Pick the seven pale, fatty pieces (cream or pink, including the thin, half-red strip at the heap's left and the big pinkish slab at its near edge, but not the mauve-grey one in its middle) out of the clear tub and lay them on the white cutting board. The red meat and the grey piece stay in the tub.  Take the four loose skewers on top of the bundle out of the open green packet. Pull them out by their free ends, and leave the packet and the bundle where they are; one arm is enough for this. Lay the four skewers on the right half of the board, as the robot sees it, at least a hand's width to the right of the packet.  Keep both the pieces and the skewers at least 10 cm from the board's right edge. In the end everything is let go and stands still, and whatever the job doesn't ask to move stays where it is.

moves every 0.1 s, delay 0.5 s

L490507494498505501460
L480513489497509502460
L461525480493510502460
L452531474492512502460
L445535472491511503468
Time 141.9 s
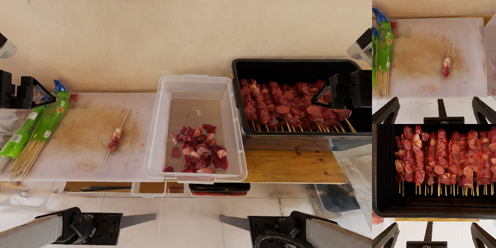C560 R585573302500590544600501498093 L409569305502588548600500496093

L444538473490512502487
L444541475489512502500
L442542476490511502500
L442543477491510503500
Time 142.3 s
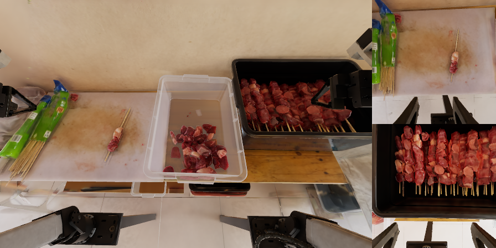C560 R585573302500590544600501498093 L395575299500591542600502496025

L439544477491509504500
L438547477490508504500
L438550477489507505500
L441555477489507505500
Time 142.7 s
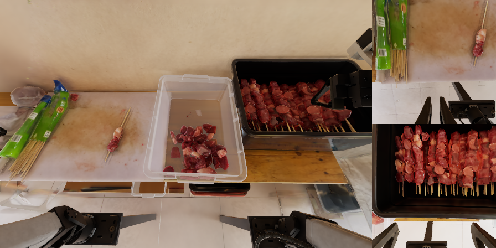C560 R585573302500590544600501498093 L377587290500595530600502493012

L443557477489506505500
L450561480489505504500
L457564483489504504500
L472558488491503502500
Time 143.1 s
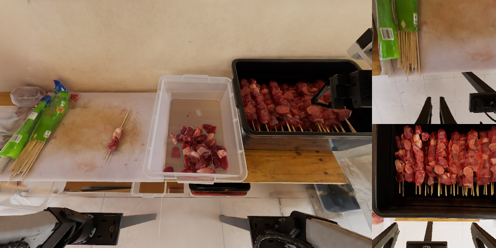C560 R585573302500590544600501498093 L358602282501598519599501490012

L483550492494503501500
L492535495497502500500
L497526496
L500519497499500499500
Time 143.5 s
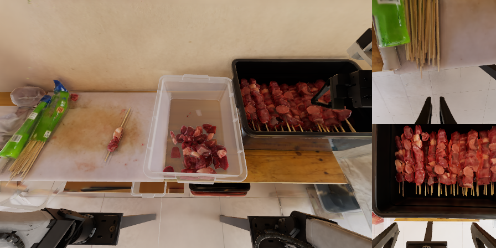C560 R585573302500590544600501498093 L341621274499600507599502487012

L503515496499500497500
L504511496499500497500
L505509496499500497500
L505507496499500497500
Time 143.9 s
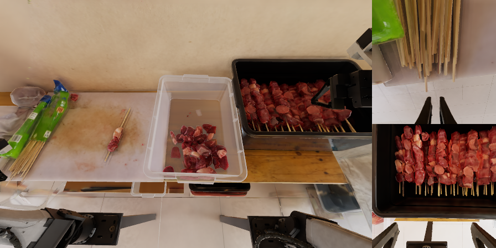C560 R585573302500590544600501498093 L337636272499600501599501484012

L505505496499500497500
L505505496499500497500
L505505496499500497500
L505505497499500497500
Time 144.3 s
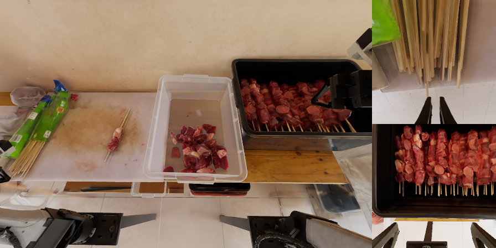C560 R585573302500590544600501498093 L336639272499600501599501484012

L504504498
L503502499
hold
hold
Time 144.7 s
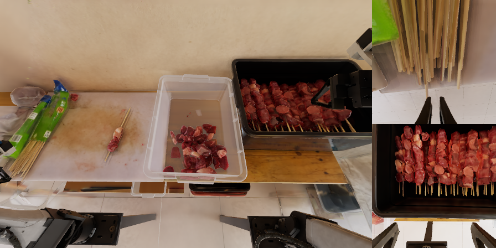C560 R585573302500590544600501498093 L336639272499600501599501484012

hold
L502503502
L503505505500501500500
L505508507
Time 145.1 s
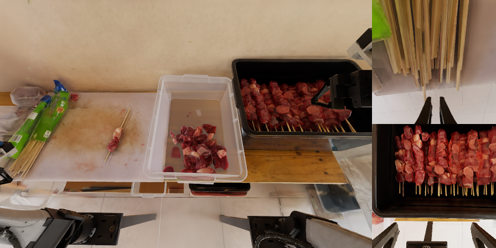C560 R585573302500590544600501498093 L337640271500600500599500484012

L505508510501502501500
L504507513
L502504516501501501500
L500502517
L500501517
L498500514
L497500512
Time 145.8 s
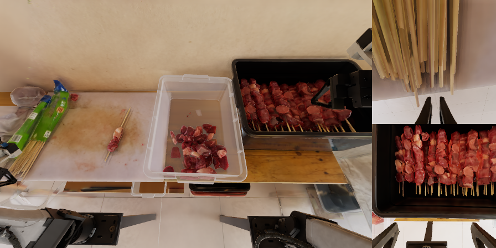C560 R585573302500590544600501498093 L339643271502600499598498483012

L497500510
L497500509
L497500509
L497500508
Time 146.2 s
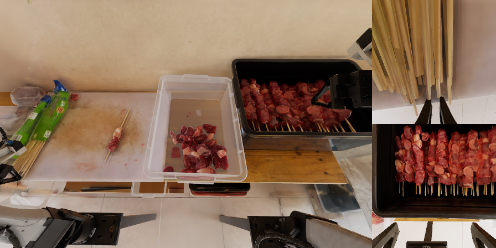C560 R585573302500590544600501498093 L340644274502600499598498482012

L498500506501501500495
L499500504501501500495
L500500502501500500495
L501500501501500500495
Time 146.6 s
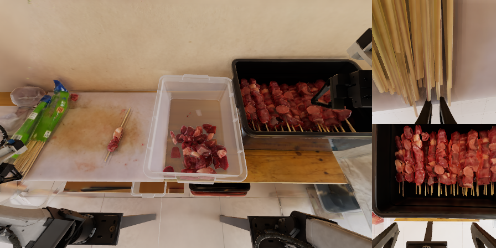C560 R585573302500590544600501498093 L340644275502600499598498482012

hold
L502500499
L502500499
L502500499
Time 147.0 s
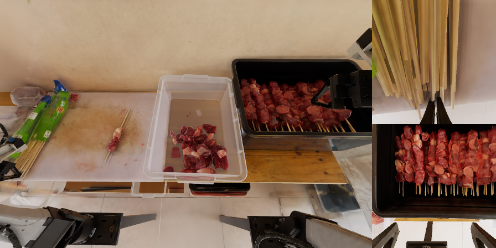C560 R585573302500590544600501498093 L339644277501600499598499482003

L502500499500500499506
L502500499
hold
hold
L501499499500500500514
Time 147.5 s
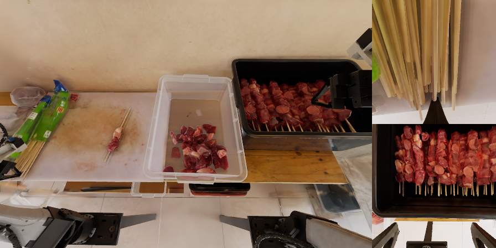C560 R585573302500590544600501498093 L339644277501600500598499482000

L501498499500500500512
L500496499499500500507
L497494499
L497492500
L495491500
L495491500
L495491500
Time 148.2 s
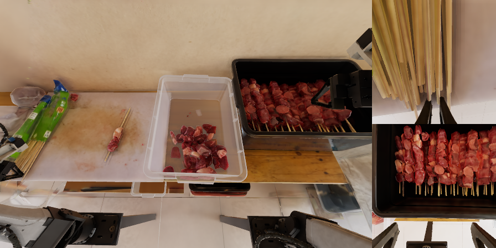C560 R585573302500590544600501498093 L340644277503600500598497482012

L495491500
L495491500
L495492501
L495493501500500503500
L496495500
L497496499
L497496499
L498496499
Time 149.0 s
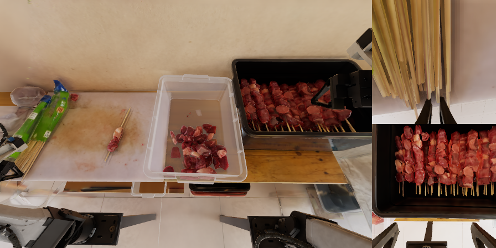C560 R585573302500590544600501498093 L340643277503600500598497482012

L498497500
hold
hold
hold
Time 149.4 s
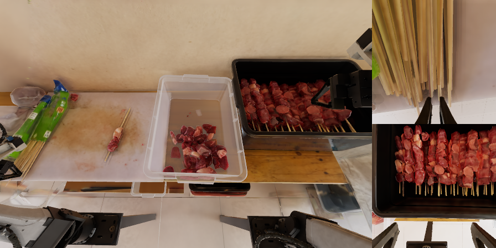C560 R585573302500590544600501498093 L340642277503600500598497482012

L500501503
L500501506
L501501508
L501501509
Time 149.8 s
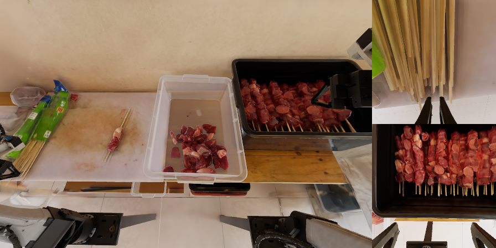C560 R585573302500590544600501498093 L339641277501600500598499482012

L502503508
L502504508
L502506506
L502509505
L503512502
L504515500499500497500
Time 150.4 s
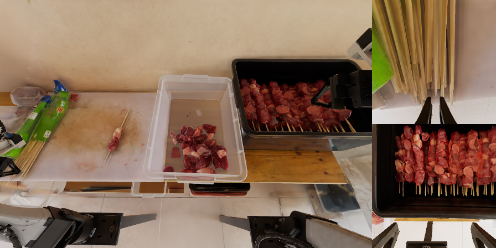C560 R585573302500590544600501498093 L339640280499600500598501482012

L504515499498500497500
L504515498498500496500
L505515498498500496500
L505515497498500496500
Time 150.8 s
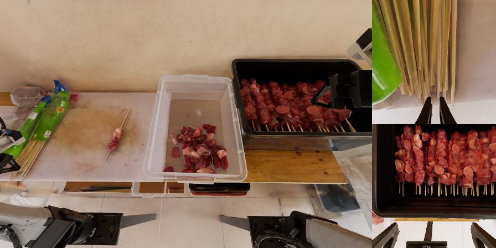C560 R585573302500590544600501498093 L339639282498600501598502482012

L504514498498500496500
L504514498498500496500
L504512498499500497500
L503507499
L502503499
L502503499
L502503499
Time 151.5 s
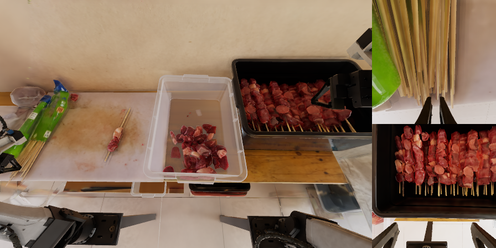C560 R585573302500590544600501498093 L339640282499600500598501482012

L502503499500500499495
L502503499500500499495
L503503499500500499495
L503503499500500499495
L503503499
L503503499
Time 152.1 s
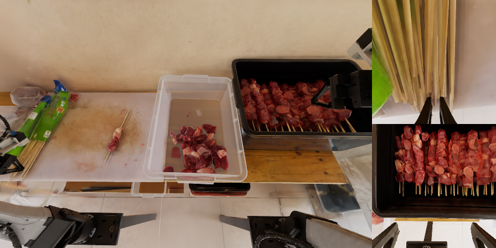C560 R585573302500590544600501498093 L340642282501600500598499482011

L503503499
L503503499
L503498499498500499506
L503494498497500499500
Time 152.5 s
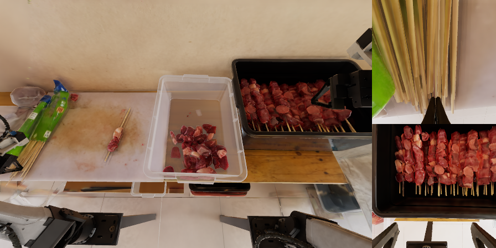C560 R585573302500590544600501498093 L339642282500600500598500482003

L503494499
L502494499
L501494499
L501494499
L501494499
L501494499
L500494499
L498495499
L497497500
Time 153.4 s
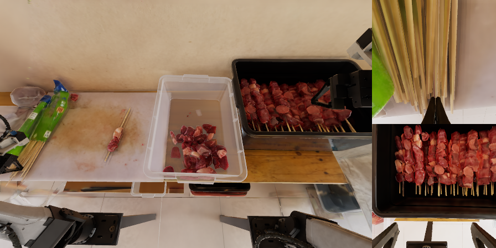C560 R585573302500590544600501498093 L340642282500600499598500482003

L497498500
L497499501
L497499501
L497499501
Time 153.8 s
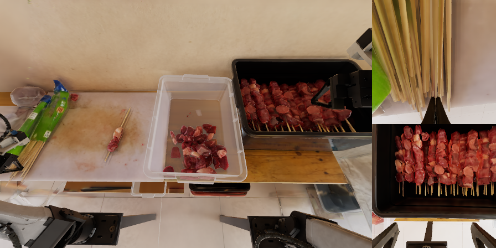C560 R585573302500590544600501498093 L341641282501600498598498482003

L498499501
L498499501
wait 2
L498498493500501501500
L498497485499502501500
L497496475498503501500
L496494466497503501500
L496491454496503501500
L495489448496503501500
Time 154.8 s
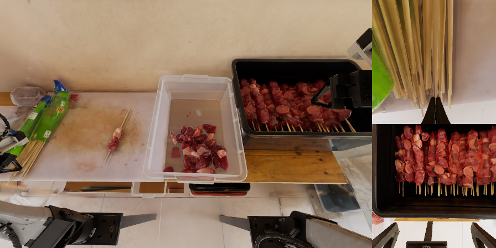C560 R585573302500590544600501498093 L340641282501600497598499482003

L495489443495503500500
L496489442495504500500
L497490444496504499500
L499490446496505499500
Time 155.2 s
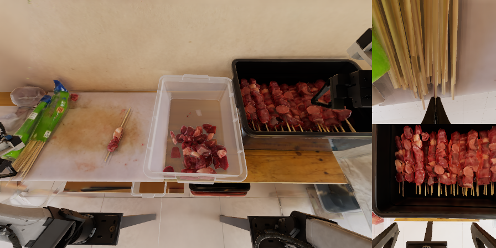C560 R585573302500590544600501498093 L338640275500600495598499481003

L506490453500503498500
L512490459503502498500
L535490484505499498500
L555492508508497498500
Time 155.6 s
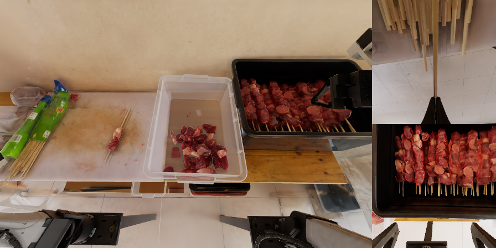C560 R585573302500590544600501498093 L333637256498600491598500482003

L569495535507496498500
L570496550506495499500
L570500557504493499500
L571502556504491498500
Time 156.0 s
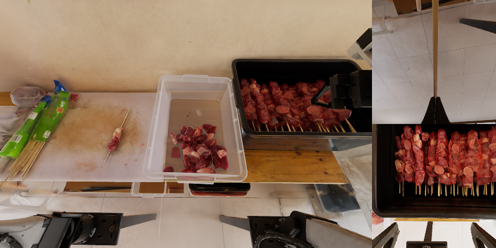C560 R585573302500590544600501498093 L333634242498600490599500484003

L572503553503489497500
L571503550503488497500
L571504549503488497500
L571504548502488497500
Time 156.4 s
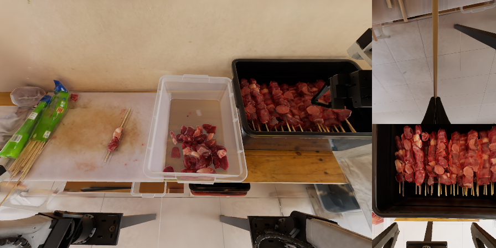C560 R585573302500590544600501498093 L352632251498600494598501482003

L570504548502489497500
L568504548502490497500
L558508544502491497500
L549510542502492497500
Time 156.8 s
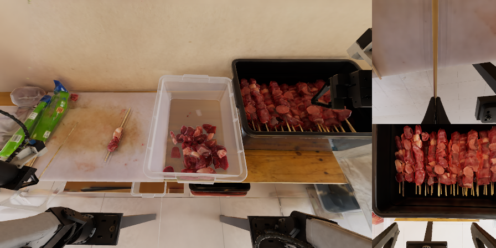C560 R585573302500590544600501498093 L374632271497600496598502481003

L539514536503493498500
L533518533503495499500
L523520523503496499500
L514520515502497499500
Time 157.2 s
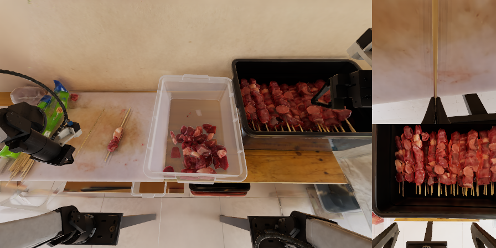C560 R585573302500590544600501498093 L396633287498600497598502478003

L506516507501497498500
L503514500
L503511496
L503509494
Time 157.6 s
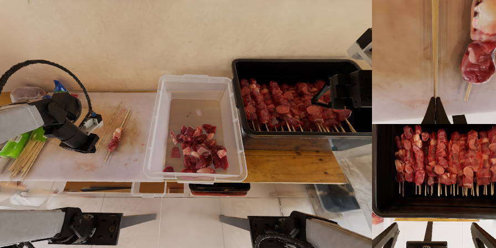C560 R585573302500590544600501498093 L409637298498600497598501479003

L503507495498499499514
L503506495498499499508
L503506495
L502506495
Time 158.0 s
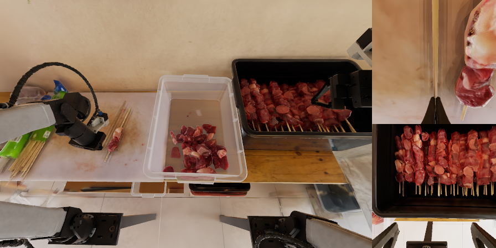C560 R585573302500590544600501498093 L411641301498600498598501480003

L502505495
L502504496
L501502498
hold
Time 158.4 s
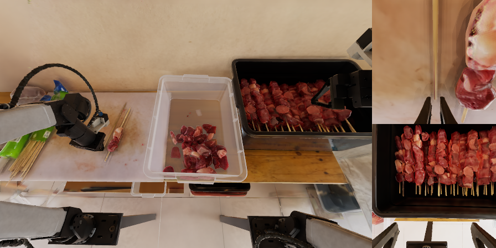C560 R585573302500590544600501498093 L411642301499600498598501480012

hold
hold
hold
L498487493498502499504
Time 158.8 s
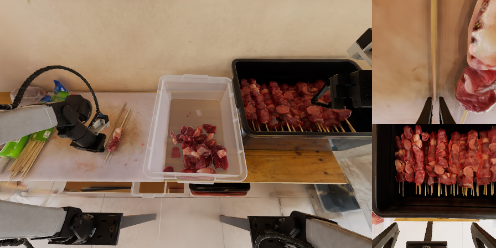C560 R585573302500590544600501498093 L412643300499600497598500481011

L496473487495504499500
L477461484497507499500
L458451485501508499500
L438456483504507500500
L431465478503508500500
L428476475502509501500
L427481475502510501500
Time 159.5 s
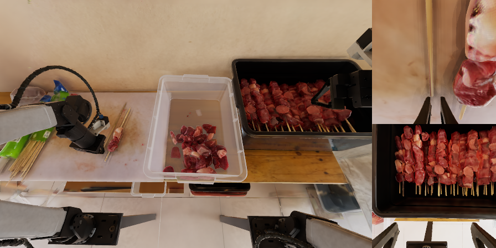C560 R585573302500590544600501498093 L411641297500600493598498480014

L426486477502510501500
L425491477501510501500
L425498476501509501500
L426501476501508501500
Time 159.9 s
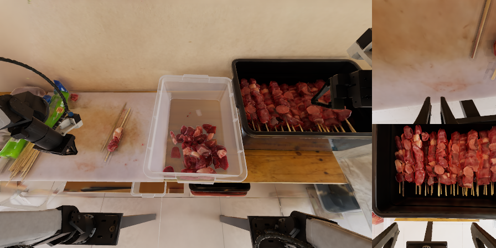C560 R585573302500590544600501498093 L391630292501600497599498483014

L426506477502507502500
L425510480502506503500
L438514485502505503500
L450516490502504503500
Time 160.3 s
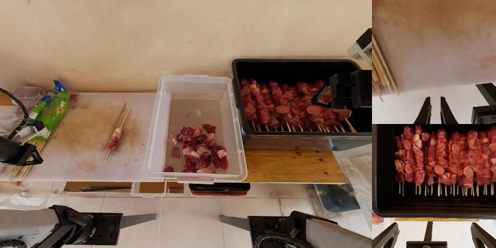C560 R585573302500590544600501498093 L366628283501600499599498484014

L470515495502504503500
L482513499501503502500
L490508501501503502500
L495507501
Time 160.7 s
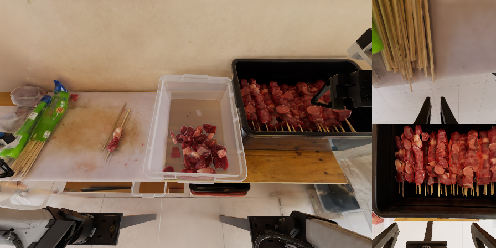C560 R585573302500590544600501498093 L342632274502600499599498485014

L497504500
L499503499
hold
hold
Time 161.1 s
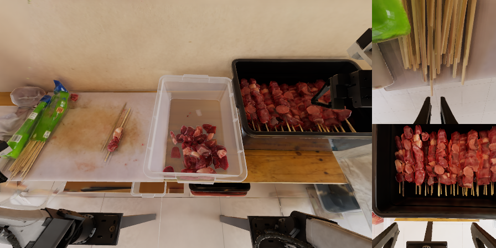C560 R585573302500590544600501498093 L334638272501600500599499484014

hold
L500504501
L499507504500499499500
L500509506
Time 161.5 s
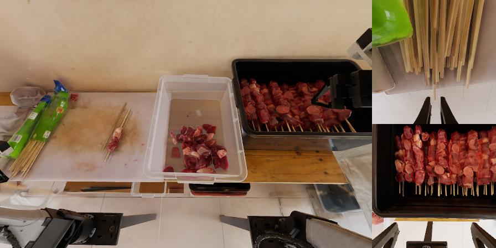C560 R585573302500590544600501498093 L333640272500600500598500483014

L501508509
L501504511
L503502513
L504502515
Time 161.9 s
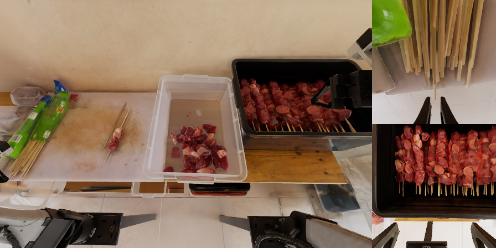C560 R585573302500590544600501498093 L333640272501600500598499482014

L503502514
L502501510
L501500507
L499498505
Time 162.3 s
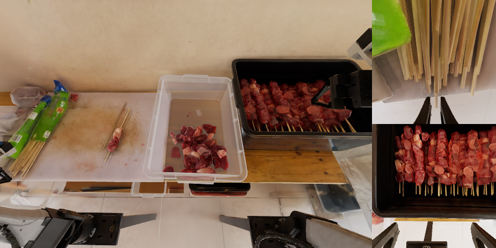C560 R585573302500590544600501498093 L333643273501600500598499482014

L499498505
L499498505
L499498505
L499498505500499500495
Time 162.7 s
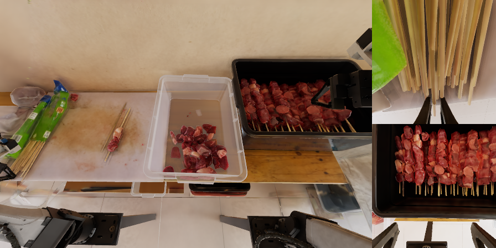C560 R585573302500590544600501498093 L334644276502600499598498482014

L499498505500500500495
L498498503500500501495
L498498501500500501495
L499498500500500500495
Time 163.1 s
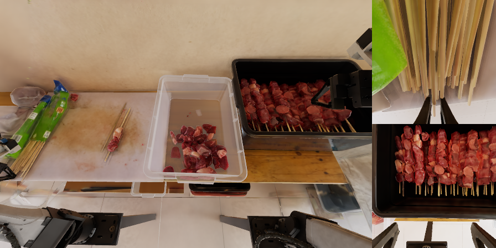C560 R585573302500590544600501498093 L334644276502600499598498482014

L499498500
L499498500
hold
L501500499500500500506
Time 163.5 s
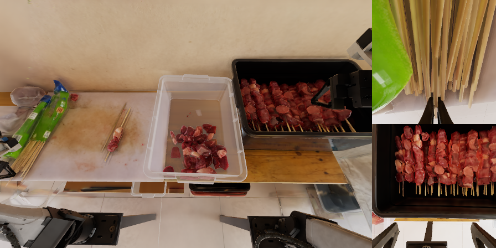C560 R585573302500590544600501498093 L334644277501600500598499483005

L502500498
L501501499
hold
hold
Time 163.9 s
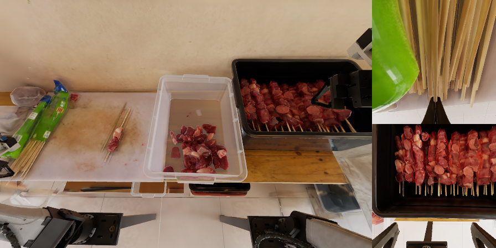C560 R585573302500590544600501498093 L333643277500600500599500483003

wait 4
L501497498498500500500
L500494496497501500500
L498492489497501501500
L497491483496502501500
L495489473496503502500
L494488464495503502500
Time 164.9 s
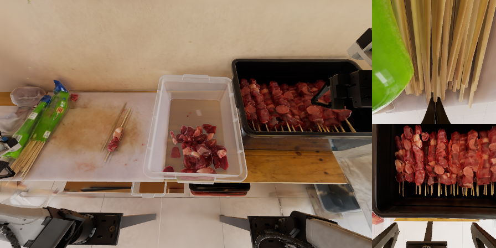C560 R585573302500590544600501498093 L334643277501600500598499483003

L492485452494503502500
L490484446494503502500
L490483443494504502500
L491483442494504502500
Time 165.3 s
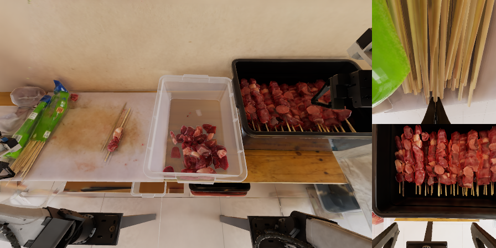C560 R585573302500590544600501498093 L334643276502600499598498482003

L492484446495504501500
L493485450496504501500
L510484461499502501500
L525481470502501502500
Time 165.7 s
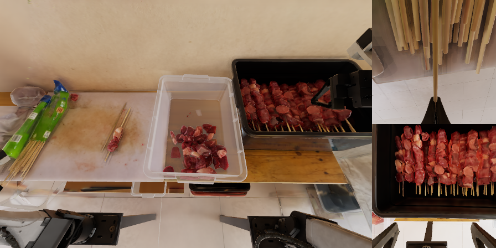C560 R585573302500590544600501498093 L330641260501600495599498483003

L545480491503499502500
L553482508504498502500
L557488531503496502500
L559492547503495501500
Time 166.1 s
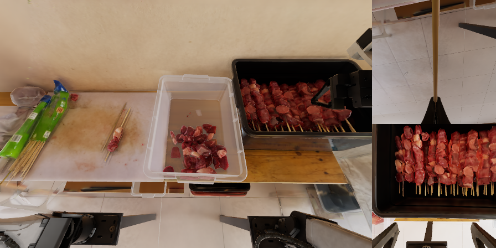C560 R585573302500590544600501498093 L328639245501600493599498484003

L559495556502494501500
L559496555502492501500
L559496553502490501500
L560496552502489500500
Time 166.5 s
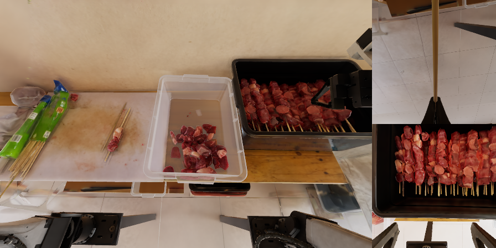C560 R585573302500590544600501498093 L343635241501600494599498485003

L561497552502489500500
L561497552502489500500
L560498552502490500500
L558498552502491500500
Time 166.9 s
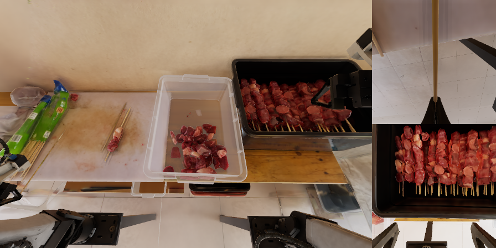C560 R585573302500590544600501498093 L363634259500600496598499482003

L550502548502492500500
L540504548503493500500
L531509542504494501500
L526513539504495501500
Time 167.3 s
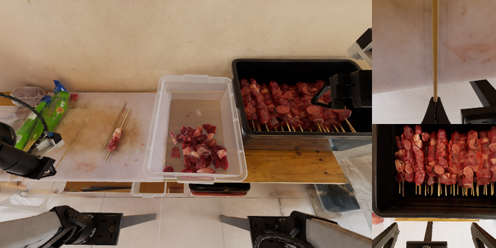C560 R585573302500590544600501498093 L384634278499600497598500480003

L516515529504497501500
L508515521504498501500
L501510513503498501500
L500509506
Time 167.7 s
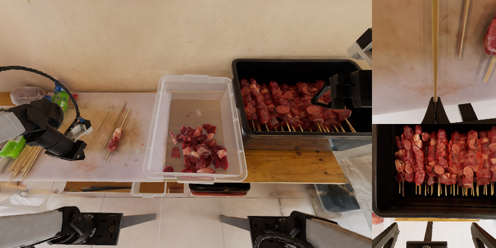C560 R585573302500590544600501498093 L402636291501600495598498479003

L499507502
L499505500
L499502502500499501514
L499502502500499501508
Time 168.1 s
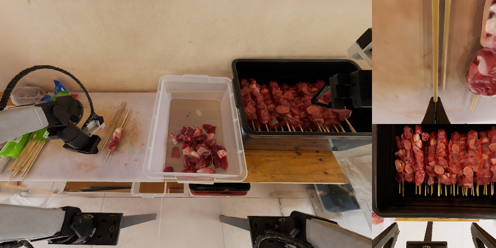C560 R585573302500590544600501498093 L408641298501600497598499480003

L499502502
L499502502
L499501502
hold
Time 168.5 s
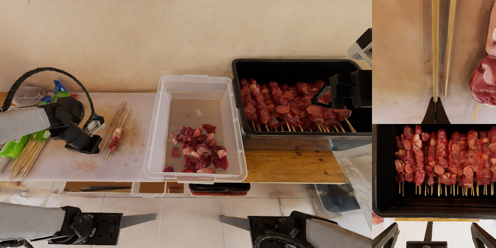C560 R585573302500590544600501498093 L408643298500600497598499481005

hold
hold
hold
hold
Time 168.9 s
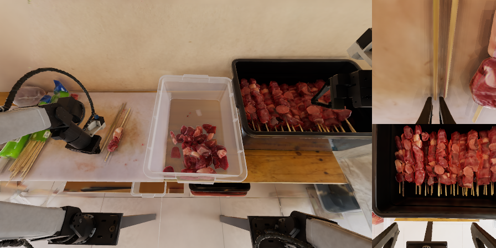C560 R585573302500590544600501498093 L408643298501600497598499481011

hold
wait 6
L498486493497502499504
L496472486495504499500
L476460484496506499500
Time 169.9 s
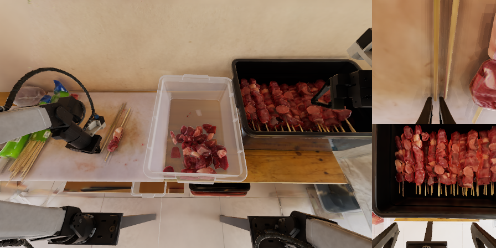C560 R585573302500590544600501498093 L408643299500600497598499482011

L457454480499507499500
L436460477500505499500
L429469475501506499500
L427481474500507499500
L426488474500508499500
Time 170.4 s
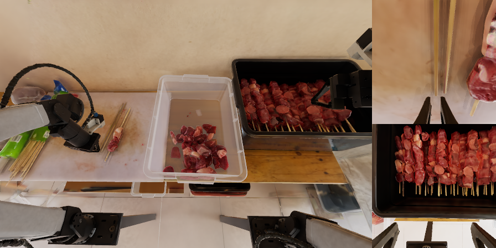C560 R585573302500590544600501498093 L407639299500600496598499480014

L426497475499507499500
L426503476499507498500
L427509478500506499500
L427513480501505499500
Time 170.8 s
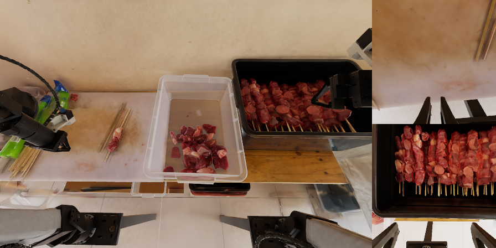C560 R585573302500590544600501498093 L385627295499600500599500483014

L441519484501504499500
L452523488501503500500
L474523493501502499500
L486521496
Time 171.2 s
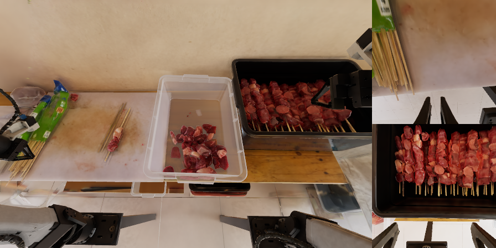C560 R585573302500590544600501498093 L358626287499600500599501485014

L496515498
L500512498501501499500
L503510497
L506509496500501497500
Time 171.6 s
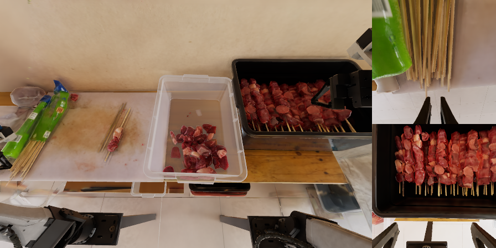C560 R585573302500590544600501498093 L338633281499600499599500486014

L506508495500501497500
L507508495500501496500
L507507495500501496500
L506507495500500496500
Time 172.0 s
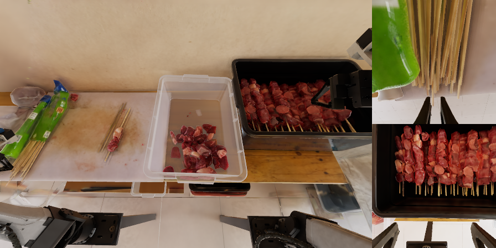C560 R585573302500590544600501498093 L335636282498600500599502485014

L506506496500500497500
L504504498
L503502500
L501500502
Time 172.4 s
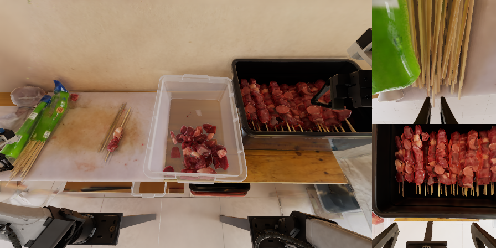C560 R585573302500590544600501498093 L335637282498600500599502484014

hold
hold
hold
hold
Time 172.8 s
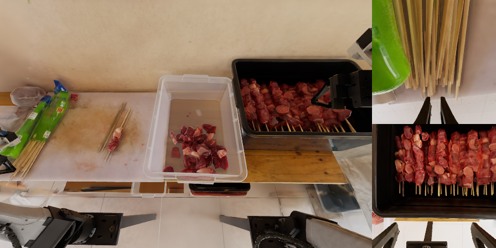C560 R585573302500590544600501498093 L337638280501600499599499484014

L499502503
L498504507500501500500
L498507508
L497508510
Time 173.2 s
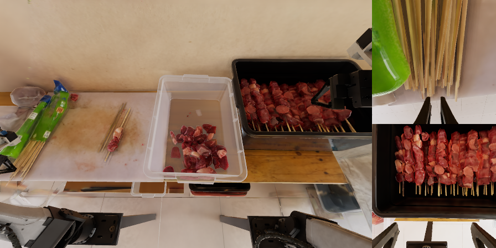C560 R585573302500590544600501498093 L337638281501600500599499484014

L497506508
L498505507
L499503506
L501502505
L502502504
L502502504
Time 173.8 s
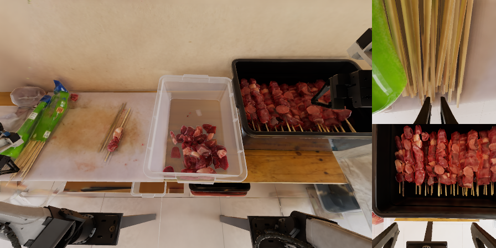C560 R585573302500590544600501498093 L337641281503600499599497484014

L502502504
L502502504
L502502504500501500495
L501501504500501500495
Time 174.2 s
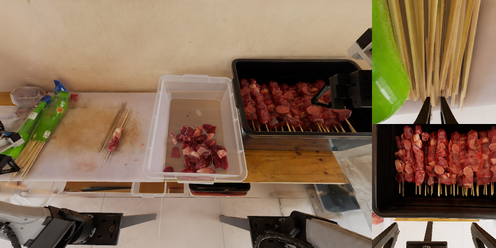C560 R585573302500590544600501498093 L336642281502600500599498484014

L502501503500501500495
L503501502499501499495
L504502501499501499495
L503501500
L502501499
L502501499
L502501499500500499506
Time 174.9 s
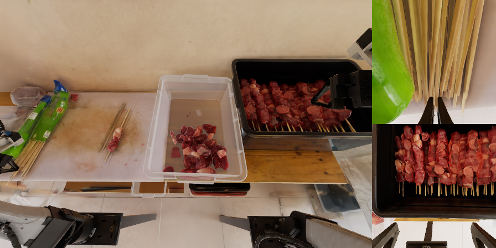C560 R585573302500590544600501498093 L335642282500600500599500483005

L502498499498500499500
L501494499497500500500
L500494499
L499494498
L497494497
L497494497
L496494497
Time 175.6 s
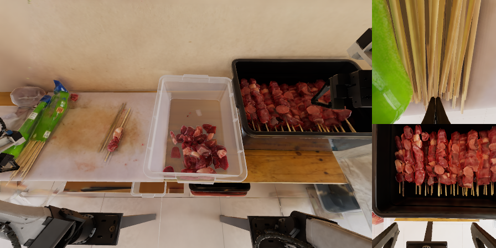C560 R585573302500590544600501498093 L336642283500600500598500483003

L495495498
L495497499
L496498500
L497499500
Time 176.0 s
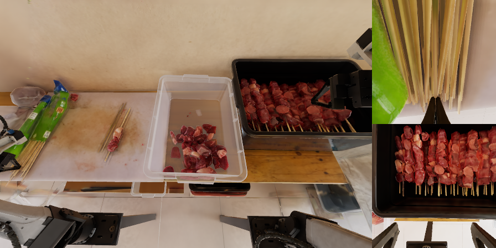C560 R585573302500590544600501498093 L337642283501600499598498482003

hold
hold
hold
L498498493
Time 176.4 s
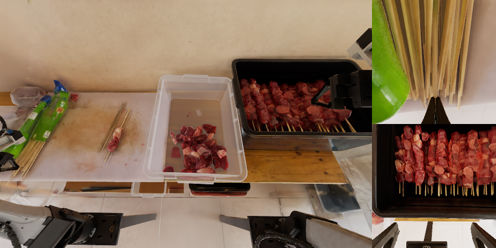C560 R585573302500590544600501498093 L337641283501600497598499482003

L498497485499501500500
L497495475498502500500
L497494467497503501500
L497491456496504501500
L497488448496505501500
L494485444496504502500
L494485442496504501500
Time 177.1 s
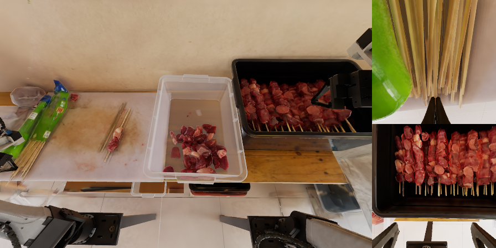C560 R585573302500590544600501498093 L336641281500600497598499483003

L496485446496505501500
L497486448497505500500
L506486455500504500500
L515486461503503500500
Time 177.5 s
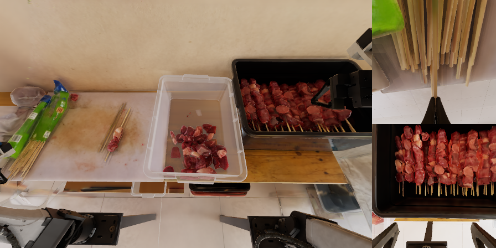C560 R585573302500590544600501498093 L333640268501600494599498483003

L536486481505501500500
L552487500508499500500
L562490527507498500500
L563493547506497501500
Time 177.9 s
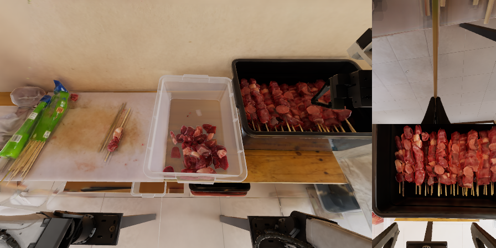C560 R585573302500590544600501498093 L329637250499600490599499484003

L563497560505496501500
L564500561505494500500
L563500559505492500500
L563500557504491500500
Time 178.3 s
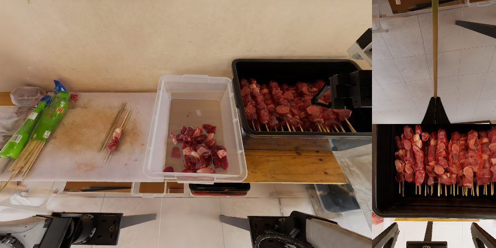C560 R585573302500590544600501498093 L340634242501600492599498487003

L564500557504490499500
L564501555504490499500
L564501554504491498500
L563502553503492498500
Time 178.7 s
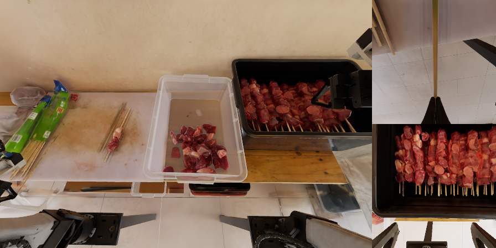C560 R585573302500590544600501498093 L360633260500600494598499483003

L554506549503493498500
L545508547504494499500
L535513539504495499500
L529516535505496499500
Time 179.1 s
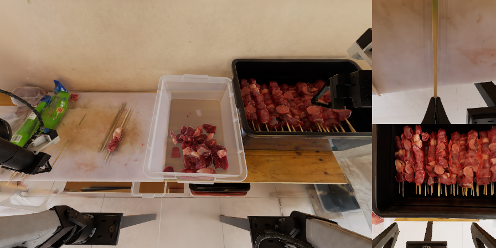C560 R585573302500590544600501498093 L379633281498600496598501481003

L519518525504497499500
L512518517504499499500
L506514509503499499500
L504511503502499498500
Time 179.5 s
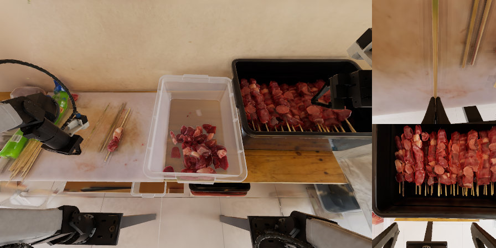C560 R585573302500590544600501498093 L399636297498600495598501480003

L505509498
L505507496
L505506496500500498514
L505505497500500498508
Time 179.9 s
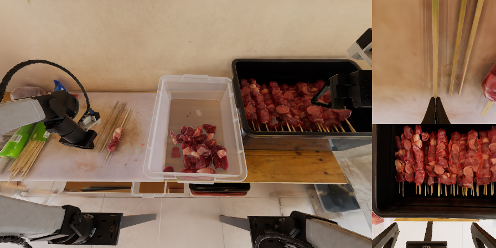C560 R585573302500590544600501498093 L403640302498600496598501481003

L505505496
L505505496
L504504497
L503502499
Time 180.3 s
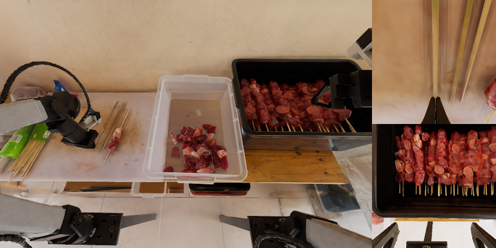C560 R585573302500590544600501498093 L403642303498600497598501482005

hold
hold
hold
hold
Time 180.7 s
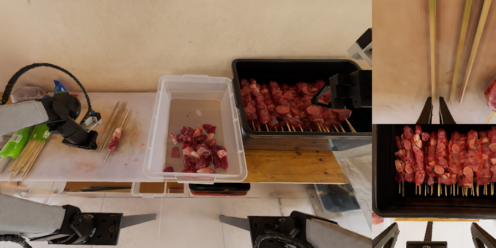C560 R585573302500590544600501498093 L403643302499600497598500482011

hold
L498485494498502500506
L496471488496505499506
L475457486499506499500
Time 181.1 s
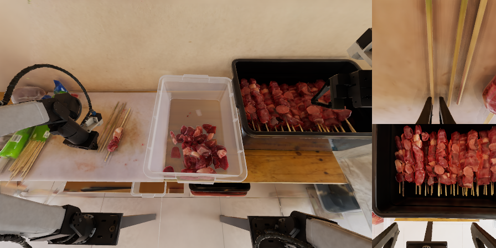C560 R585573302500590544600501498093 L404643303500600497598499482011

L454448487503507499500
L432454485506505499500
L425464481505506500500
L424477478504508499500
L424483478505508499500
L423492479504508499500
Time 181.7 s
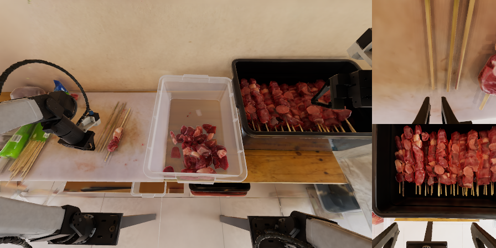C560 R585573302500590544600501498093 L401637300501600495598498480016

L422498479504507499500
L422504481504506500500
L422508482505505500500
L435514485505504501500
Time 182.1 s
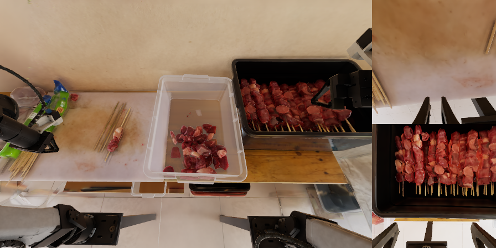C560 R585573302500590544600501498093 L375627294501600502599500484016

L446518489505503501500
L467518495504503501500
L479516500503503501500
L490511502502503501500
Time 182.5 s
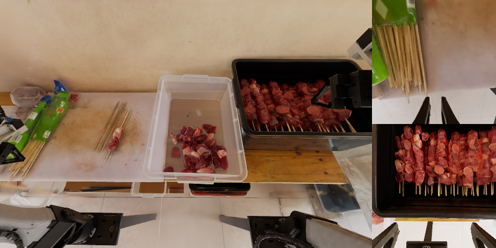C560 R585573302500590544600501498093 L348628286501600505599499485016

L494508502
L497505501
L499504500
L500503500
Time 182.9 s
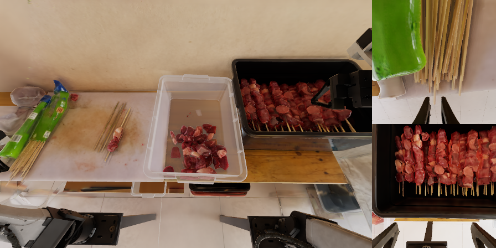C560 R585573302500590544600501498093 L333636280503600507599498486016

L499502500
L500502500
L500502499
L500502500
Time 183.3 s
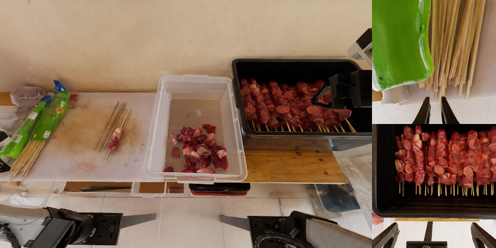C560 R585573302500590544600501498093 L332637281501600507599500485016

L500502500
hold
hold
hold
hold
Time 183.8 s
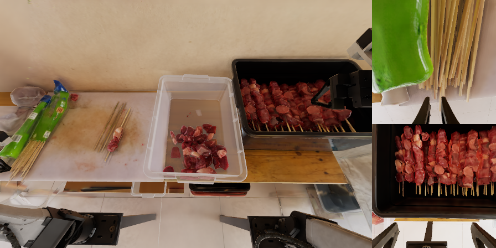C560 R585573302500590544600501498093 L332638281502600508599500484016

hold
L498502503
L498504506
L498507508
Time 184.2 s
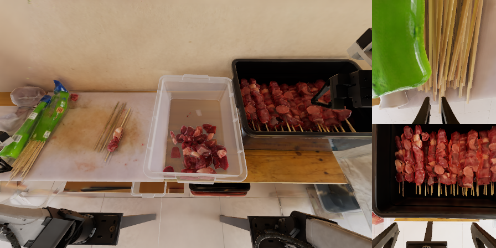C560 R585573302500590544600501498093 L332638281502600508599499483016

L498507509
L498506507
L500506506
L501505504
L503504503
L504503503
L503502503
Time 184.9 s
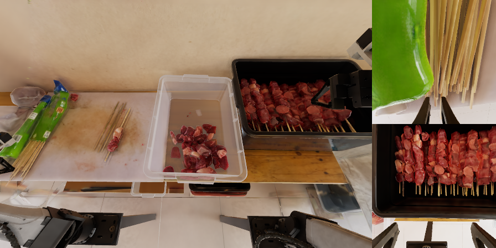C560 R585573302500590544600501498093 L332641282503600508599498484016

L504502503
L504502503
L504502502500499499495
L503501501500499499495
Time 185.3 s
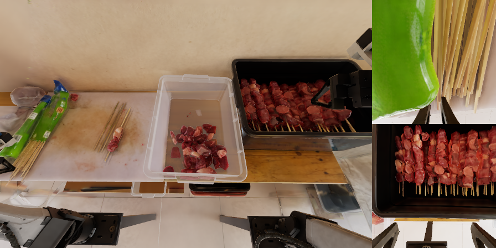C560 R585573302500590544600501498093 L331642282502600508599500484016

L503501501500500499494
L503501500499500499495
L502501500499500499495
L502501499499500499495
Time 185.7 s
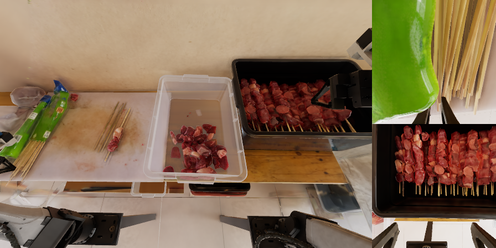C560 R585573302500590544600501498093 L331642283501600509599500484016

L501501499
hold
hold
hold
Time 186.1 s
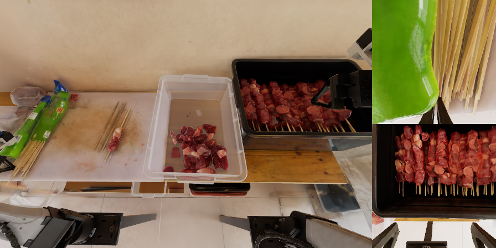C560 R585573302500590544600501498093 L331642283501600509599500484003

L500497499498500499506
L501494499497500500500
L500494498
L499494498
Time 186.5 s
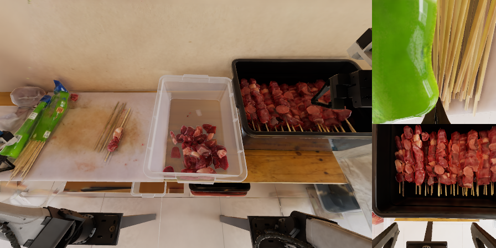C560 R585573302500590544600501498093 L331642283501600509599500485003

L497494497
L496494497
L495494497
L496494498
L495494498
L495495499
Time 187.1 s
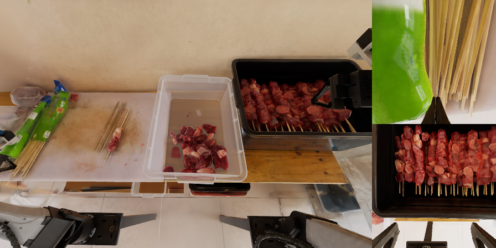C560 R585573302500590544600501498093 L333642284503600508599498485003

L495496499
L497498500
L497498500
L498499500
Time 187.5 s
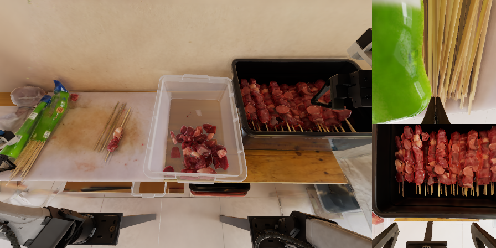C560 R585573302500590544600501498093 L333641283503600507599498485003

L498499500
L498499500
L498499501
hold
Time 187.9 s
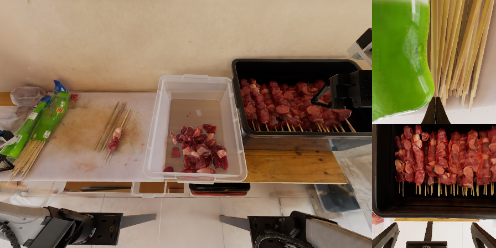C560 R585573302500590544600501498093 L332641283502600506599499484003

L499498492500501500500
L499496483499502500500
L499494474498503500500
L498493466497503500500
L498490455496503500500
L499488448496503500500
L499487443496503500500
L499487442496504499500
L499488446497504499500
L499489449497504499500
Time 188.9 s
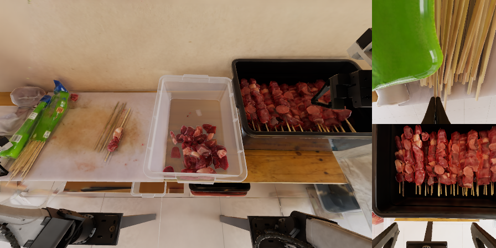C560 R585573302500590544600501498093 L329640276501600504599499484003

L506489456500504499500
L511487461503503500500
L533487477506501500500
L552488492509499499500
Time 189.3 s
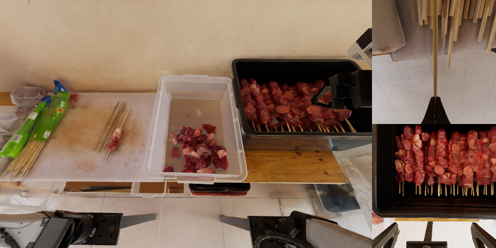C560 R585573302500590544600501498093 L326637255500600499599500485003

L565492519508498499500
L564493538508497500500
L561497556506496500500
L560499564506494499500
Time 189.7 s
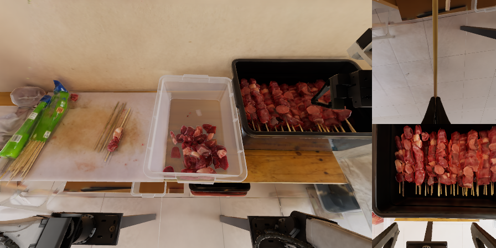C560 R585573302500590544600501498093 L326635242500600498599500485003

L559501566506492499500
L560502565505491499500
L561502564505490499500
L560502563505490498500
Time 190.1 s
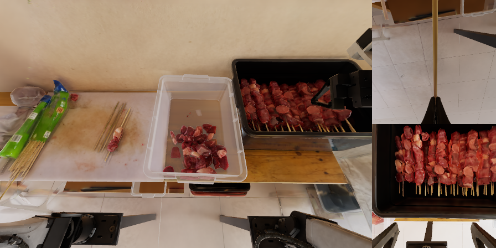C560 R585573302500590544600501498093 L349632247501600501599499485003

L560502562505490498500
L559503562505491498500
L554506556505492498500
L547509551504493498500
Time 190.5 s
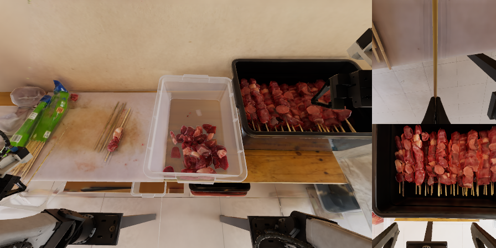C560 R585573302500590544600501498093 L365632266500600502598500482003

L536514545504494498500
L529517542505495498500
L519519529504496499500
L511519519503497499500
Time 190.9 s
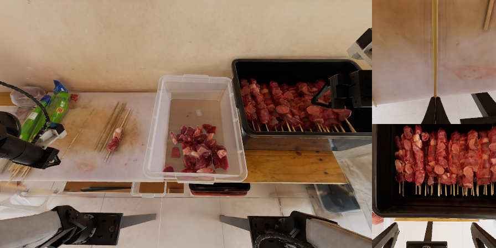C560 R585573302500590544600501498093 L385632287499600504598502479003

L505515510502498499500
L504514502501499498500
L505511498
L505509497
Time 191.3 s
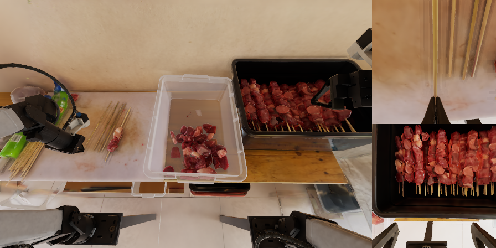C560 R585573302500590544600501498093 L398637299500600504598501479003

L505507498499499498514
L505506498499499498508
L505506498
L505506498
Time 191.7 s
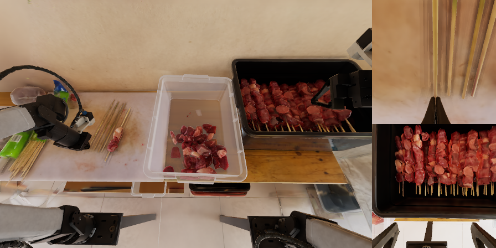C560 R585573302500590544600501498093 L399641302500600506598501481003

L504505498
L504504498
L503501499
hold
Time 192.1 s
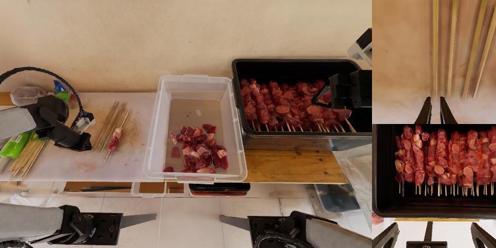C560 R585573302500590544600501498093 L399642302500600506598501481012

hold
hold
hold
hold
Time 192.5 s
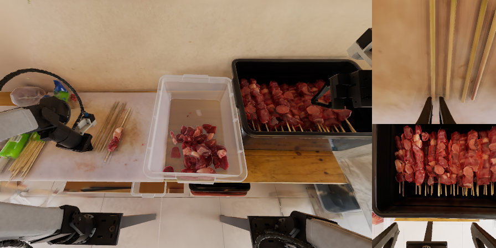C560 R585573302500590544600501498093 L399643302501600505598500482011

L502488493497500499500
L504475487494499498500
L511456487494495499533
L517438491497492500533
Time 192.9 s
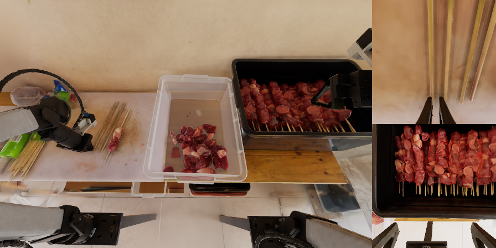C560 R585573302500590544600501498093 L400643302501600505598500482011

L533431494499487502518
L544432492498482502500
L556441488496478502500
L558447487496475503500
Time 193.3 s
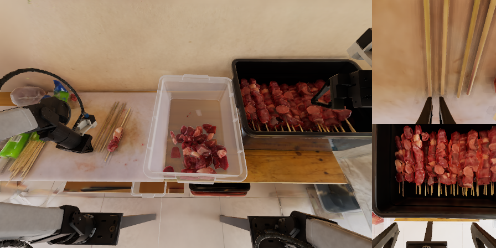C560 R585573302500590544600501498093 L401641299503600501598497482019

L561454487496472503500
L562457490498470504500
L563464492498469504500
L564472493497469504500
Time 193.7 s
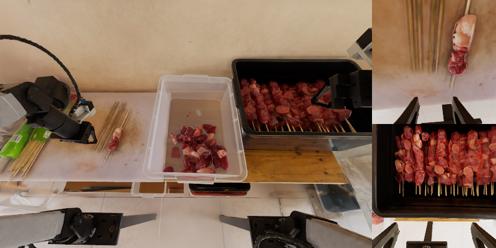C560 R585573302500590544600501498093 L413621301503600504599498489044

L566481494497469504500
L567485496498470504500
L570494498499471503500
L572501500500473502500
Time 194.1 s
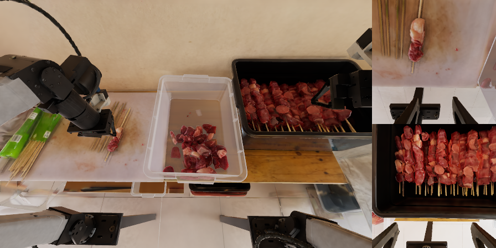C560 R585573302500590544600501498093 L438607300503600503600496506044

L571517503501476501500
L570529505502478500500
L557546506502482499500
L547556509503486498500
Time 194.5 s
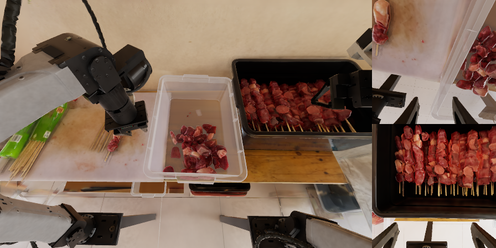C560 R585573302500590544600501498093 L468601298503600501595497530044

L528554508503491499500
L514551506502495500500
L504538505502497501500
L500527505502498501500
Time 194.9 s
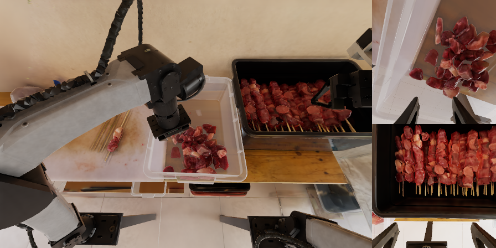C560 R585573302500590544600501498093 L490609297502600500590498544044

L499517505502499501500
L497513503501500502500
L496509502501500503500
L496507502500500503500
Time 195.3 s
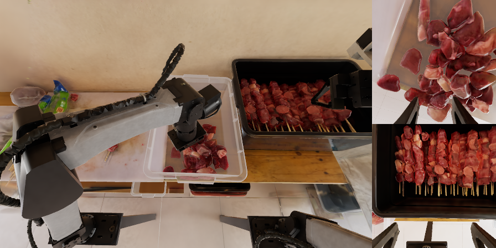C560 R585573302500590544600501498093 L498627297502600499586499551044

L496505502500500503500
L495504502500500503500
L495503502500500503500
L495503502501500503500
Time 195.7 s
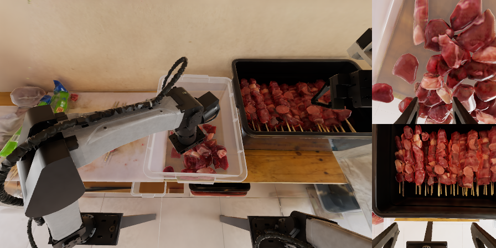C560 R585573302500590544600501498093 L499632297502600500586498552044

L496503502501500503500
L496502502
L496501502
L497500501
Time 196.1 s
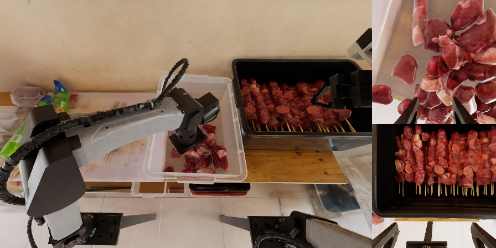C560 R585573302500590544600501498093 L499633297502600499586498552044

L497499501
L498499500
hold
hold
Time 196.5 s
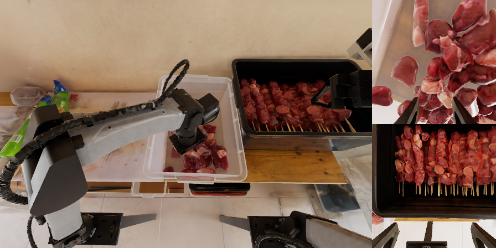C560 R585573302500590544600501498093 L498633297501600499586499552044

hold
hold
L500503498
L499507497
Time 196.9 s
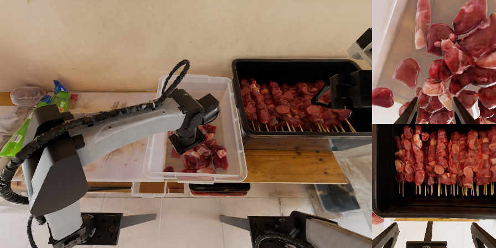C560 R585573302500590544600501498093 L498634297499600500586500552044

L499511496
L501513496
L504511499
L505510501
L506508502501499497500
L505509501
L504509501
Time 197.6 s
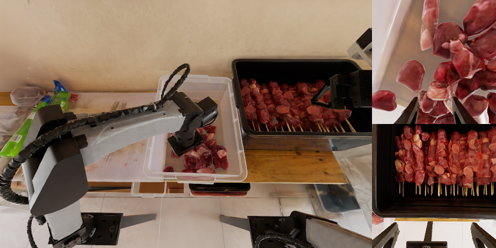C560 R585573302500590544600501498093 L496636296497600499586503551044

L504508501
L504508501
L504508501
L504508500501500498495
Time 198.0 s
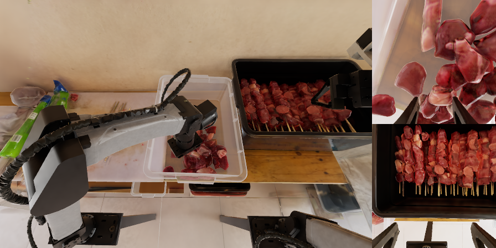C560 R585573302500590544600501498093 L496638296497600499586503551044

L503508500501500498495
L502508500500499499494
L501507499500499499494
L501507499500499500494
L501507499499499500494
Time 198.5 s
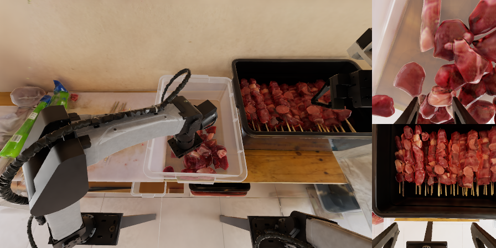C560 R585573302500590544600501498093 L496638296498600499586502551043

L500507498499500500494
L499507498499500500494
L498507497499500501494
L498507497499500501494
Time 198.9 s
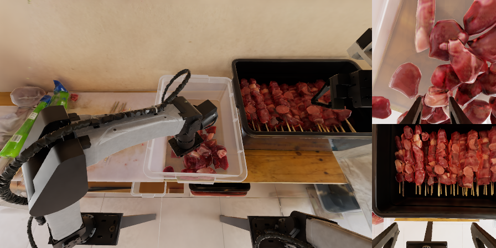C560 R585573302500590544600501498093 L497638296500600501586500551033

L498507497499500501495
L498506497499500501507
L498501497
L498496497
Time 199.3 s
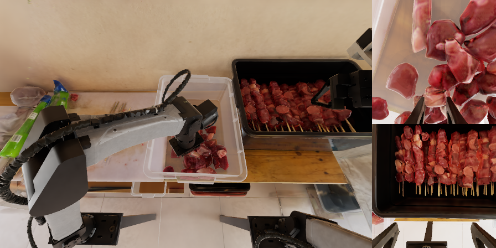C560 R585573302500590544600501498093 L498638297500600501586499552028

L498488498
L498481498
L498482497
L499484498499500500507
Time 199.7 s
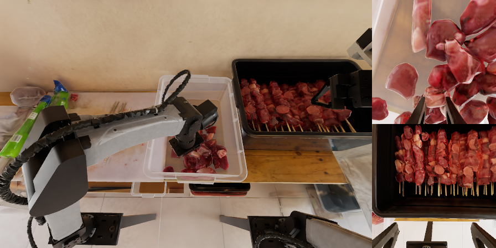C560 R585573302500590544600501498093 L498639297501600501586499552027

L502486501
L504486502
L505486503502500497507
L506487503502500497500
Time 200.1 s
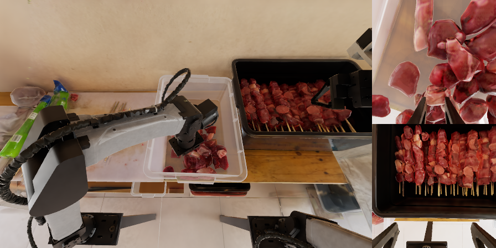C560 R585573302500590544600501498093 L497638296499600500586501552024

L505488503502500497500
L504490502501500498507
L502493501
L501494500
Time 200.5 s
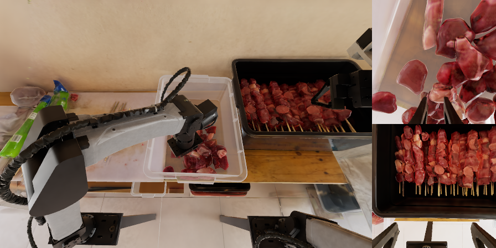C560 R585573302500590544600501498093 L496637295497600498586503552022

L501496500501500499507
L500497499
L500499499
L500501499500500500507
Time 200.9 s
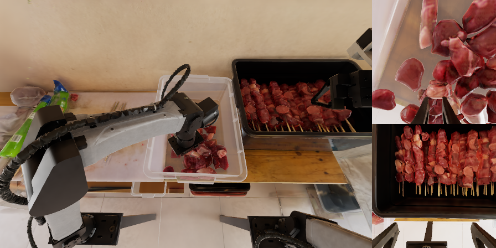C560 R585573302500590544600501498093 L497635296498600499586502552018

L500503499
L500503499
L500503499499500500507
L499503500
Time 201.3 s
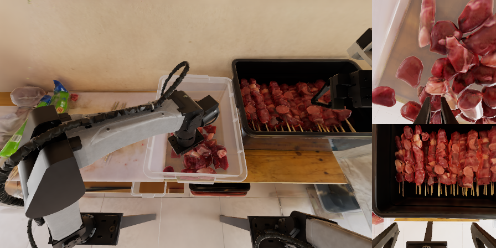C560 R585573302500590544600501498093 L497633296499600500585500552015

L499503499
L499503500499500500507
L499503500
L500502500
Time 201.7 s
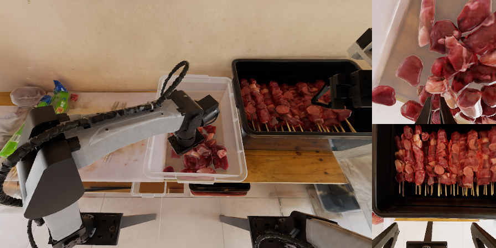C560 R585573302500590544600501498093 L497633296500600500585500552012

L500502500500500500507
hold
hold
L500500500500500500507
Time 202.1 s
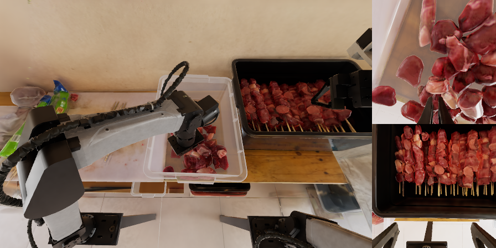C560 R585573302500590544600501498093 L497633296499600500585500552008

hold
hold
L500500500500500500507
hold
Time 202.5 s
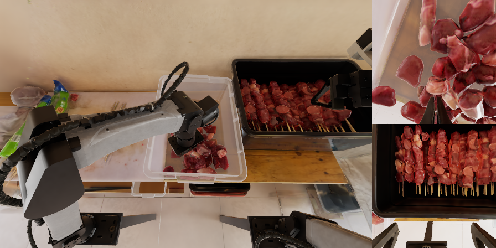C560 R585573302500590544600501498093 L497634296500600500585500552005

hold
L500500500500500500507
hold
L500500500500500500540
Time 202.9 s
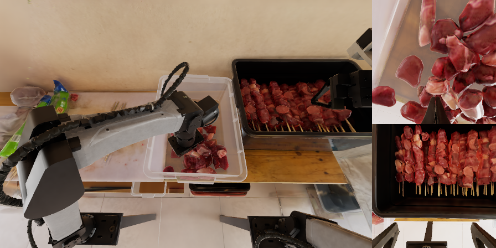C560 R585573302500590544600501498093 L497634296500600500585500552002

L500500500500500500540
L500500500500500500526
L500500500500500500505
hold
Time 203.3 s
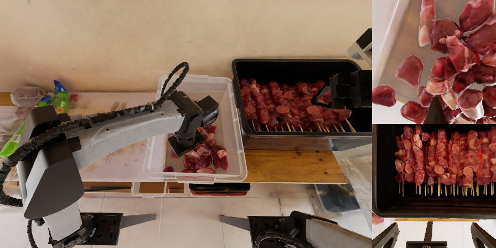C560 R585573302500590544600501498093 L497634296500600500585500552000

hold
hold
hold
L500504500
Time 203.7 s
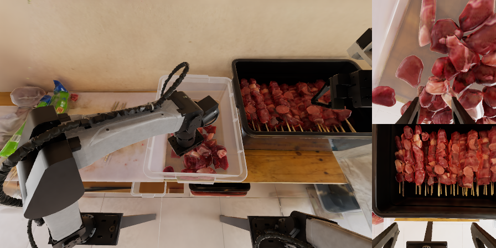C560 R585573302500590544600501498093 L497634296500600500585500552042

L499508500
L499512499
L500513500
L501512501
L502512502
L502512501
L501512501
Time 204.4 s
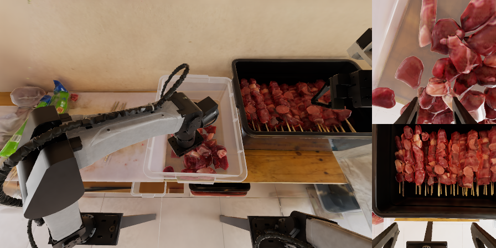C560 R585573302500590544600501498093 L497635296499600500585501552044

L500510500
L500509500
L500508500
L500507500
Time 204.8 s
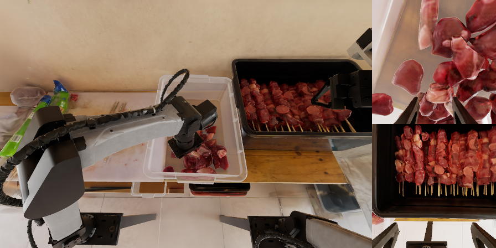C560 R585573302500590544600501498093 L497638296500600500585500552044

L499507500
L499507499
L499507499
L499505499
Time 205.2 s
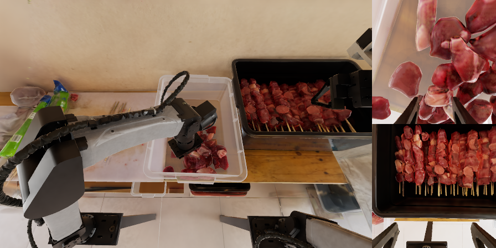C560 R585573302500590544600501498093 L497639296501600501585499552044

L499504499
L498503499
L498502499
L498501499
L498500499
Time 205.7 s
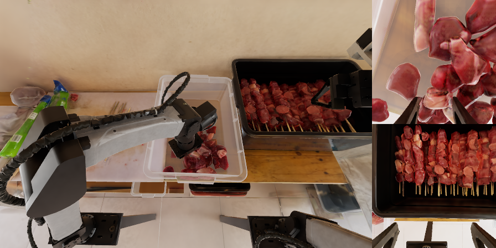C560 R585573302500590544600501498093 L497640296501600501585499552044

L498500499
L498500499
L498500499
L498500499
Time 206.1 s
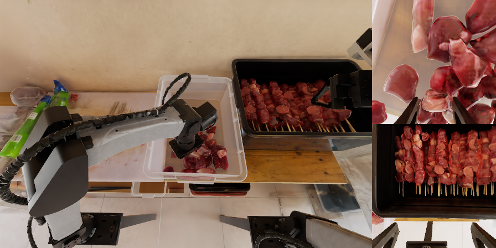C560 R585573302500590544600501498093 L497640296501600501585499552044

L498500499
L498500499
L498500499
L498500499
L498500499
L498500499
L498500499
L499500499
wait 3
L500499500
L500498500
L500498500500500500495
L500498501500500500495
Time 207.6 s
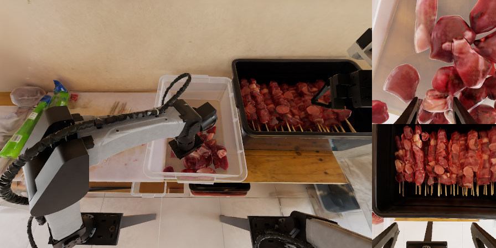C560 R585573302500590544600501498093 L497640296500600500585500552044

L501498501500500500494
L503498502501500499494
L504498502502500498494
L503498503502500498494
L503498503501500498494
L503498503501500498495
L503498502502500498507
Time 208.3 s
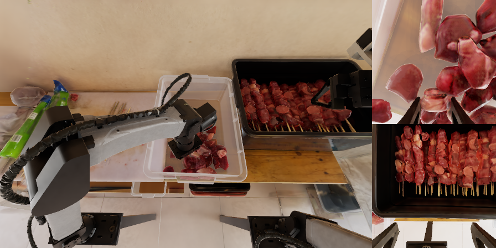C560 R585573302500590544600501498093 L496641295498600499585502552038

L504498502
L503498502
L503498503
L503498503
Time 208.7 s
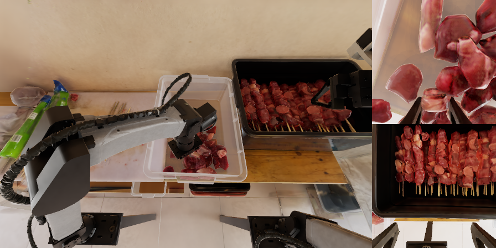C560 R585573302500590544600501498093 L496641295498600499585502552035

L502498502
L501498502
L501498502
L501498502
L502498501
L502498501
L501498502
L501498502
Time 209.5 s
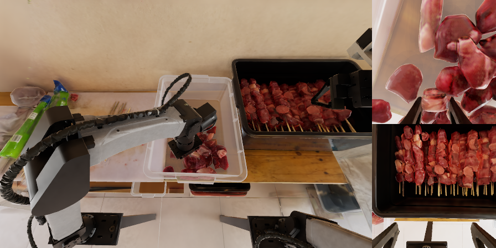C560 R585573302500590544600501498093 L496641295498600499585502552035

L501498502
L501499501
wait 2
L499499499
L498499498
L498499498
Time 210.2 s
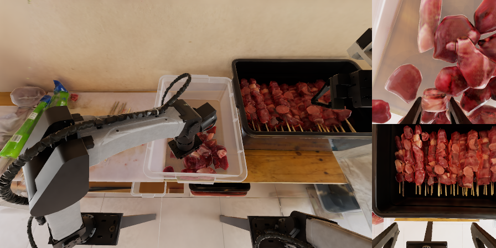C560 R585573302500590544600501498093 L496640295499600499585501552035

L499499499
L499499498
L499499498
L499499499
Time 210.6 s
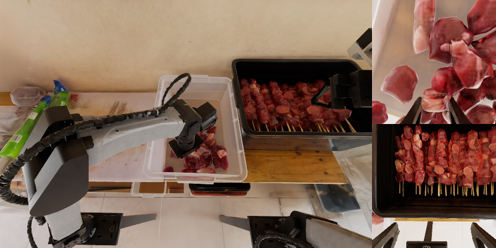C560 R585573302500590544600501498093 L497640296500600501585500552035

L499499499
hold
L499495499
L500490500
L501483500
L503477501
L503481502
L502488501
L500496500
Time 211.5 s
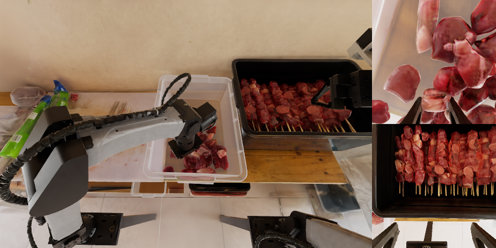C560 R585573302500590544600501498093 L496640296499600500585501552035

hold
L501499501
L502499501
L502499501
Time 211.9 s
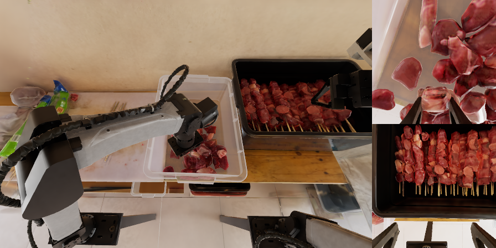C560 R585573302500590544600501498093 L497635296500600501585500552035

L502499501
hold
hold
hold
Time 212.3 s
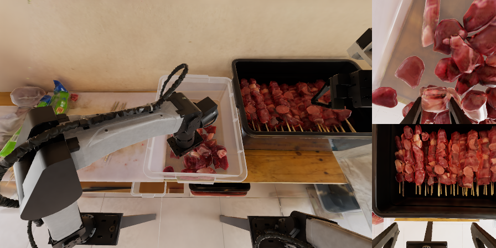C560 R585573302500590544600501498093 L496634295499600500585501552035

hold
L493484496497502503500
L485467492495503506500
L475445493495507505500
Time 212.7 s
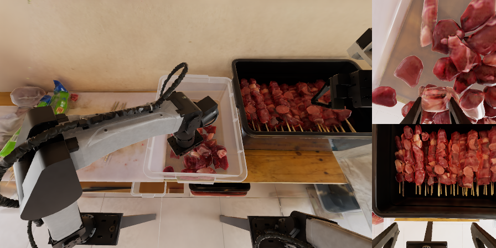C560 R585573302500590544600501498093 L497634296500600500585500552035

L465432493496511504500
L448429498497514502500
L438432503498516500500
L427450506499518500500
L424466508500520500500
L423492511501521500500
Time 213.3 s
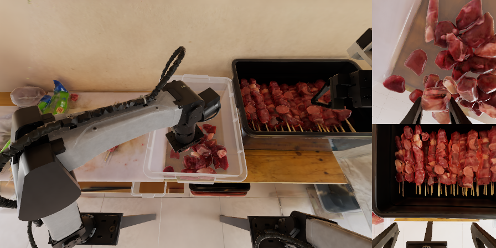C560 R585573302500590544600501498093 L495623295498600499587502549035

L423511514502522501500
L432538517503520501500
L444554522506519499500
L461570520506516499500
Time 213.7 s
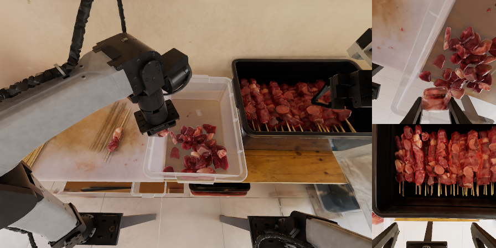C560 R585573302500590544600501498093 L477601299501600502591498541035

L472577520507513498500
L486571516506510498500
L494563512505506498500
L499547511504504498500
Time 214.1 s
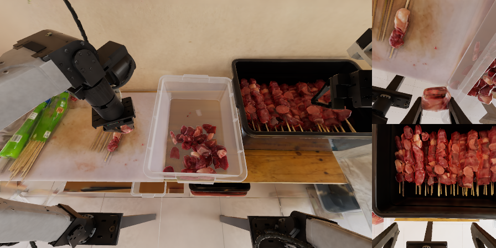C560 R585573302500590544600501498093 L450604301500600501595500530035

L500539507502503499500
L499529503500502500500
L499522500
L499517499
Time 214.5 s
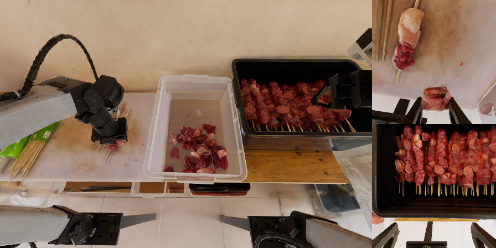C560 R585573302500590544600501498093 L438627301499600499598501522035

L498514498
L498512498
L498512498
L498512497
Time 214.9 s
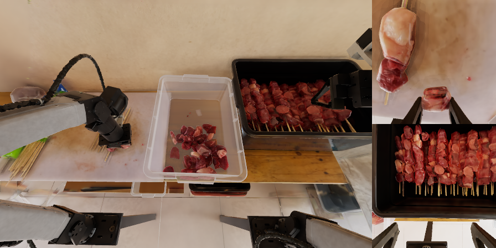C560 R585573302500590544600501498093 L438636302500600501598500520035

L498511497497501500500
L498510497
L499505499
L500502499
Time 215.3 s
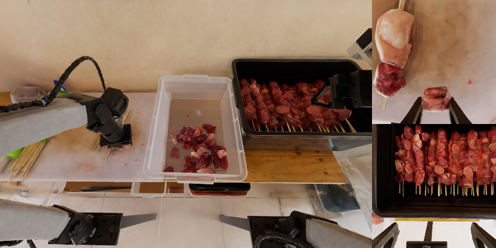C560 R585573302500590544600501498093 L438637303500600502598499520035

hold
hold
hold
hold
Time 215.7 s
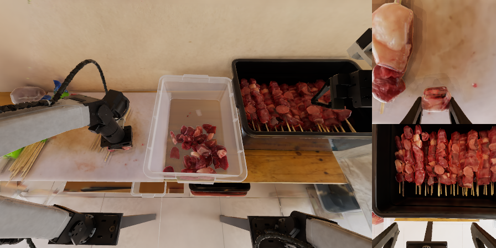C560 R585573302500590544600501498093 L438640302500600499598500520035

L501500499500500500516
L501500499500500500516
L500500499500500500510
hold
hold
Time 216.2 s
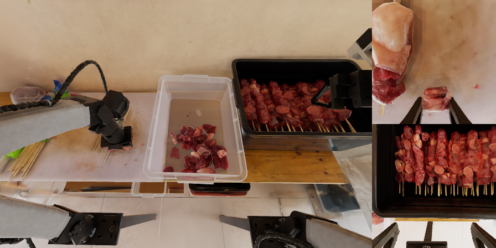C560 R585573302500590544600501498093 L438640302500600499598500519035

hold
L500486495498502501500
L500473490496503501500
L509457492498514499495
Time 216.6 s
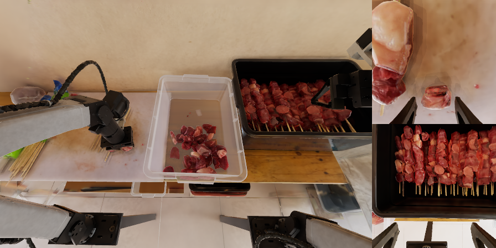C560 R585573302500590544600501498093 L437640302500600499598501519050

L518444497502524495495
L525443499506538492492
L527449497507548490492
L525457494506552490492
L526462495507554490492
L527464495507555490492
L529465496509555489492
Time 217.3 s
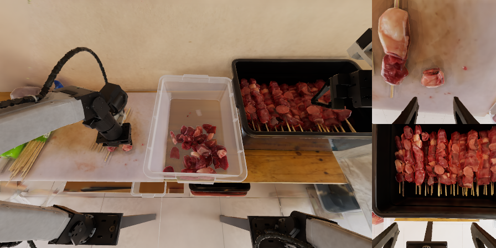C560 R585573302500590544600501498093 L440630301501600499600499506045

L530467496509555488493
L531469495509555488500
L534472495509555488500
L536475495509555488500
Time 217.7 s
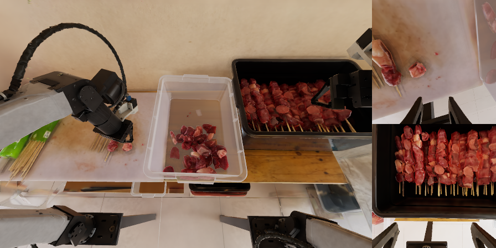C560 R585573302500590544600501498093 L447618301511599502591491459033

L539483495508555488500
L541489495508554488500
L546495496508552488500
L550498498509550488500
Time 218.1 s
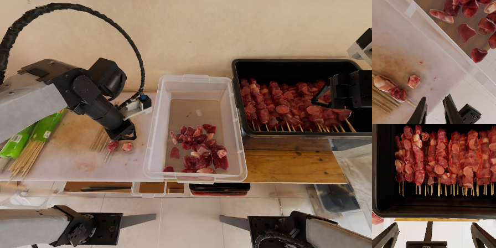C560 R585573302500590544600501498093 L455610300521598501558488419025

L560510500509540489500
L569520503508530489500
L571536501506517491500
L570545501504507492500
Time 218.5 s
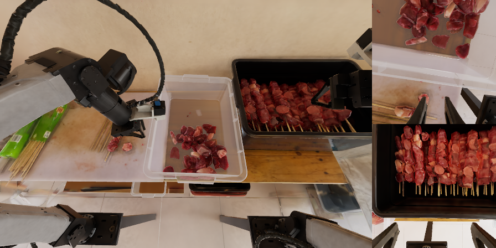C560 R585573302500590544600501498093 L465606299529596495508492401025

L556545499502502493500
L543544497500500495500
L529533499500499496500
L521523499500499497500
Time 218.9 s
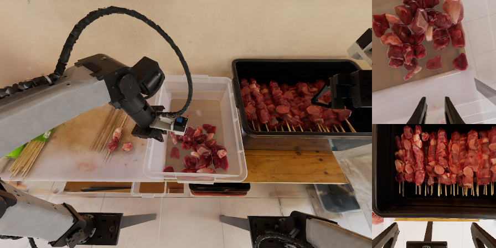C560 R585573302500590544600501498093 L482612298531594488469498405025

L515514499
L511511497499500498500
L508508497
L506506498
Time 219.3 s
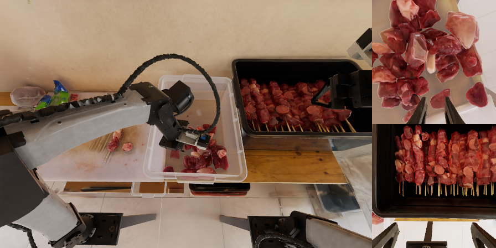C560 R585573302500590544600501498093 L496628295532594486462499407025

L505504498
L505503497
L505503497
L505503497
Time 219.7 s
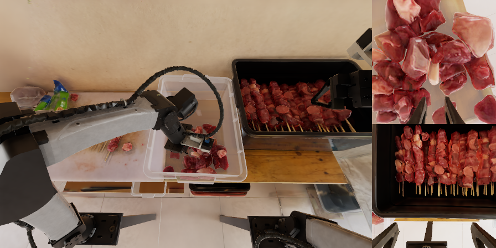C560 R585573302500590544600501498093 L499633295533593487463500407025

L504502497
L502500498
L501499499
hold
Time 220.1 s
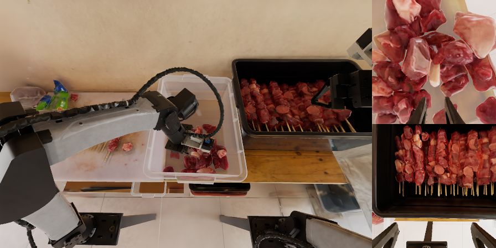C560 R585573302500590544600501498093 L500633295533593487463500407025

hold
hold
hold
L501503500
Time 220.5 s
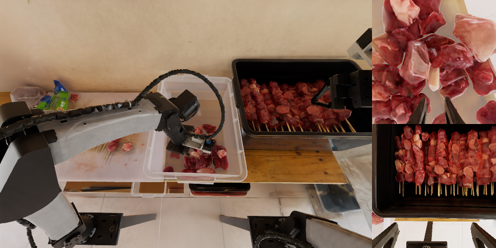C560 R585573302500590544600501498093 L500634295534593486463499407025

L503507500
L504510500
L506513500
L506513499
L505512499
L504510500
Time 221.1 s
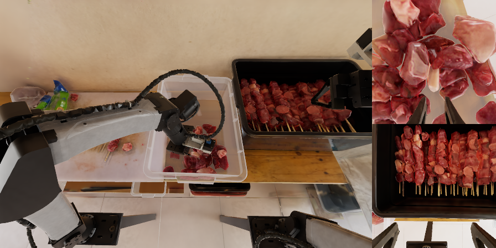C560 R585573302500590544600501498093 L501634295534593485463499407025

L504508501
L503505501
L503505501
L503505501
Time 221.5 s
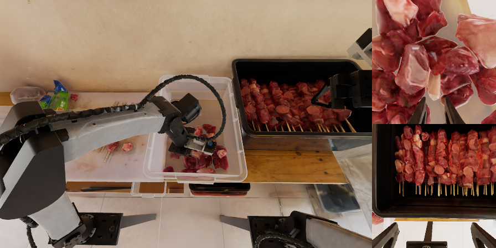C560 R585573302500590544600501498093 L502638294534593485463498407025

L503505501
L503505501
L502505501
L503504501501500500495
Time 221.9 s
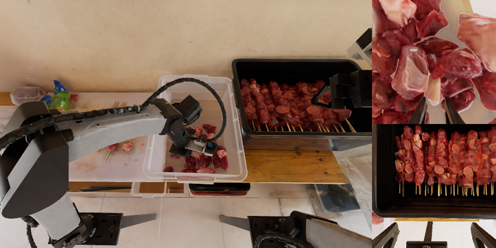C560 R585573302500590544600501498093 L502639294534593485463498407025

L502504501501500500495
L503504502501500500494
L503504503501500500494
L503504503501500500494
L502504502501500500494
L500502500501501501494
L500502500501501501495
L500502500501501501495
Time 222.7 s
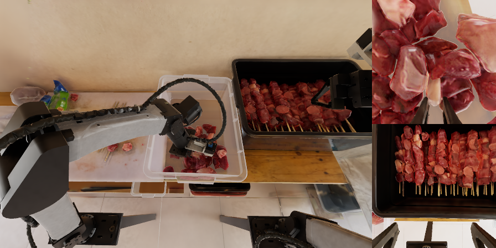C560 R585573302500590544600501498093 L502639294534593484463498407019

L500502500501501501495
L500502500501501501495
L498497501501501501507
L496492502
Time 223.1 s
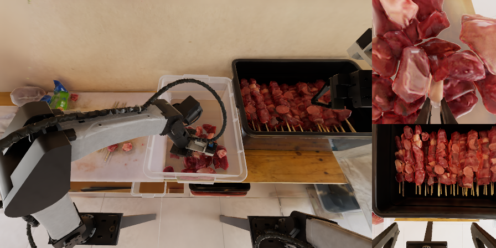C560 R585573302500590544600501498093 L503640294535593485463498407013

L494485503
L491478504
L491479504
L493480504
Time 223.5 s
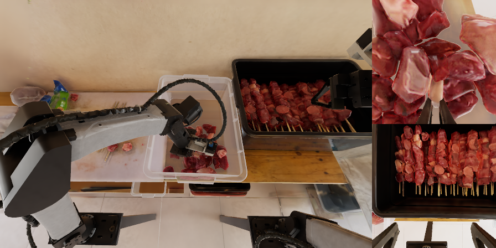C560 R585573302500590544600501498093 L503640294535593485463498407011

L495481504
L495481504
L496481505
L496481505
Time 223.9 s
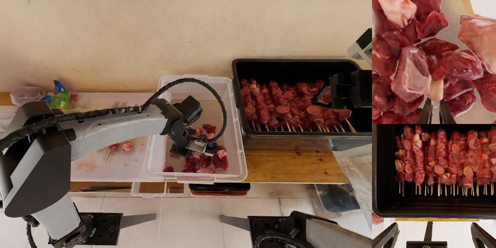C560 R585573302500590544600501498093 L503639294534593484463498407012

L497482505
L497485505
L498490504
L499496502
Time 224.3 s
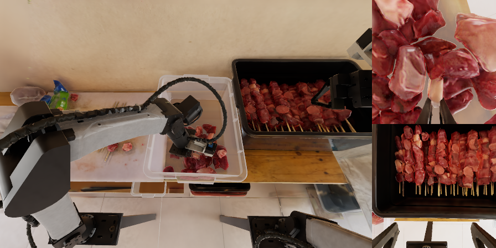C560 R585573302500590544600501498093 L502639293533593483462496407012

hold
hold
hold
hold
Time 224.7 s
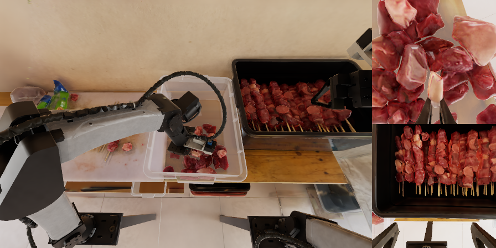C560 R585573302500590544600501498093 L501635294533593484462498407012

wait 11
L493487499498495502500
L487472498496491503500
L475454505497474503500
L468439513499459501500
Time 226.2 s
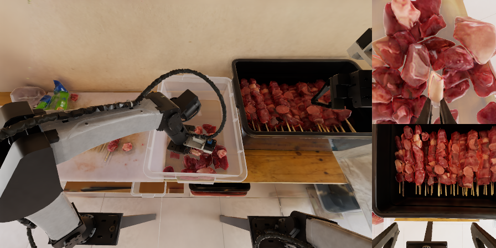C560 R585573302500590544600501498093 L501634295534593485462499407012

L462438517501450501500
L457450514500446501500
L454468510497445503500
L452479509495445504500
L451482511496445503500
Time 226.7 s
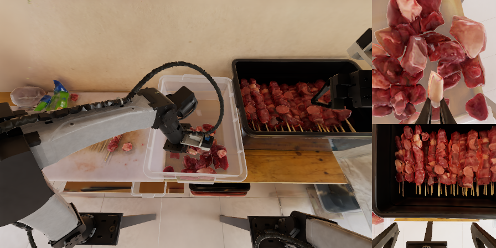C560 R585573302500590544600501498093 L497627295534593488474497403012

L450481513498445502500
L447484515500446501500
L446486517501446500500
L441498521502451499500
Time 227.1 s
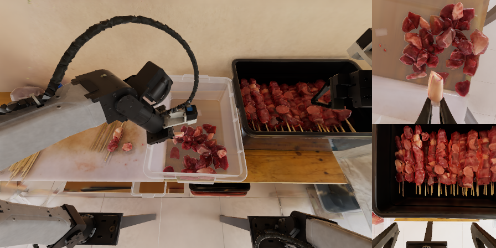C560 R585573302500590544600501498093 L485609299537593509524500403012

L439507525503455499500
L441528527505471499500
L448541531508485499500
L459556527508494499500
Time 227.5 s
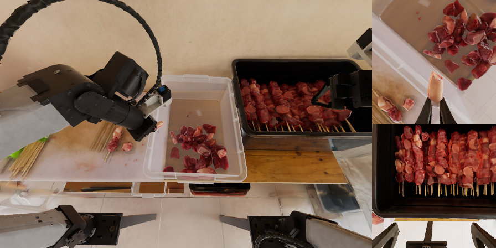C560 R585573302500590544600501498093 L471602303528593525569499428012

L470561526508499499500
L485554521507502498500
L492548518506502499500
L498535515505502499500
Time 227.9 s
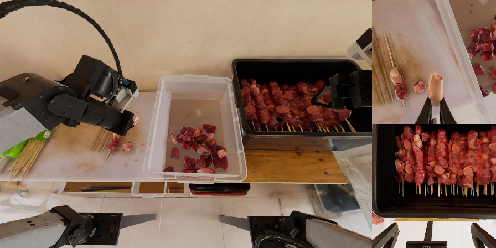C560 R585573302500590544600501498093 L451608308515593534593499462012

L500526512504502499500
L501516510503501499500
L501513507501501499500
L501509505
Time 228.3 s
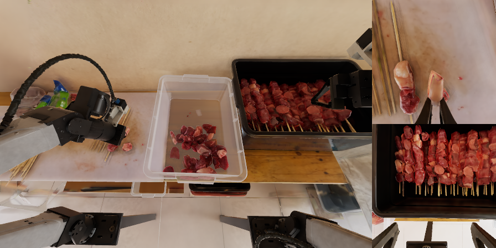C560 R585573302500590544600501498093 L438629309511594534595500469012

L501506504
L501504504
L501504504
L500504503
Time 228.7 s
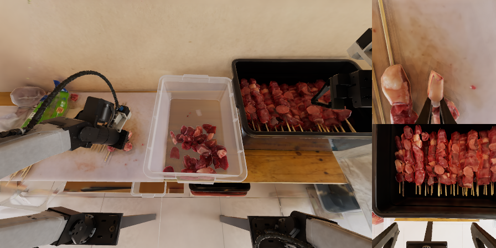C560 R585573302500590544600501498093 L437638310511593534595500468012

L500504503
L500503503
L501502502
hold
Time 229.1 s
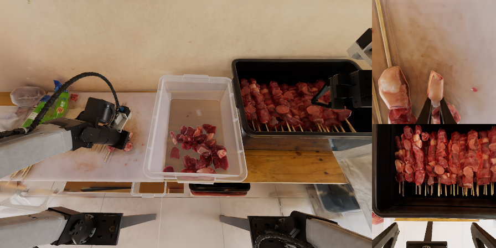C560 R585573302500590544600501498093 L437639310512593534595500468012

hold
hold
hold
hold
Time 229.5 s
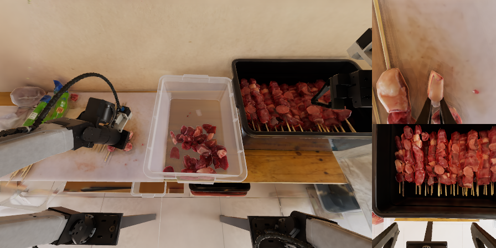C560 R585573302500590544600501498093 L437640311512593534595500467012

L500500500500500500516
L500500500500500500516
L500500500500500500510
hold
hold
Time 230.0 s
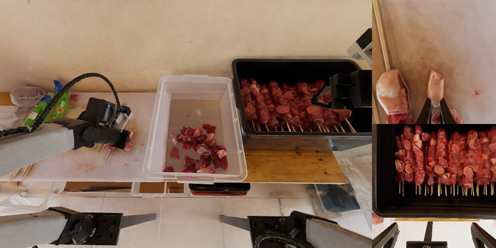C560 R585573302500590544600501498093 L437640311512593534595500467012

hold
L498490493497499501500
L497480486494499502500
L498460484493497501540
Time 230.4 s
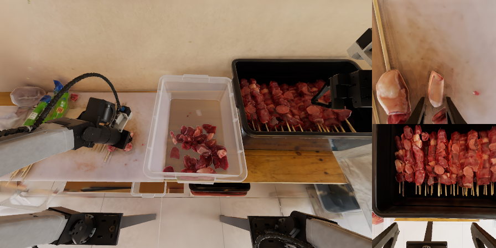C560 R585573302500590544600501498093 L437640311512593535595500467027

L500441487495496501540
L508427486496492500527
L516425480494490499507
L531434471489488499500
L540444465486485499500
L552463460481485500500
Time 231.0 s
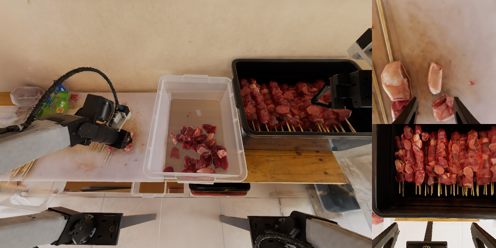C560 R585573302500590544600501498093 L437634309511595531595499468057

L557481459476484502500
L559499458472485504500
L561507459471485505500
L561515458472485506500
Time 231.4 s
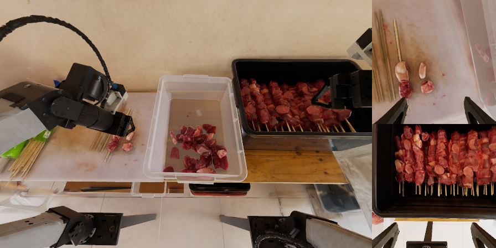C560 R585573302500590544600501498093 L447609309515594532596494472073

L561518459472486507500
L559524459474487509500
L557528461475488510500
L554533463479490510500
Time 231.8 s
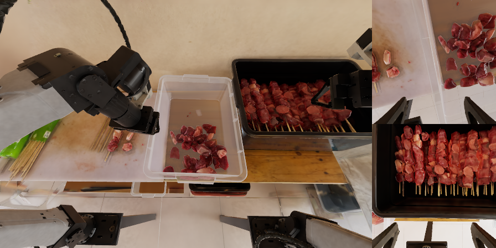C560 R585573302500590544600501498093 L474602299514598511597488481073

L551536465482491511500
L538535470488494510500
L527533475493496509500
L508524481496497508500
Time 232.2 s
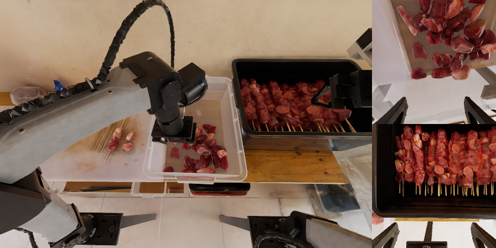C560 R585573302500590544600501498093 L495610291510599490599489490073

L501517489498498505500
L495511493498498504500
L491511491498498506500
L490507492498498506500
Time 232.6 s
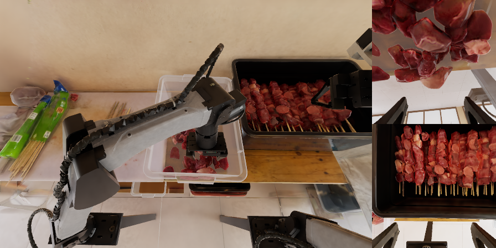C560 R585573302500590544600501498093 L514623282505597476600494495073

L492503493498499505500
L492501495498499504500
L491501495498499504500
L491501494498499505500
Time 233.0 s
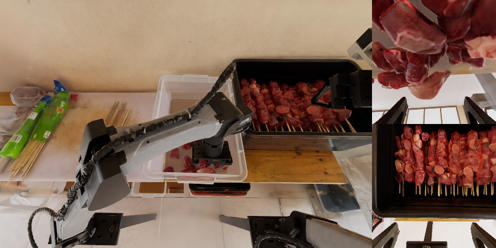C560 R585573302500590544600501498093 L517629279502597474600496495073

L491500494498499505500
L492499495499499504500
L493499496499499504500
L494499497499499503500
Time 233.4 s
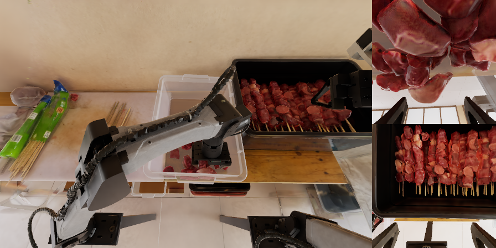C560 R585573302500590544600501498093 L516630279502597474600497496073

L497499498
L499499499
hold
hold
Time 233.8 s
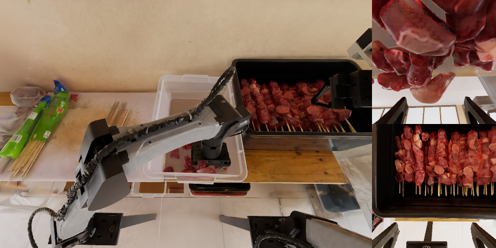C560 R585573302500590544600501498093 L515631278500596473600499497073

hold
hold
hold
L500503499
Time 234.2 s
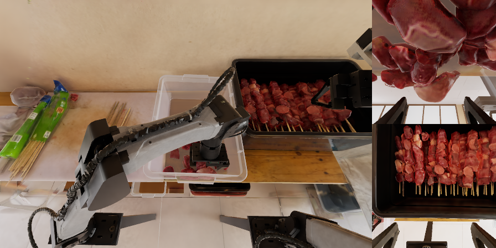C560 R585573302500590544600501498093 L514631278498596472600501498073

L499507498
L499511496
L500511496
L503508498502500497500
L505505500502500496500
L506502501503500495500
L505503501502500496500
L505503501502500496500
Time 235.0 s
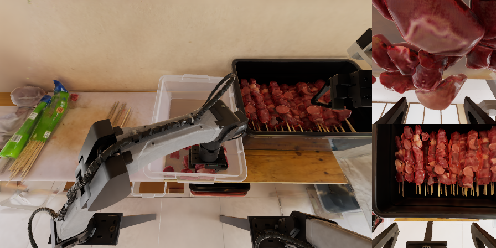C560 R585573302500590544600501498093 L512634276496595471600504497073

L505503501502500497500
L505503501502501497500
L505503501502501497500
L505503501502501497495
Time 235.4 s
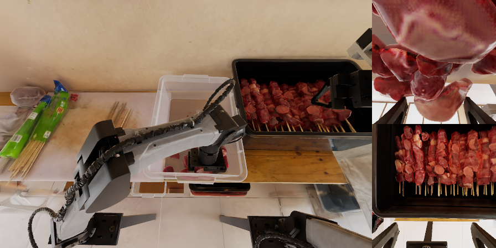C560 R585573302500590544600501498093 L512636275496596471600503497073

L505503501501501497495
L505503501501501498494
L504502500501501498494
L503502500501501498494
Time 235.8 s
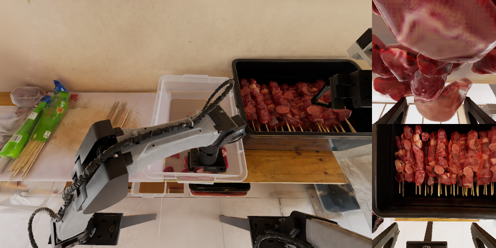C560 R585573302500590544600501498093 L512636275497596471600503498073

L500500500500500500494
L499499500499500500494
L499499500499500501494
L498499500499500501494
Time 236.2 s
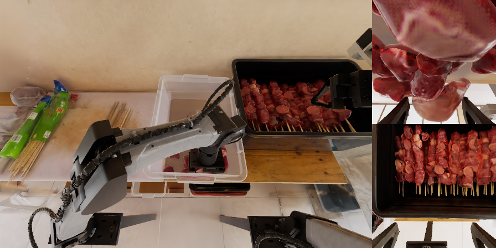C560 R585573302500590544600501498093 L513637275498596472600501497066

L498499500499499501494
L498499500499499501494
L498499500499499501494
L499499500499500501495
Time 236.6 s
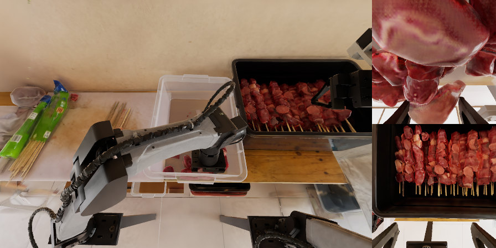C560 R585573302500590544600501498093 L514637275499596474600500497059

L499499499499500501507
L499494499
L499490500
L500483500
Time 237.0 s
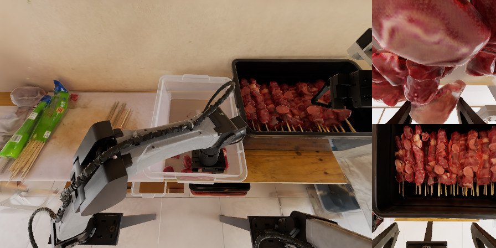C560 R585573302500590544600501498093 L514637275499596474600500497055

L500479500
L499485499
L497492499
L496498498
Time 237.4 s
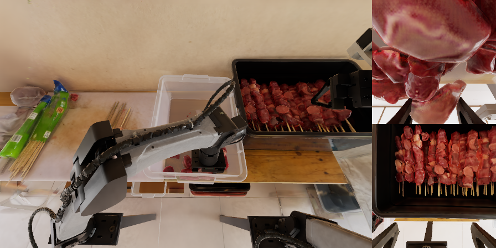C560 R585573302500590544600501498093 L514636275499596473600501497055

L498499499
hold
hold
hold
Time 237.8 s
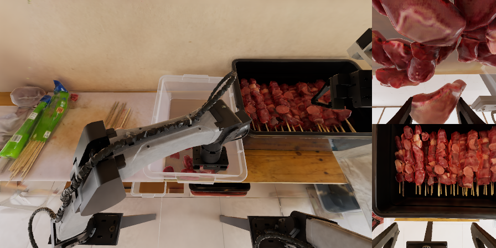C560 R585573302500590544600501498093 L514631275499596473600500497055

L499483501502501495500
L497467501503501491500
L479447504505502487500
L462431508507503483500
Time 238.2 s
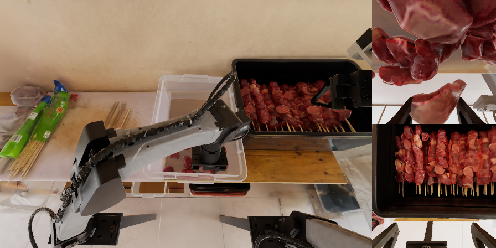C560 R585573302500590544600501498093 L514631275498596472600501497055

L442431514508503483500
L432439517509503485500
L425456514509504490500
L423467512508505493500
L420477513508506497500
L418483515510506499500
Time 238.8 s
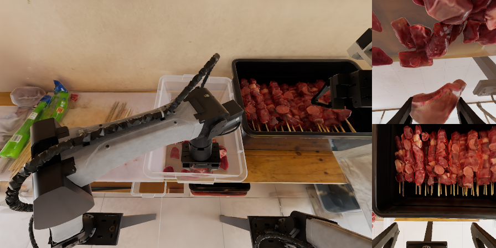C560 R585573302500590544600501498093 L506617275507597475600492495055

L416497516509506503500
L416508517509506506500
L423529519505505510500
L430545520502504513500
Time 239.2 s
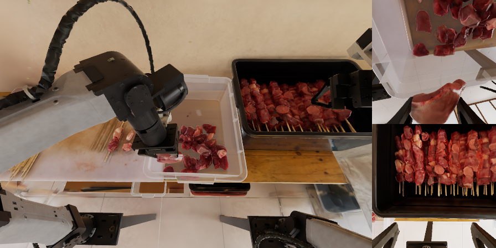C560 R585573302500590544600501498093 L481601281519597483598480496055

L447563517497503513500
L461574517494503512500
L477573514493503510500
L487566512495502507500
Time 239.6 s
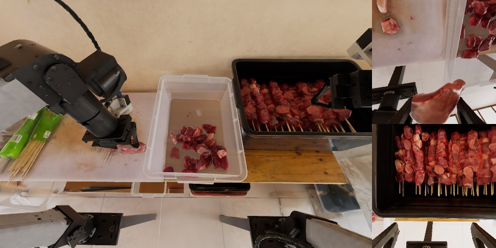C560 R585573302500590544600501498093 L454599286518598489598482498055

L492547509499502504500
L495533508502501502500
L495522505502501502500
L495516502
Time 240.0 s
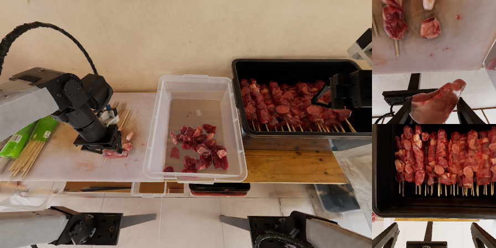C560 R585573302500590544600501498093 L437618288506597478600494500055

L495511501
L495508500
L495506501
L495506500
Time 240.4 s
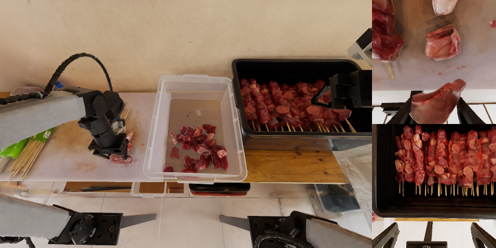C560 R585573302500590544600501498093 L436633288502596472600498499055

L495506499
L495506499
L495504499
L497502501
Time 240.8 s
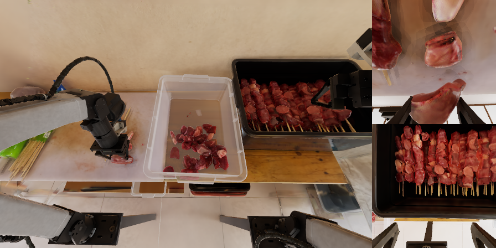C560 R585573302500590544600501498093 L436635289502596473600498499055

L498501501
hold
hold
hold
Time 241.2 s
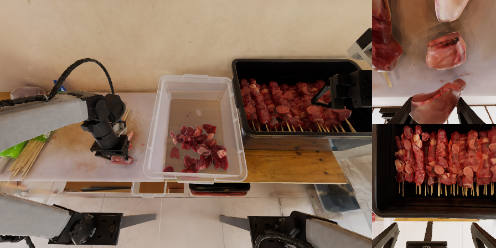C560 R585573302500590544600501498093 L435636288501596473600499498055

hold
L500500499499500500516
L500500499499500500516
L500500499499500500510
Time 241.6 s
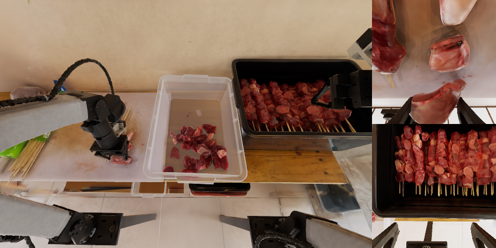C560 R585573302500590544600501498093 L434636289500596473600500498055

hold
hold
hold
L500484495497499500500
L499469490495499501500
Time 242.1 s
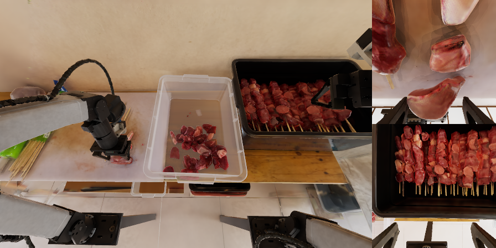C560 R585573302500590544600501498093 L434636289500596473600500498070

L508449496500499499495
L516434503506499497495
L532426512514500494492
L545425517517501493492
L561438523518503492492
L570451529518503492492
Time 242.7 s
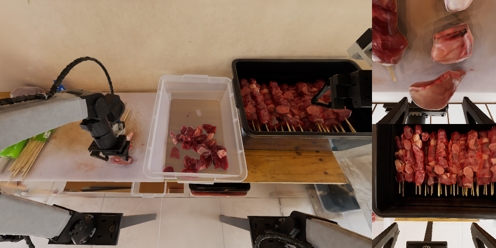C560 R585573302500590544600501498093 L434633287499595469600501498069

L578472533516504493492
L582488537515504494492
L582504538514504496492
L582511540516504497492
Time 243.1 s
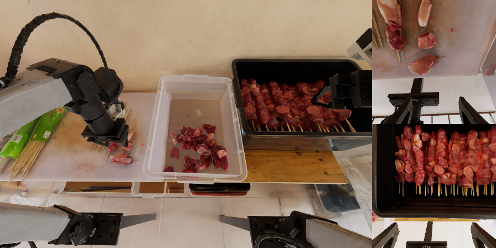C560 R585573302500590544600501498093 L444612294502599485600497494058

L579520541516504498495
L578526540515505499500
L572536538512504499500
L568542535510504500500
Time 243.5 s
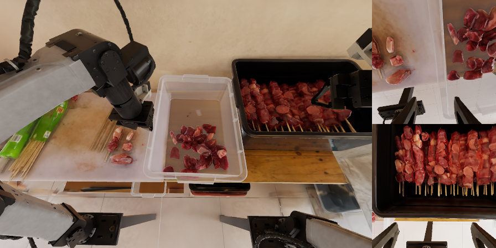C560 R585573302500590544600501498093 L468603303507600499598493483047

L553544528507502500500
L541542523505501500500
L524530516504500499500
L516520513505499498500
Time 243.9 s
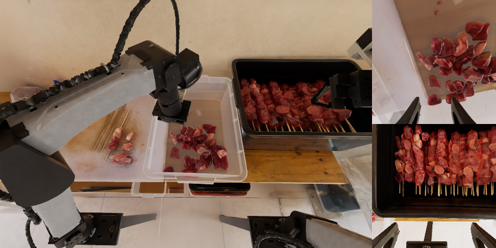C560 R585573302500590544600501498093 L492613313506600508597496474041

L510509509505499497500
L508507507504499498500
L506505505503499499500
L507502505504499498500
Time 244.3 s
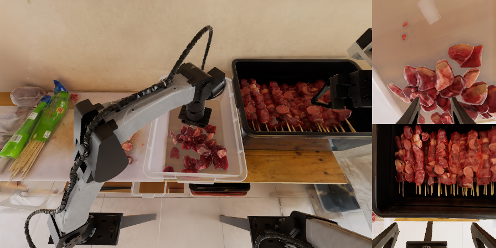C560 R585573302500590544600501498093 L506630319502600509595501470041

L507502505503499498500
L507501504503499498500
L507500504503499498500
L508500504503499498500
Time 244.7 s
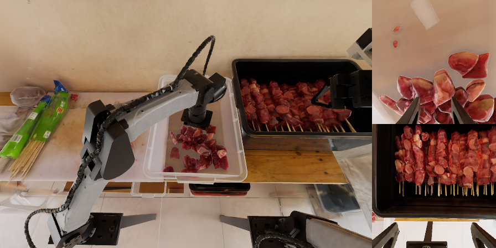C560 R585573302500590544600501498093 L507635320502600509595501470041

L506500504503499498500
L505500503
L503501501
L502501499
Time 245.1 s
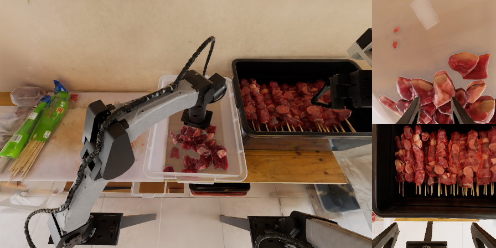C560 R585573302500590544600501498093 L507635321502600510595501470041

hold
hold
hold
hold
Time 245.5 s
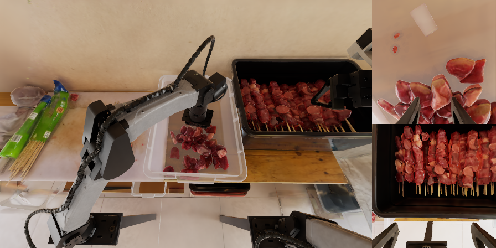C560 R585573302500590544600501498093 L509635322504599512596500471041

hold
L502500500
L506499500
L506501500
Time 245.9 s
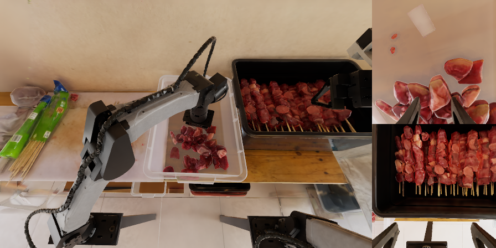C560 R585573302500590544600501498093 L509635322504599513596500471041

L505501500
L502502500
L501503502
L501508502
L501512503
L501515503
L501515503
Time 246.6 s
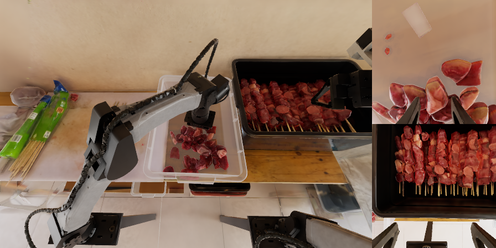C560 R585573302500590544600501498093 L510636322503599513596500471041

L501513503
L500510503
L500507503
L500506502
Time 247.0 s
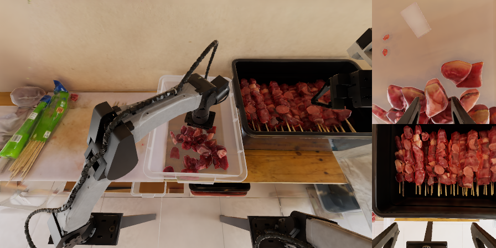C560 R585573302500590544600501498093 L511638322504599513596500471041

L499505501
L499505501
L498505501
L498505501
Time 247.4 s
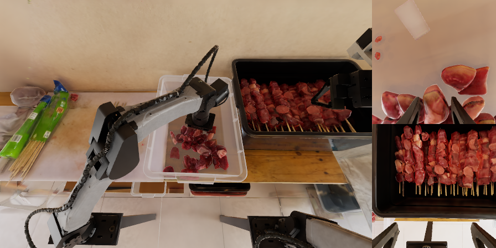C560 R585573302500590544600501498093 L511641322504599513596500471041

L499505500499500501495
L499504499499500501495
L499503499499500501494
L500502498498500500494
L500502498498500500494
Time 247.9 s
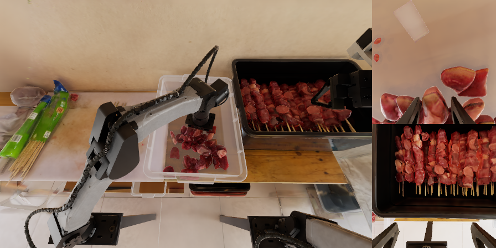C560 R585573302500590544600501498093 L511641323504599513596500471041

L501501497498501500494
L500500497498501500494
L500500497499501500494
L500500498499500500494
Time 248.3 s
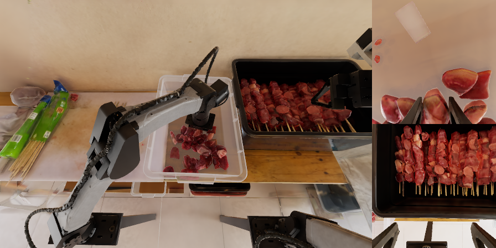C560 R585573302500590544600501498093 L511641323503599514596501471033

L501500498499500500494
L500499499499500500495
L500499499499500499507
L500494499
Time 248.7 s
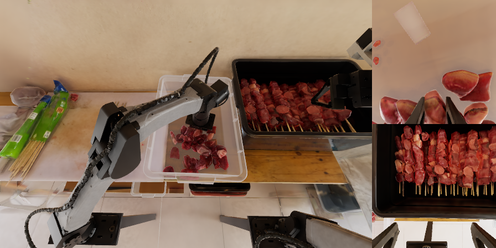C560 R585573302500590544600501498093 L511642323503599514596501471027

L501489498
L501482498
L501474499
L500477503
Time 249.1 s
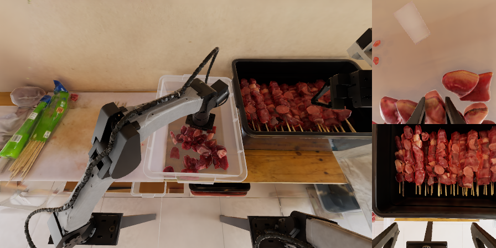C560 R585573302500590544600501498093 L511642323503599514596501471026

L500482504503500500500
L499488504503500500500
L500489505504500500500
L502489508505500499500
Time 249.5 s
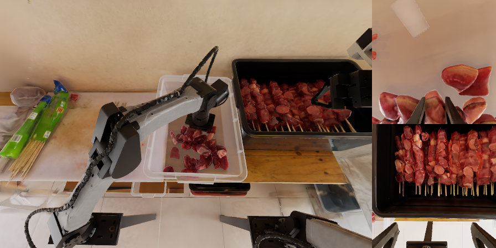C560 R585573302500590544600501498093 L511641322503599510596500471026

L503489508505500499500
L502489508505500499500
L501492507504500499500
L499495505503500500500
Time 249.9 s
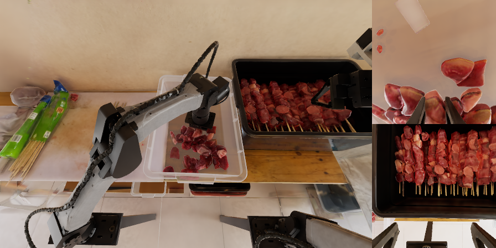C560 R585573302500590544600501498093 L510638321502600508596500471026

L500496503
L501496502
L501496502
L500496501
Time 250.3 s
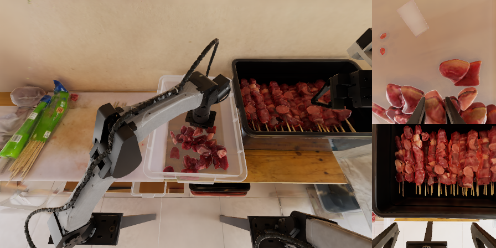C560 R585573302500590544600501498093 L511637322503599510596500471026

L500496500
L500497500
L500496499
L500496499
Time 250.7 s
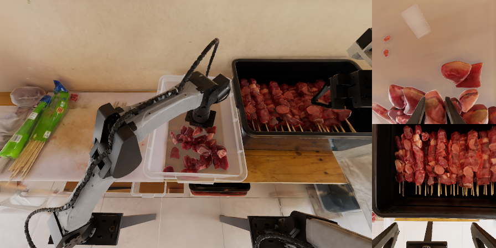C560 R585573302500590544600501498093 L511637322502599512596501471026

L500496499
L500496500
L500497500
hold
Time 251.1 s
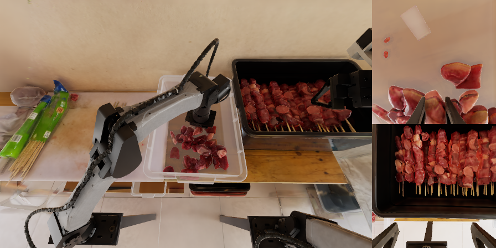C560 R585573302500590544600501498093 L511637323503599512596501471026

hold
hold
hold
L494486497498500502500
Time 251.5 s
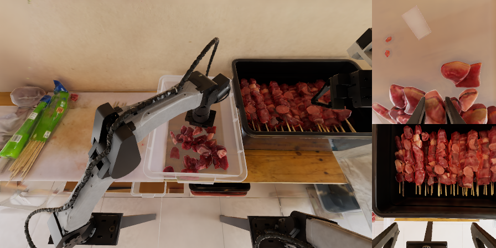C560 R585573302500590544600501498093 L511636322503599512596501471026

L487471493496501504500
L473452501497500503500
L460443508
L440447515497498502500
L430448521498496501500
L425455521498496501500
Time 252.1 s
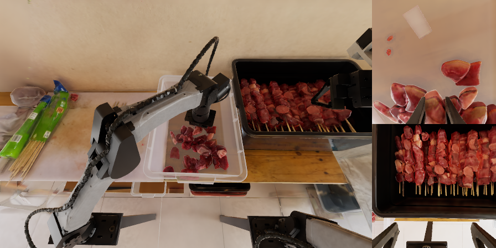C560 R585573302500590544600501498093 L510634322503599512596501471026

L427463520498497500500
L428478521497498500500
L429488523497498500500
L429501528499498499500
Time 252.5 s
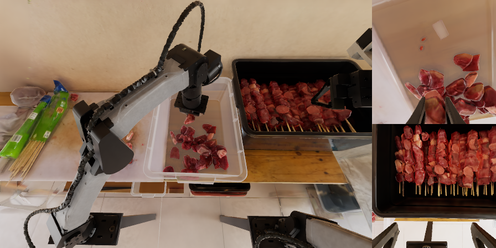C560 R585573302500590544600501498093 L500617327503599513596501472026

L430510532502498498500
L439530532504497497500
L449543536507497496500
L469561529506498496500
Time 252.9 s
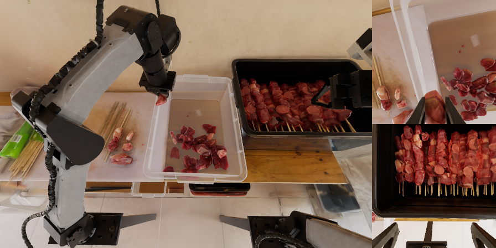C560 R585573302500590544600501498093 L475603337503599516598501480026

L483571525506498496500
L498566516504500497500
L505556511503500497500
L507539511503500497500
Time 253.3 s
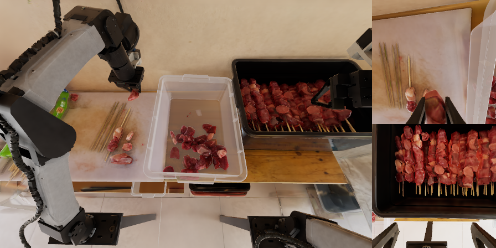C560 R585573302500590544600501498093 L448608344499599515599502489026

L506535507501500497500
L504531503
L504529500497500498500
L504524499496500498500
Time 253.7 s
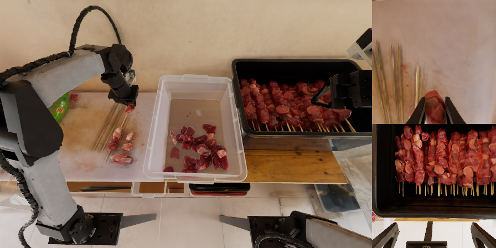C560 R585573302500590544600501498093 L439630346498599513600503492026

L504520500496500498500
L504519499496500498500
L504519499496500499500
L504519498496500499500
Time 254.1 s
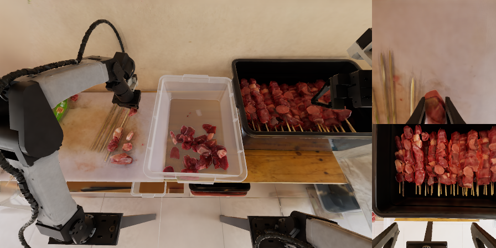C560 R585573302500590544600501498093 L439636347499599516600502492026

L503519498496500499500
L503517498496500499500
L502510499
L501503500
L501498501
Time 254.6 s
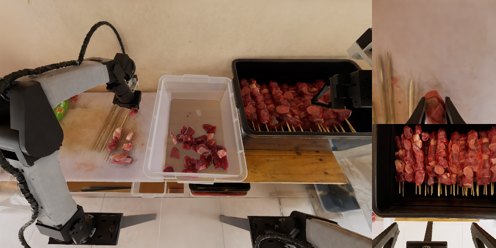C560 R585573302500590544600501498093 L440637347500599517600502492026

L501498501
L500498501
L500498501
L500498501
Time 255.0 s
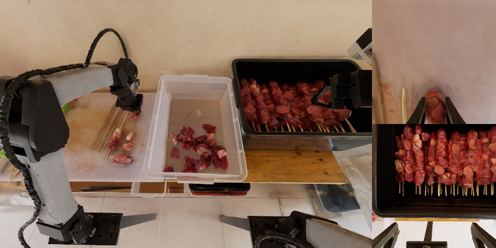C560 R585573302500590544600501498093 L440642346500599512600501492026

L500498501
L500498501
L500498501
L500498501
L500498501
L500498501
L500498501
L500498501
L500498501
L500498501
L500498501
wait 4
L500499499500500500516
L500499499500500500516
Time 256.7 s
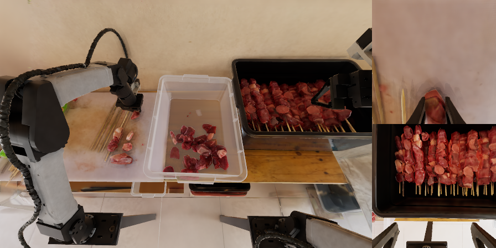C560 R585573302500590544600501498093 L440642347501599513600500492026

L500499499500500500510
hold
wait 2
L498487493497500500500
L497475486494500501500
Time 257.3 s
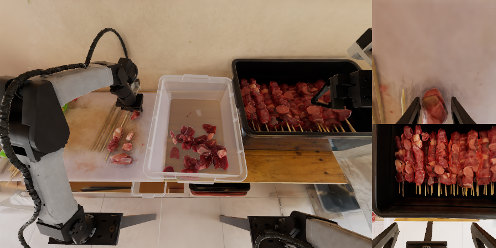C560 R585573302500590544600501498093 L440642347501599513600500492041

L497452485494501501495
L498433486495501501495
L511421484498503500492
L523418479499505500492
L544433470500507500495
L558448465500508500500
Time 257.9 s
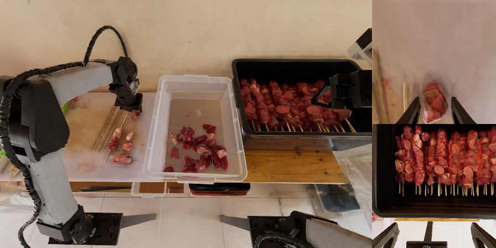C560 R585573302500590544600501498093 L440639345500600510600501492040

L568469461500509500500
L571480463501509500500
L571493464502508500500
L571499468503508500500
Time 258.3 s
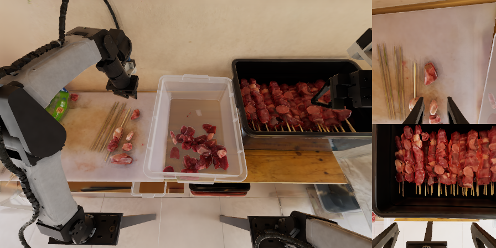C560 R585573302500590544600501498093 L445614345501599514599500488030

L572510471504508500500
L573518475504507500500
L573534478504507501500
L574545481503506501500
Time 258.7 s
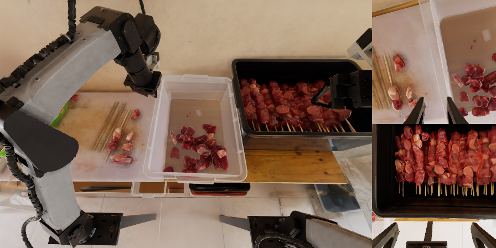C560 R585573302500590544600501498093 L474602332507598516596498472029

L570555485504505500500
L568558489505505499500
L550560497504502499500
L533561503503500500500
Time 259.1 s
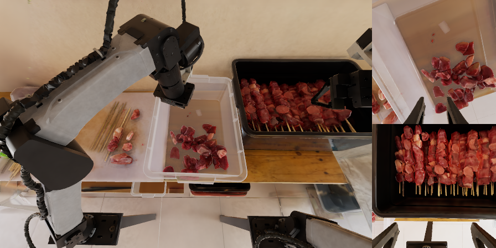C560 R585573302500590544600501498093 L495602321511598518592497461029

L515552508
L502545511502498503500
L498535510501498503500
L497529509501498503500
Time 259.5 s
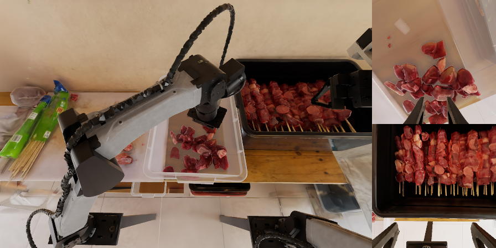C560 R585573302500590544600501498093 L518617312513598518587498451029

L495525508500498504500
L494522507500498504500
L494520507500498504500
L494518507501499504500
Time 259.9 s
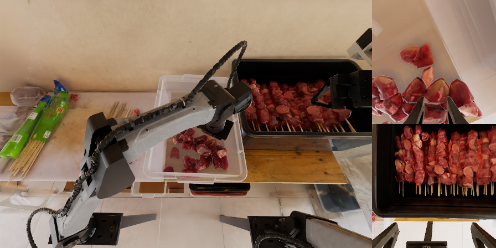C560 R585573302500590544600501498093 L524629310513597518587498450029

L495518507501499504500
L494518507501499504500
L494517505500499503500
L495513503
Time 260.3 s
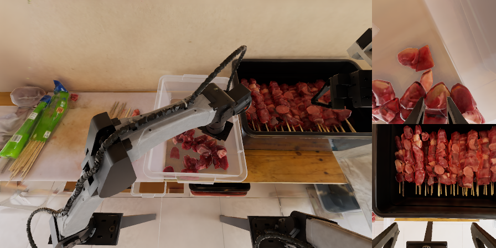C560 R585573302500590544600501498093 L524631311513597518587498450029

L498506501
hold
L502498499
L501499499
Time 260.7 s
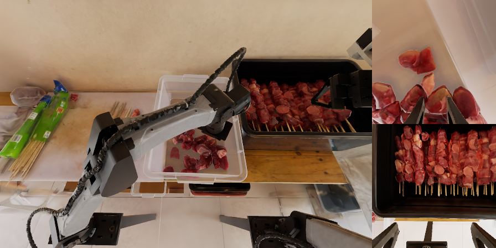C560 R585573302500590544600501498093 L524633312512597519587499451029

L500499498
hold
hold
hold
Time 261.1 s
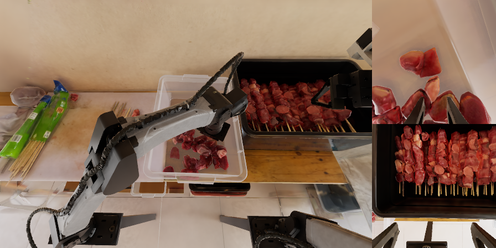C560 R585573302500590544600501498093 L523636313510598519588500452029

L501498499
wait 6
L498498503
L497498505
L498499505
L498501505
L499503505
L500506504
L501510505
L501514505
L501518506
L500521505
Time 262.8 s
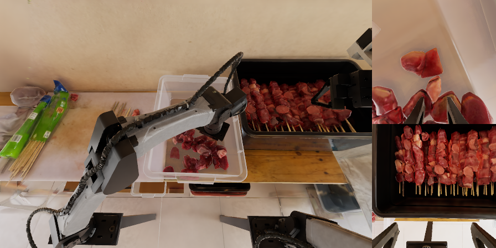C560 R585573302500590544600501498093 L522636313510598519587501451029

L500520505
L500518504
L500514503
L499511503
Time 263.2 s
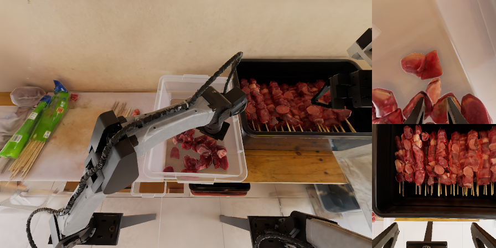C560 R585573302500590544600501498093 L523636314511597520587500451029

L499509502
L498509502
L498509502
L498508502
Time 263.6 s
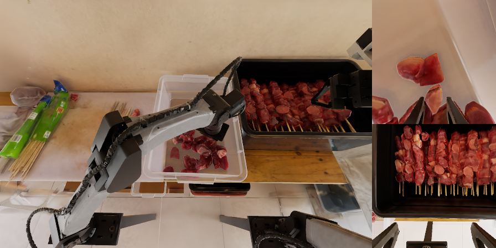C560 R585573302500590544600501498093 L523640314510598519587500451029

L499507502499500501495
L500505501499500501495
L501503500499500500494
L500501499499500500494
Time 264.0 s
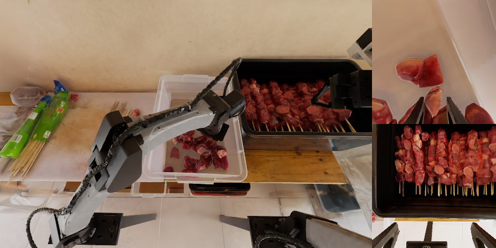C560 R585573302500590544600501498093 L523640315511597520587500451029

L500500498499500500494
L500499499500500500494
L500499499500500500494
L500499499500500500494
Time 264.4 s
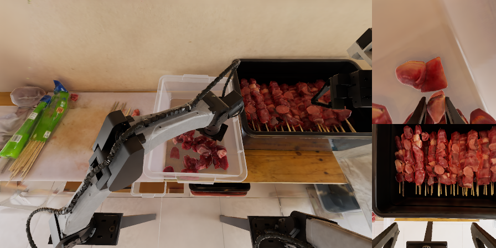C560 R585573302500590544600501498093 L522642315510598519587501451024

L500499499500500500494
L500499499500500500495
L500499499500500500495
L500494499500500500507
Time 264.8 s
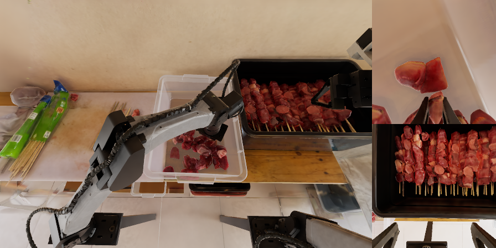C560 R585573302500590544600501498093 L522642315510598519587501451018

L500489499
L500481499
L501474500
L502478501
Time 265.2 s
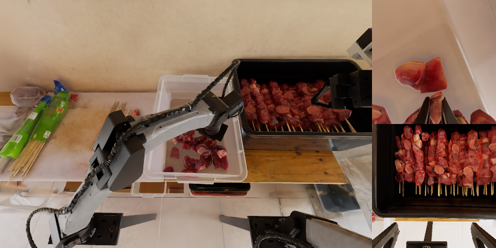C560 R585573302500590544600501498093 L522642315510598519587501451016

L501485500
L500492499
L500494500
L502493501
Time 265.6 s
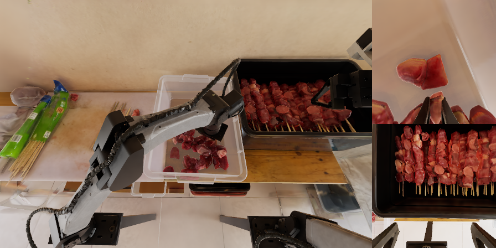C560 R585573302500590544600501498093 L522640315509598518587501451016

L503493501
L503493501
L503494502
L501495501
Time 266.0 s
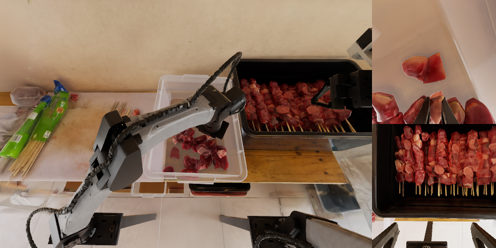C560 R585573302500590544600501498093 L522637315509598518587501451016

L501496501
L501497501
L501497501
L501497501
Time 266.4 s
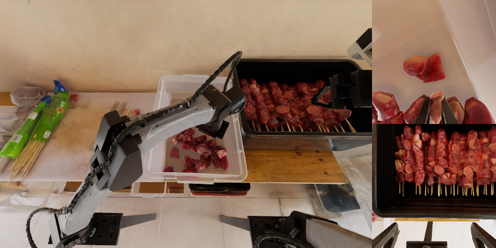C560 R585573302500590544600501498093 L522637315509598518587501451016

L501497501
L500497501
L500497501
L501497501
L501497501
L501497501
L500498501
L500498500
L500498500
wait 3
L495484498499500501500
L490470496498501503500
L476452500499500502500
L462443504499499501500
L440447507498497502500
L429454510498495502500
L422468508496495503500
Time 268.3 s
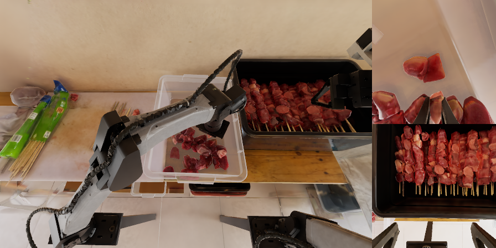C560 R585573302500590544600501498093 L522635315509598518587501451016

L425477507496496503500
L426486507496497503500
L426490508496497502500
L425498510497497501500
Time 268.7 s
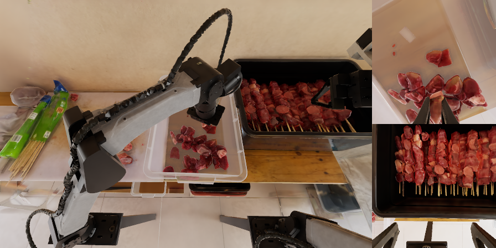C560 R585573302500590544600501498093 L512615318512597522589499454016

L426503513498497500500
L429515516500497499500
L434524520502498498500
L443542521503498498500
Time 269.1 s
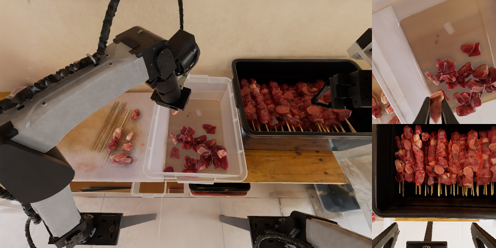C560 R585573302500590544600501498093 L487603323509597524592500462016

L452554522504498498500
L467566518503498498500
L478572516503499497500
L490565511502500497500
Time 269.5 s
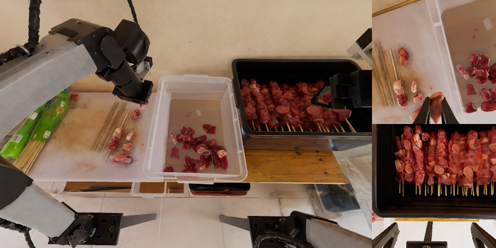C560 R585573302500590544600501498093 L459602327506597524596501471016

L497560508500501497500
L501549505
L502543501497501498500
L501534498496501499500
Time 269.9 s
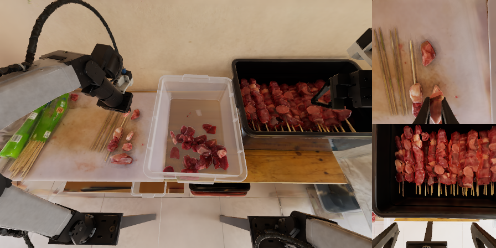C560 R585573302500590544600501498093 L441619330503597524597503478016

L501528497495501499500
L500524495495501499500
L500522494495501499500
L500521493494501499500
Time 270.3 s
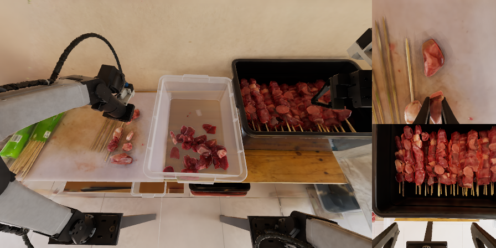C560 R585573302500590544600501498093 L438633330504597525598502478016

L500520493494501499500
L500520493494501499500
L500520493494500499500
L499517493495500499500
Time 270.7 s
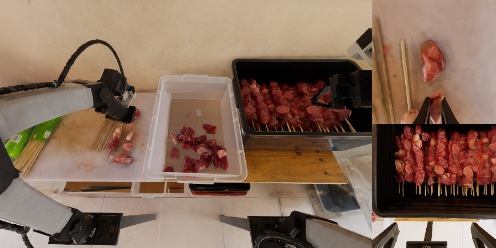C560 R585573302500590544600501498093 L438636331504597526598502478016

L500511495497500500500
L500503499
hold
hold
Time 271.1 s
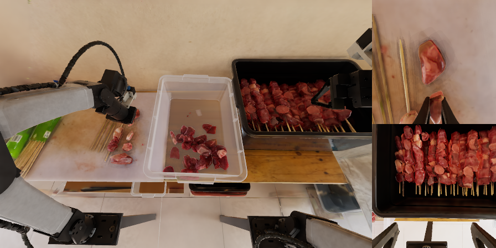C560 R585573302500590544600501498093 L438639331504597524597501478016

hold
hold
L501500500500500500516
L501500500500500500516
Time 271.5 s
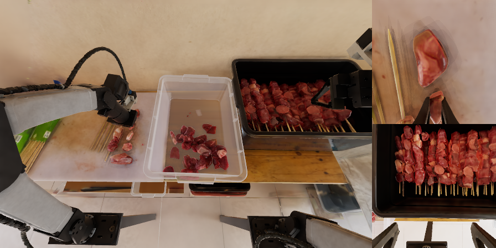C560 R585573302500590544600501498093 L438641329504598521598500478016

L500500500500500500510
L500500500
hold
hold
L501489495498501500500
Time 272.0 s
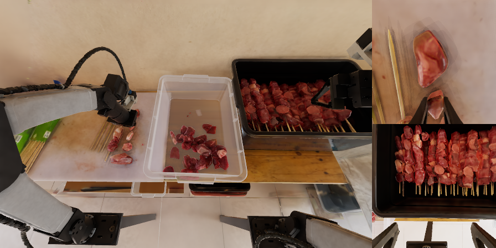C560 R585573302500590544600501498093 L438641329504598521598500478031

L501477490495501500500
L511459487497507498500
L521442488501512495500
L535427485507525489500
L546419483512536485500
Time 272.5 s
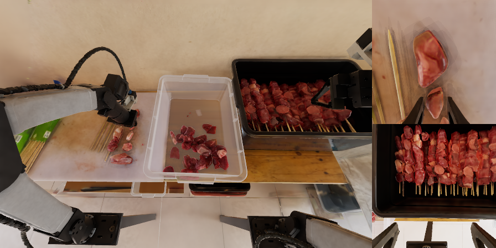C560 R585573302500590544600501498093 L438641329504598521598500478031

L550424480515543482500
L551432477516545481500
L554445475516546481500
L557451474517547480500
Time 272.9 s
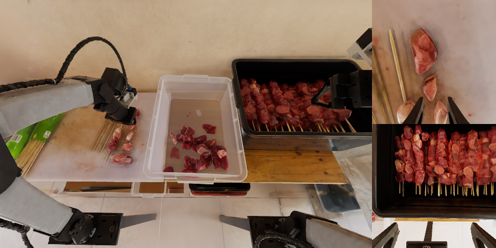C560 R585573302500590544600501498093 L441632327508598518596498472031

L563459474518547479500
L566464474520547478500
L572475474522544478500
L574487473521542478500
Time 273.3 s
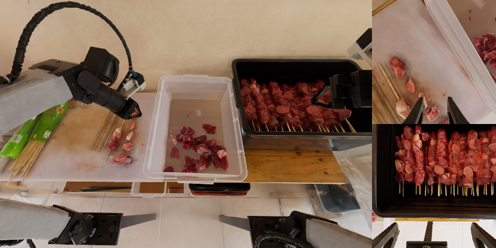C560 R585573302500590544600501498093 L455612323532591525577490437031

L574503473517531482500
L574513477513521485500
L573524479508510490500
L572530481504503493500
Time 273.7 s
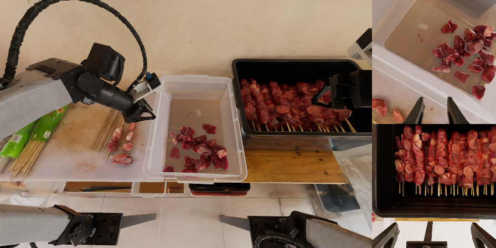C560 R585573302500590544600501498093 L472604316557581516540490409031

L568531483502499495500
L565531486502497496500
L554526490502496497500
L545520492501496497500
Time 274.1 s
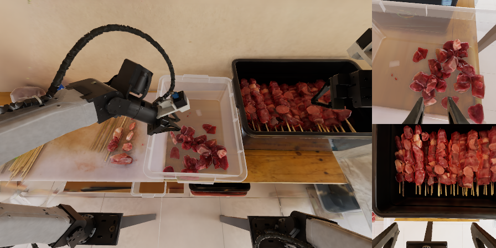C560 R585573302500590544600501498093 L495609306571571505507500400031

L533508499502496497500
L528500504503497496500
L522493508503498495500
L518493507503498496500
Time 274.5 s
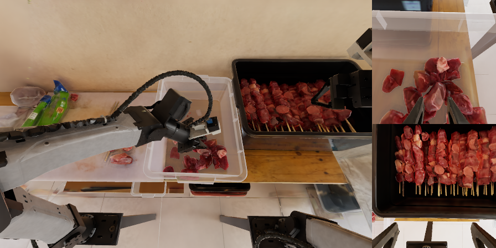C560 R585573302500590544600501498093 L518625295571571499500498400031

L512493505502499496500
L510492504502499497500
L508491504502499497500
L508490504502499497500
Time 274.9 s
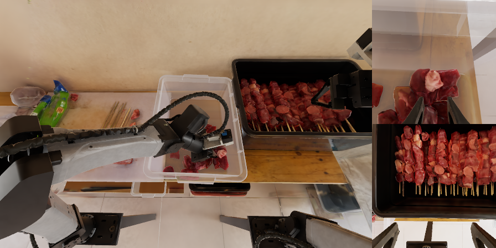C560 R585573302500590544600501498093 L525631292570571499501497400031

L508491504502499497500
L508491504502499497500
L507492503502499497500
L504495502
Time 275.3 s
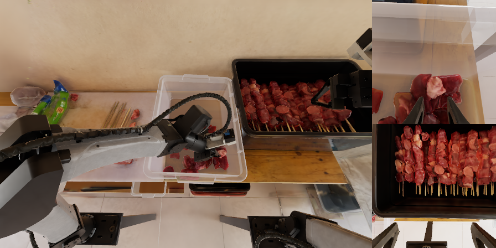C560 R585573302500590544600501498093 L526631293570571499502498400031

L502497501
hold
hold
hold
L502503499
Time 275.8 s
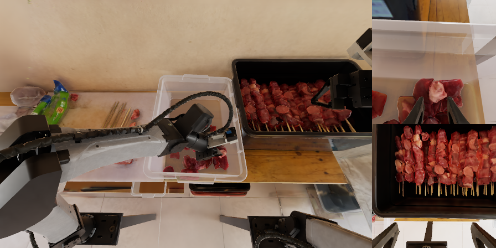C560 R585573302500590544600501498093 L528629294572570501502499400031

L504506499
L506509498
L507512498
L507511499
L508509500
L507506502
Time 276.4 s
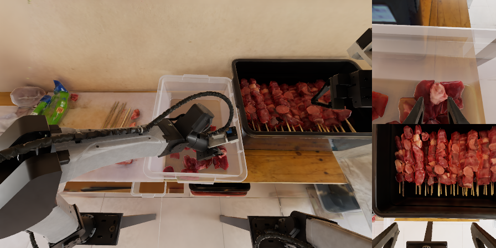C560 R585573302500590544600501498093 L529629294572569502503500400031

L506504502
L504503502
L502502501
L501502500
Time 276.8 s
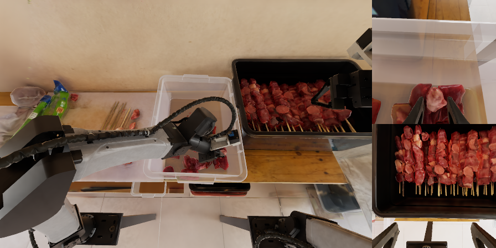C560 R585573302500590544600501498093 L531633293572569501502499400031

L501502500
L501502500
L500502500
L500502500500500500495
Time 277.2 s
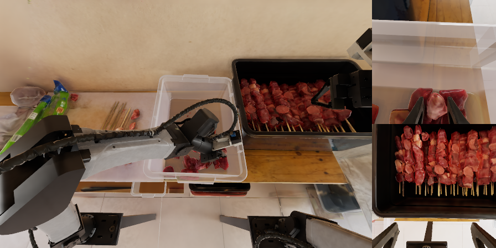C560 R585573302500590544600501498093 L532633293572569501502500400031

L500501500500500500495
L500501500500500500494
L499501499500500501494
L499501499500500501494
L499502499499500501494
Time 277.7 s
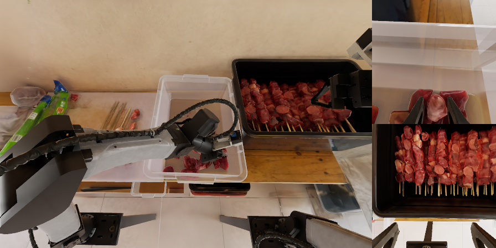C560 R585573302500590544600501498093 L533633293572569502503500400030

L498503499499500501494
L498503499499500501494
L497503500499500501494
L497503500499500501494
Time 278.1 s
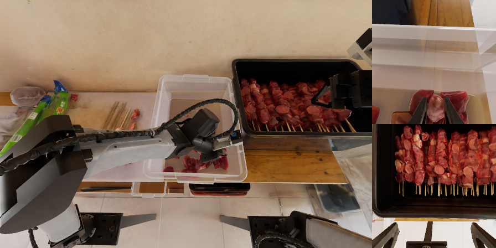C560 R585573302500590544600501498093 L533633294573569502503500400022

L498503500499500501495
L498502499499500501495
L498502499499500501495
L498497499499500501507
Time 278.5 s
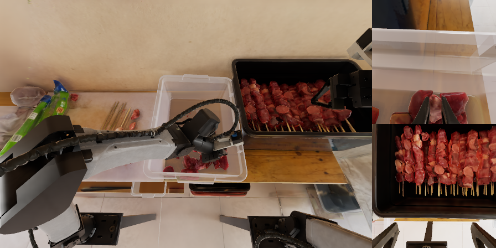C560 R585573302500590544600501498093 L533633293573568502502500400016

L498492498
L499484498
L499477498
L499477499
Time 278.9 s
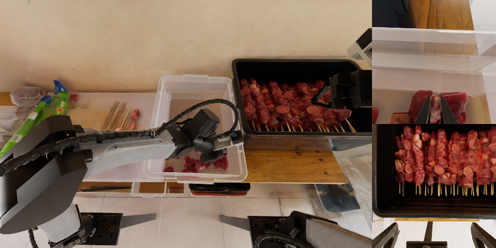C560 R585573302500590544600501498093 L533633293573569502502500400014

L500477500
L502477501502500496500
L502477501503500496500
L503477501503500496500
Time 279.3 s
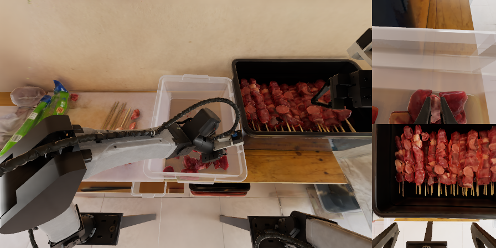C560 R585573302500590544600501498093 L532633293571571500502498400014

L503479502503500496500
L503484503502500496500
L503493503
L503498501
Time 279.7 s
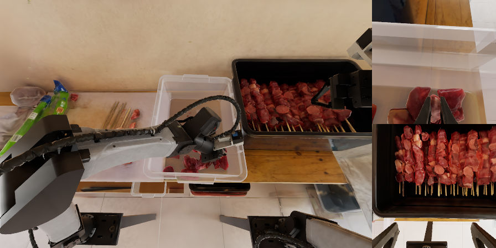C560 R585573302500590544600501498093 L532633292570572500502497400014

L503500500
L502500501
L502500501
L502500501
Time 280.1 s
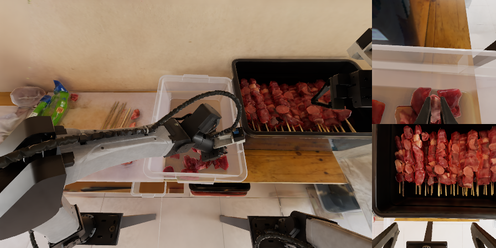C560 R585573302500590544600501498093 L532628293572570501502499400014

L502500500
hold
hold
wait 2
L500502499
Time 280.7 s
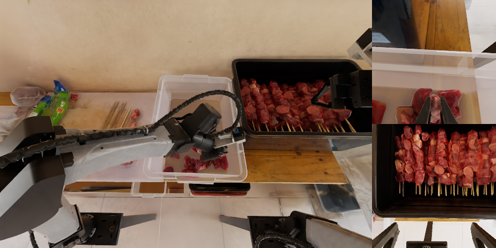C560 R585573302500590544600501498093 L532627293572569501502499400014

L500502499
L500502499
L500502500
L499502500
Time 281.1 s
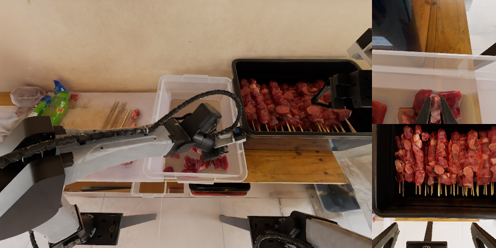C560 R585573302500590544600501498093 L533627293573569501502500400014

L499502500
L499502500
L496491497499500503500
L493480494497500505500
L479461505497497505500
L465445516498493503500
L448441530500488501500
L439443540501484500500
L434457542500481501500
L433469540499480502500
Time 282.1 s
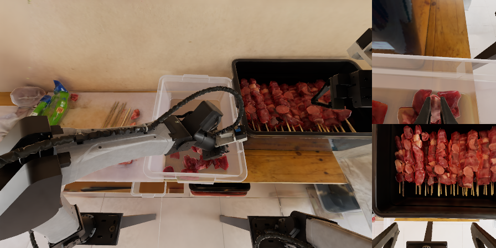C560 R585573302500590544600501498093 L533624293571571500502498400014

L432478540499478502500
L430481541499476502500
L428487542499475503500
L426492542499474503500
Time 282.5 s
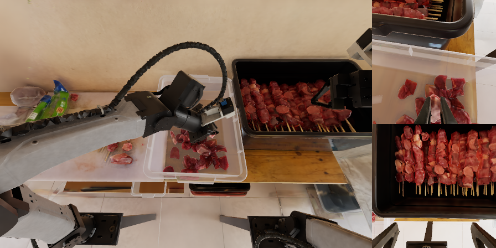C560 R585573302500590544600501498093 L519606304572569511516499401014

L426498543499473503500
L426500543500473503500
L427504543500473502500
L428507544501474502500
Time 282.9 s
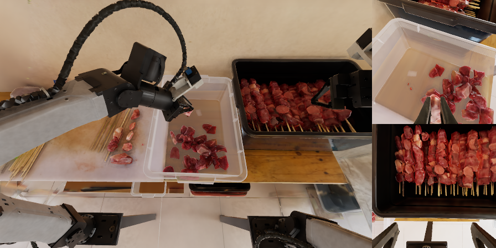C560 R585573302500590544600501498093 L497596322568567530541499409014

L430513546502475501500
L432521549503476501500
L437536548502478502500
L440547546502480502500
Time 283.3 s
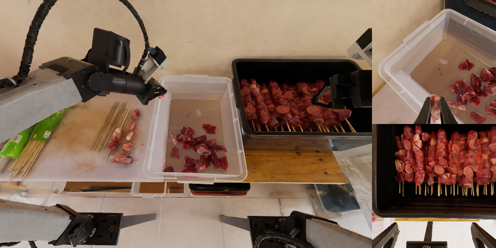C560 R585573302500590544600501498093 L477595336558568545562499422014

L450560536502484502500
L458568529502487502500
L472565517501492502500
L483557510501495502500
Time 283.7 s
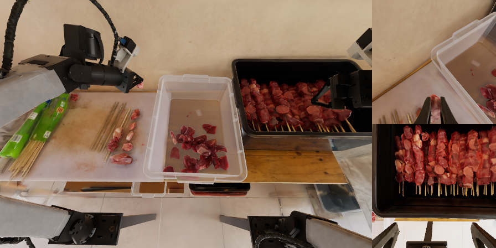C560 R585573302500590544600501498093 L455597351545566560580500440014

L490540504501497502500
L492529502501497502500
L492521500500497502500
L492520497499497502500
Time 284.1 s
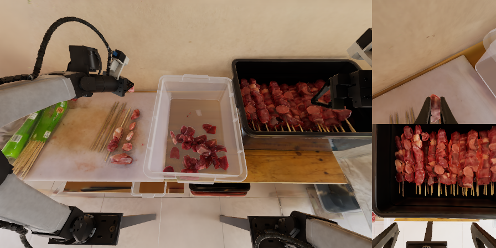C560 R585573302500590544600501498093 L440616361536567565588499453014

L492518496498497502500
L492516495498497502500
L492514495498498502500
L492513495498498502500
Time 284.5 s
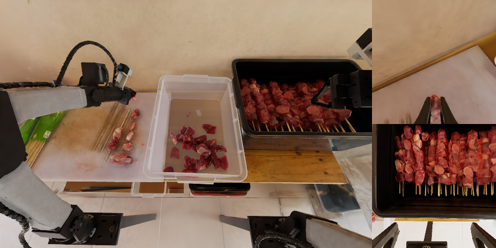C560 R585573302500590544600501498093 L438629363535568565589499454014

L492513495497498502500
L493513495497498502500
L494512495497498502500
L496509496498498502500
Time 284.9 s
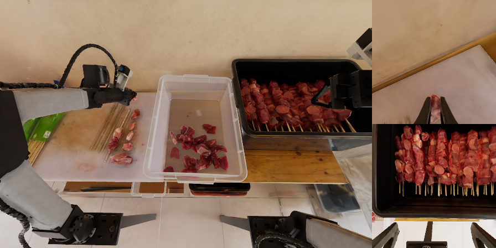C560 R585573302500590544600501498093 L438630363535567566589499454014

L497505498
hold
hold
hold
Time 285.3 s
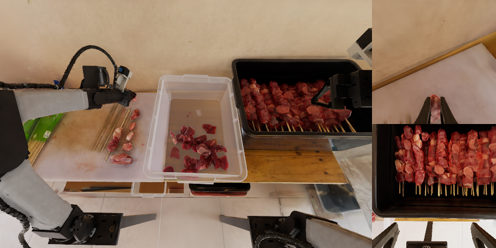C560 R585573302500590544600501498093 L437632363534568565589499455014

hold
hold
L501499500500501500516
L501499500500501500516
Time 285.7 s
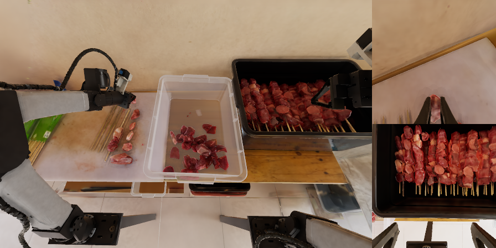C560 R585573302500590544600501498093 L436634362532569565590499456014

L501499500500500500509
hold
hold
hold
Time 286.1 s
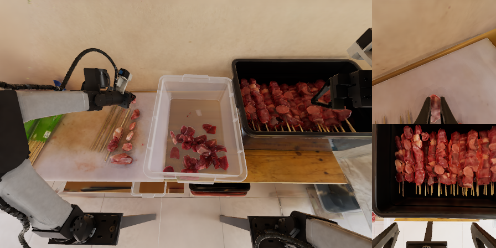C560 R585573302500590544600501498093 L436633362531569565590500457017

L500491496497499500500
L499483492494498500500
L507468483492494502500
L516450478492491503500
L528435468490485505500
L536432460487481507500
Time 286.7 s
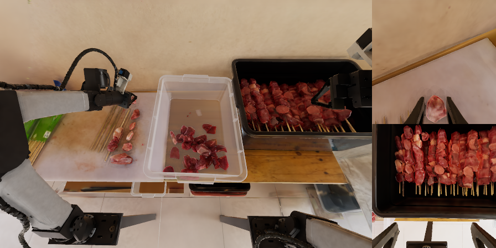C560 R585573302500590544600501498093 L436633362531569565590500457029

L538440449482476509500
L534451439478472511500
L533463433476469512500
L531470429476468513500
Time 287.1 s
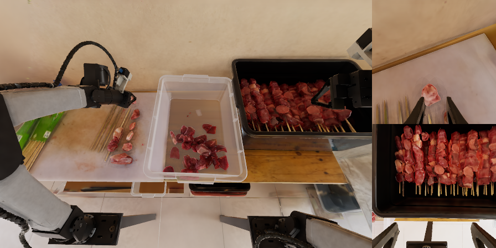C560 R585573302500590544600501498093 L439628357526576560592498461029

L534489431476468512500
L536508432476469512500
L531535438478471511500
L528550447481474510500
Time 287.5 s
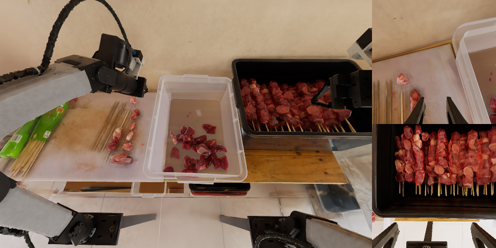C560 R585573302500590544600501498093 L459606346514583554597500475029

L513564462484478509500
L505569476488482507500
L494563486492487506500
L491556490495492504500
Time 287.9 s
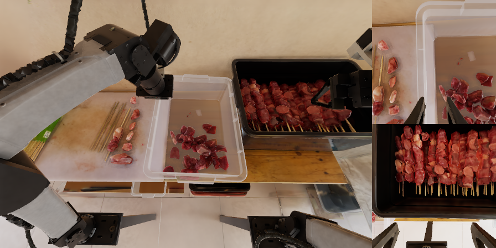C560 R585573302500590544600501498093 L480600330500592540600501496029

L492540493497496503500
L493528495498498502500
L493518496498499503500
L491513495497499503500
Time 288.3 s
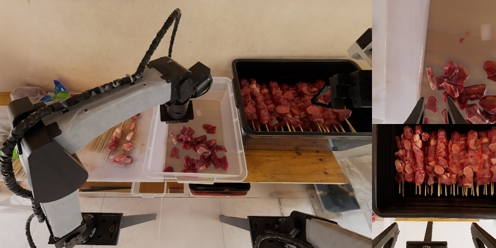C560 R585573302500590544600501498093 L487623318486597522598512514029

L490510494497499504500
L490507493496499504500
L490505494496499504500
L490504494496499504500
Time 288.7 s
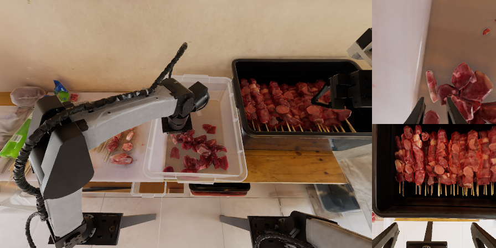C560 R585573302500590544600501498093 L486633317484597520598513516029

L490504494496499505500
L490504493497499505500
L491503494497499504500
L493501495498499503500
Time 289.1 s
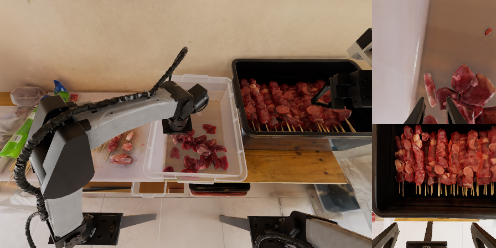C560 R585573302500590544600501498093 L486635317485597521598512516029

L494501496498499502500
L496500498
L497500499
hold
hold
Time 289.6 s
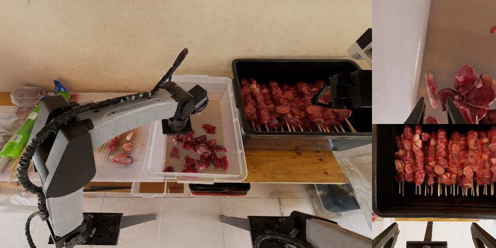C560 R585573302500590544600501498093 L485636316483597519598514516029

hold
hold
L500504502
L499508503
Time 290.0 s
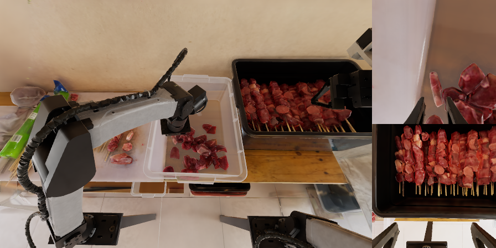C560 R585573302500590544600501498093 L484636316482597517597515517029

L498512505
L499514506
L500514507
L502512506
L503510506
L503508505
L503505505
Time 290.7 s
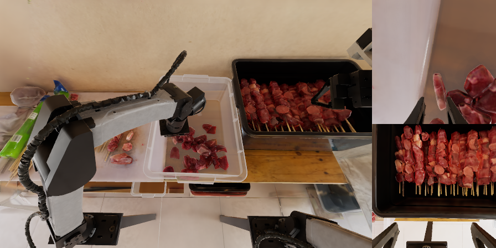C560 R585573302500590544600501498093 L482638315480597516597517518029

L503503504
L503502504
L503502503
L503502503
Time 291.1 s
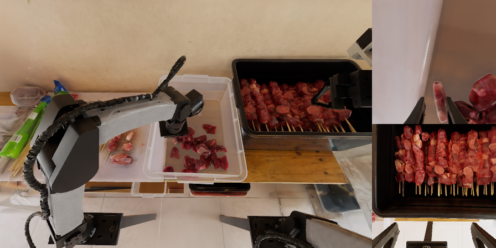C560 R585573302500590544600501498093 L481642316480597516597517519029

L503502503
L503501503501501500495
L503501503501501500495
L502501502501501500494
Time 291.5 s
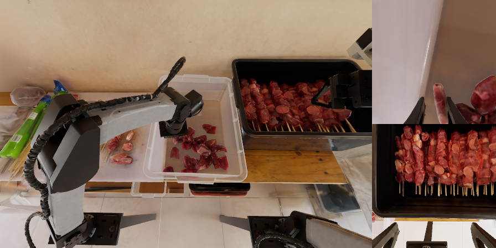C560 R585573302500590544600501498093 L481642316480597516597517518029

L501501501501500500494
L501501501501500500494
L500500499500500501494
L499500499500500501494
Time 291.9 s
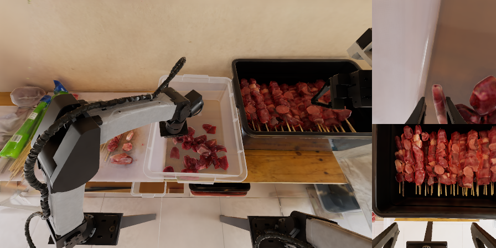C560 R585573302500590544600501498093 L481643317481597517597516517026

L499500498500500501494
L499500499500500501495
L498500499500500501495
L498500499500500501495
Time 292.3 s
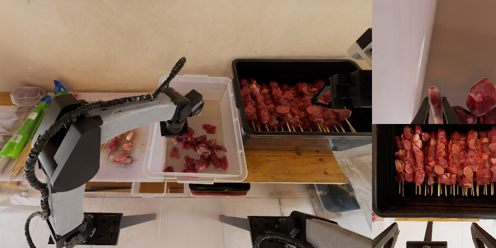C560 R585573302500590544600501498093 L482643318482597518597515517016

L499500500500500501495
L499500500500500501495
L499500500500500500507
hold
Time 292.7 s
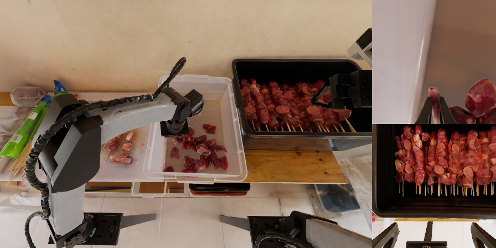C560 R585573302500590544600501498093 L482643318482597518597515517012

L500495499
L501490498
L503482496
L503475496
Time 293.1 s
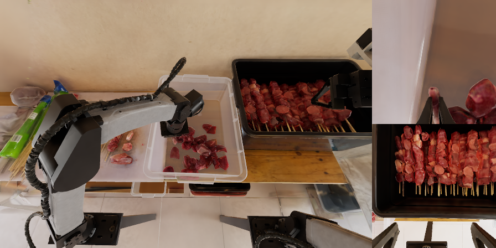C560 R585573302500590544600501498093 L482643318482597518597515517010

L505476497
L506480499
L504484499
L504485500
L505486501502499497500
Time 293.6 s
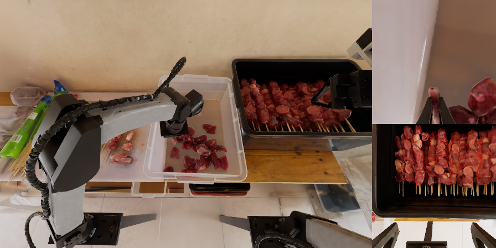C560 R585573302500590544600501498093 L482642317480597517597517517010

L505485502502499497500
L506486502502499497500
L505488502502500497500
L503491501
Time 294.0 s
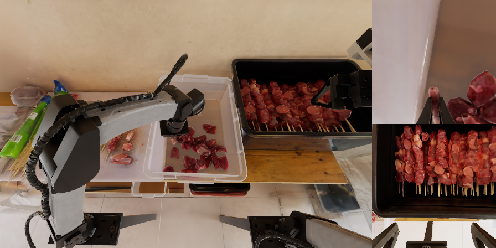C560 R585573302500590544600501498093 L482640316479596516597518516010

L502493500
L501496500
hold
hold
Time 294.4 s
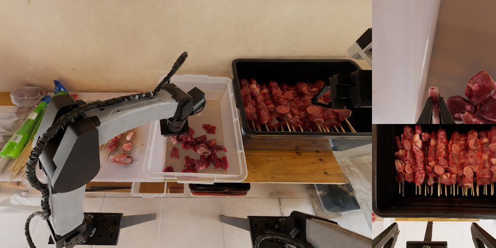C560 R585573302500590544600501498093 L482639316479596516597518517010

hold
L498485496499500501500
L495469492498500502500
L493444492499501500500
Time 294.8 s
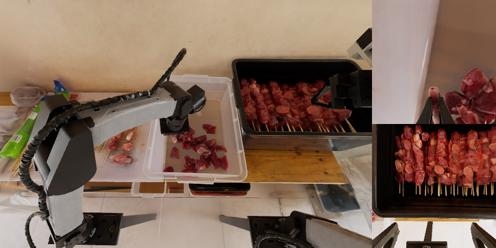C560 R585573302500590544600501498093 L483637317481597518597516517010

L491425494501502498500
L482418495503504497500
L473420496503505498500
L458432497502507500500
L446441502502507501500
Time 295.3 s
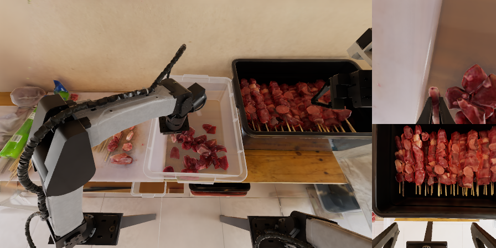C560 R585573302500590544600501498093 L482632316480597517597517517010

L434456504502508502500
L429464506503509502500
L425480506503510503500
L424494506502511504500
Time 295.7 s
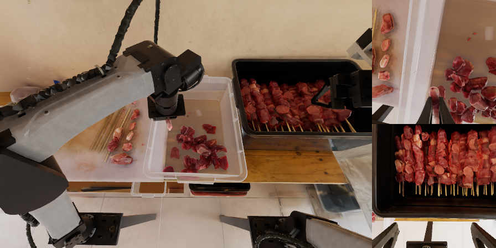C560 R585573302500590544600501498093 L480604316488596525599508515010

L425511509501511505500
L428519514502512505500
L432530517502512504500
L434536519503512504500
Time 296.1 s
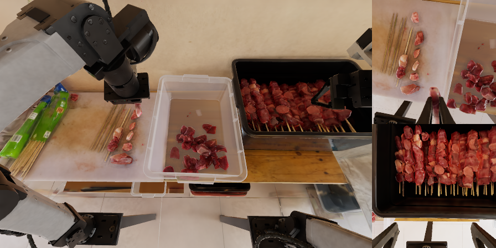C560 R585573302500590544600501498093 L458586317490594531599506513010

L438545520503511503500
L441550521503511503500
L447557522503510503500
L450561523503509502500
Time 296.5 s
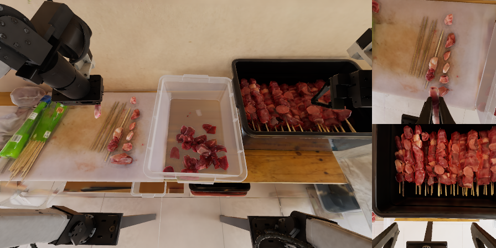C560 R585573302500590544600501498093 L430588316486594531599512510010

L458568522502508501500
L462576521500506500500
L473572516499505499500
L481564513499503499500
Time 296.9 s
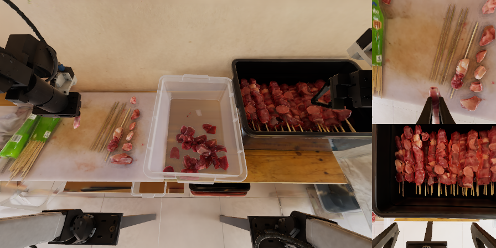C560 R585573302500590544600501498093 L407603315483595527598516507010

L489546512501503499500
L494536510502502499500
L497527506502502498500
L499523503500501498500
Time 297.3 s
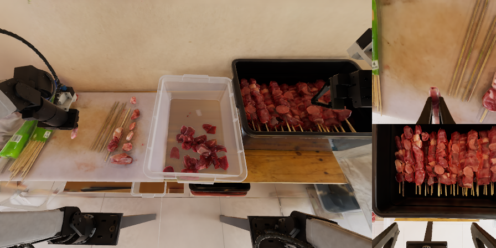C560 R585573302500590544600501498093 L392624315482596522598517504010

L499519502
L500516502
L500515501
L500514501
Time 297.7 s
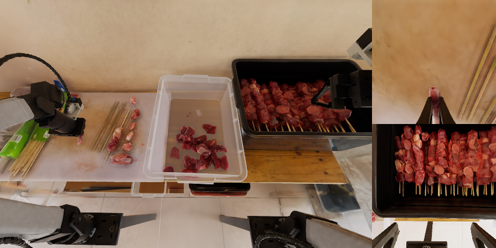C560 R585573302500590544600501498093 L389636316483596520598517502010

L500514500
L500514500
L501512499
L500507500
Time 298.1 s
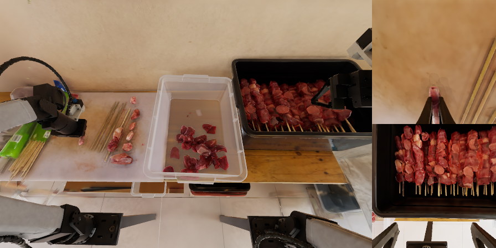C560 R585573302500590544600501498093 L389638317483596520599517502010

L500502502
hold
hold
hold
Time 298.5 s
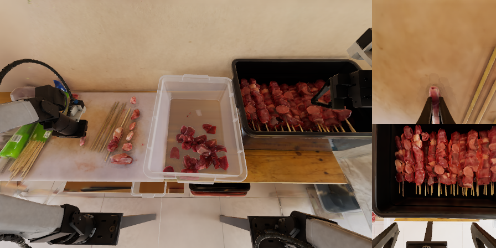C560 R585573302500590544600501498093 L389640317484597519599516502010

hold
L500500499500500500516
L500500499500500500516
L500500500500500500510
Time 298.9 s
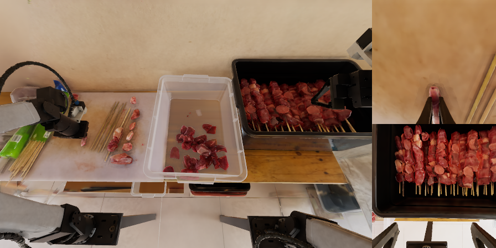C560 R585573302500590544600501498093 L389642317485597520599515502010

hold
hold
hold
L500486499
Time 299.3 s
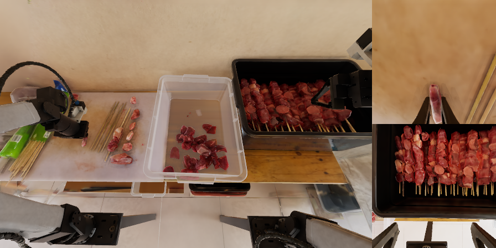C560 R585573302500590544600501498093 L389642317485597520599515501025

L500471499
L500452496501500498540
L500434495503501496540
L500423487505502493540
L503422477503503490528
L507435472501504489518
L510446472499504489505
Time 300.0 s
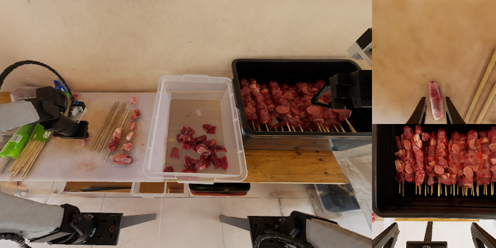C560 R585573302500590544600501498093 L389640316485597518599515501035

L513464477498505490500
L512474482498504492500
L510483487499503495500
L508486492500502497500
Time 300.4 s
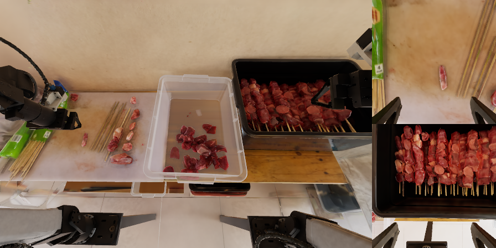C560 R585573302500590544600501498093 L386617315490596526599510503090

L506487495
L504487498
L503487499
L502487500503501500500
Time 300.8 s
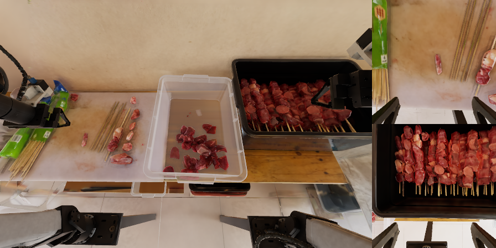C560 R585573302500590544600501498093 L387608310498597525600502500093

L502489500
L501493499
L501498499
hold
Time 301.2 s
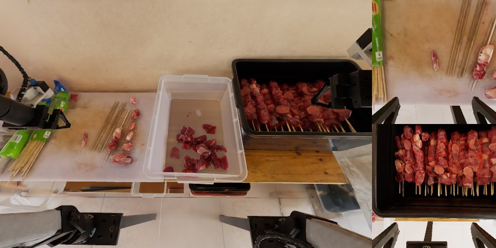C560 R585573302500590544600501498093 L389607308501597523600499499093

hold
hold
hold
hold
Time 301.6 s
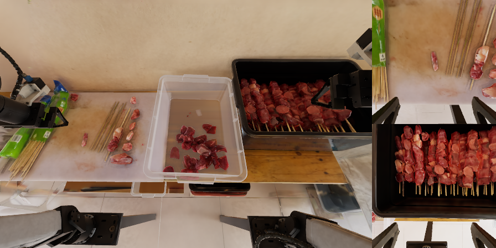C560 R585573302500590544600501498093 L389604308501597525600500498093

hold
hold
hold
hold
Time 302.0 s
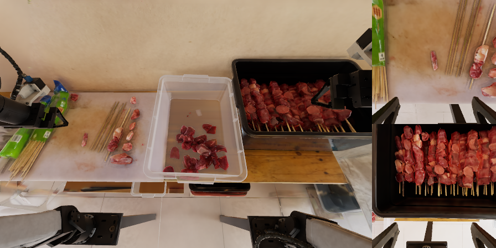C560 R585573302500590544600501498093 L389604308501597525600499498093

hold
hold
hold
hold
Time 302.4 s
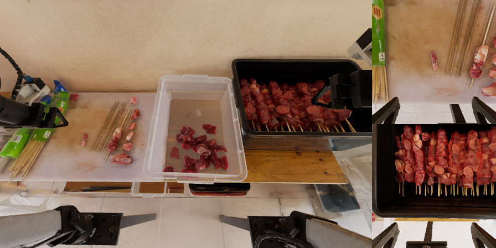C560 R585573302500590544600501498093 L389604308501597525600499498093

hold
hold
hold
hold
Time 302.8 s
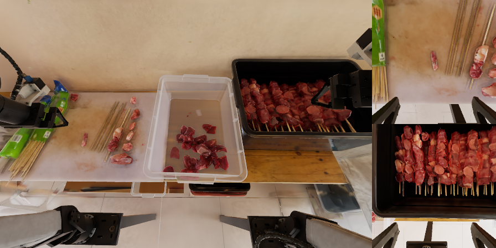C560 R585573302500590544600501498093 L389604308501597525600499498093

done
